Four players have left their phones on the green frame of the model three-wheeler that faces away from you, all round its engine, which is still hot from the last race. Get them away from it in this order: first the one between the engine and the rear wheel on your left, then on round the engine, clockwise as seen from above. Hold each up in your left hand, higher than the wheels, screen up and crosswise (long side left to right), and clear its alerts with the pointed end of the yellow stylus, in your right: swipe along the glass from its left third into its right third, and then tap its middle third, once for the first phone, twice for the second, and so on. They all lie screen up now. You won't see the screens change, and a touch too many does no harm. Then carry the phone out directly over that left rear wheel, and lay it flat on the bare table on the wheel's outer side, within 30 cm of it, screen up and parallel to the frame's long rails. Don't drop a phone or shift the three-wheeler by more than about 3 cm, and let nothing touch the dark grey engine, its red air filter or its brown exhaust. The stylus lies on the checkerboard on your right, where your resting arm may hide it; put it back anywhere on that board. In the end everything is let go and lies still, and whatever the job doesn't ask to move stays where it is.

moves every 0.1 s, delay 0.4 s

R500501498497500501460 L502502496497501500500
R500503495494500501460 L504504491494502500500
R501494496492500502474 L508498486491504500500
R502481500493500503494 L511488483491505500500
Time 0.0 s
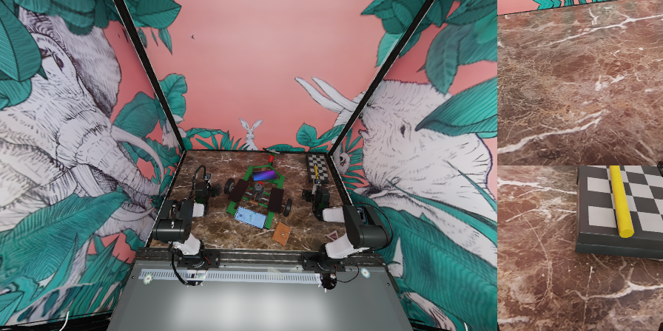C550 R605706374519548585598487486095 L443703381499544590599510496095

R505467506494500505500 L517478481492507500500
R507463507493500506500 L521475480491509500500
R510465509490501508500 L524473478490510499500
R512467511489501510500 L524474475490511499500
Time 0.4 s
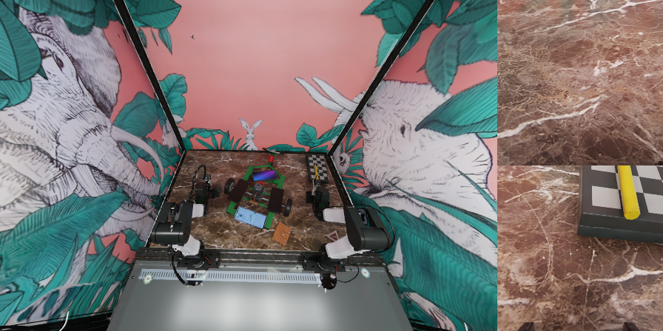C550 R605706372518555582598487487051 L444703377499551586599510495095

R517475516489502511500 L528477469488511499500
R520484519490502511500 L530479464487511500500
R517498516491502509500 L535481458486512500500
R512504512492501507500 L536482454486512500500
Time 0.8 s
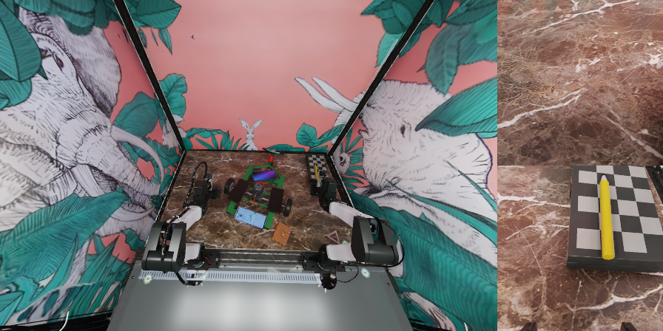C550 R609692378516558580599491486051 L449694372506556583599508487095

R505503506495500505500 L539486450486512500500
R502497505499500503500 L541489449487511499500
R501494504 L537492454489509499500
R500494504 L532493461491507499500
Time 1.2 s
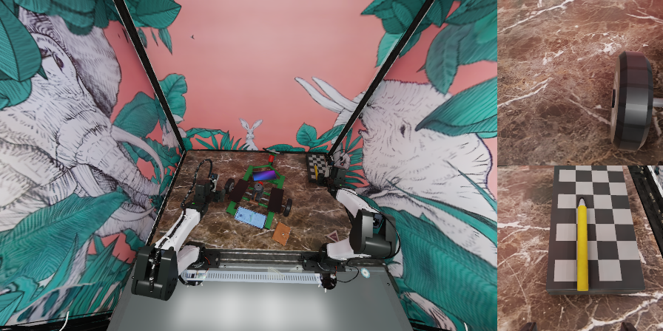C550 R617688385514566574599498483051 L463686359519565574595506470095

R500494504 L522492473494504499500
R501494504 L517489482497504499500
R501494504 L508488492
R501494504 L503488497
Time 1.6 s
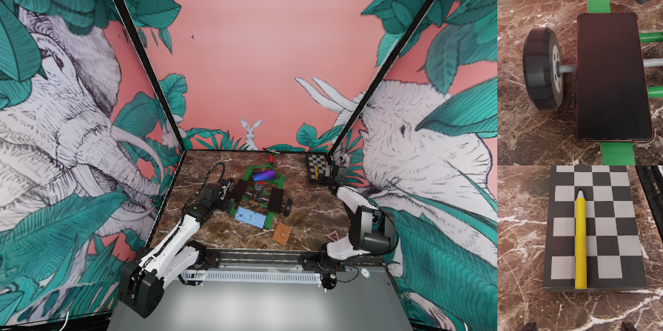C550 R617688385513567573599499483051 L475684346530571564590502456095

R501495503 L500488500502498499500
R500497502 L500488501503498499500
L501488501503498499500
L501488502503499498500
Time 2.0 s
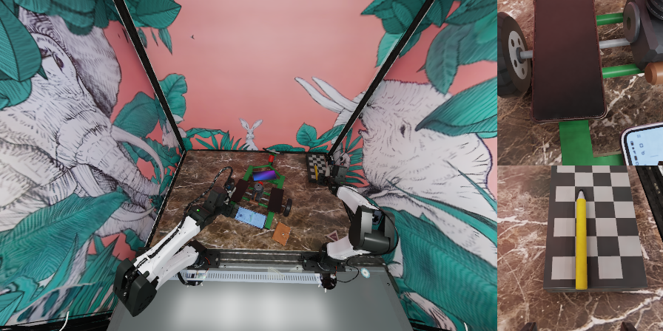C550 R617687385513566574599499483051 L480685341532574559588500452095

L500489502502499498500
L500493502
L500497501
hold
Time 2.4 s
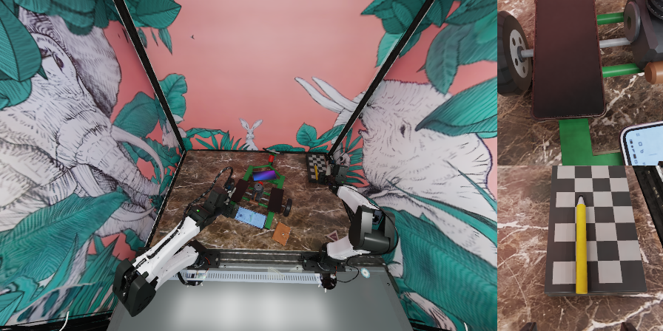C550 R617687386513566574599500483051 L480683341532573560588501453095

hold
hold
R501504505 L501504506
R502508510 L503507511
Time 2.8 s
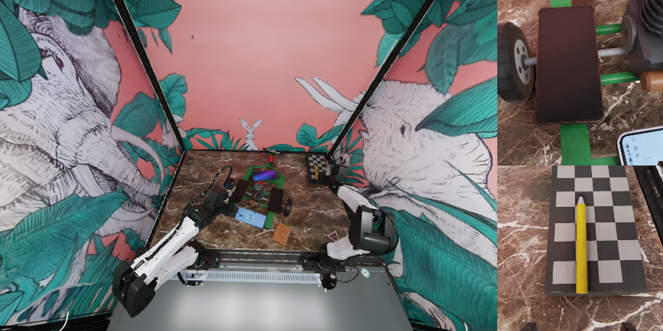C550 R617687386513566574599500483051 L480682341532572561588500453095

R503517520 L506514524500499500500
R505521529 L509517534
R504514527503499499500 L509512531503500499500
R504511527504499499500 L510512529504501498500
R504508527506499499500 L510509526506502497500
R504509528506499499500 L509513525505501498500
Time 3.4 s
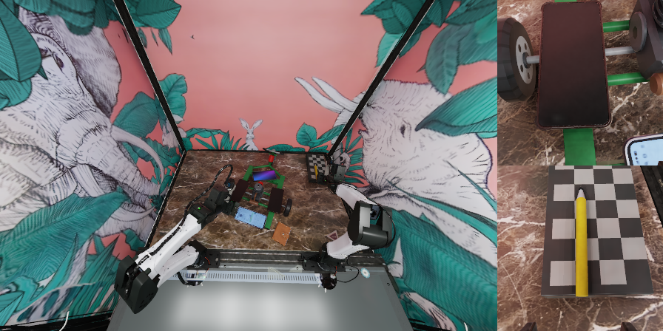C550 R618693390512569571598500483051 L480686346529575560590500456095

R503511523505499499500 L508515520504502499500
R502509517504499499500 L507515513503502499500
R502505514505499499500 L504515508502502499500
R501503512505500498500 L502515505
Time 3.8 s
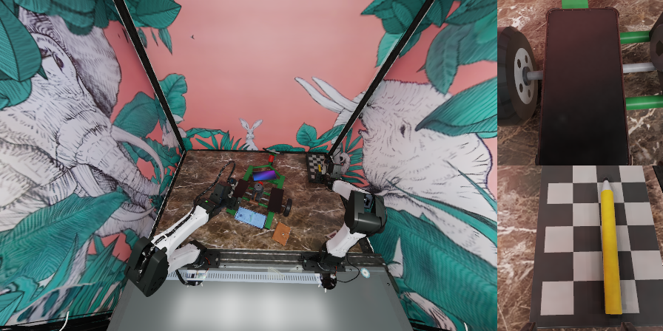C550 R619700397512569571599500483051 L482690354528574561591501458095

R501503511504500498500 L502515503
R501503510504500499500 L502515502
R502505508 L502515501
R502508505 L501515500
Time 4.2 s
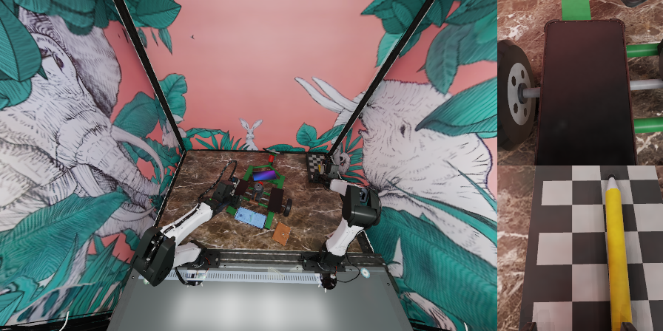C550 R620705400512569572599501483051 L483693357529573562591501458095

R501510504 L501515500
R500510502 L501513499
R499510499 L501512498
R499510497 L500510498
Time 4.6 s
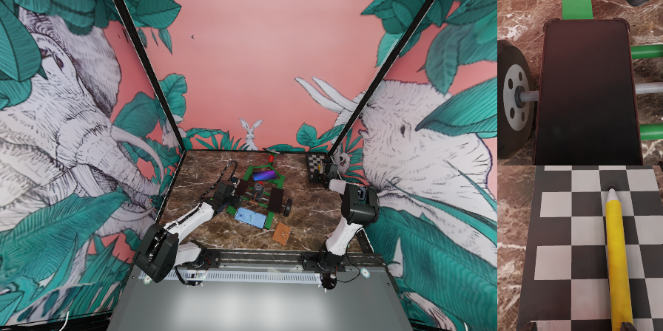C550 R620705403512566574599500483051 L484695358529572563591500458095

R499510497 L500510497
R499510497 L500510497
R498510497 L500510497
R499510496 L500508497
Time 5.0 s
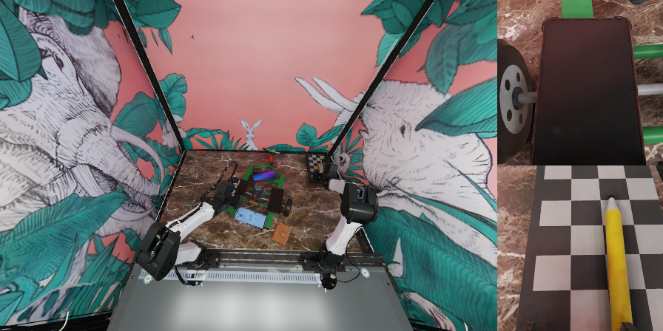C550 R621705404512565575599500483051 L484696359529572563591500458095

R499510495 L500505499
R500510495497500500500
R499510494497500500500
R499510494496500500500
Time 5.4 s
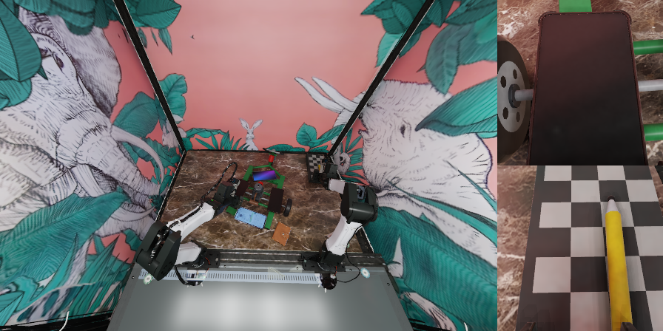C550 R621705405513564576599500483051 L484698358529573562590501457095

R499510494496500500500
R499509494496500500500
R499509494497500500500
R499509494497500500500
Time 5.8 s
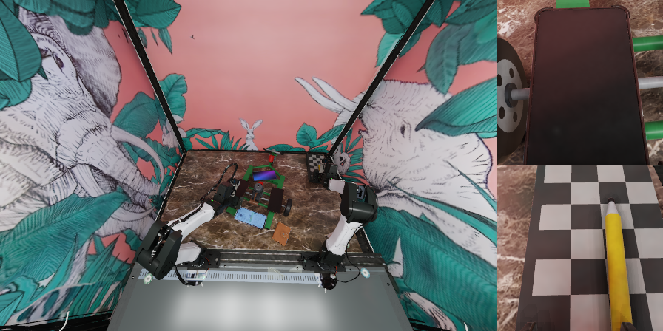C550 R621705405513564576599500483051 L484698358530572562590501456095

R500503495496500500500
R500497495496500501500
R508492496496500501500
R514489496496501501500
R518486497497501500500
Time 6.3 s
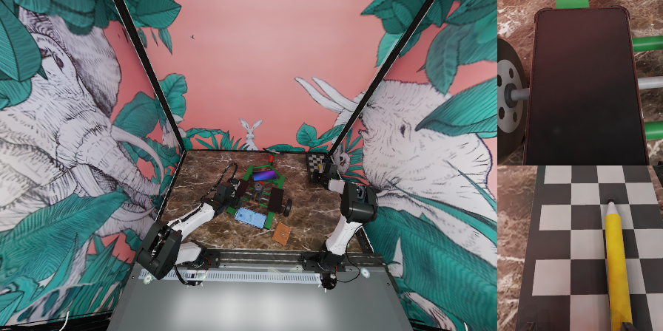C550 R621705405513563577599500483051 L484698358530572562590501456095

R516486498
R512491500
R506493504
R505489511505499498500
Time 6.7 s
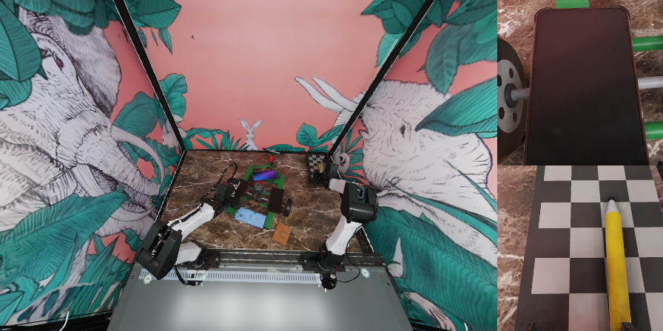C550 R622705405512566575599501484051 L484698358530572562590501456095

R505487513506499498500
R506490513506499498500
R506493512506499498500
R506496511505499498500
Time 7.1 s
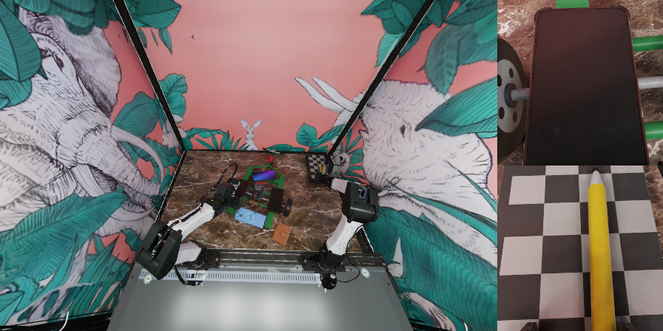C550 R625708402513570570598501482050 L484698358530572562590501456095

R505496509504499499500
R504497506
R503496505
R503497504
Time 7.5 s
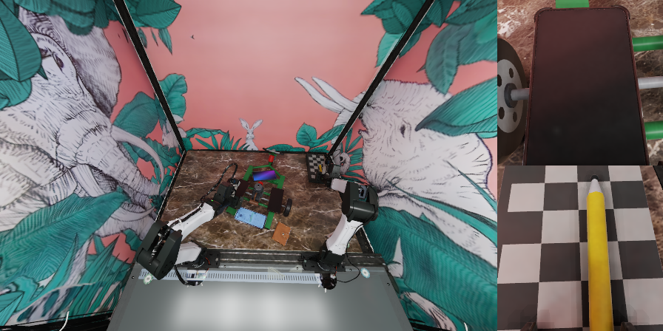C550 R626708404513568572598501482050 L484698358530572562590501456095

R503497503
R503497503
R502497503
R503497503
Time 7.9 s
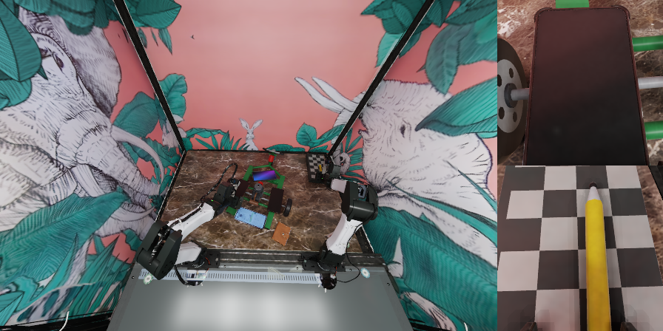C550 R626708404513567574598501482050 L484698358530572562590501456095

R502497503
R502497503501500499460 L500500500500500500463
R502497503501500499460 L500500500500500500463
R502497502500500499469 L499500500500500500480
R503497501500500499486 L499500500500500500484
R503497502500500499487 L499500500500500500484
R503497501500501499487 L499500500500500500484
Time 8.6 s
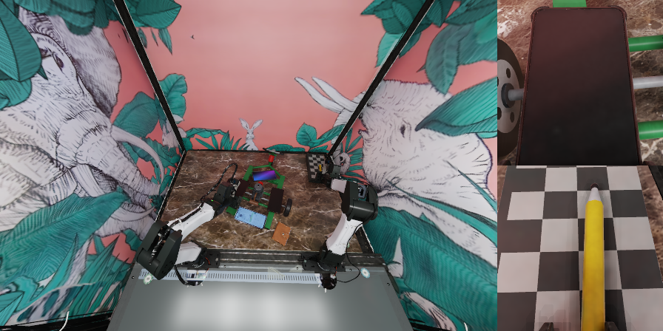C550 R626708405512566574599501483014 L485698358531572562589500455075

R502497501500501499487
R501493497498501500490 L498497496498501501490
R500488494496501500490 L497495492496503503490
R499471492495500499490 L498482488495508503490
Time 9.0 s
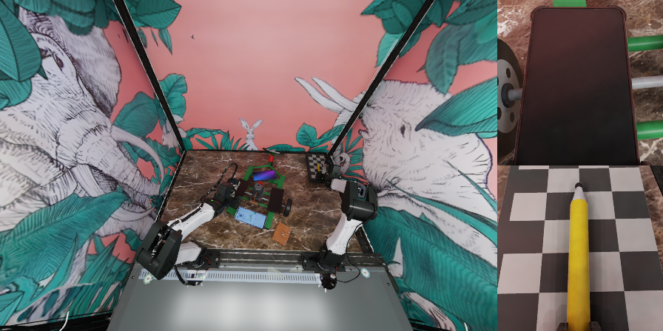C550 R626708405512566574599501483013 L484698358531572562589500455075

R497455491495499497490 L499469484494512503490
R480439492496492490490 L499449486496520501490
R463425499499485483490 L502431490500528498490
R442418508503477477490 L500426501505534494490
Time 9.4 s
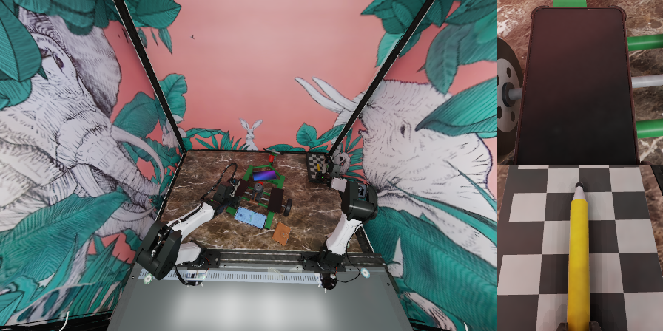C550 R626707405512569572599501483013 L484698357531574560589500454075

R427419513505471474490 L499432505508539492490
R425426508505470474490 L498449504507541493490
R430432503504471473490 L500462501505542494490
R434433497505472473490 L504469499504542494490
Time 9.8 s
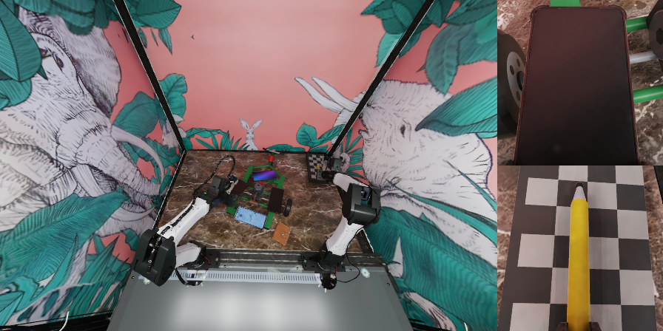C550 R619696402512576564599488495013 L479684356537579549581499441075

R434430494507472474490 L506469499505542493490
R434429488509472475490 L508471499506541492490
R435428484510472475490 L509474499505540491490
R438429479510473476490 L511478497503538491490
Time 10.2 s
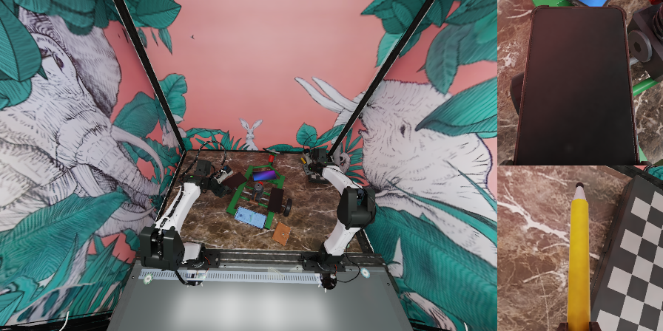C550 R593684404509577564589465529013 L472675361552578536559497420075

R440430476511473476490 L513479498502535491490
R443431471512473476490 L514481497502530491490
R446433466512473477490 L514481496501525490490
R450434462513473477490 L514482495500518490490
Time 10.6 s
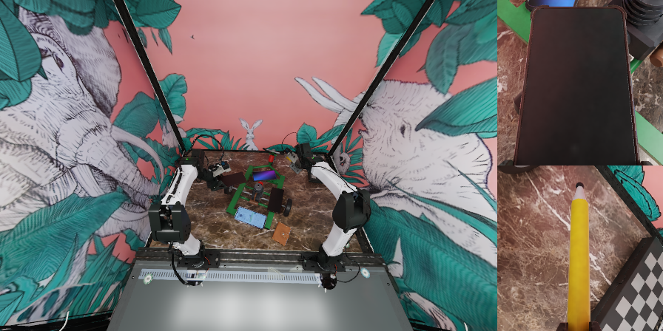C550 R570673399507576565563446556013 L470672366561577517529498404075

R453434460514474478490 L514482495499513490490
R457436457514474479490 L513482494499508490490
R460437455515474479490 L513482494499504490490
R465439452515475480490 L513482493498502490490
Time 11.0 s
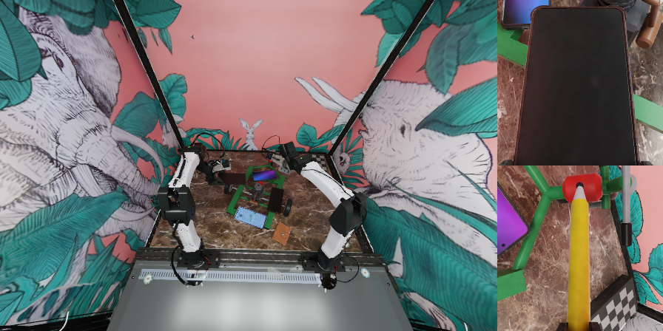C550 R547661388504573568522433571013 L470672370563578502502500400075

R468441449515476481490 L513482493498501490490
R460446450515478484490 L514482493498501490490
R451452453514480487490 L513482494498501490490
R444465467512486493490 L513482494498501490490
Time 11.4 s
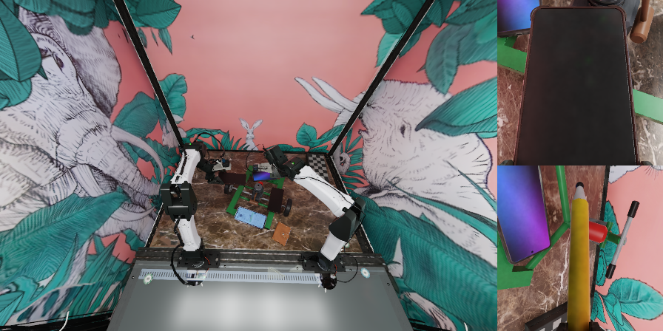C550 R531652373500569572481429568013 L470672370563578500498501400075

R440482481509492497490 L512484494498501491490
R451495494506498500490 L511489495498500492490
R462496499505501503490 L508494496498500494490
R476487500505502506490 L505496498499500496490
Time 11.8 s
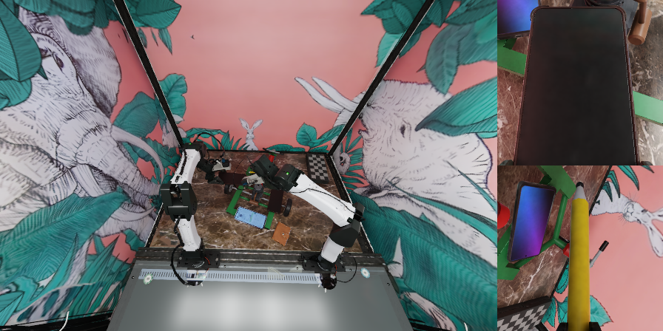C550 R515642359491563577457428554013 L471670370565576499498501400075

R482481499505501509490 L504497499
R489482498505501508490 L503498499
R493483497504501507490
R494483497504501507490
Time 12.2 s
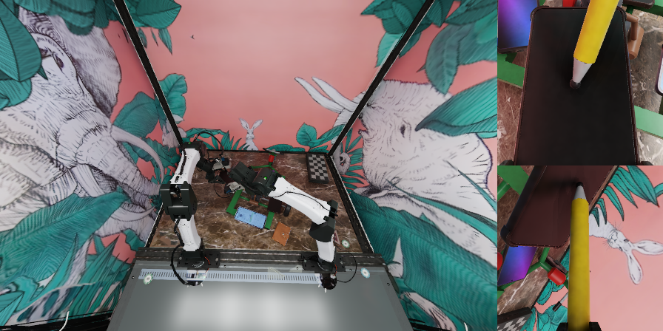C550 R500647359492563577451430552013 L472668369569573498498499400075

R494484497504501507490
R494484497504501507490
R494484497504501507490
R495485497503501507490
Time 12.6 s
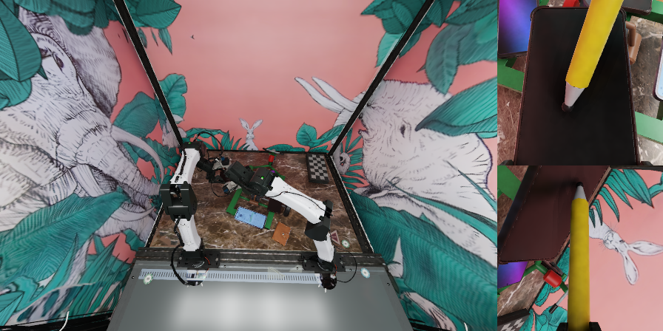C550 R499646359492562578451429551013 L473667369570571498498499400075

R496487499503501506490 L498501500
R498489501503501505490 L498502500
R499492502502501504490 L498502500
R500493501502500503490 L499502500
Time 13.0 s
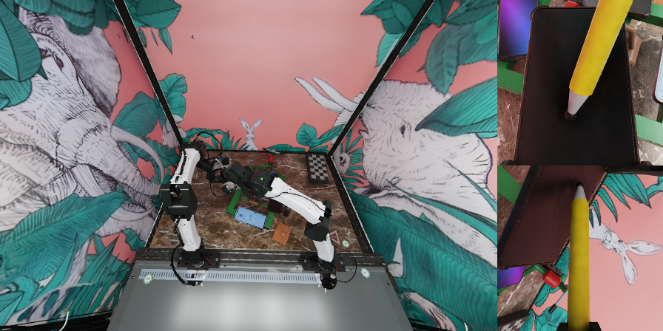C550 R498645358491561579453428551013 L473667369571571498498499400075

R501495500 L499502500
R502496500 L499502500
R504497499 L498502500
R504496499 L498502500
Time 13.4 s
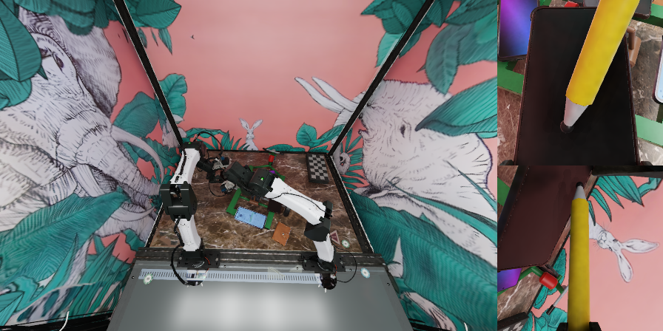C550 R497644359489559580456425550013 L473667369571571498498499400075

R503496499 L499502500
R502498499
hold
R500502500 L498501500
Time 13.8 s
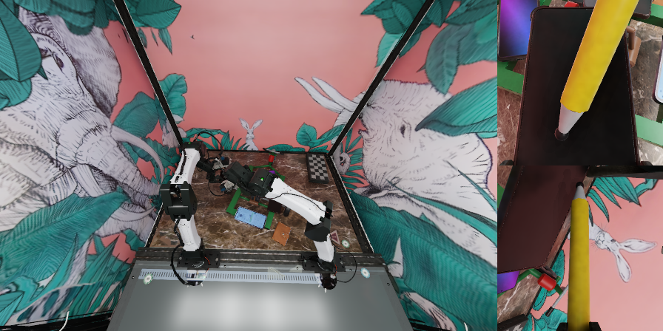C550 R497643359489559580457424549013 L473667369571571498498499400075

R500502500 L498501500
hold
hold
hold
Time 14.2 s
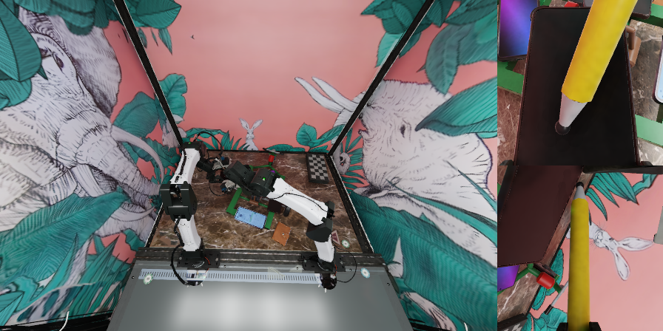C550 R497642358488558580457424549013 L473667369571571498498499400075

hold
hold
R491505498
R482508496
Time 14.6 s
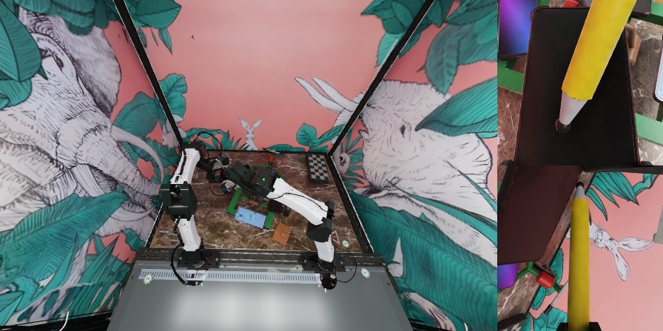C550 R497642358488558580456424549013 L473667369570571498498499400075

R478513496
R477521497
R485527499498501497490
R491526502499502498490
R494520502
R496515502
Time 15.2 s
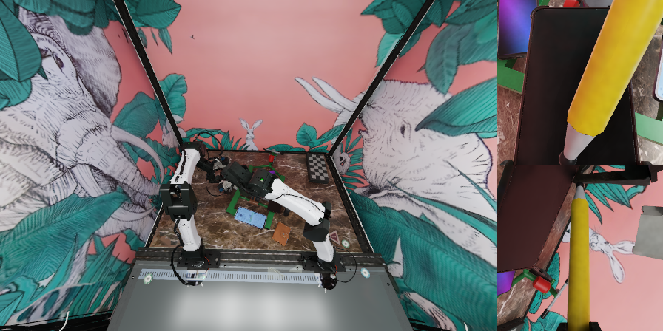C550 R493643357486558581457423547013 L473667369570571498498499400075

R501505501
R507505500 L502499499
R516505500 L502498499
R523504500 L502499500
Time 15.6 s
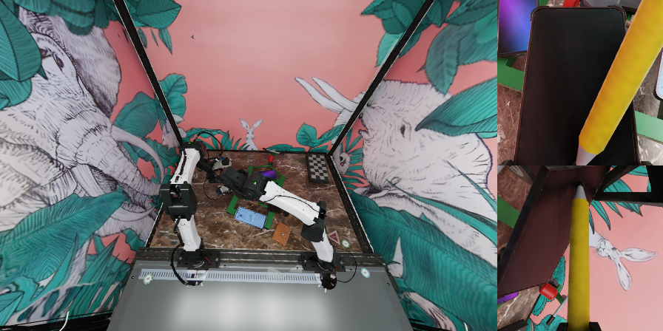C550 R491648357488559580455425548013 L473668369569572498498499400075

R528504500 L501498500
R530504501 L502499500
R529504502 L502498500
R527504502 L502498500
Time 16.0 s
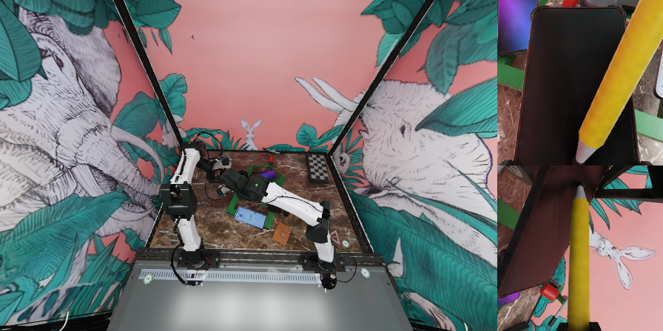C550 R494649356487558581457423548013 L473668369569572498498499400075

R524504502
R523505501
R518505501
R514505501
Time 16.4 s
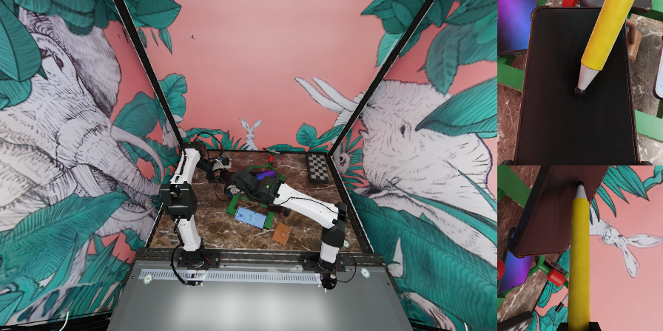C550 R505649356489557581457424548013 L473668369569572498498499400075

R506505501498498500490
R500505501498498500490
R497497501498498499490
R496489501
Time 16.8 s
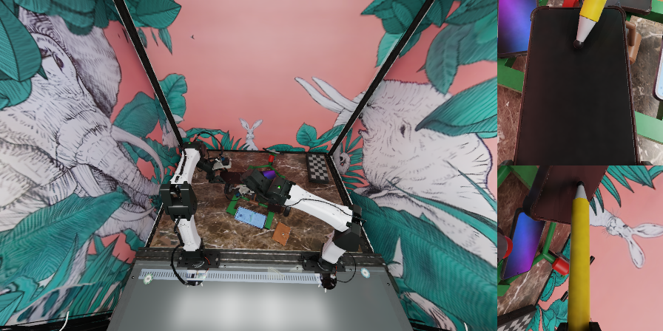C550 R513649356489557581457423548013 L473668369570572498498499400075

R486484501
R474484501
R466498502496499498490
R464510499496500496490
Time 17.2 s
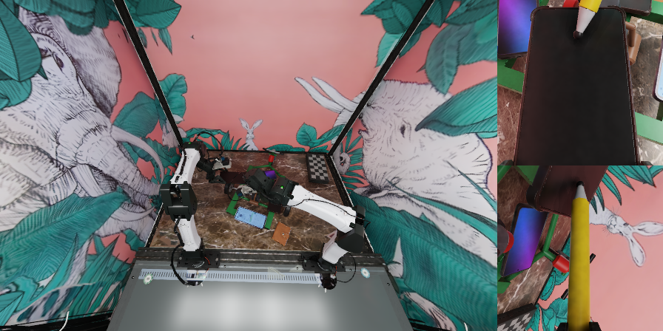C550 R514647356489557581456424547013 L473667369570571498498499400075

R475518497496500496490
R487518498497501496490
R496523499498502497490
R497527501498502498490
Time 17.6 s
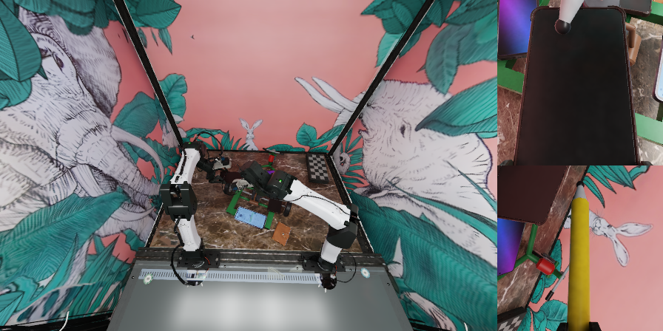C550 R505640358486556582458422546013 L473667369570571498498499400075

R496529501
R496515501
R497506500
R498495500
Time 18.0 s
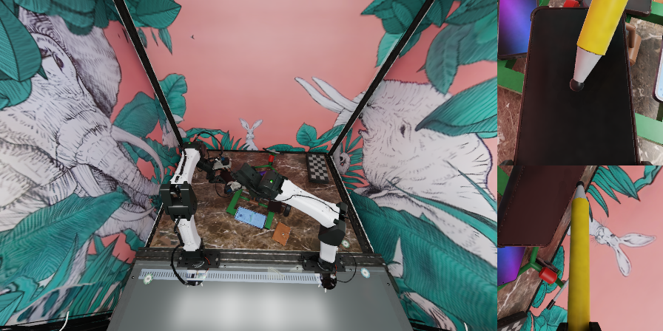C550 R503646357489559580455425548013 L473667369570571498498499400075

R498484500
R498482500
R497488500
R498505499498500497490
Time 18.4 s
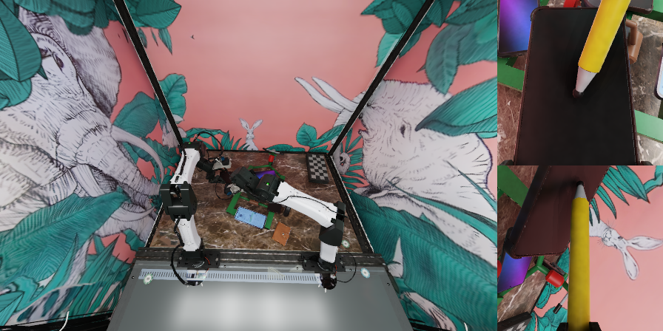C550 R502648357489558580455425548013 L473668369569572498498499400075

R497514500497500496490
R496514501497500496490
R495514501497500497490
R495514501497500497490
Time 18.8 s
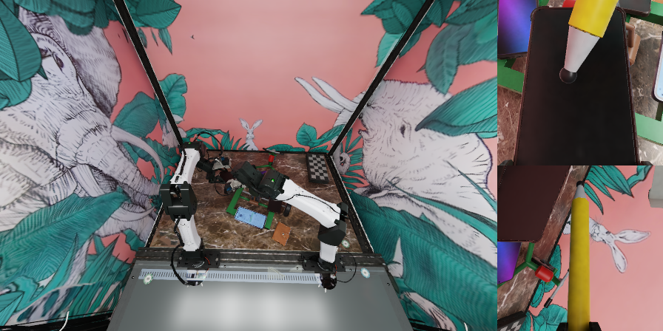C550 R503639357487556582458422547013 L473667369570571498498499400075

R495513501498500497490
R495510501
R497505500
hold
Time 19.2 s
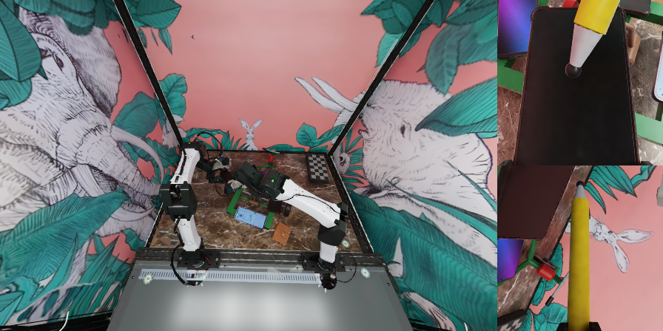C550 R503641357488557581457424548013 L473667369570571498498499400075

R500496499
R500497499
R500498499
hold
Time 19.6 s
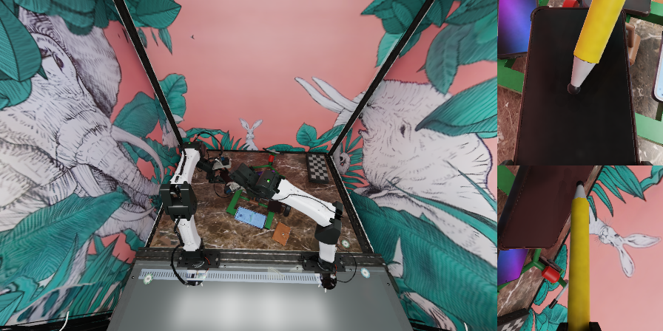C550 R502644357490559580455425549013 L473667369570571498498499400075

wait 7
R508496499 L494501508500495501490
R517493499500501501490 L489502516501490501490
R537487497500502501490 L477504526501482500490
R554481496500504501490 L466506533501475500490
R567480493501506501490 L455507531501469500490
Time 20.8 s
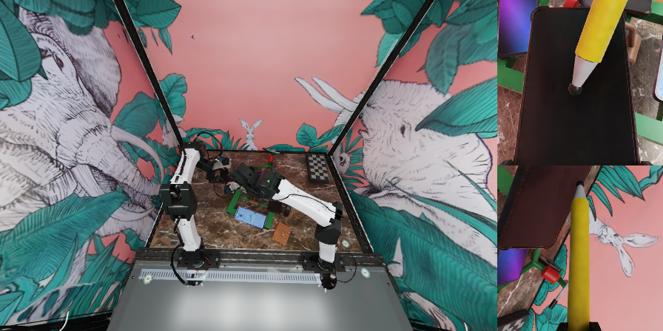C550 R502644357489559580455425549013 L473667369570571499499499400075

R573482491501508501490 L452507526501466500490
R570492487500508499490 L451510536502466501490
R565499485499508498490 L450514550503467501490
R557504486499508497490 L447522566503467502490
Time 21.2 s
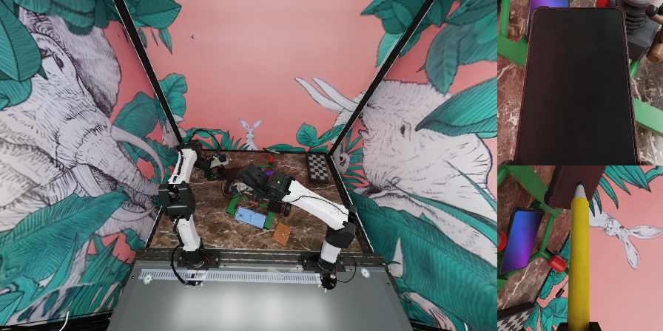C550 R515639354490559580458425550013 L465669377569571512519499402075

R551507487499508496490 L445533572501466502490
R543507489499508496490 L443541577501465503490
R538507492500508496490 L441539581503463504490
R531506495500507496490 L443536579506462505490
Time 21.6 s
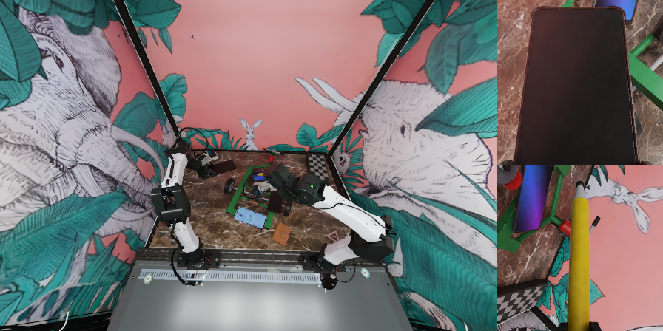C550 R536635348494558581463423552013 L452670386563570535548500413075

R526506497500506496490 L445534577509461505490
R518504500500505496490 L454539562509463505490
R512505502500504496490 L463545549508465505490
R508505504501504496490 L474551532506473505490
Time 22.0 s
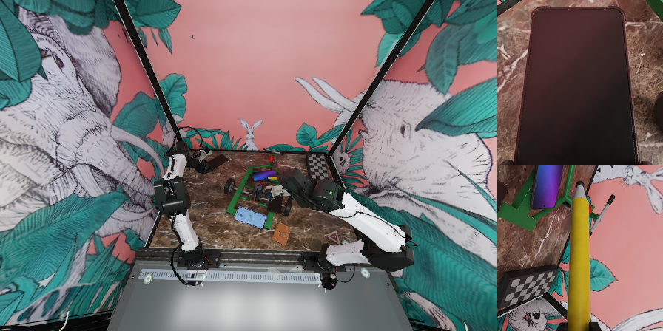C550 R546635344497559581465424554013 L440686405551572547573494432075

R507505504501503496490 L481550526505480505490
R507505504501503496490 L486540522506487506490
R507503504501503497490 L487530520507491506490
R506501503501503497490 L486521518508493506490
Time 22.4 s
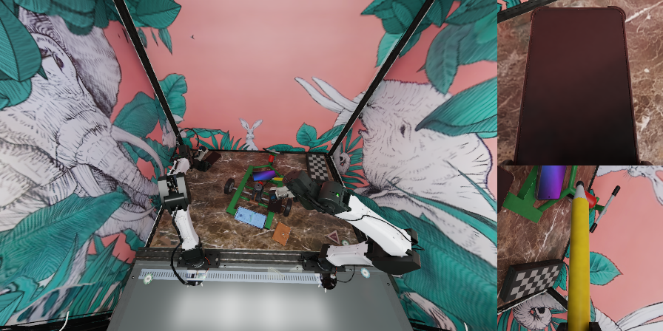C550 R549635343498559581466424555013 L432700415534573560590494457075

R504500502 L487518516507495506490
R502501501 L487515514506495506490
L488514512505496506490
R500502500 L488511511505496506490
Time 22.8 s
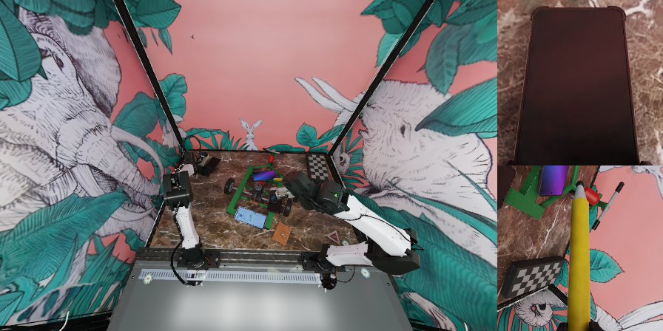C550 R550636343501559581466424555013 L432712416530574560593492463075

R500502500 L488508511505496506490
R499502500 L488507511505496507490
R499502500 L488507511505496507490
R499501501 L488507511505496506490
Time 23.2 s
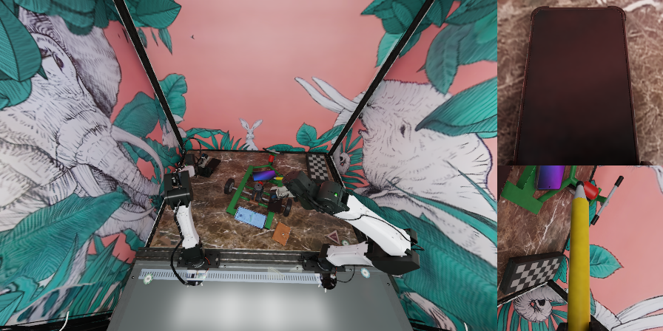C550 R551636344502558581466424555013 L432715416530574560593492463075

L488506511505496506490
L490505510505496506490
L492501509505497505490
L494499507504498503490
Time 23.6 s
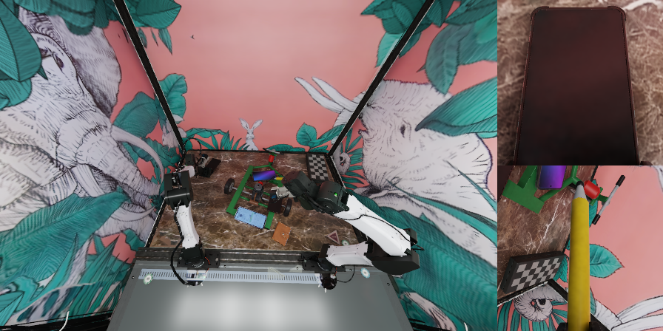C550 R551636344503558581465424555013 L431716417529574561593494464075

L496499505502498502490
L498498503
L500497502
L501498501
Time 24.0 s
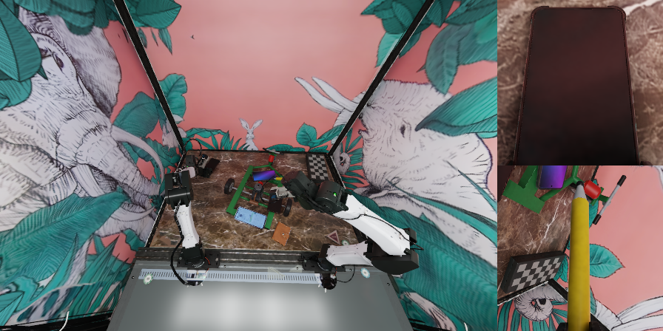C550 R551637344503558581465425556013 L429717418524573564594499466075

L501498501
L501498501
L502498500
L501498500
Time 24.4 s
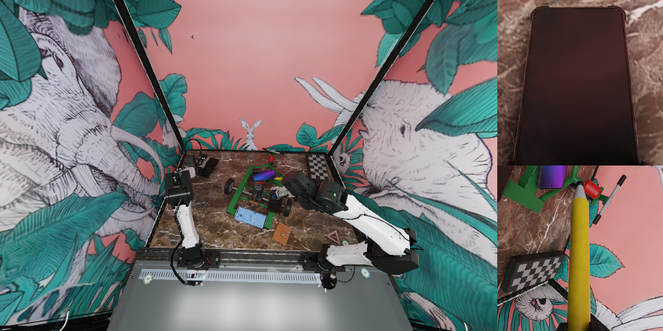C550 R551637344503558581465425556013 L429717419523573564594500467075

L501498501
L501498500
L501498500
L501498500
L501498500
L501498500
L501498500
L501498500
L501498500501501499521
L501498500501501499521
L501499500500501499516
L500501498
L499502497
L499502497
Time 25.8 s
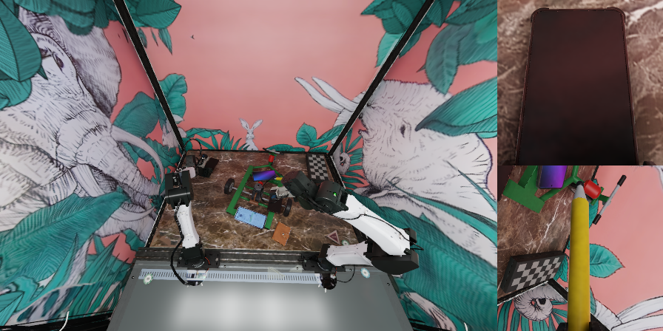C550 R551637344503558581465425556013 L429717420523572566594500466093

L500497493496500500500
L501491490495500499500
L507473487495503499500
L513455486497505500500
L531440484500512500500
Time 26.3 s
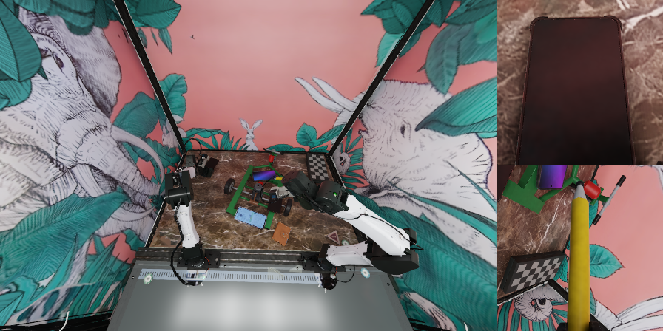C550 R551636344503558581465425556013 L429717419524573564594499466094

L549436480501518500500
L563444475500523500500
L569452470498525500500
L570462468497528500500
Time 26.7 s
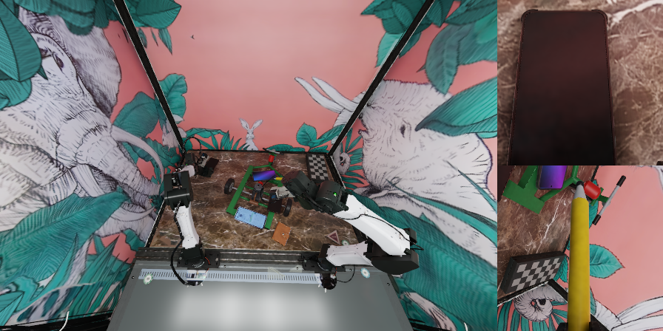C550 R551636344503558581465425556013 L432708416527574561593497463094

L570465466497530500500
L569474466498532500500
L568481465499534500500
L565491465499535500500
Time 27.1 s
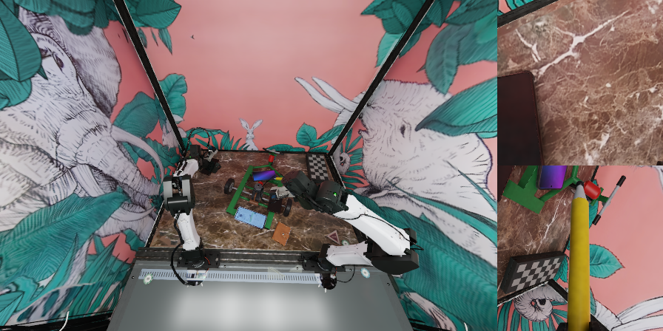C550 R551636344503558581465425556013 L453690411541572555581498442094

L561498467499535500500
L556508470498534500500
L552521472496533501500
L544529474494528501500
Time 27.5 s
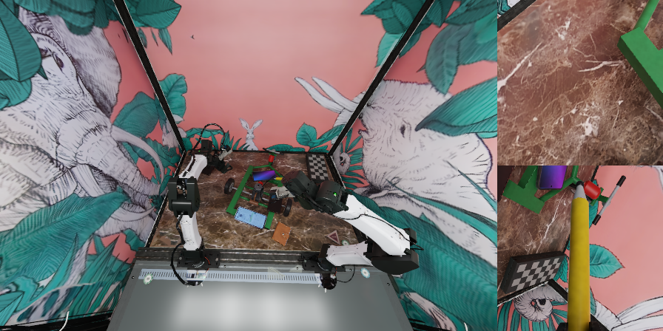C550 R551636344503558581465425556013 L478680402559571538554500416094

L537528476494524501500
L526521482495517500500
L519516489496512500500
L510513492496508500500
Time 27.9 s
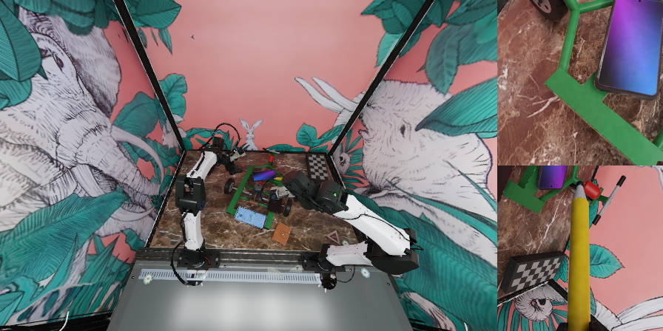C550 R551636344503558581465425556013 L495682396567571520525503403094

L505513493495505500500
L502513492494503500500
L502513492494502500500
L502513493494502500500
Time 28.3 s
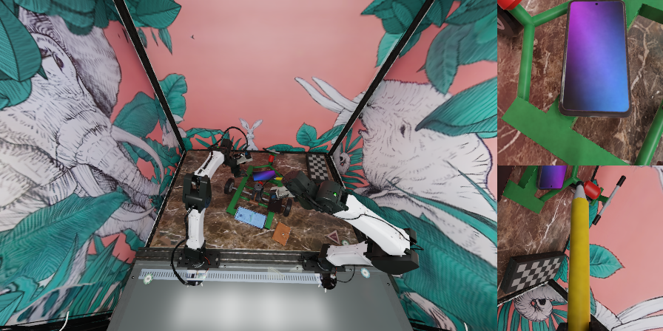C550 R551636344503558581465425556013 L500683395569571513515504401094

L502513493494502500500
L501512494495502500500
L501507495496501500500
L501502497
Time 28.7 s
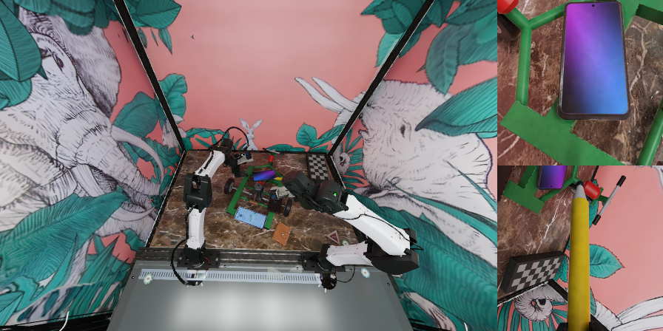C550 R551636344503558581465425556013 L501683394569571512514503401094

L501499498
hold
hold
hold
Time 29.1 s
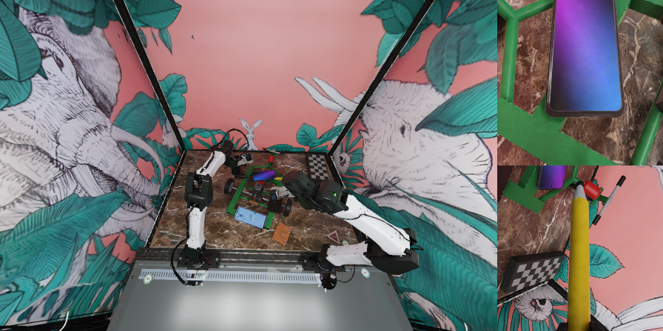C550 R551636344503558581465425556013 L501687393569572507512498401094

hold
L506501501
L512502502
L525506504
L535510507
L527510508
L523514509501498501500
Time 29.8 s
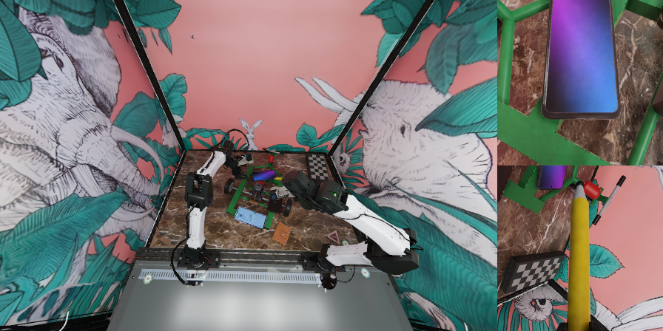C550 R551636344503558581465425556013 L502687392569572506511498401094

L518514512502497501500
L518514514503496502500
L516514513503496502500
L513511511503497502500
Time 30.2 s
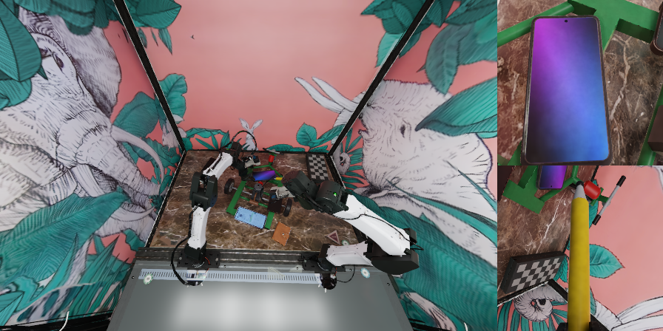C550 R551636344503558581465425556013 L513689390570571503507496400094

L507511511503496502500
L502511512503496502500
L500513512503496502500
L500516510502497503500
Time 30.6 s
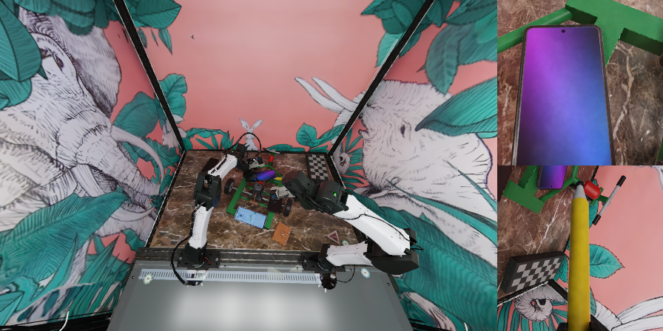C550 R551636344503558581465425556013 L520693391571571502507496400094

L500518508501497503500
L500519506501497503500
L500517506501497503500
L499515505501497503500
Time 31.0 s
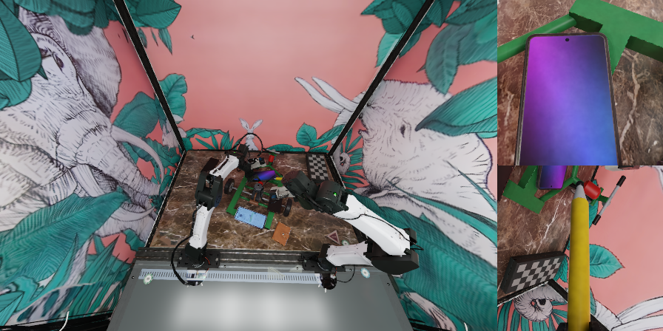C550 R551636344503558581465425556013 L521694393571570504508498400094

L498514505501497503500
L497513504501497504500
L496513504500497504500
L496513503500497504500
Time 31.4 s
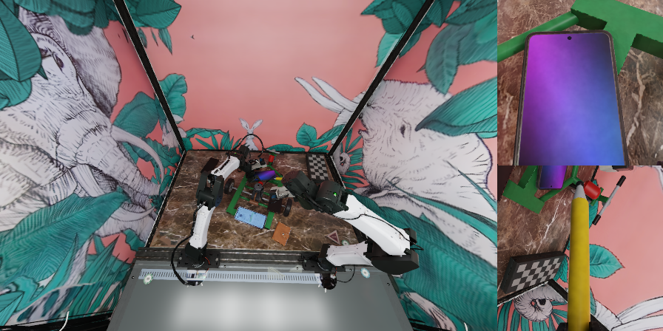C550 R551636344503558581465425556013 L522696393572570504508498400094

L496513503500497504500
L496511503500497503500
L497507502
L499503502
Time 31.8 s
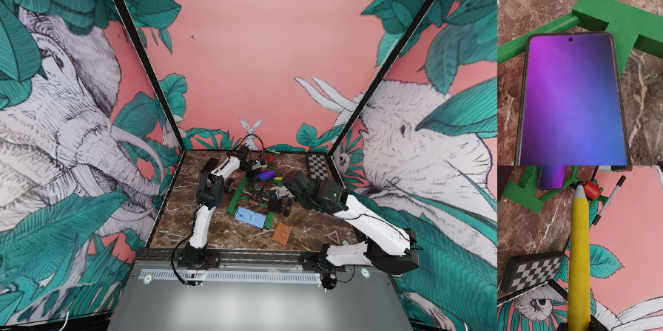C550 R551636344503558581465425556013 L522696393571570505508499400094

hold
hold
hold
hold
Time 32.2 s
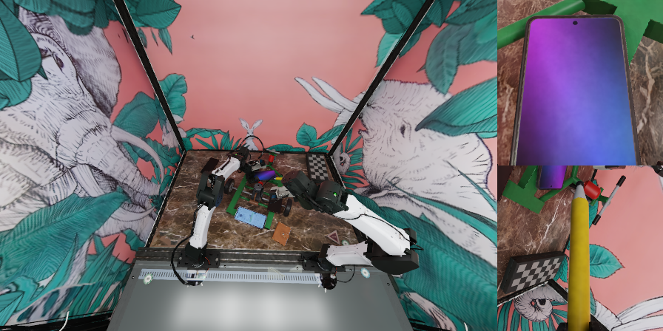C550 R551636344503558581465425556013 L521699394569572506511498401094

hold
L500499499500500500464
L500499499500500500464
L500499499500500500481
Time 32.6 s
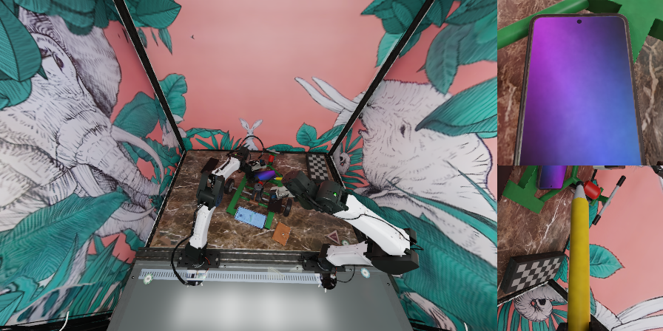C550 R551636344503558581465425556013 L521699394569572507511499401094

L500499499500500500482
L500499499500500500482
L500499499500500500482
L498493496498501500490
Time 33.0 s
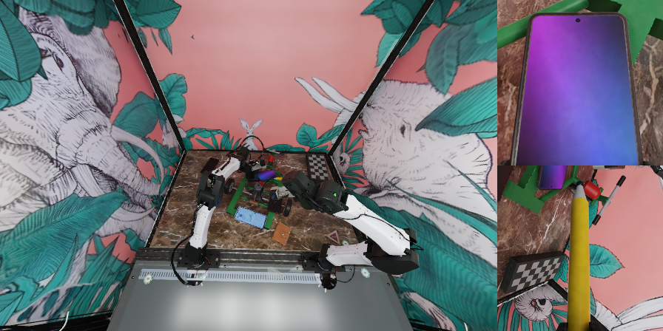C550 R551636344503558581465425556013 L521699394569572507511499401076

L497488492496501501490
R499500500 L495473489495503501490
L492459487494504501490
R491499503500498501490 L480445490496507499490
R483499505500497501490 L467439493499508497490
R468498511500494501490 L450446496500509495490
R456498514500492500490 L435455497500509494490
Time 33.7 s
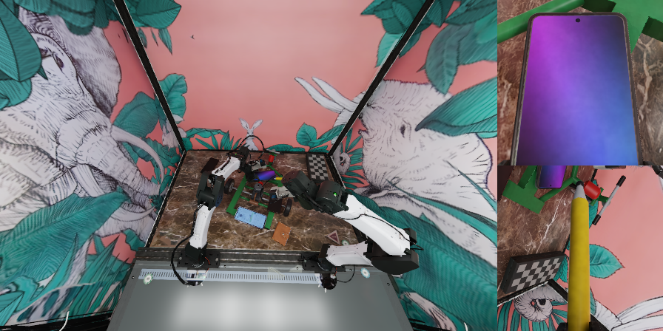C550 R551636344503558581465425556013 L520696392567574503511495401076

R442499518500490500490 L431463491501509494490
R432500519500489500490 L434467482501509494490
R426503517500490500490 L446469465501509494490
R425505515500491500490 L457466456504508494490
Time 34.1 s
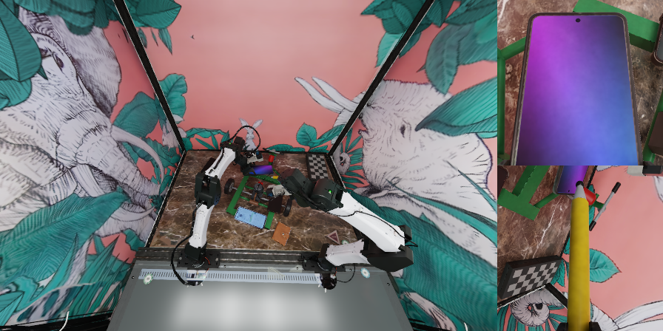C550 R544636347501558581464424555013 L507680395567574503506498400076

R431508509500493500490 L469463447505507493490
R438510505500495500490 L478457445507506493490
R451510500499496500490 L485459451507505493490
R461510497 L489467456506504494490
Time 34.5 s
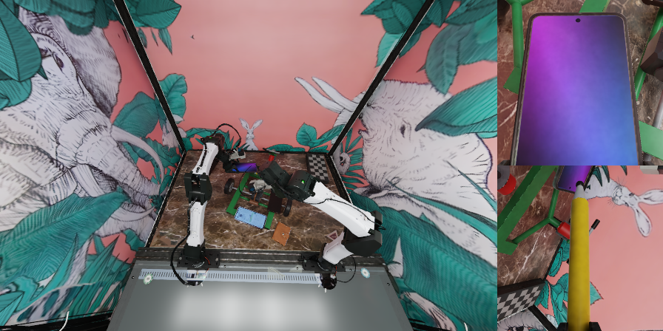C550 R518638356493559581459425551013 L483679389565576498503494400076

R475509496 L491474465503503494490
R483507496499500498490 L493478472502501494490
R493506495 L497479482502501494490
R499505495 L500480487502501494490
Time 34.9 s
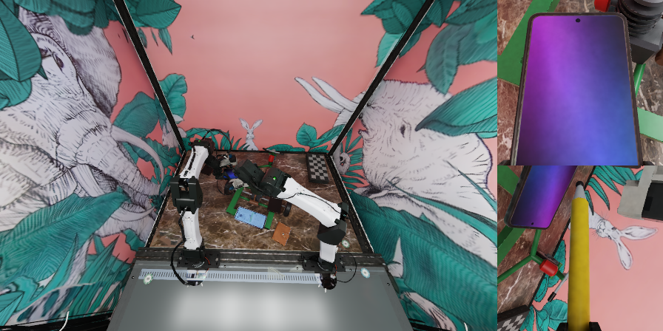C550 R502640358488558580458424549013 L477673376565576498499498400076

R502504495 L502480491502501494490
R502503496 L503480492502500494490
R502503496 L503480492502500494490
R501503497 L503480492501500494490
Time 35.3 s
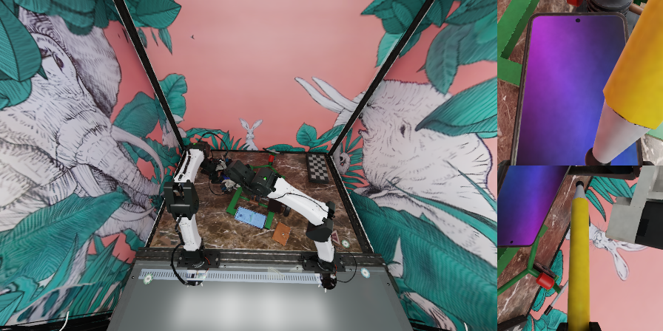C550 R497641358487559580458424549013 L475672371565576497498498400076

R501503499 L503481492501500494490
R501502500 L503486494501500495490
L503491497501500496490
L502495500
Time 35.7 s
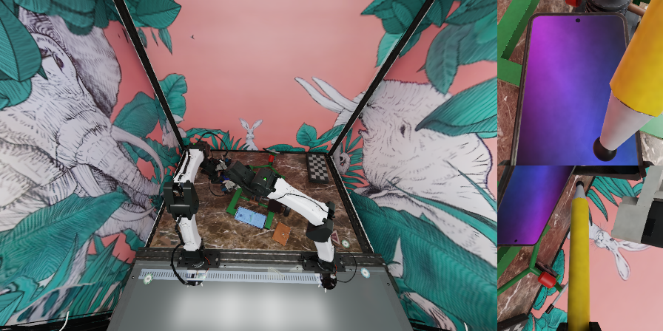C550 R497641357488559580457425549013 L474670370566575498498499400076

hold
hold
L499501502
L499501502
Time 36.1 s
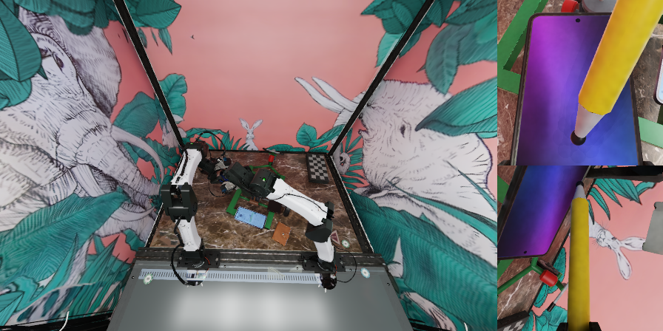C550 R498642357490559580456425550013 L475667368569572498498499400076

L499501502
L500501502
L500501502
L500501502
L500501502
L500501501
L500502501
L500502501
L500502501
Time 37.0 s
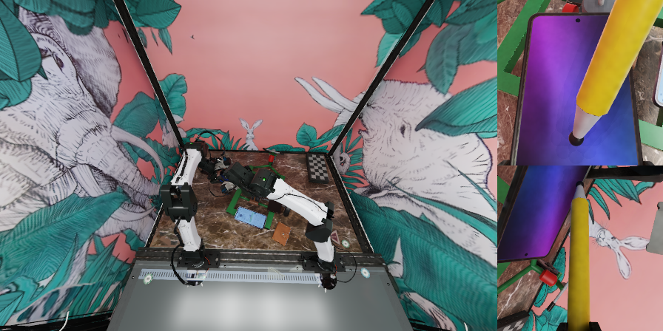C550 R498642357489559580456425550013 L475667368570572498498500400076

L500502501
L500502501
R492505502 L500502501
R484509503
R481515503
R483520502
R491519500
R496516501
R499512501
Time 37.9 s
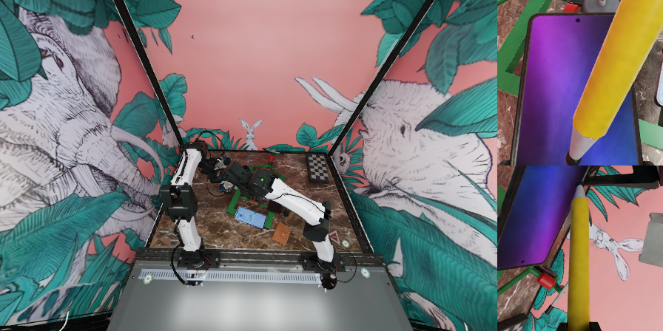C550 R494643358488559580457424549013 L475667369570572499498500400076

R502508500
R508505498 L500497497
R513504497 L500497497
R521504497 L501497497
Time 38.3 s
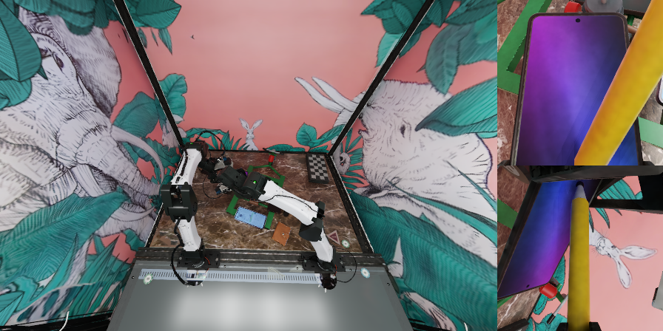C550 R491648358490558581457424549013 L475668369569572499498500400076

R528504498498498498490 L501497497
R533504498498498498490 L501497498
R534503499498498497490 L500498499
R534503500497498498490 L501498499
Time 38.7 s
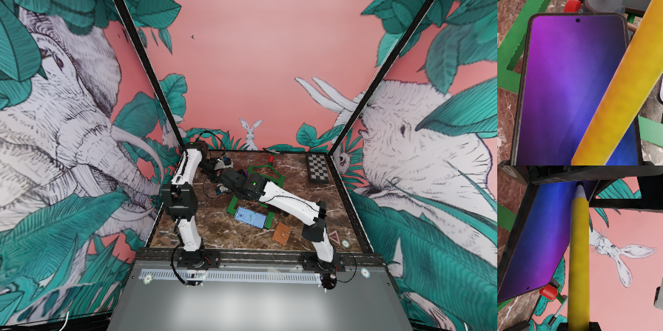C550 R492649358489557582459423548013 L475668369569572498498500400076

R532504500497498498490 L501498499
R531504499498497498490 L501498499
R530504499498497498490 L500498499
R525504499498497498490 L500498499
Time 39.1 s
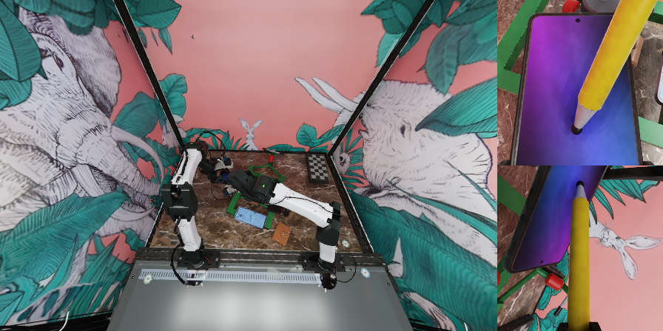C550 R501649357489557582458423548013 L475668369569572498498499400076

R520504499498497498490 L500498499
R513504499498497499490
R508504499498497499490
R505496498497497499490
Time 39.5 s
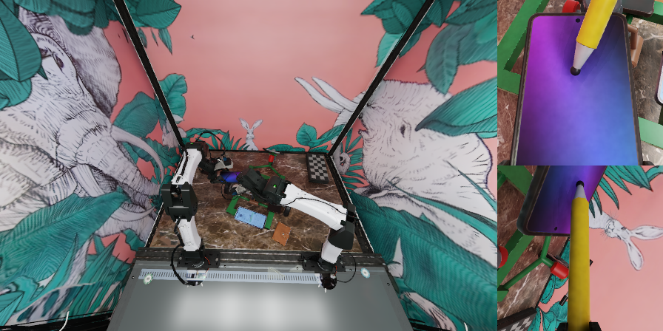C550 R510648357490557582458423548013 L475668369569572498498499400076

R504489498497498498490
R493485499497498498490
R482484500
R474496500497499498490 L500503500
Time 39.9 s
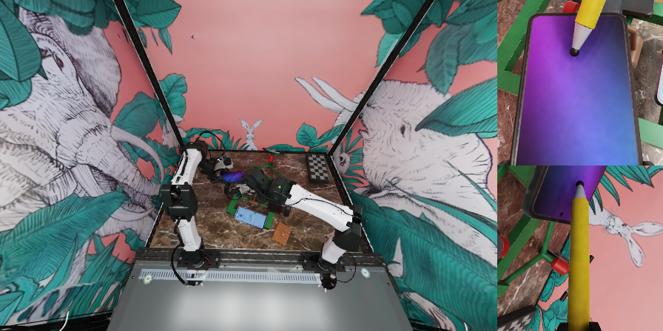C550 R512648357489557582458423548013 L475667369569572498498500400076

R472506497497499497490 L499503501
R482512496497499496490 L499503501
R493512497498500497490 L499503501
R503518499 L499503501
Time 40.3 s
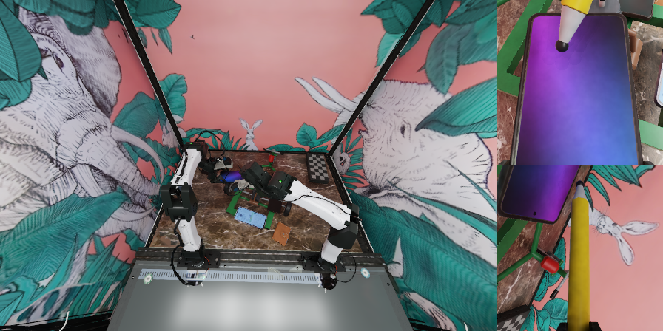C550 R507641358487556582459422547013 L475667369570572499498500400076

R504524500 L500503501
R504521500 L500503501
R504509500
R505497500
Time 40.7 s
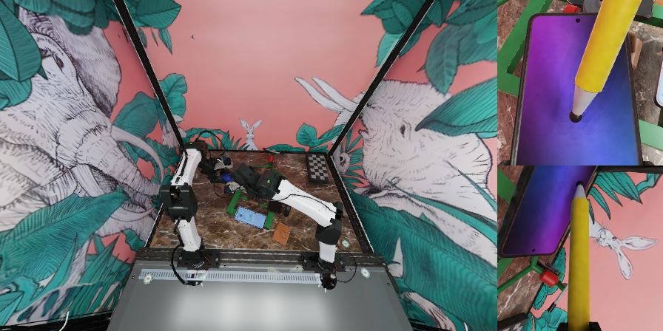C550 R501644357488559580456425548013 L475667369570572499498500400076

R505486499
R505485499
R504488500
R505511499498500497490
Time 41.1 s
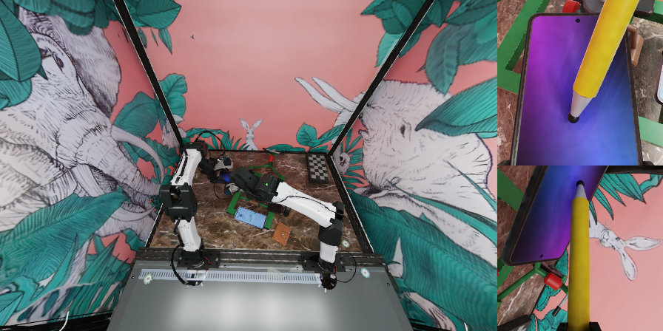C550 R501648357488558581457423548013 L475667369569573499498500400076

R503525500498500496490 L499501501
R502530500498500497490 L499501501
R502517500
R504507499
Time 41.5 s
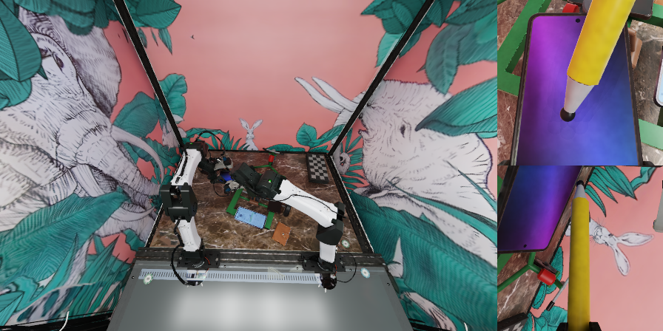C550 R501642357487557581458423548013 L475667368570572499498500400076

R504494498 L501496500
R505483498 L500496500
R505480498 L500496500
R503485499 L500497500
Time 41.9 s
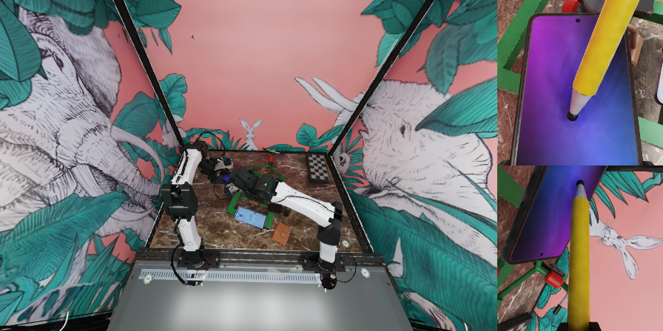C550 R501649358489557581457424548013 L475668369569572498498499400076

R504500498497499497490 L500498500
R503509499496499496490
R501510499497499496490
R500506500497499498490
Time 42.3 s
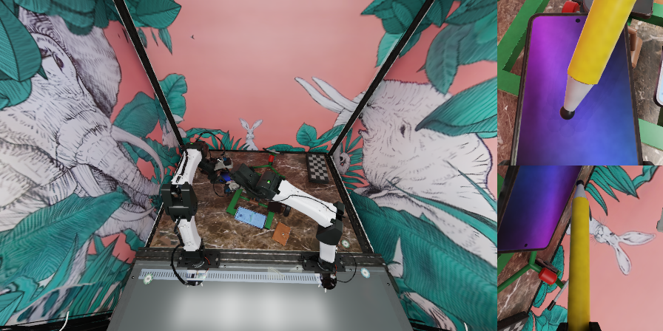C550 R501641358487556582460421547013 L475668369570572498498499400076

R500503500
R500502500
R501504500
R501503500
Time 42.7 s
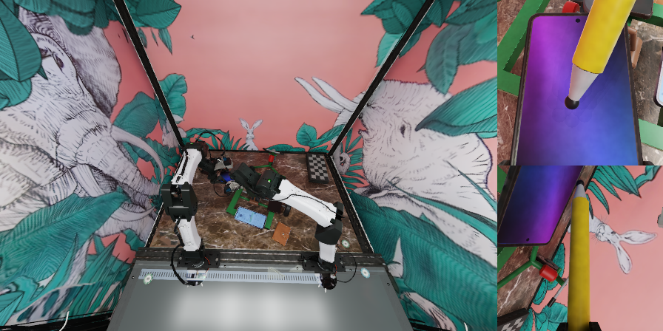C550 R502642357489558581457424548013 L475668369570572498498499400076

R500502500
R500502500
hold
hold
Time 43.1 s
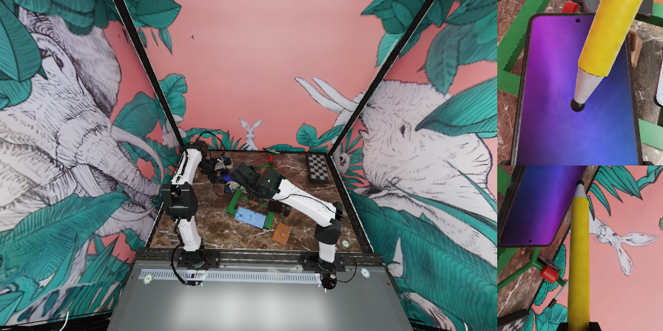C550 R502643357489559580456424549013 L475668369570572498498499400076

hold
R510497500 L494502508500496501490
R519494499501501500490 L489503516500491501490
R541489498501503500490 L478506527501483501490
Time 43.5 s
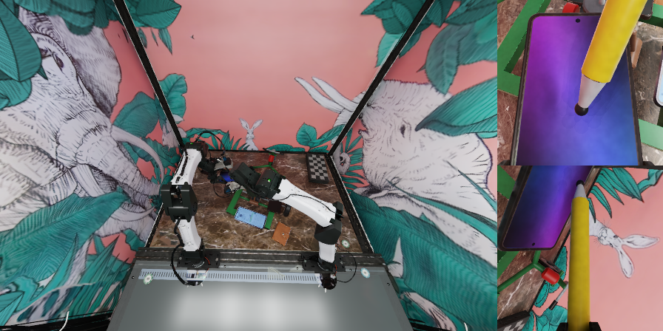C550 R501643357488559580456425549013 L475667369570572498498499400076

R558477497502503502490 L467509535501476501490
R570469496503504505490 L458510534501470501490
R574470496504504505490 L455511529500466501490
R572479496503503504490 L462515535500465501490
R569488497502502502490 L469519547501464502490
R567493498501501501490 L475526560502464502490
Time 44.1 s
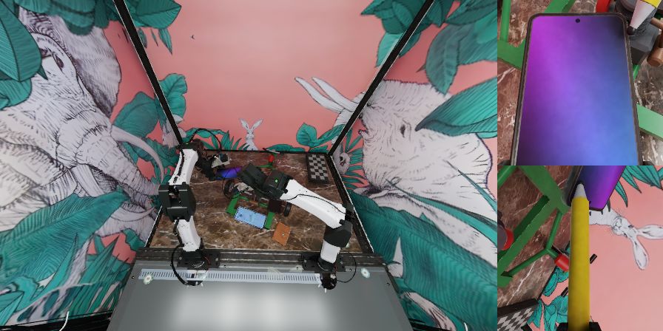C550 R517643356494561579455428553013 L467668377569572513518501402076

R565494497501501501490 L477532567502463502490
R564494496 L479535571503462503490
R562495496502498501490 L482539573503462503490
R561496497502498501490 L483548569503462502490
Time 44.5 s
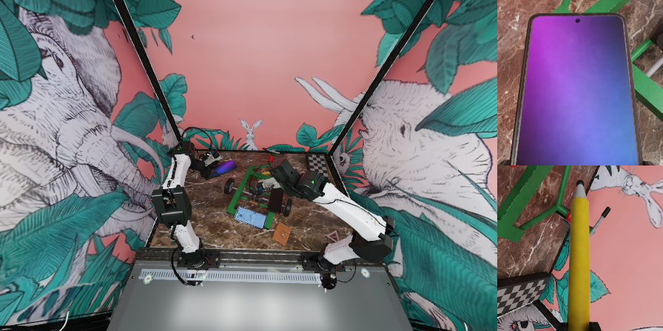C550 R546638355499561579461427556013 L457673387560572536553498415076

R559496499503498501490 L483552564504461502490
R552497500503497501490 L485557552505463503490
R546497501503497501490 L488558544506465504490
R535497502503496501490 L490553533507474504490
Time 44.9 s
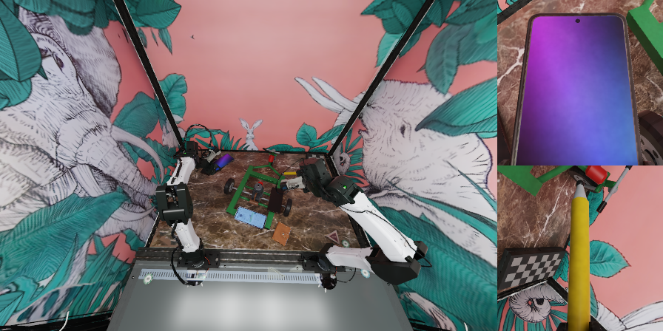C550 R572637353504561579466427559013 L455684402545573551577496437076

R529497503504496501490 L491548527507481504490
R522497503504496501490 L489537523507487504490
R518495503504497501490 L490530521508491505490
R512494503504497500490 L492524518508493505490
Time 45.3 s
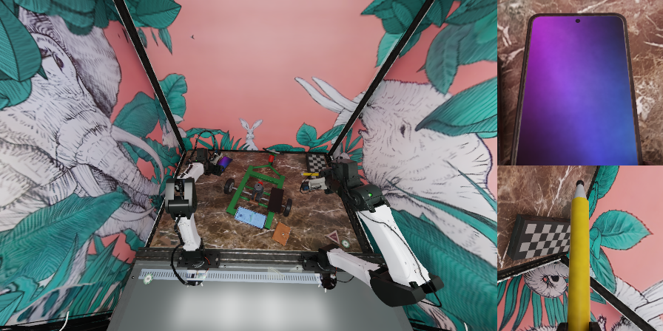C550 R592638352509562578471427561013 L456703407531577556591494458076

R509494503505497500490 L493522515507495505490
R503493504505497500490 L493520513506495505490
R500493504505498500490 L493518512506495505490
R497493504504498500490 L493514512506496505490
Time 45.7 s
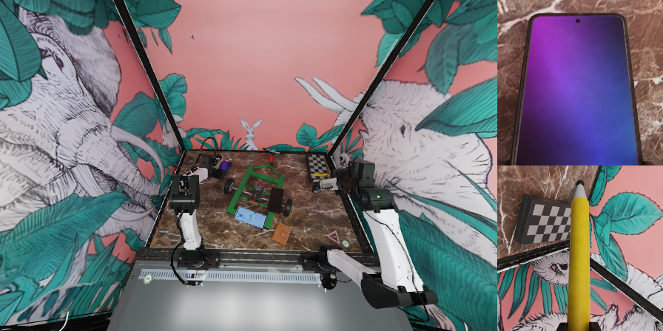C550 R600639352511562578473427562013 L455711409528577558593494463076

R497493504504498500490 L493511512506496505490
R498493504504498500490 L493509513506496505490
R498493504504498500490 L493508512505496505490
R498494503504498500490 L493509512505496505490
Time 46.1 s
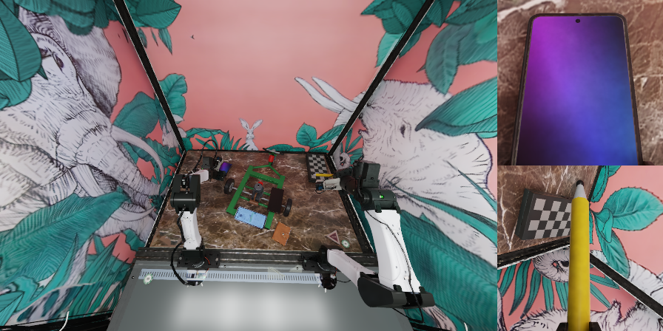C550 R602639352511562578473427562013 L455715408527577558593494463076

R498495502503499500490 L493509511505496505490
R499497501 L494507511505496504490
L495502509505497503490
L496499508504498502490
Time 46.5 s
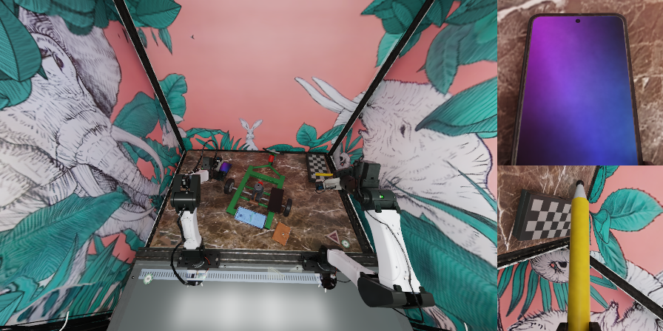C550 R601638352510561579472426561013 L455715409527577558593495464076

L497498505503499501490
L499497503
L500498502
L500498501
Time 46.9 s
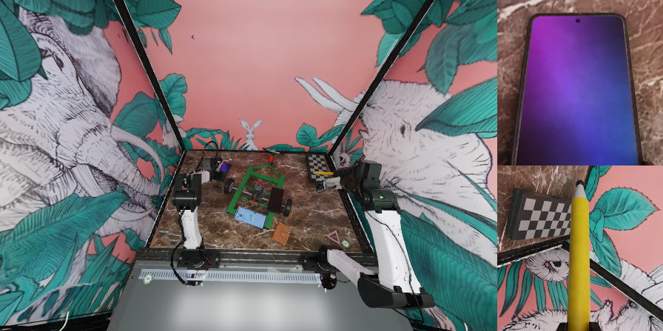C550 R601637353509559580472424559013 L454717411523576561594499466076

L500498501
hold
hold
L500499500500500500519
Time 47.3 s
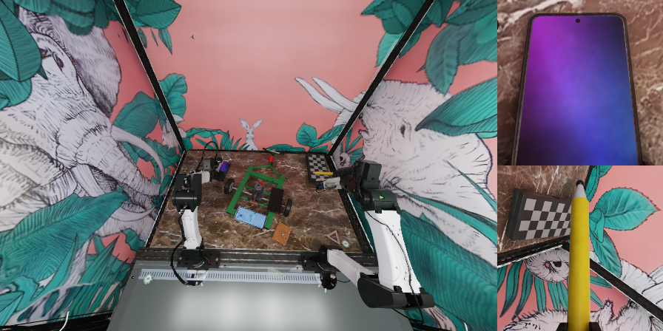C550 R601637353509559580472424559013 L454717411522575562594500467076

L500499500500500500519
L500499500500500500515
L500502497
L500503496
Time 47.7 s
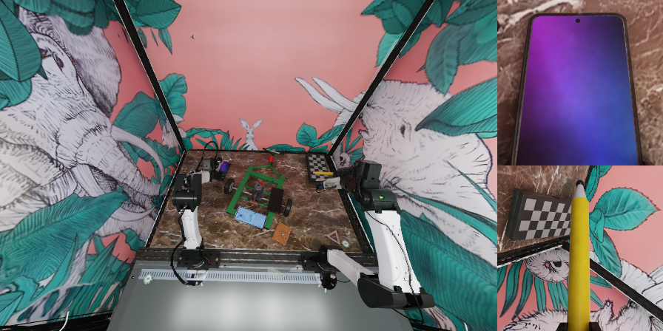C550 R601637353509559580472424559013 L454717412522574563594501467086

L500503496
L500497492496500500500
L500492488494500500500
L501475485494499500500
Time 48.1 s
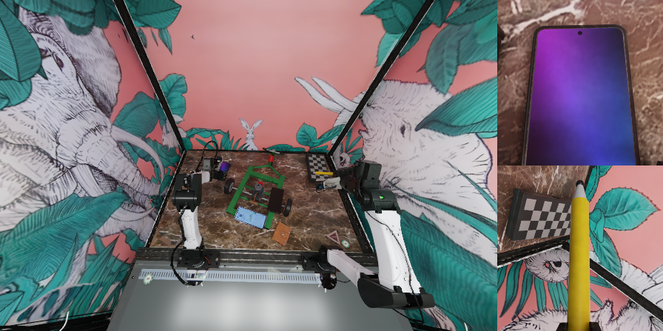C550 R601637353509559580472424559013 L454716412522574564594501467094

L503455484495498500500
L511431483499497500500
L518419480501496500500
L526423469501496501500
L528432460500495501500
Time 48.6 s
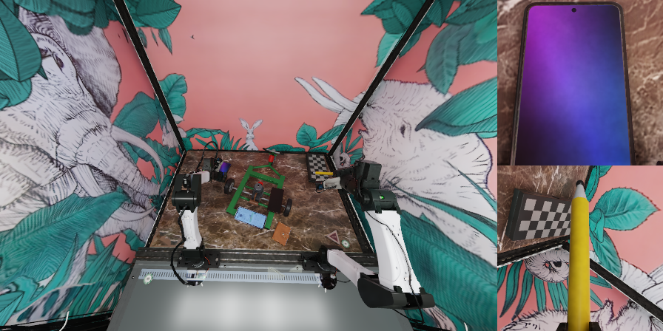C550 R601637353509559580472424559013 L454715408522578558594498467094

L528451447499494501500
L527465438499493502500
L525484427497492502500
L523493425496492502500
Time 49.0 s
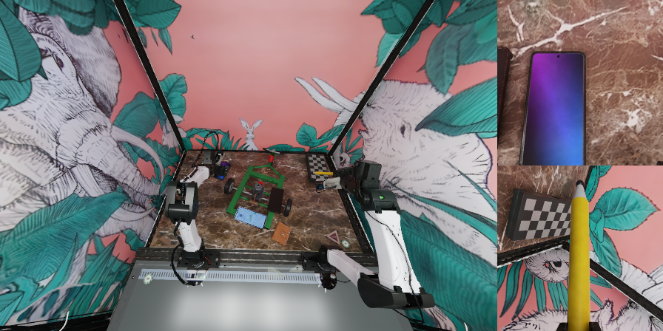C550 R601637353509559580472424559013 L462688402522574563595499468094

L520500425497491502500
L517502426498490503500
L519505429498489503500
L520505432499488503500
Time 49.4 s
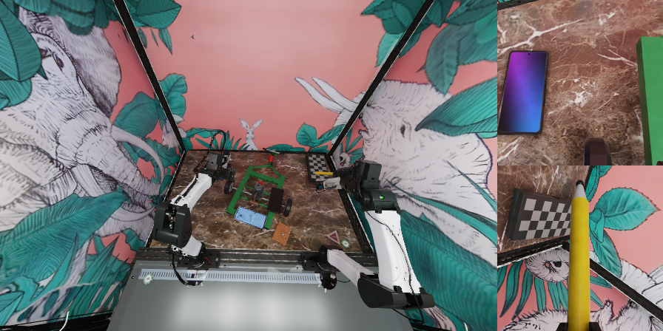C550 R601637353509559580472424559013 L476676379522572565595499469094

L522507439499488502500
L522509444500487502500
L528510450500487502500
L534510454501488503500
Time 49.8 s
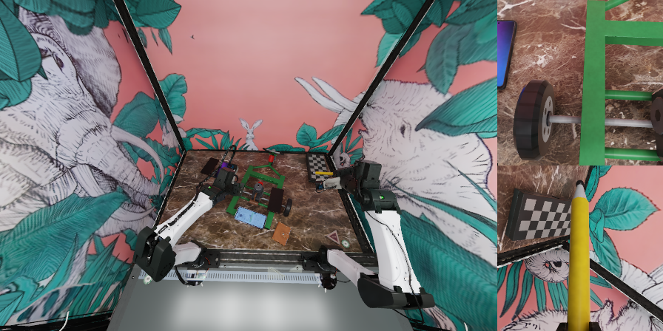C550 R601637353509559580472424559013 L487674357523572566595499469094

L544511462502489504500
L551507470503490503500
L555505477504491501500
L556505479505493501500
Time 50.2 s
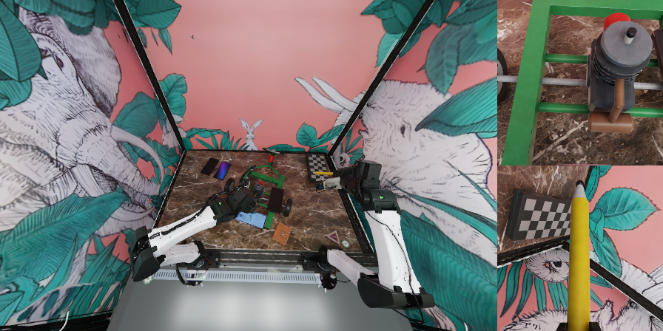C550 R601637353509559580472424559013 L503677337524573564595497468094

L547509492505495502500
L539513503505497503500
L518514515505496504500
L505512521505496504500
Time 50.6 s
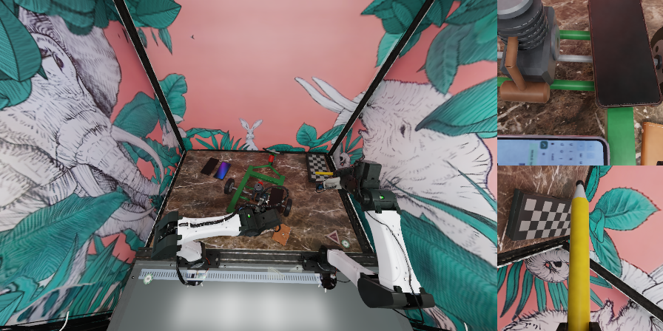C550 R601637353509559580472424559013 L528681323523574563595497469094

L497505519505496503500
L495501515505497503500
L494501508504498505500
L493502506504499506500
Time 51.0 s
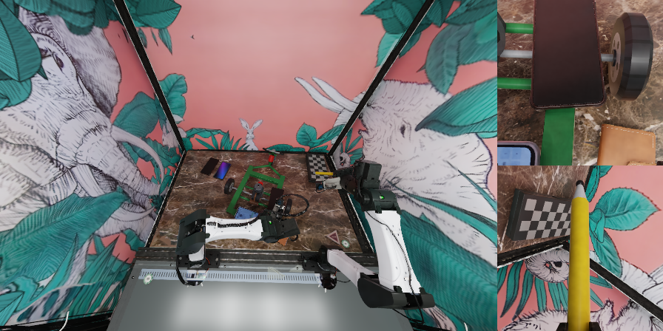C550 R601637353509559580472424559013 L537686323522574563595498469094

L493502506504499506500
L493502506504499506500
L493502506504499506500
L494502504503499505500
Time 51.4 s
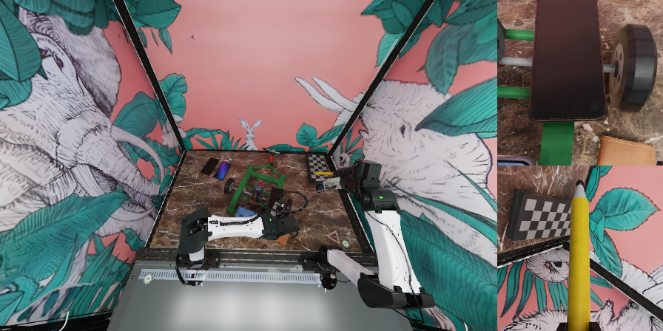C550 R601637353509559580472424559013 L537685325523573564596496471094

L495500503502499503500
L497499502
L498499501
hold
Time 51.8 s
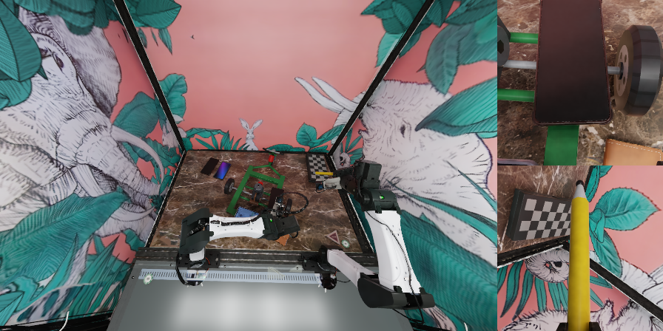C550 R601637353509559580472424559013 L536686327519572567596501471094

hold
hold
hold
L503503507
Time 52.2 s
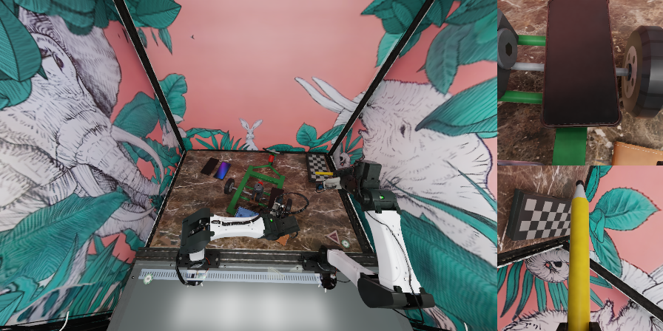C550 R601637353509559580472424559013 L535686327518572567596502472094

L505506514
L508513523
L513518525499500499500
L515519523
L517516517498502497500
L516509509498503495500
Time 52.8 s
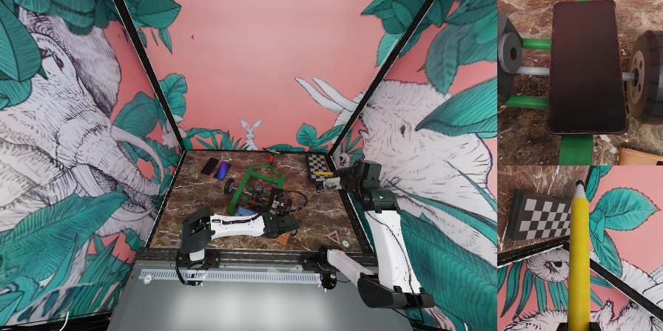C550 R601637353509559580472424559013 L535687331516571568596504474094

L515508504498503495500
L513509502498503495500
L512513502498503496500
L510515501498503497500
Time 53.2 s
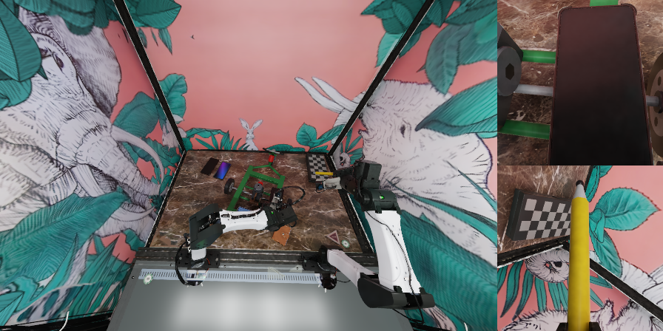C550 R601637353509559580472424559013 L536693339513572569597506475094

L508516500498502497500
L506518499497502498500
L504519499497502499500
L503519499497502499500
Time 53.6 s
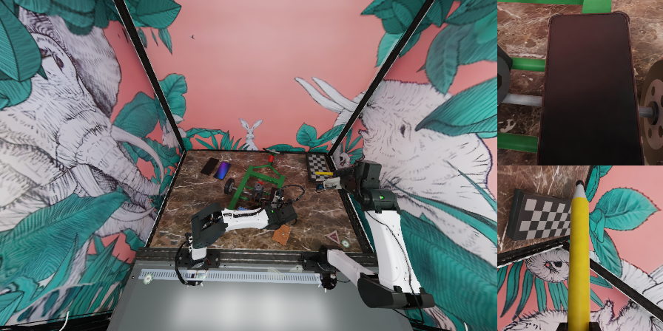C550 R601637353509559580472424559013 L538694340515571569597504475094

L503516497497502499500
L503513496497502499500
L503511495497502499500
L502511495497502499500
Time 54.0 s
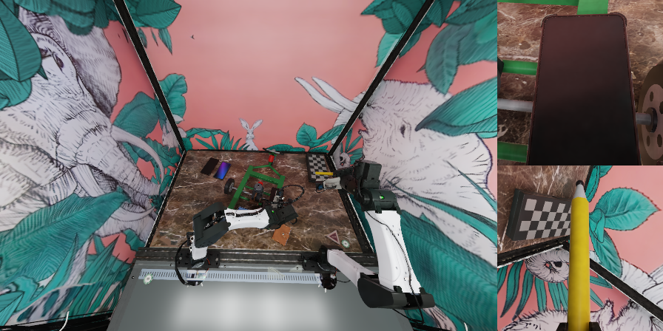C550 R601637353509559580472424559013 L539696342515570569597504475094

L502511495497502499500
L502510496497502499500
L502507497
L502503498
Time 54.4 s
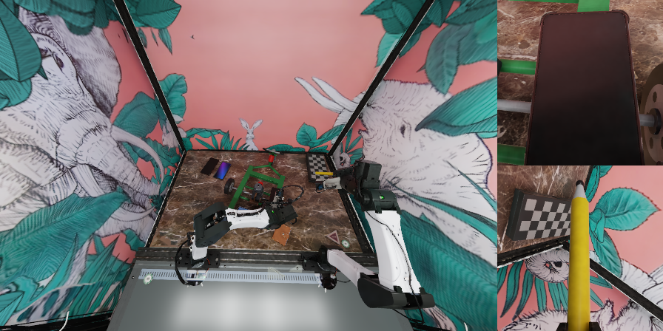C550 R601637353509559580472424559013 L539697341516571569597503475094

hold
hold
hold
hold
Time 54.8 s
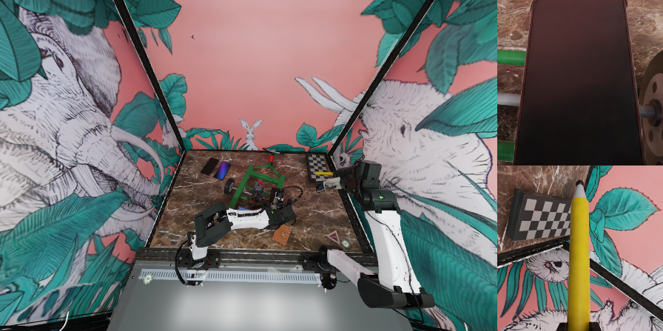C550 R601637353509559580472424559013 L539700340517572567596502473094

L499500500500500501464
L499499500500500500464
L499499500500500500481
L499499500500500500484
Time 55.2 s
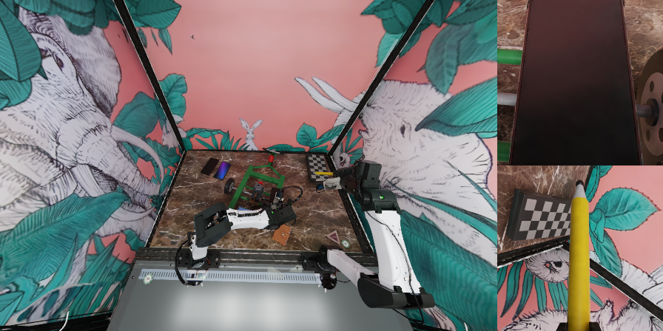C550 R601637353509559580472424559013 L540700340518572567596501473094

L499499500500500500484
L499499500500500500484
L496493498500501502490
L493487497500502504490
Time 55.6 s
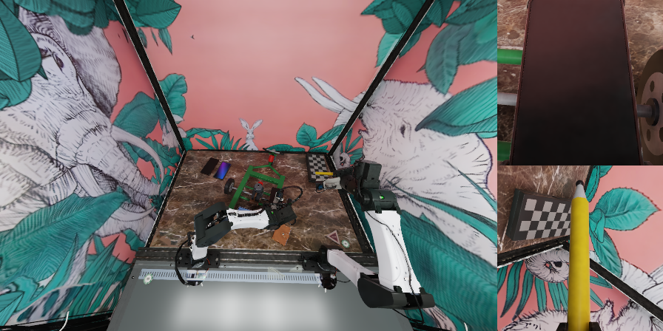C550 R601637353509559580472424559013 L540700340518572567596501473075

L491469494500504505490
L490451492501506505490
L492426489504510502490
L498405489507514496490
L498394487510522490490
L496394484512529487490
L479418489510535488490
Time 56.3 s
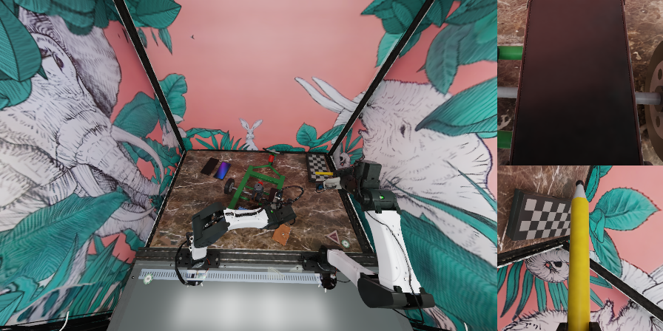C550 R601637353509559580472424559013 L536692338516575564594509466075

R502500500500501500490 L465444496508537490490
R498500500500502500490 L457470505506535492490
R494500500500503500490 L462477507505533492490
R483500500 L474476505506533490490
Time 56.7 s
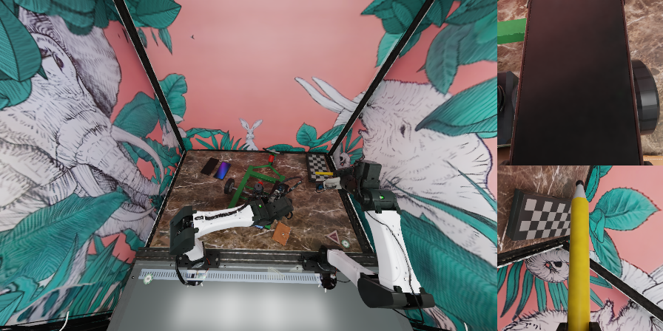C550 R601637353509559580472424559013 L530666334540569561582503442075

R476499500501503500490 L480472503507533488490
R463498501501502500490 L481473503508533489490
R456498503501502500490 L479474502508534489490
R446497505501501500490 L477477504508535490490
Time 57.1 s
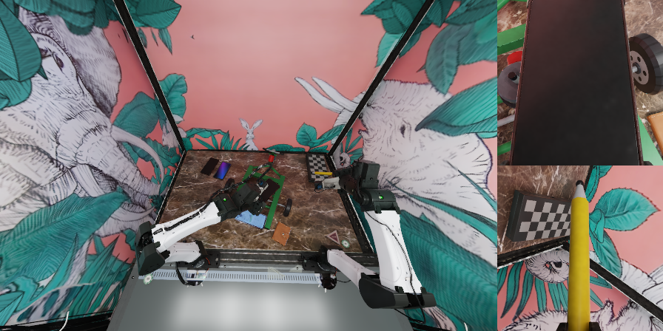C550 R598637353509559580472424559013 L512667338551571549569501427075

R442492505503502501490 L475478506507536491490
R437490506503501501490 L477477512507535492490
R435488505504501501490 L478474517508535492490
R434489505504500501490 L479474519508533492490
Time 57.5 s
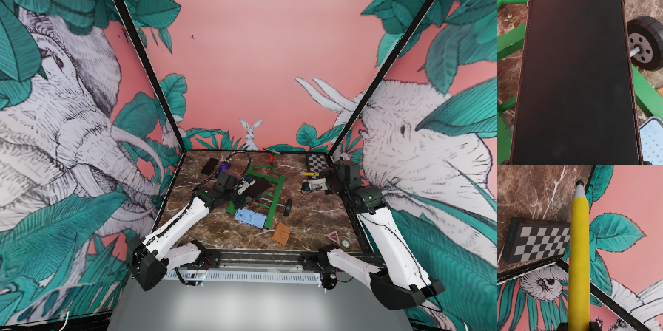C550 R580639353503560580467426558013 L498667344562569536553497415075

R433492505503500501490 L480477519506532493490
R433494505502499500490 L482481516505529494490
R432495505502499500490 L482485514503527495490
R432497504502499500490 L483488510502522496490
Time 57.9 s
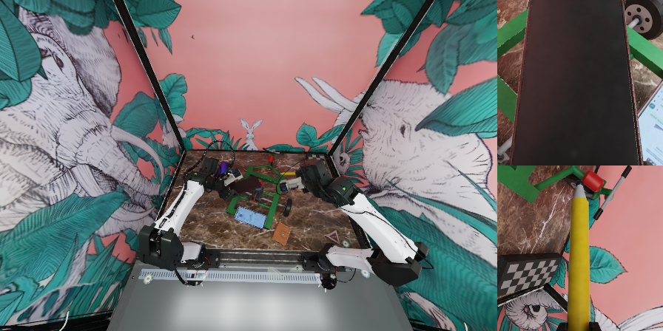C550 R554638354496560580462425555013 L485668354568571519532495405075

R432500503502499499490 L484491509501519497490
R438502503502499499490 L489492506501514497490
R443504503502500499490 L492492503500510498490
R455505502 L499490499499505497490
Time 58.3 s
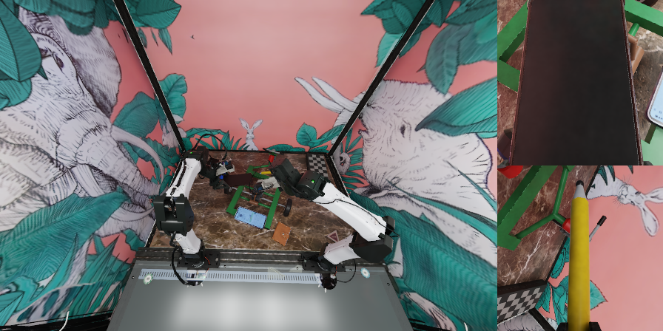C550 R529639356491560579458425552013 L475669365568573505509498400075

R463505502502501498490 L503487497499502495490
R475503501 L506486495499501495490
R483502501502501498490 L506486495499500494490
R493500501502502499490 L506486495498500494490
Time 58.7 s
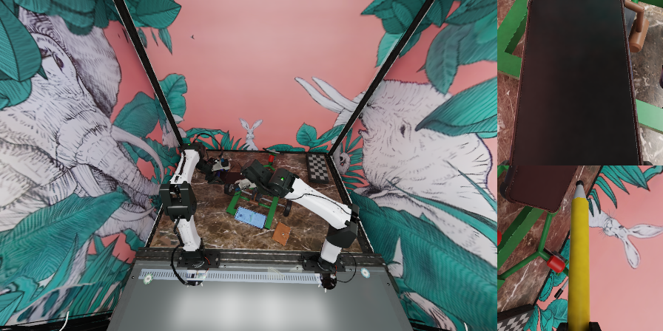C550 R506641357487560579457425550013 L470671370566575499498500400075

R499499500502502498490 L506486495498500494490
R501498500502502498490 L506486495498500494490
R501498500502501498490 L506488496498499495490
L506490497499499495490
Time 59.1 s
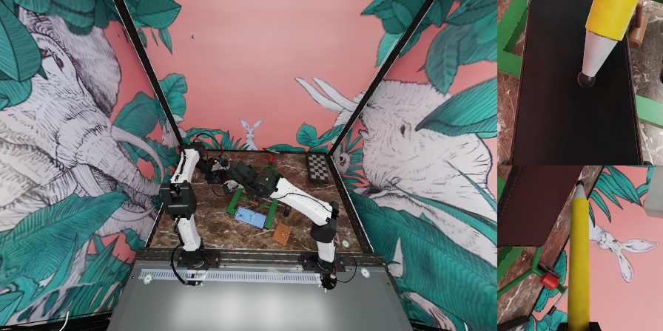C550 R499643358487560579457425550013 L470671370566575498497500400075

L505493498499499495490
L504494500500499496490
L502496500
L501498501
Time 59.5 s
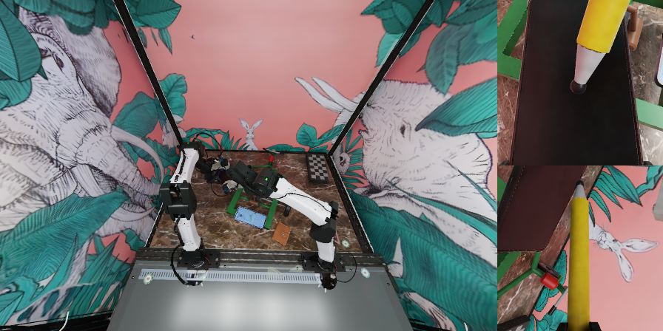C550 R499643358487560579457425550013 L471669369568573497497499400075

hold
hold
hold
hold
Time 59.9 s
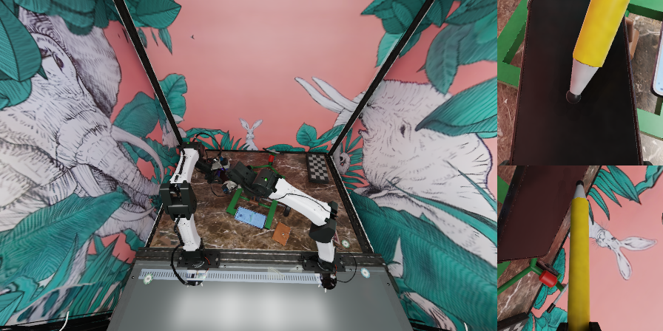C550 R499642358489559580456425549013 L471668369570571497498498400075

R487503500
R475507500
R473513500
R481520498
R495520498
R501515500
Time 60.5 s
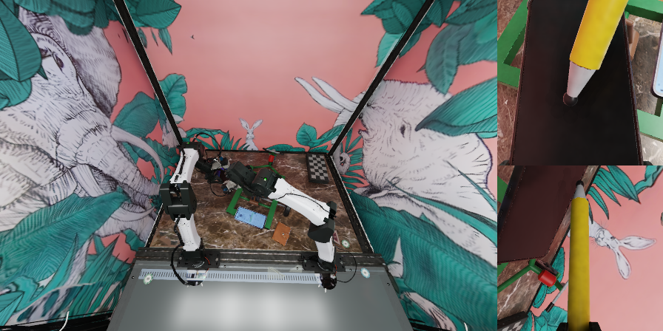C550 R494642358487558581457424548013 L471668369570571497498498400075

R502511501
R504507499 L501499496
R509506499 L502499495
R513506499 L502499495
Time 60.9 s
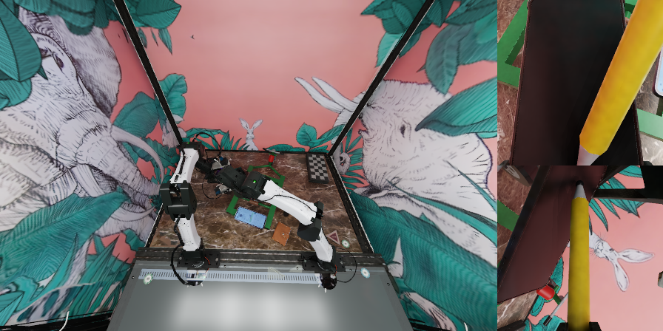C550 R490648358489557581456424548013 L471668370570572499498500400075

R522506498 L502498495
R529505498497500498490 L501498496
R534504498497499498490 L500498498
R537504500497499498490
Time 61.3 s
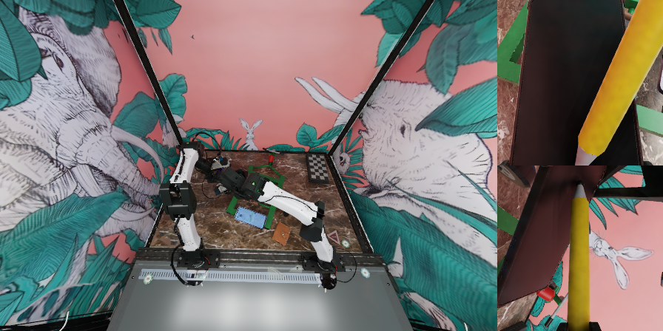C550 R490648358488557582457423547013 L471668370570572499498500400075

R537504501497499498490 L500498501
R536504500497498498490 L501498501
R533504499497498498490 L501498501
R532504499497498499490 L500498501
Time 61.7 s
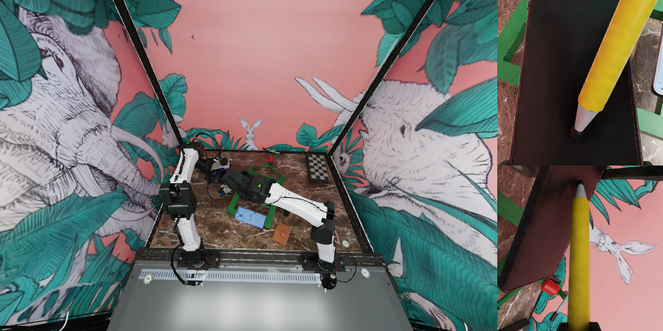C550 R498648357488556582458423548013 L471668369570571497498498400075

R526504499497498498490 L500499502
R522504499498497499490
R514504498498497499490
R509504498497497499490
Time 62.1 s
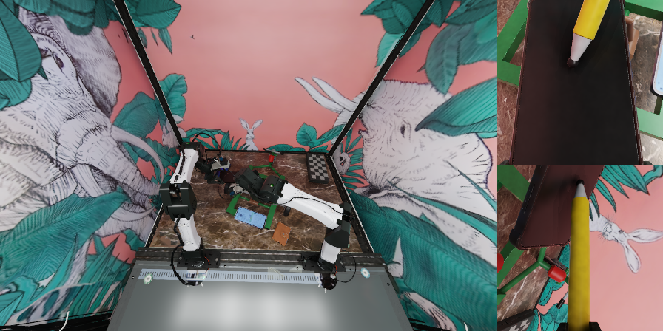C550 R509648357489557582458423548013 L471668368570572497498498400075

R505496498497498499490
R503488498497498499490
R492484499497498499490
R480485500
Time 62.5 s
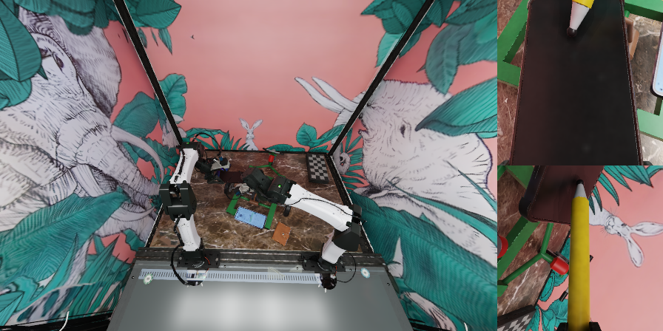C550 R512648357489557582458423548013 L471668368570571497498498400075

R473496500497499499490
R471506497497499498490
R481511495497500498490
R492511497
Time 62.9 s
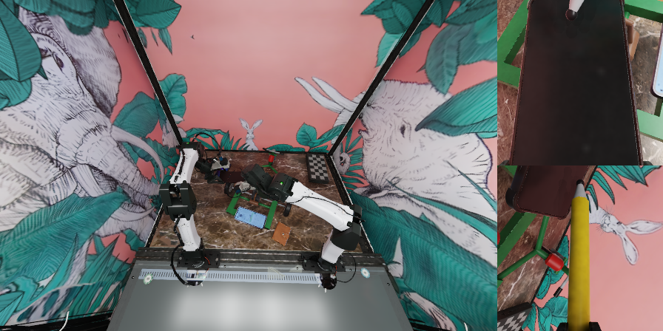C550 R510641358488556582458422547013 L471668369570571498498498400075

R502516499
R504522500
R503520500
R504508499
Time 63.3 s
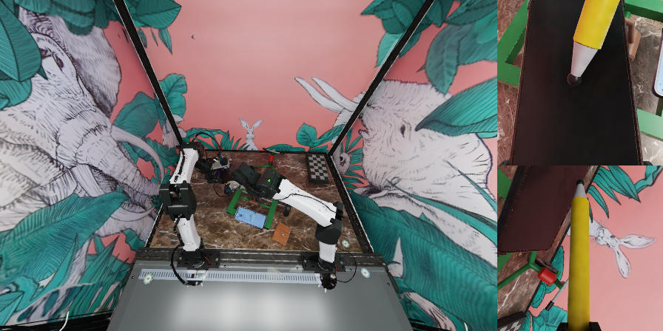C550 R501644357488559580455425548013 L471668369570571498498499400075

R504495499 L501498497
R504484499 L501498497
R504483499 L501499497
R502488499
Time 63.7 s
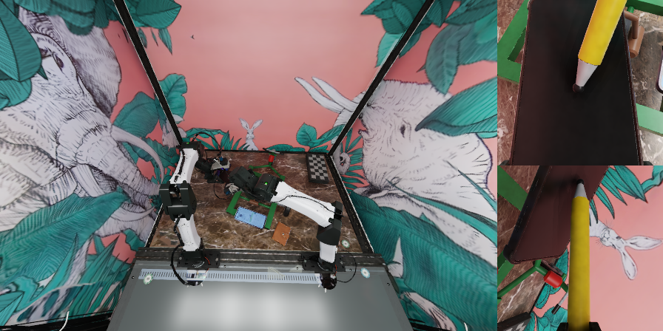C550 R501648358489558581456424548013 L471668370569572499498500400075

R504513499
R503531499497500498490
R502529499
R501510500
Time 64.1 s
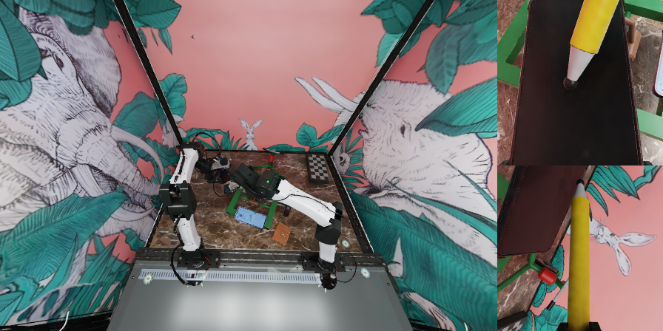C550 R501641358488557582458423547013 L471668369570571498498499400075

R503494499 L502498499
R503483499 L502498499
R503482499 L502498499
R502488499
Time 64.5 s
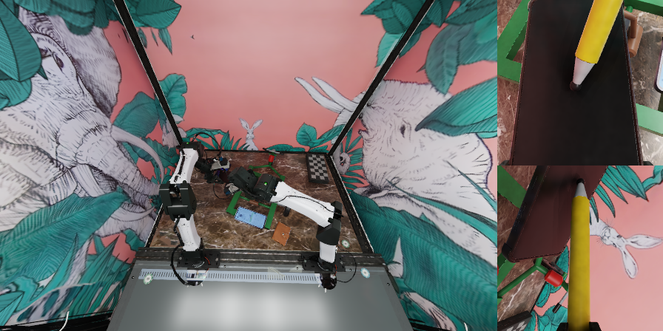C550 R501648358490558581456424548013 L470668369569572498498499400075

R504512498497499498490 L499501501
R502526499497499498490 L498502502
R501530499497499498490 L499502502
R501514500 L499501502
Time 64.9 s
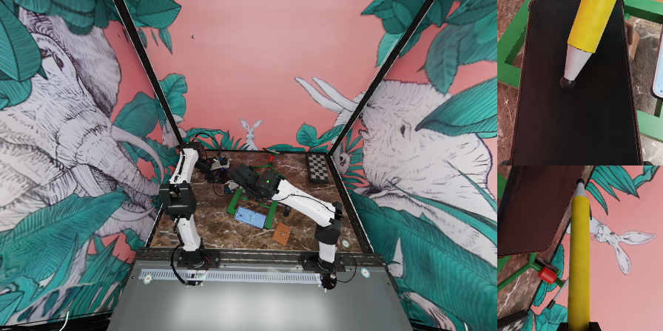C550 R501641358488556582458422547013 L471667368571571498498498400075

R503506499 L501499500
R503495499
R503484498
R503482498
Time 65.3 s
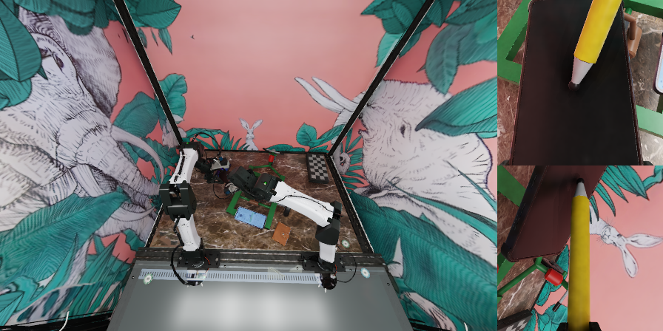C550 R501648358490557581457424549013 L470668369569572498499499400075

R502486499
R503500498497498499490 L499502500
R501508499497498498490 L499502500
R500509500497498498490 L499502500
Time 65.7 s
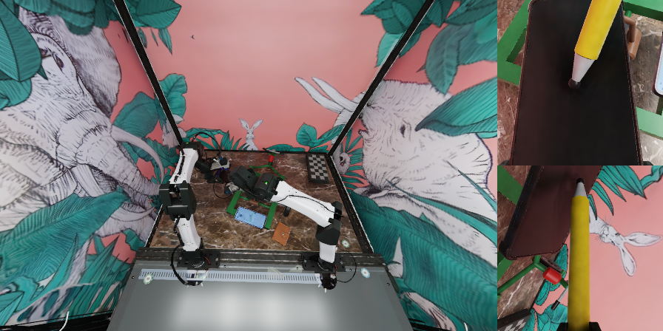C550 R501642358489556582458423548013 L471667369570571498499499400075

R500508500497498498490 L499502500
R500508500497499499490 L499502500
R500508500497499499490 L499502500
R500507500 L499502500
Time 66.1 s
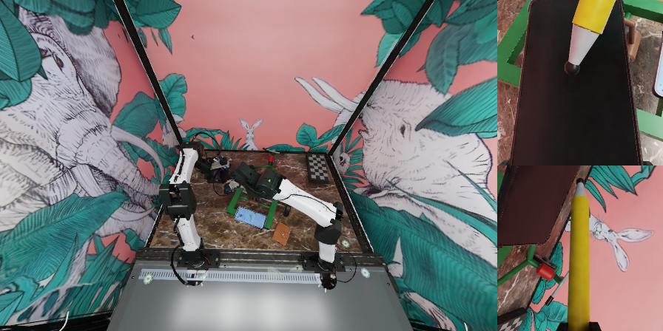C550 R502641357489556582458423547013 L471667369570571498499499400075

R499507500 L499502500
R500506500
R500504500
hold
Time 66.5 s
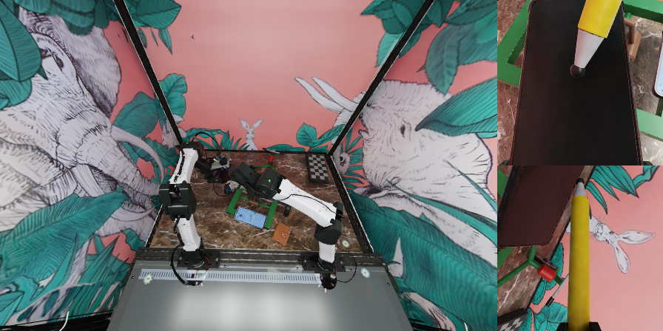C550 R501641357488557581457424548013 L471667369570571498499499400075

hold
hold
hold
hold
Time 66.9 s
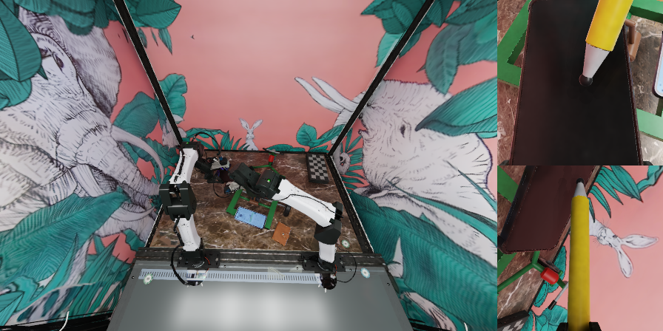C550 R501643357488559580456425549013 L471667369570571498499499400075

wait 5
R509496500 L494503507500496501490
R517493500 L489504515500491501490
R537487497500502500490 L478507524501483501490
R554475493501503503490 L467509532501475501490
R567467487502504504490 L457509528501470501490
R573468482503505505490 L452503522503467501490
R569477479502506503490 L444504514506467502490
R564488478501506501490 L437506510508467503490
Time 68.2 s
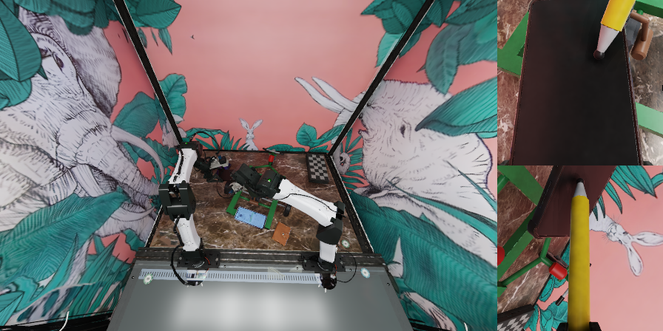C550 R512644357494561579455428552013 L465671374570571508514497401075

R555495480501506500490 L430513510508466503490
R551499482501507500490 L425519512507466504490
R543498484501506500490 L427523515507465504490
R538496487502506501490 L429523516508465505490
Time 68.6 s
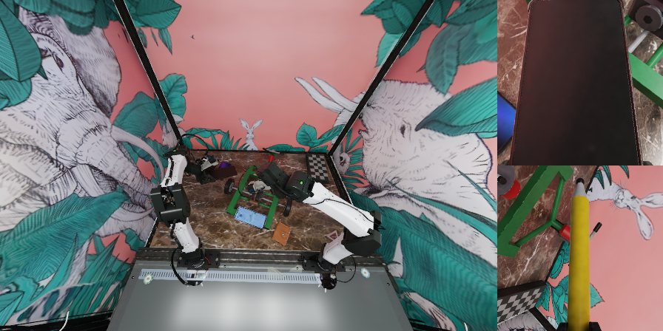C550 R532637351496559580461425553013 L450675375564572526542495409075

R529496490502505500490 L440524516509467506490
R524497492502504500490 L447523517510468507490
R516497495502503500490 L460523517511471507490
R511498498502502500490 L468524517511473507490
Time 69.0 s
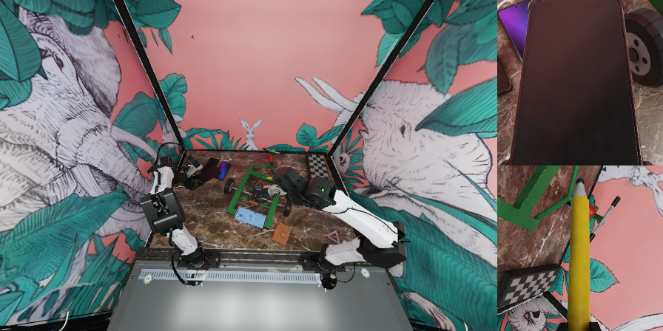C550 R546637345500560580464426556013 L427689374549574547574493433075

R508496499 L474523517511479508490
R507496499 L477521518510484508490
R506496499 L480515519510490508490
R506496499 L484515518509493507490
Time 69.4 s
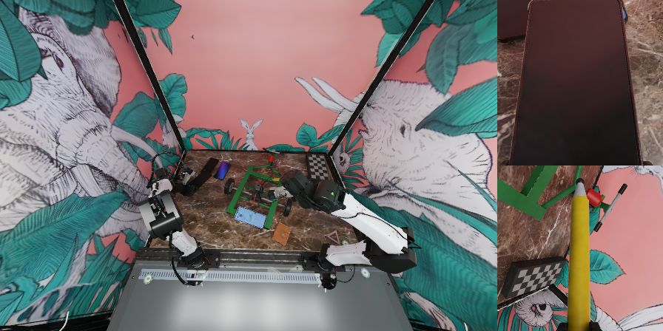C550 R549638344501560580464426557013 L420702372537575555588492452075

R505496499 L486515515508496506490
R503496500 L488513513506497505490
R501498501 L488507513506497505490
L489503513506497505490
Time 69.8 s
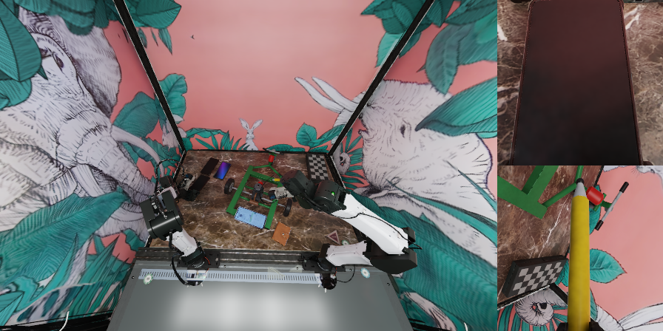C550 R550638344502560580465425556013 L418711371529575559592494462075

L489500512506497505490
L490499512505498505490
L490499511505498504490
L490498511505498504490
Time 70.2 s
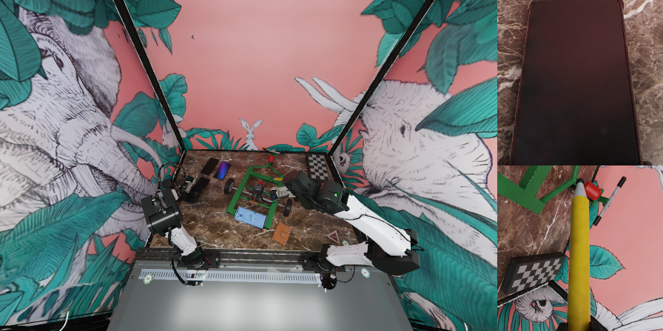C550 R551637344502559581465425556013 L418717371529575560593494463075

L490498510505498504490
L491498510504498504490
L491498509504498504490
L493497508504498504490
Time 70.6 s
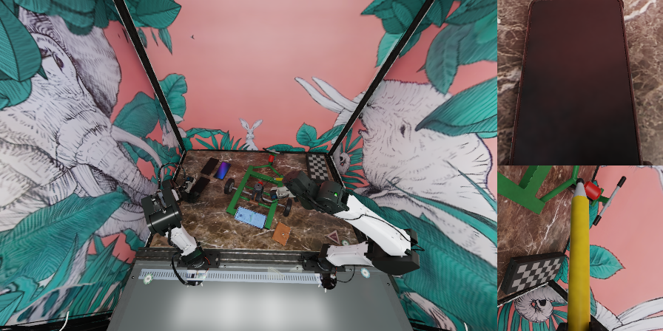C550 R551637344502559581465425556013 L418717372528575560593494463075

L494497506503498503490
L497497504
L498498502
hold
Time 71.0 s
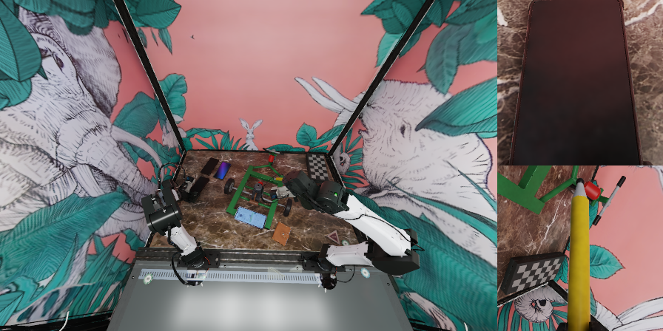C550 R551636344502559581466424556013 L416717373526574562593497464075

hold
hold
L501499500500501500521
L501499500500501500521
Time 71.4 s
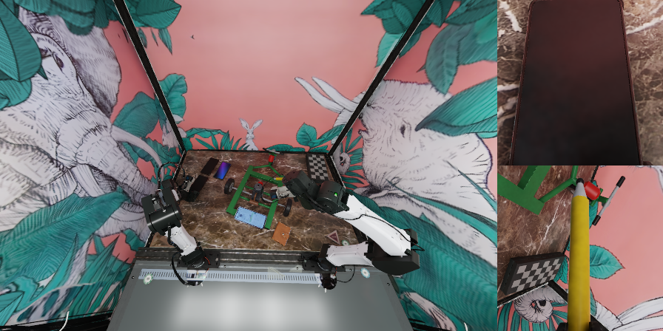C550 R551636344502558581466424555013 L415717374524573563594499465075

L501500499500501500516
L502501498
L502501498
L502501498
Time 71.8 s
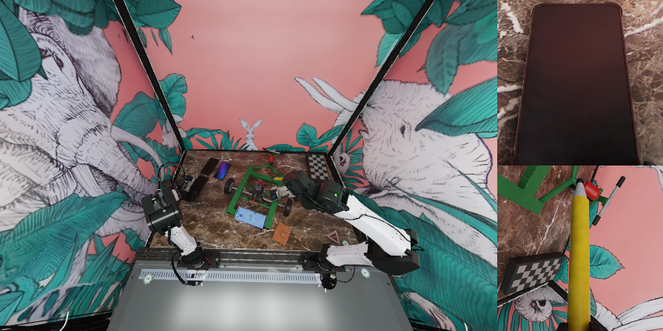C550 R551636344502558581465424555013 L415716375524573564594500465093

L505496493497501498500
L507490489495501496500
L512475485495505496500
L516460484496508497500
L530449478498517498500
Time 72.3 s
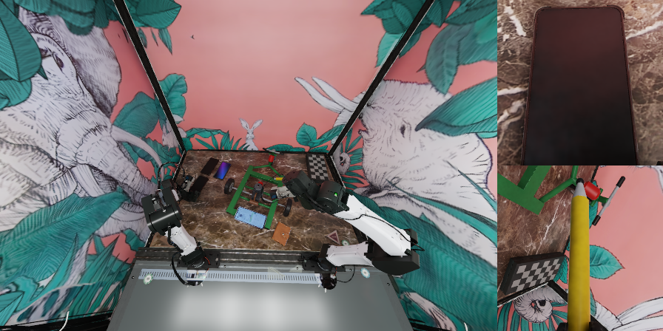C550 R551636344502558581465424555013 L415716374524573564594500465094

L544447470499524497500
L556451463498529497500
L563454460497533496500
L563459461497535497500
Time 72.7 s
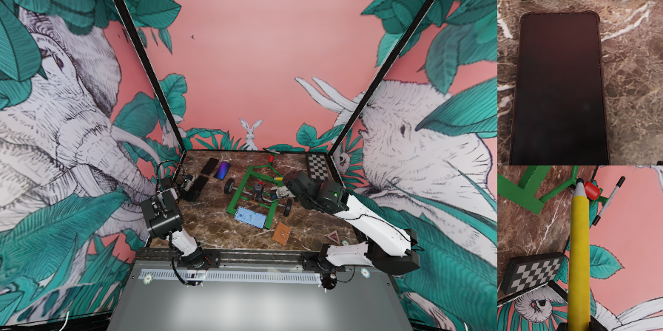C550 R551636344502558581465424555013 L418706371529574561592498460094

L560463461498535497500
L556472462498535497500
L554478462498535497500
L550484464499535497500
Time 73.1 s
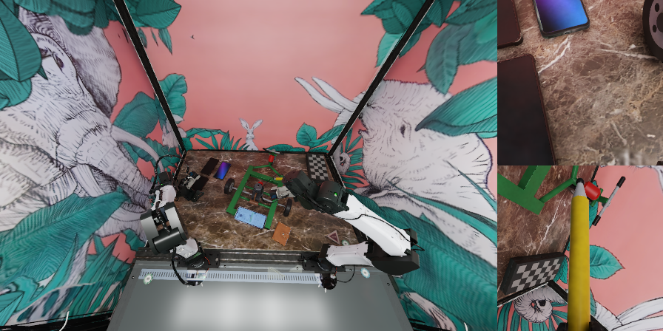C550 R551637344502559581465424555013 L433690363545573551576500435094

L547488465499535497500
L544494467499535498500
L542498468498535498500
L541503469496534497500
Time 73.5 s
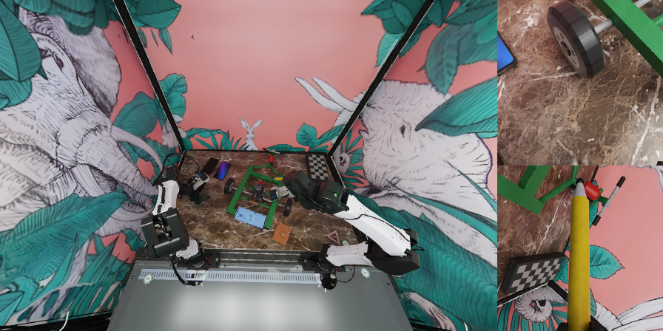C550 R551637344502559581465424555013 L449683355559573534548501413094

L538505469496534497500
L536507470496532498500
L534507471496531498500
L528507474495527499500
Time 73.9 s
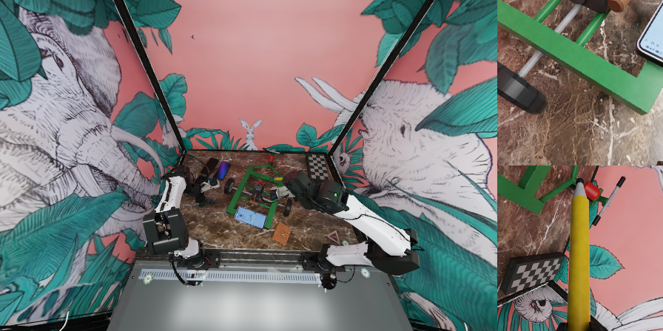C550 R551637344502559581465424555013 L462682348567573513514504401094

L523506477494523499500
L516505480493516500500
L511503482493512501500
L505501485493507501500
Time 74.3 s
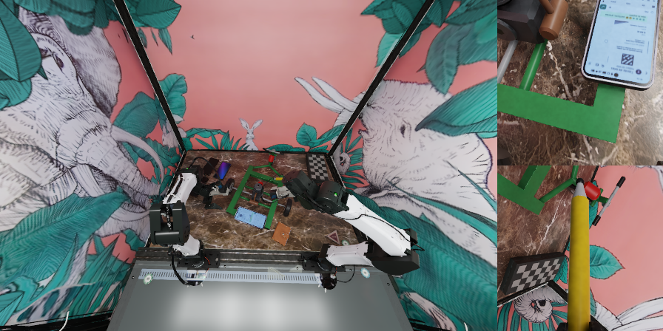C550 R551637344502559581465424555013 L474685342569572491482505402094

L501501487493504502500
L499501488492502502500
L499501488492502502500
L499501488492502502500
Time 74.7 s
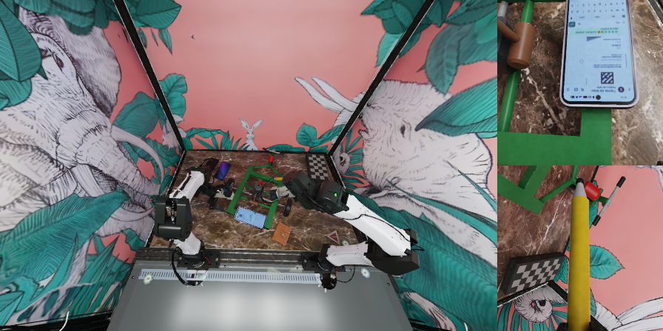C550 R551637344502559581465424555013 L479686339568571482468506405094

L499501488492502502500
L498501489493502502500
L498500492495501501500
L499499495497500501500
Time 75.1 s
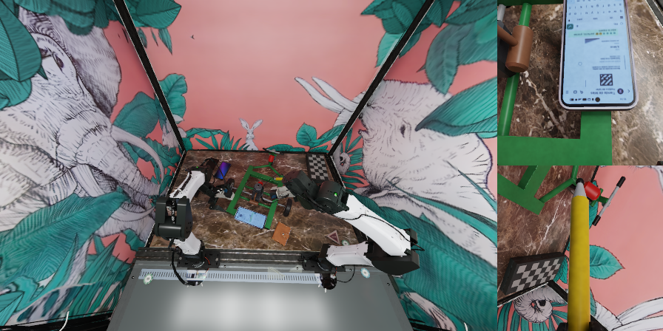C550 R551637344502559581465424555013 L479686339568571481468506406094

L499499497
hold
hold
hold
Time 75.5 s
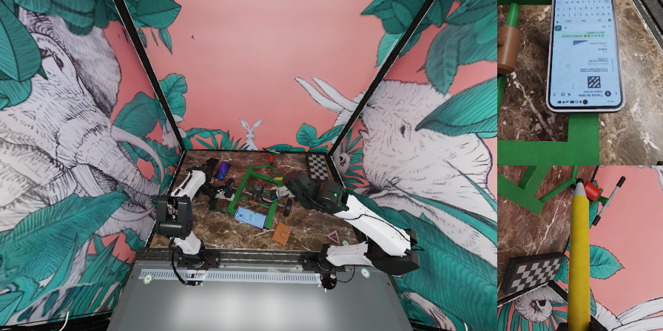C550 R551637344502559581465424555013 L478686337566571476466500406094

hold
L505501499
L509503497
L518507494
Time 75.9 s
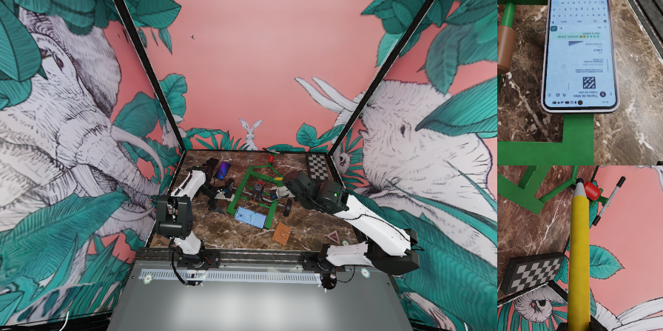C550 R551637344502559581465424555013 L478686336566571476466499406094

L525510491
L531513489
L532513491502497498500
L525509497502496497500
L520510502502495497500
L518510503503495496500
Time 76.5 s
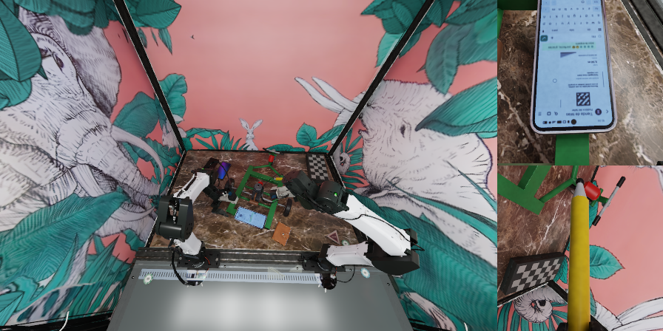C550 R551637344502559581465424555013 L485689332563572472463497407094

L517511501502497496500
L515508501503497495500
L512503504503497495500
L509504503502498495500
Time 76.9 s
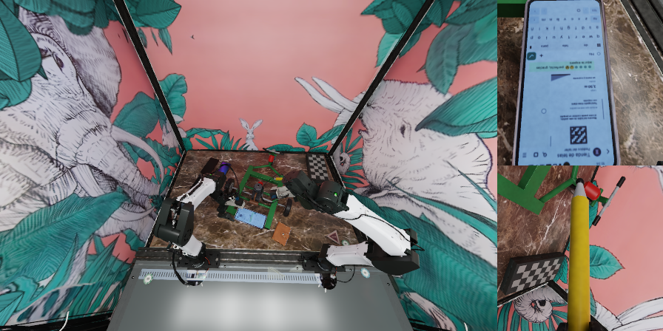C550 R551637344502559581465424555013 L490694330562573473464496407094

L509503502502498495500
L508506501502499495500
L508507499501499495500
L508507500502499495500
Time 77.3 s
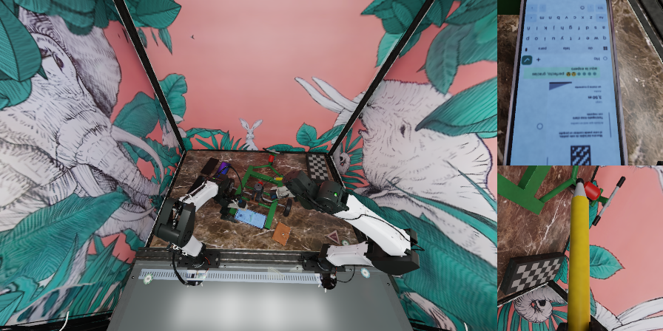C550 R551637344502559581465424555013 L493696329562574474465497406094

L508506501501499495500
L507503501501499495500
L507501502501499495500
L506501500500499496500
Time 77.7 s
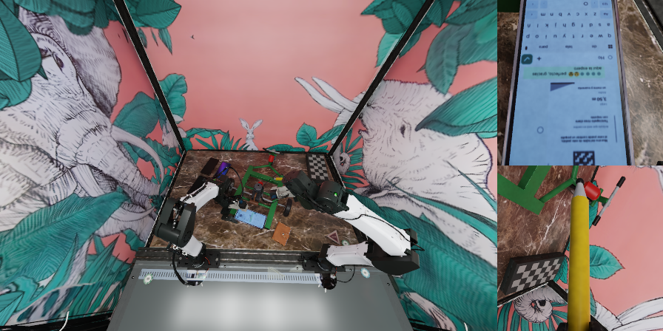C550 R551637344502559581465424555013 L493699329563574475466497406094

L506501499500499496500
L506501499500500496500
L505500500500500496500
L504499501500500497500
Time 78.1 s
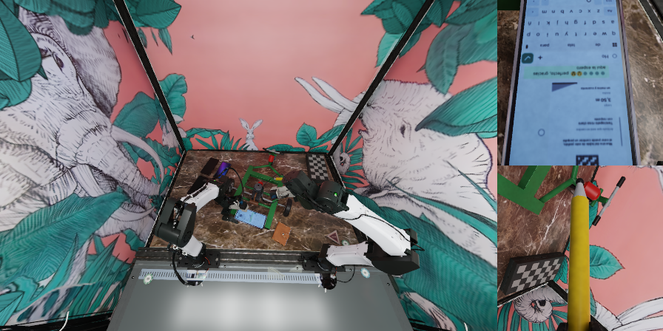C550 R551637344502559581465424556013 L494699330563574476466499406094

hold
hold
hold
hold
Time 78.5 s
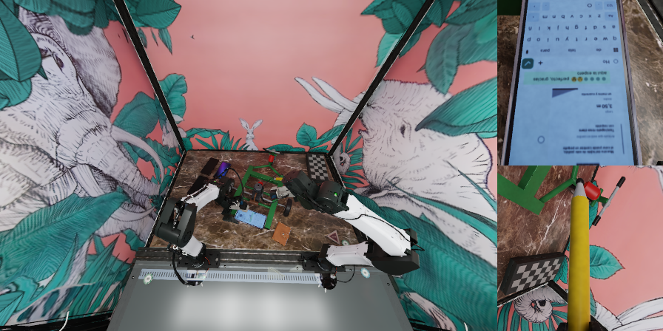C550 R551637344502559581465424556013 L495699329565572476466500406094

hold
hold
hold
hold
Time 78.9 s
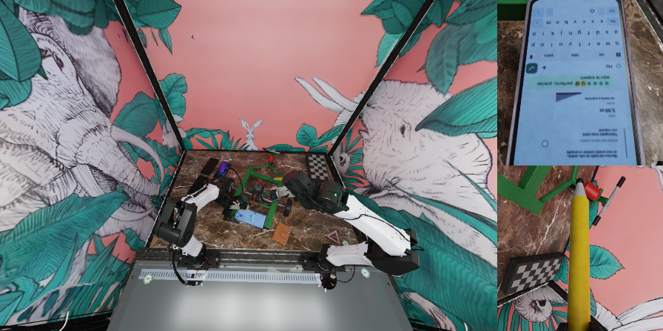C550 R551637344502559581465424556013 L496699329566571476466500406094

L499500499500500500464
L499500499500500500464
L499500499500500500481
L499500500500500500482
L499500500500500500482
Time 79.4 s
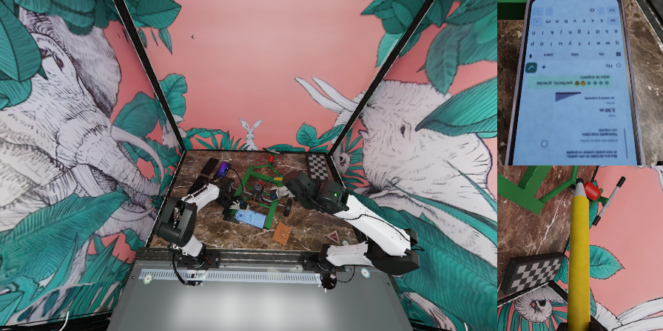C550 R551637344502559581465424556013 L496699329566571476466500406078

L499500500500500500482
R499500500 L498492496499498501490
L496485493497497502490
R491499503500498500490 L493468490497496501490
R484498506501497501490 L490452489499495500490
R469496512501494501490 L477440501503494498490
R458492517502493502490 L465435514505493496490
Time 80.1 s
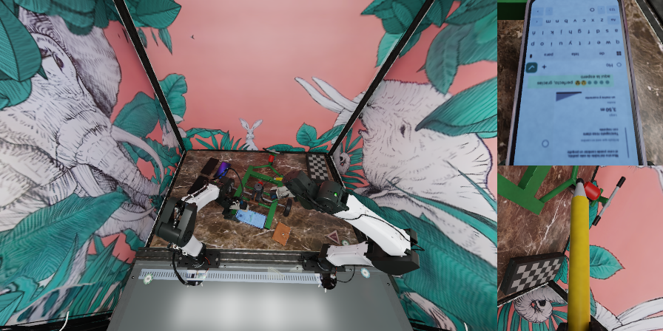C550 R551637344502559581465424556013 L495699329566571475467498406076

R443489522502491503490 L451444528503491495490
R434489523502490503490 L446454531502492495490
R428493520502490503490 L450463539499491496490
R426496517502491503490 L457467546498490497490
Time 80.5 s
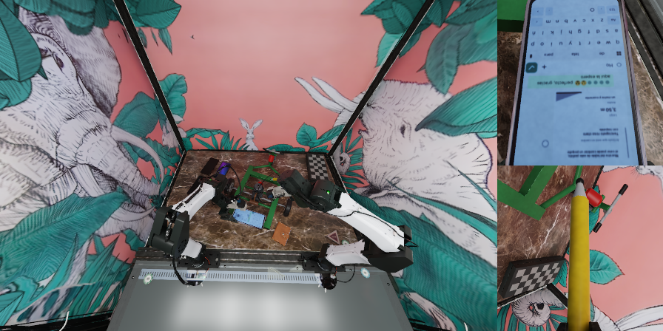C550 R542639348501560580461426556013 L487684331568571482476499403076

R432499511502493503490 L475470553498491498490
R438500508501495503490 L489473555498491500490
R449500503501497502490 L502479547498493500490
R458500500501498502490 L510482540498494501490
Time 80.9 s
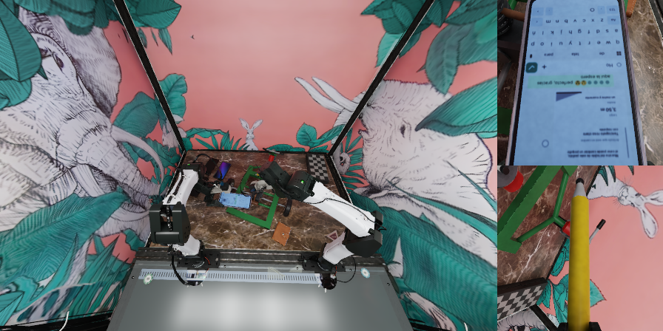C550 R523640355495560580457427553013 L471675346571570492489500401076

R473500496 L512485526498497500490
R482499496501500501490 L511487519
R492496497 L506489509
R498494498 L503490504
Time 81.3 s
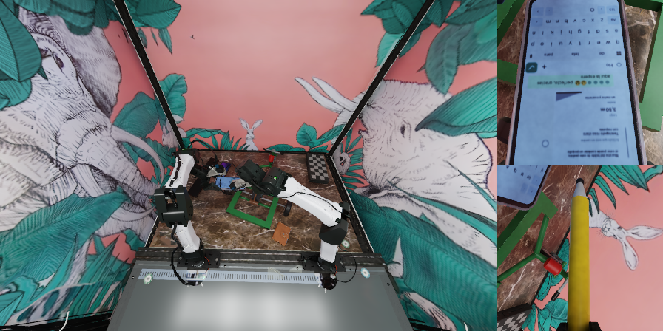C550 R502643359489560579456426550013 L469670365570571498496500400076

R501494498 L502490500
R501493497 L502490500
R501493498 L502491501
R501493498 L502491501
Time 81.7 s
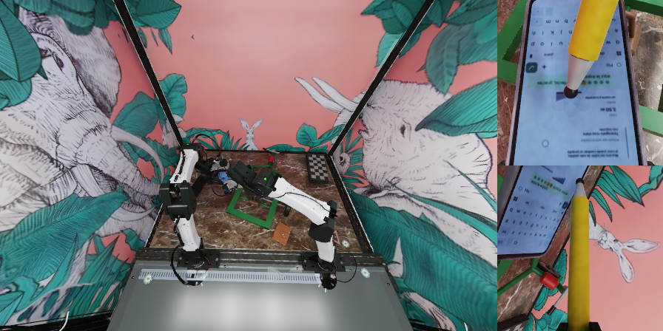C550 R499644359488560579456426550013 L471670369570571497497499400076

R501494498 L502492501
R501498499 L502495500
L501497500
hold
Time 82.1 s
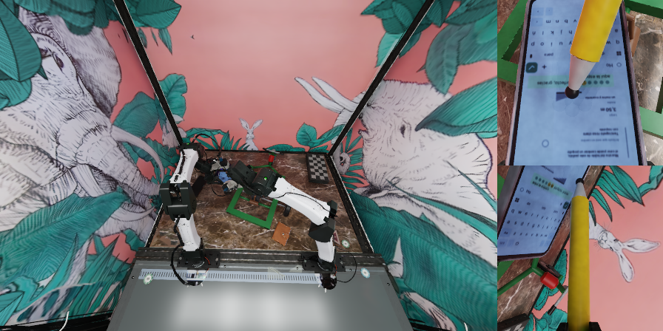C550 R499643358488560579456425550013 L471669369570571498498499400076

hold
hold
hold
R487504500
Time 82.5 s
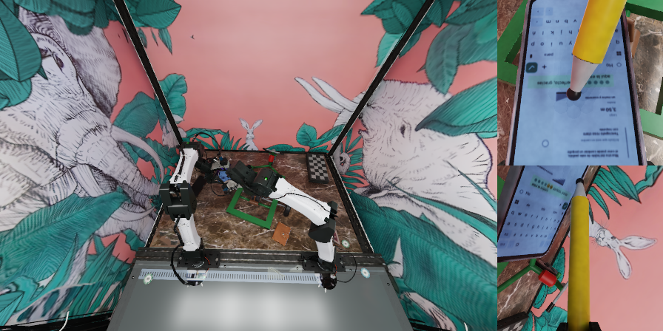C550 R499642358489559580457425549013 L471668369570571498498499400076

R474507500
R472512499
R480518498
R494518497
R500514500
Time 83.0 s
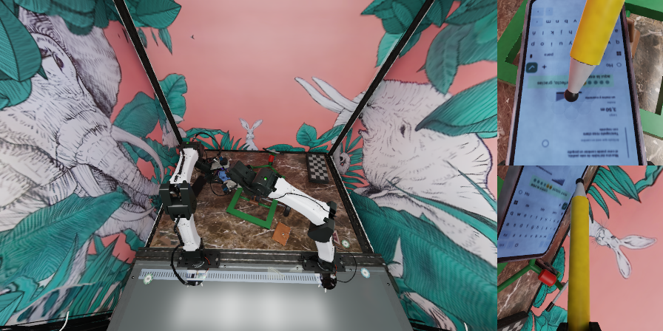C550 R496642359489558581457424549013 L471668369570571498498499400076

R501509501
R503505500 L501497499
R507504500 L501496498
R512504499 L501496498
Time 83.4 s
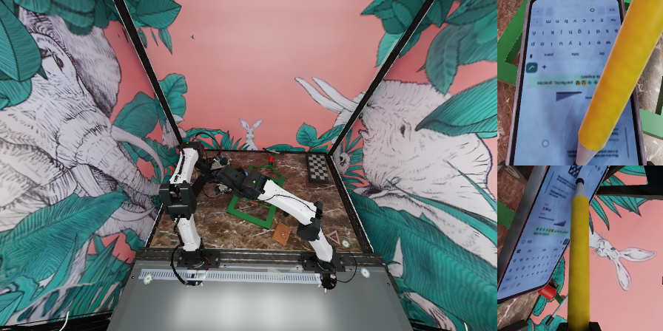C550 R490648358489558581457424549013 L471668369570572498498499400076

R521504499498498498490 L501496498
R528503498498498498490 L501496498
R533502498497498497490 L501497499
R535502500497498497490 L501497500
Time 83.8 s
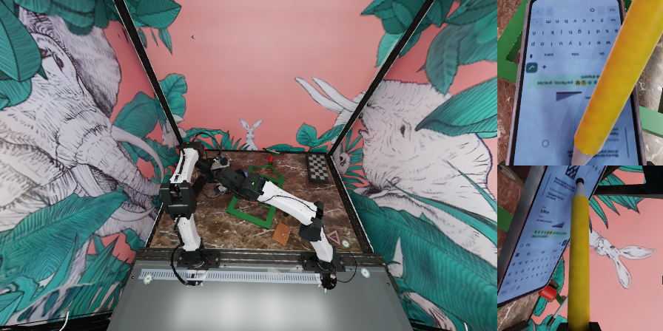C550 R490648358489557582459423548013 L471668369570572498498499400076

R534503501497497497490 L500497501
R533503500498497497490 L500498501
R532503500498497497490 L500498500
R531503500498497497490
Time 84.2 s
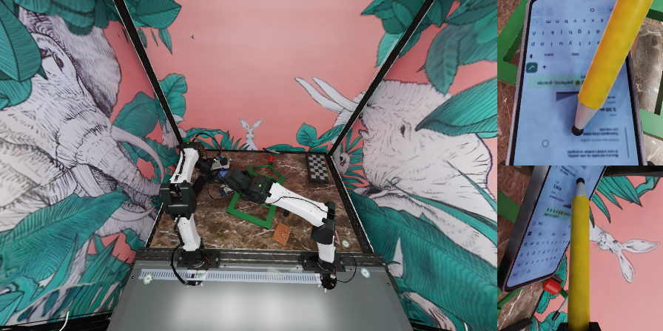C550 R498648357489557582459422548013 L471668369570571497498498400076

R525503500497496498490
R521503499497496498490
R512502499498496498490
R507502498498496498490
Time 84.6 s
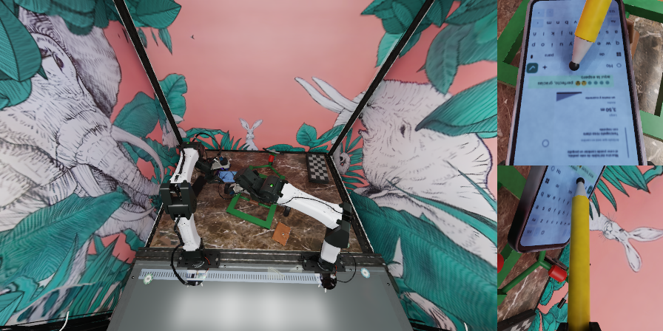C550 R508648357490557582459423548013 L471668369570571497498498400076

R503495499498497498490
R502488499497497498490 L499502501
R492483499497497498490 L499502501
R480483499498497499490 L499502501
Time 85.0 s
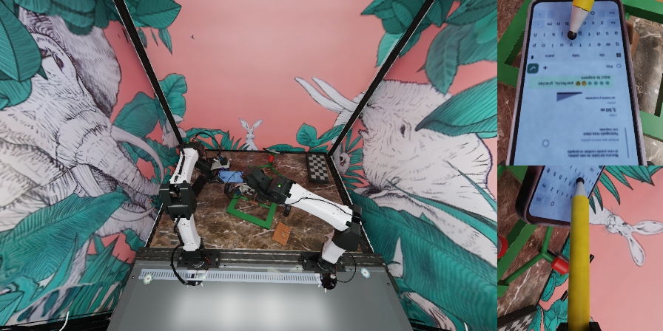C550 R512648358489557582459423548013 L471667369570571498498499400076

R472493499498498499490 L499502501
R469503497497498498490 L499503501
R479508496497499498490 L500503501
R491508498 L500502500
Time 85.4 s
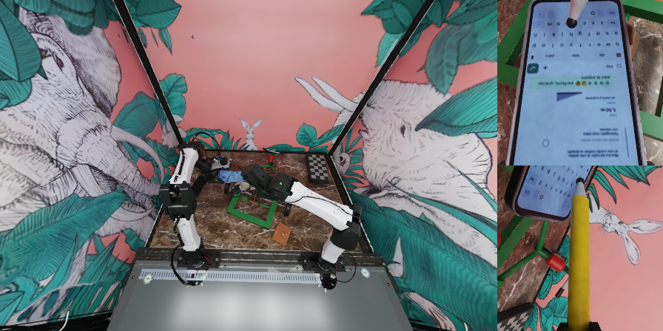C550 R509641359489557582458423548013 L471667369570571498498499400076

R501514499 L500502500
R502520500 L499502500
R502518500 L499502500
R503507499
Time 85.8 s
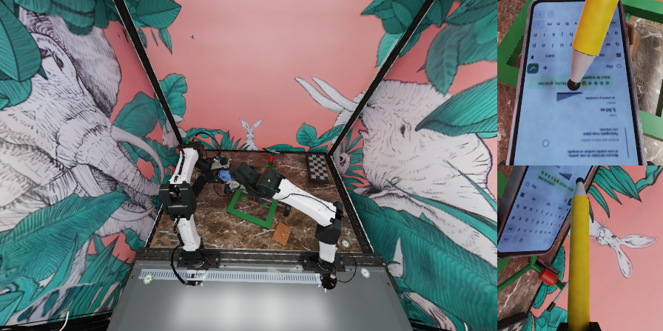C550 R501644358488559580456425549013 L471667369570571498498500400076

R503495499 L502500497
R503484499 L502500497
R503483499 L502500497
R501487499
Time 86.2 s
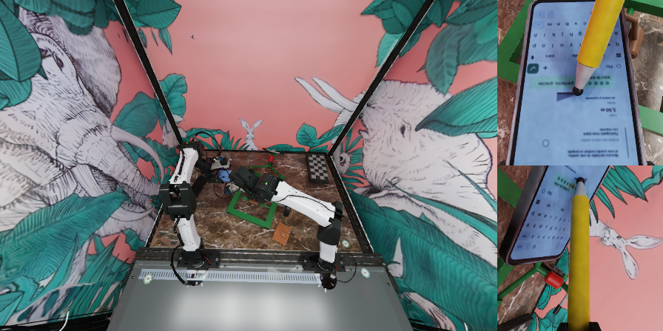C550 R501648358489558581458424549013 L471667370569572499498501400076

R502510499498499498490 L499502500
R501528499498499497490 L499503501
R500526500 L499503501
R500510500 L499503501
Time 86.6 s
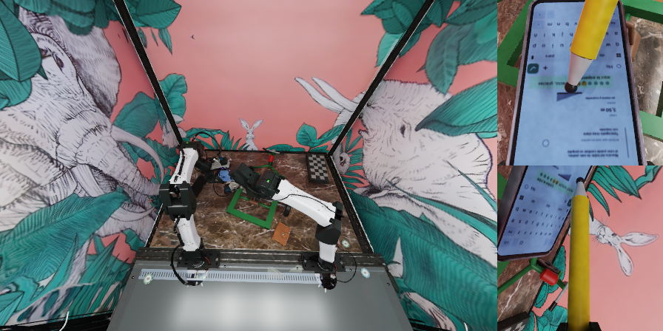C550 R502642358488557581458423548013 L471667369571571498498499400076

R502493499 L501498499
R502482499 L501498499
R502481499 L501498499
R501485499
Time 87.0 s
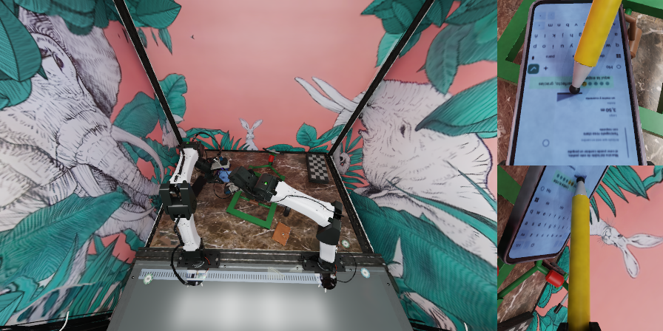C550 R501648358490558581458424549013 L471668369569572498498499400077

R502511498498498498490
R501529499497498497490
R500527499498498498490
R499507500
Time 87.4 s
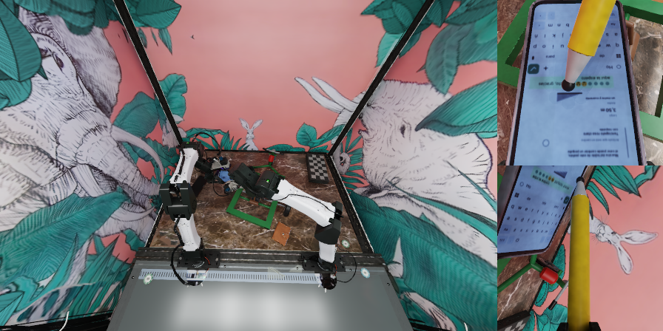C550 R501642358489556582459422548013 L471667369571571497498498400077

R501492499499497500490 L502498499
R501481499498497499490 L502498499
R501480499498497500490 L502498499
R501485499
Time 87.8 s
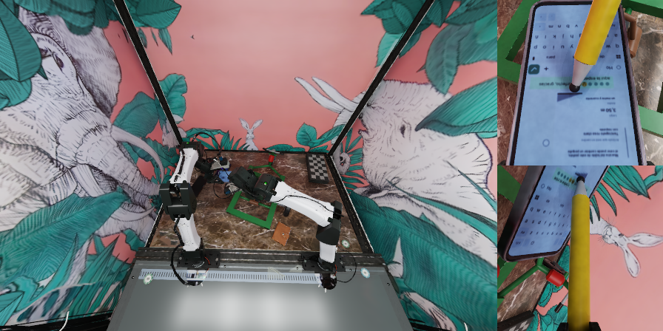C550 R501649358491558581458424549013 L471668369569572498498499400077

R502509498497498498490
R501522498497498497490
R500526499498498498490
R500514500
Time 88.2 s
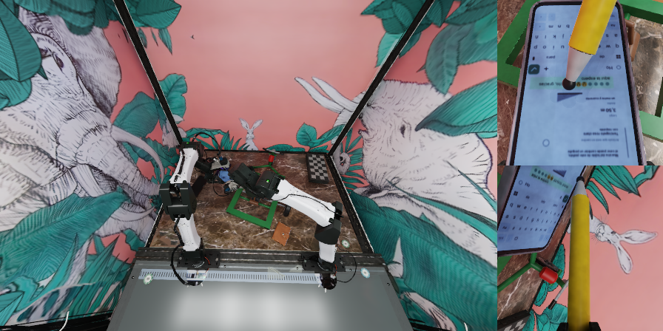C550 R501642358489557582459423548013 L471667369571571498498498400077

R501503499499497502490 L501498499
R500492499498497500490 L501498499
R501481499498497500490 L501498499
R501479499498497500490 L501498499
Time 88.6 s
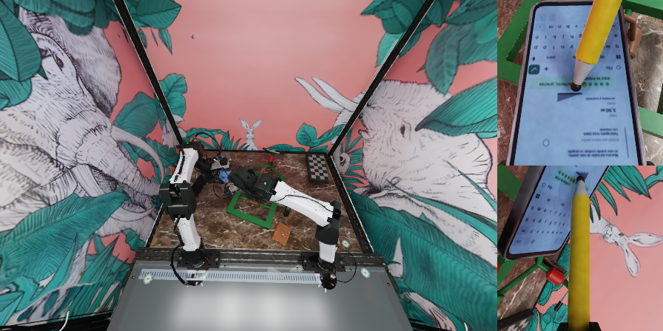C550 R502649358491558581457424549013 L471668369570572498498499400077

R501484499498497500490
R501497499497498498490
R500505499497498497490
R499506500497498497490
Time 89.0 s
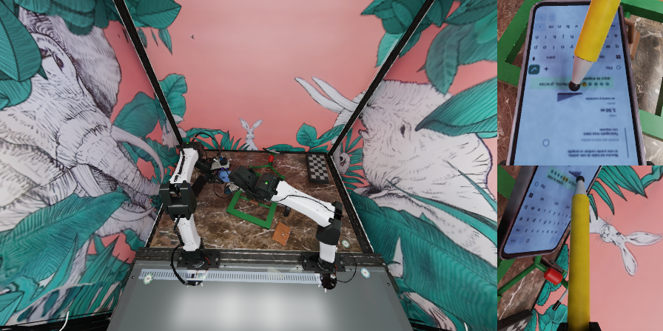C550 R502642358489556582459422548013 L471667369571571497498498400077

R499504500498498499490
R499502500498498500490
hold
hold
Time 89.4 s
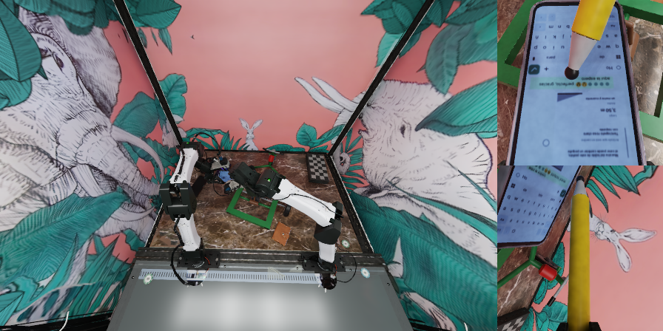C550 R502642358490557581458424549013 L471667369571571497498498400077

hold
hold
hold
hold
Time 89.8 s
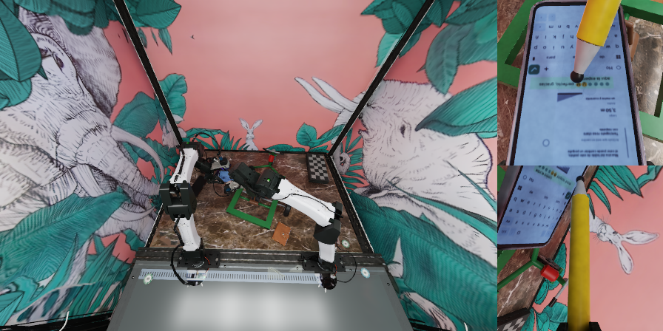C550 R501643357489559580457424549013 L471667369571571497498498400077

hold
hold
R509495501500499501490 L495501508502495501490
R518491501 L491502514503490501490
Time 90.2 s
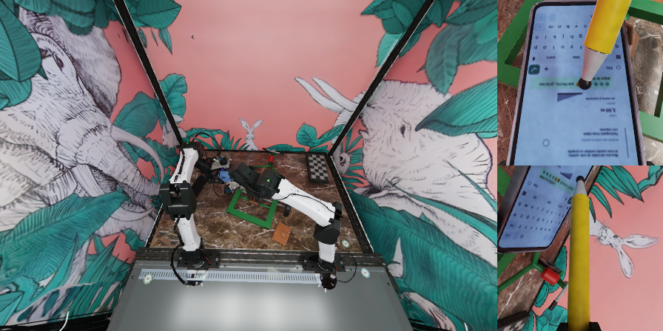C550 R501643357488559580456425549013 L471667369571571497498498400077

R542486504499501505490 L482504522502481501490
R561477507499503510490 L474507527500474500490
R569478522499511518490 L466509526499467499490
R565483536498517525490 L462509523500464499490
R547501546496522529490 L463509515501463499490
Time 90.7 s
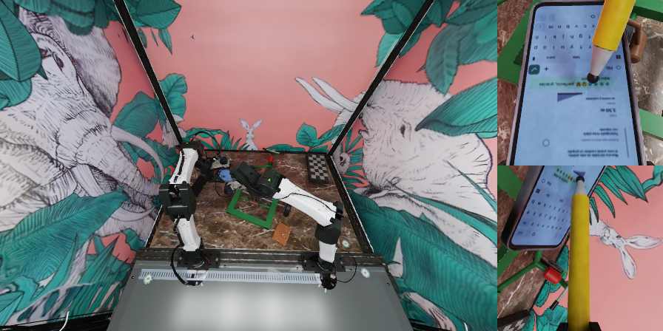C550 R509644358490562578455427552013 L470667372570571506506502400077

R532518550494523530490 L463507513502463500490
R524525550494523531490 L463510509503463500490
R522527550495523531490 L462514506503462500490
R527529550496524532490 L462517504503461501490
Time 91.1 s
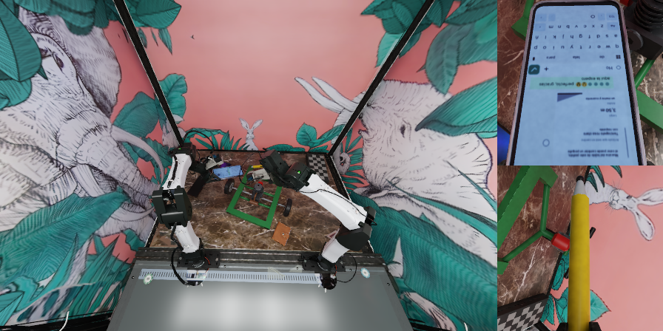C550 R532638369493561579479422558013 L461669374567570524535499406077

R533529550497525532490 L461516505504461502490
R538529547498525532490 L460516509506461502490
R540528545500525533490 L458517511508460502490
R543530542501525533490 L461528513510464503490
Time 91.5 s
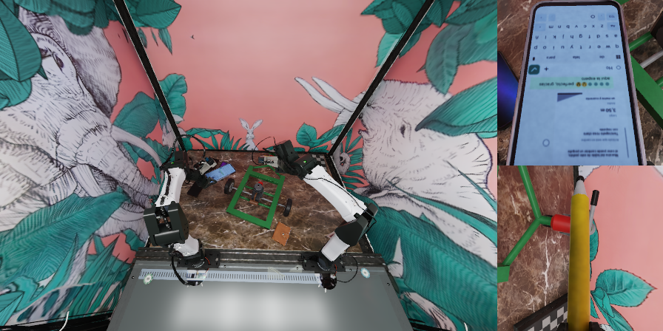C550 R544646384498564577515425564013 L453673369556571544564497423076

R546531540502525532490 L464535516512468504490
R549531537504525532490 L472545519512478505490
R552531535505525532490 L477550522512486505490
R556531531506525532490 L481544523511491506490
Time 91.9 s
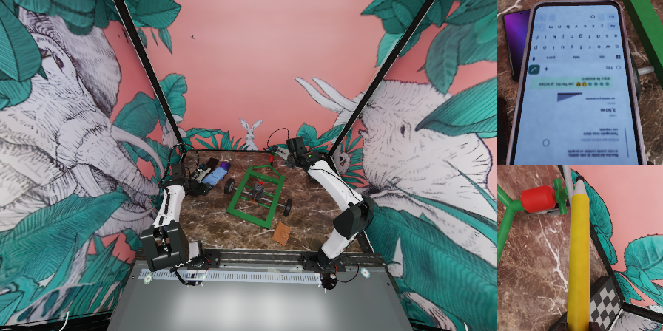C550 R563656398503567574553436556013 L446681364539571558585496448076

R558530529507525532490 L483541522510493506490
R560532523508524532490 L484530521510494506490
R561533519509524531490 L485523520510495505490
R563534514510524530490 L486517518509495505490
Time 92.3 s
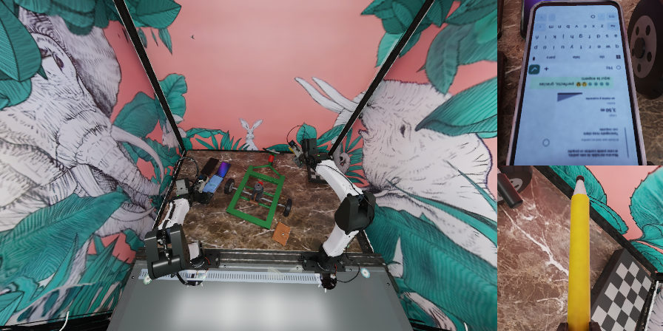C550 R584667407507568573581454535013 L443701362532572561591494460076

R565533513510524529490 L487514516508495505490
R556535511510520524490 L488511513507495505490
R546537511509516519490 L488509512506495504490
R525539509507509513490 L488506511506495504490
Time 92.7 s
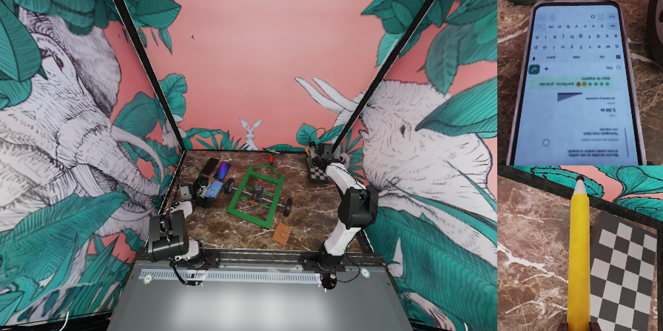C550 R612681410512567573598480503013 L443713362531572562592494461076

R510539508506504508490 L488504510505495504490
R499532507505501505490 L489503510505495504490
R496527506505500503490 L489502509505495504490
R496519506505500502490 L489502509505495504490
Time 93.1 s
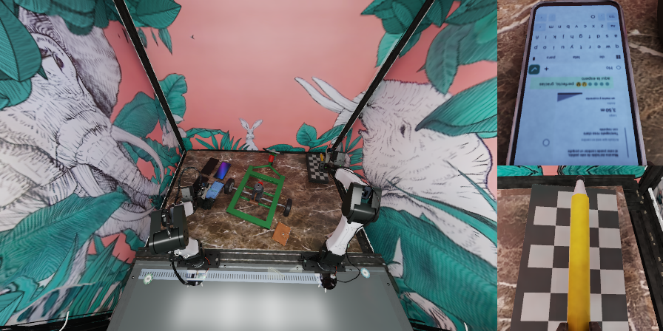C550 R629693410516567572598495483013 L443715363531572562592495461077

R496516504504499502490 L489503509504495504490
R496513503503499502490 L489502509504495504490
R495512502502499502490 L490501509505496504490
R495510501 L491499508505497503490
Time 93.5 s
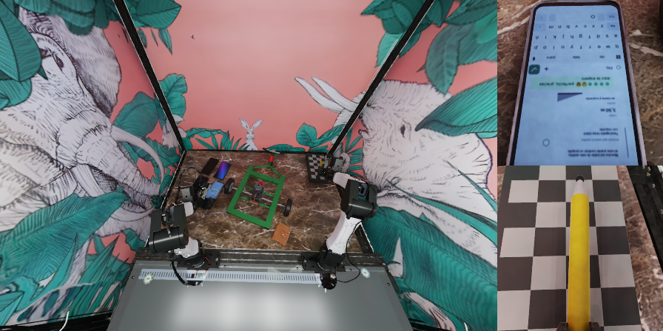C550 R630704410515568572598498482013 L443716363530572563592495461077

R495507501 L493498507504498503490
R495506501 L495497506503498502490
R495505501 L497496504
R495505501 L499497503
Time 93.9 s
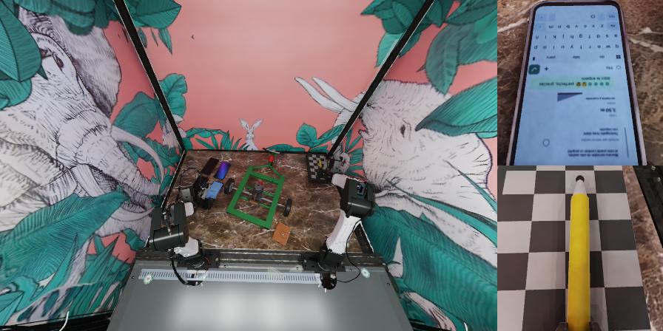C550 R630706411515568572598498482013 L441717364527571565593498463077

R495505501 L500497502
R496505501 L501498501
R498503501
hold
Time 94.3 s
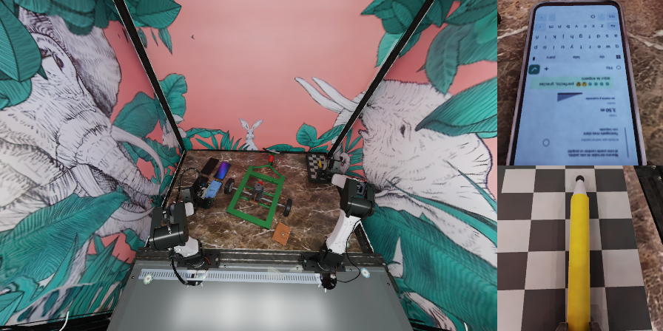C550 R630707411515567573598498482013 L440717365525571566594500465077

hold
hold
hold
R500501499500500500532 L501499500500501500518
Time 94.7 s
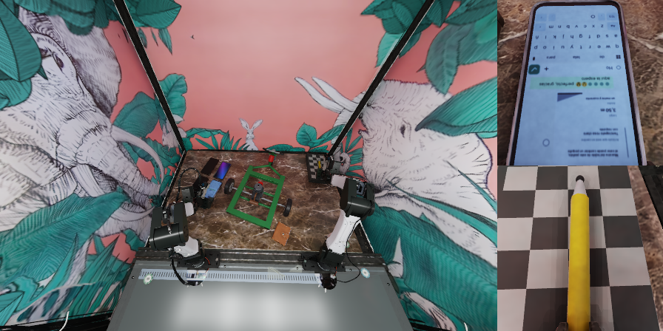C550 R629708411513566574598500482013 L440717365525571566594500465077

R500501499500500500532 L501499500500501500518
R500501499500500500525 L501499500500501500515
L501502497
L501503497
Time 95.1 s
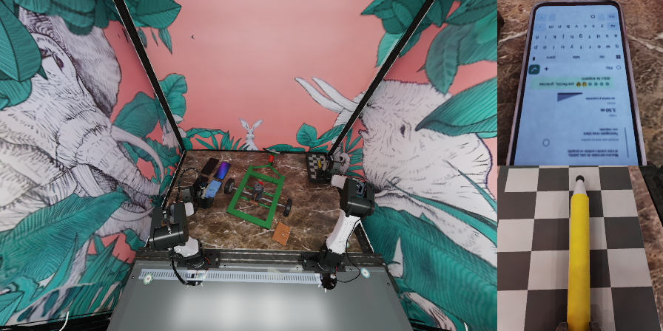C550 R629708411513566574598500482019 L440716365525570567594500465079

L501503497
R499496497499500500500 L502501494496500499500
R499492494498500500500 L502499491494500498500
R497482488 L503489490494501498500
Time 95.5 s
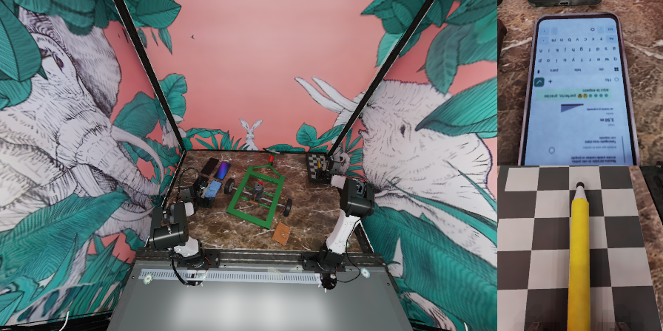C550 R629708411513566574598500482044 L440716366525569568594501465093

R496472482497500500500 L503480491494501498500
R495458472 L500465493496502497500
R495447467 L498455493497502497500
R495449465 L493448495499502496500
R494457466500500500500 L492444496500503496500
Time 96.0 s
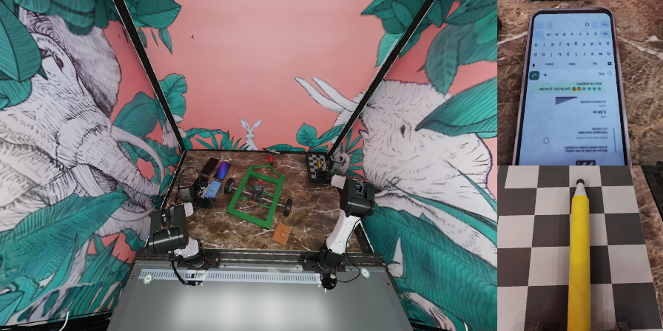C550 R628707409513568572598500482044 L441712364526571566593499464093

R495472472 L491451497501503496500
R497481476498500500500 L492458497501503497500
R500489484 L494471497500502498500
R501491489 L495477499501501499500
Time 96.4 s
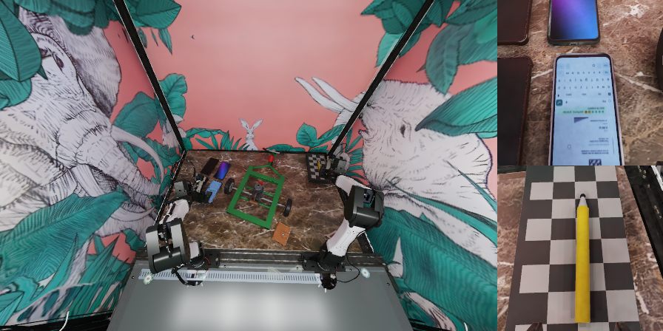C550 R626691401513565574598500482044 L437693366527566570593500464093

R501492493 L498487499
R501492494 L500494498
R501491494 L501497498
R501490495 L501498498
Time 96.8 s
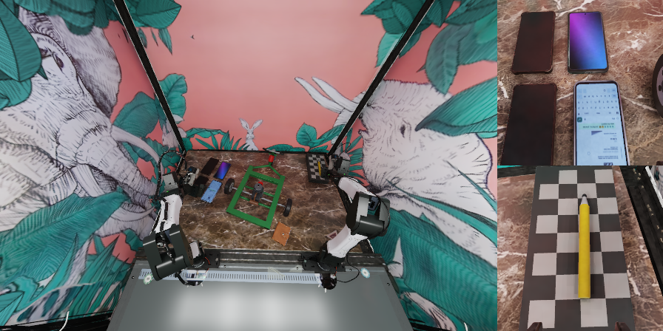C550 R625689397513567573598501482044 L433680368528563573593500464093

R501490496 L501497499
R501493497 L500497499
R501496499 L500497500
L500497500
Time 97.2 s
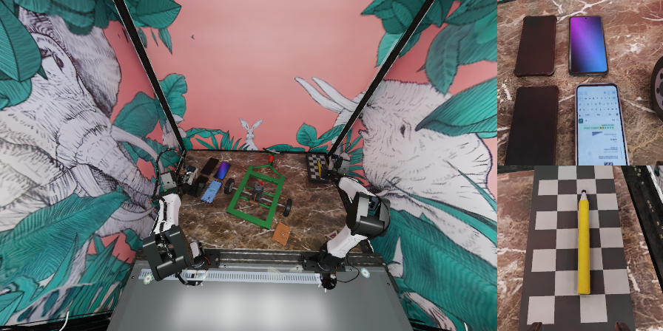C550 R625688396513567573598501482044 L433679368528563572593500464093

hold
hold
R500498501
R500498502
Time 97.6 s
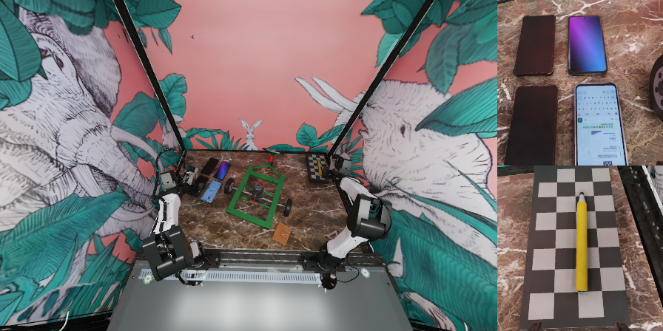C550 R625687395513567573598501482044 L433679367529563572593500463093

R500499501
R500498501
R500499501
R500499501
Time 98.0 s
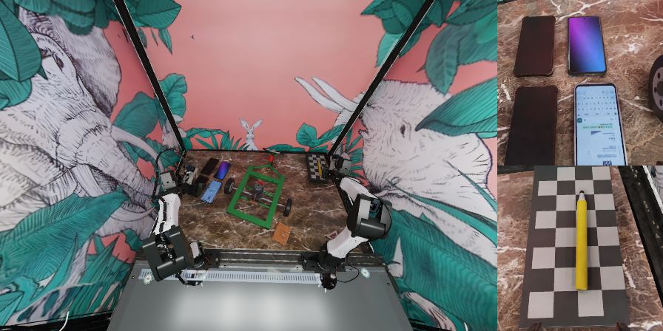C550 R625687395513567573598500482044 L433679367529563572593500463093

R500499501
R500498501
R500499501
R500499501
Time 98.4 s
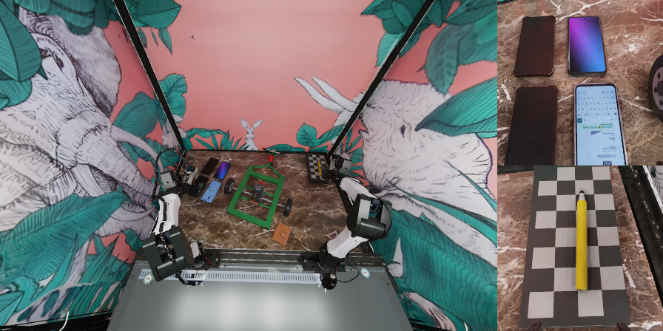C550 R625687395513567573598500482044 L433679367529563572593500463093

R500498501
hold
hold
hold
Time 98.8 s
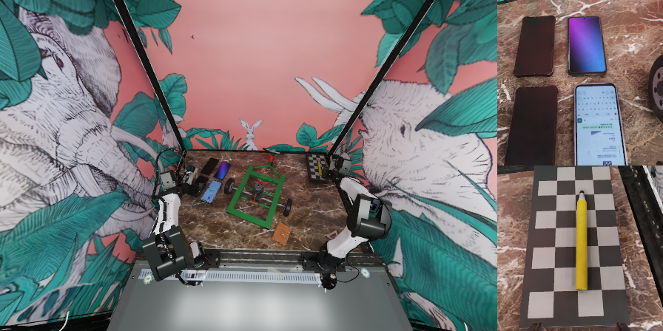C550 R625687395513567573598500482044 L433679367529563572593500463093

hold
hold
hold
hold
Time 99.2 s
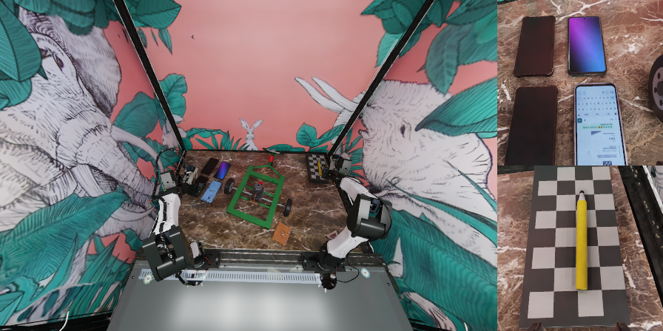C550 R625687395513567573598500482044 L433679367529563572593500463093

done
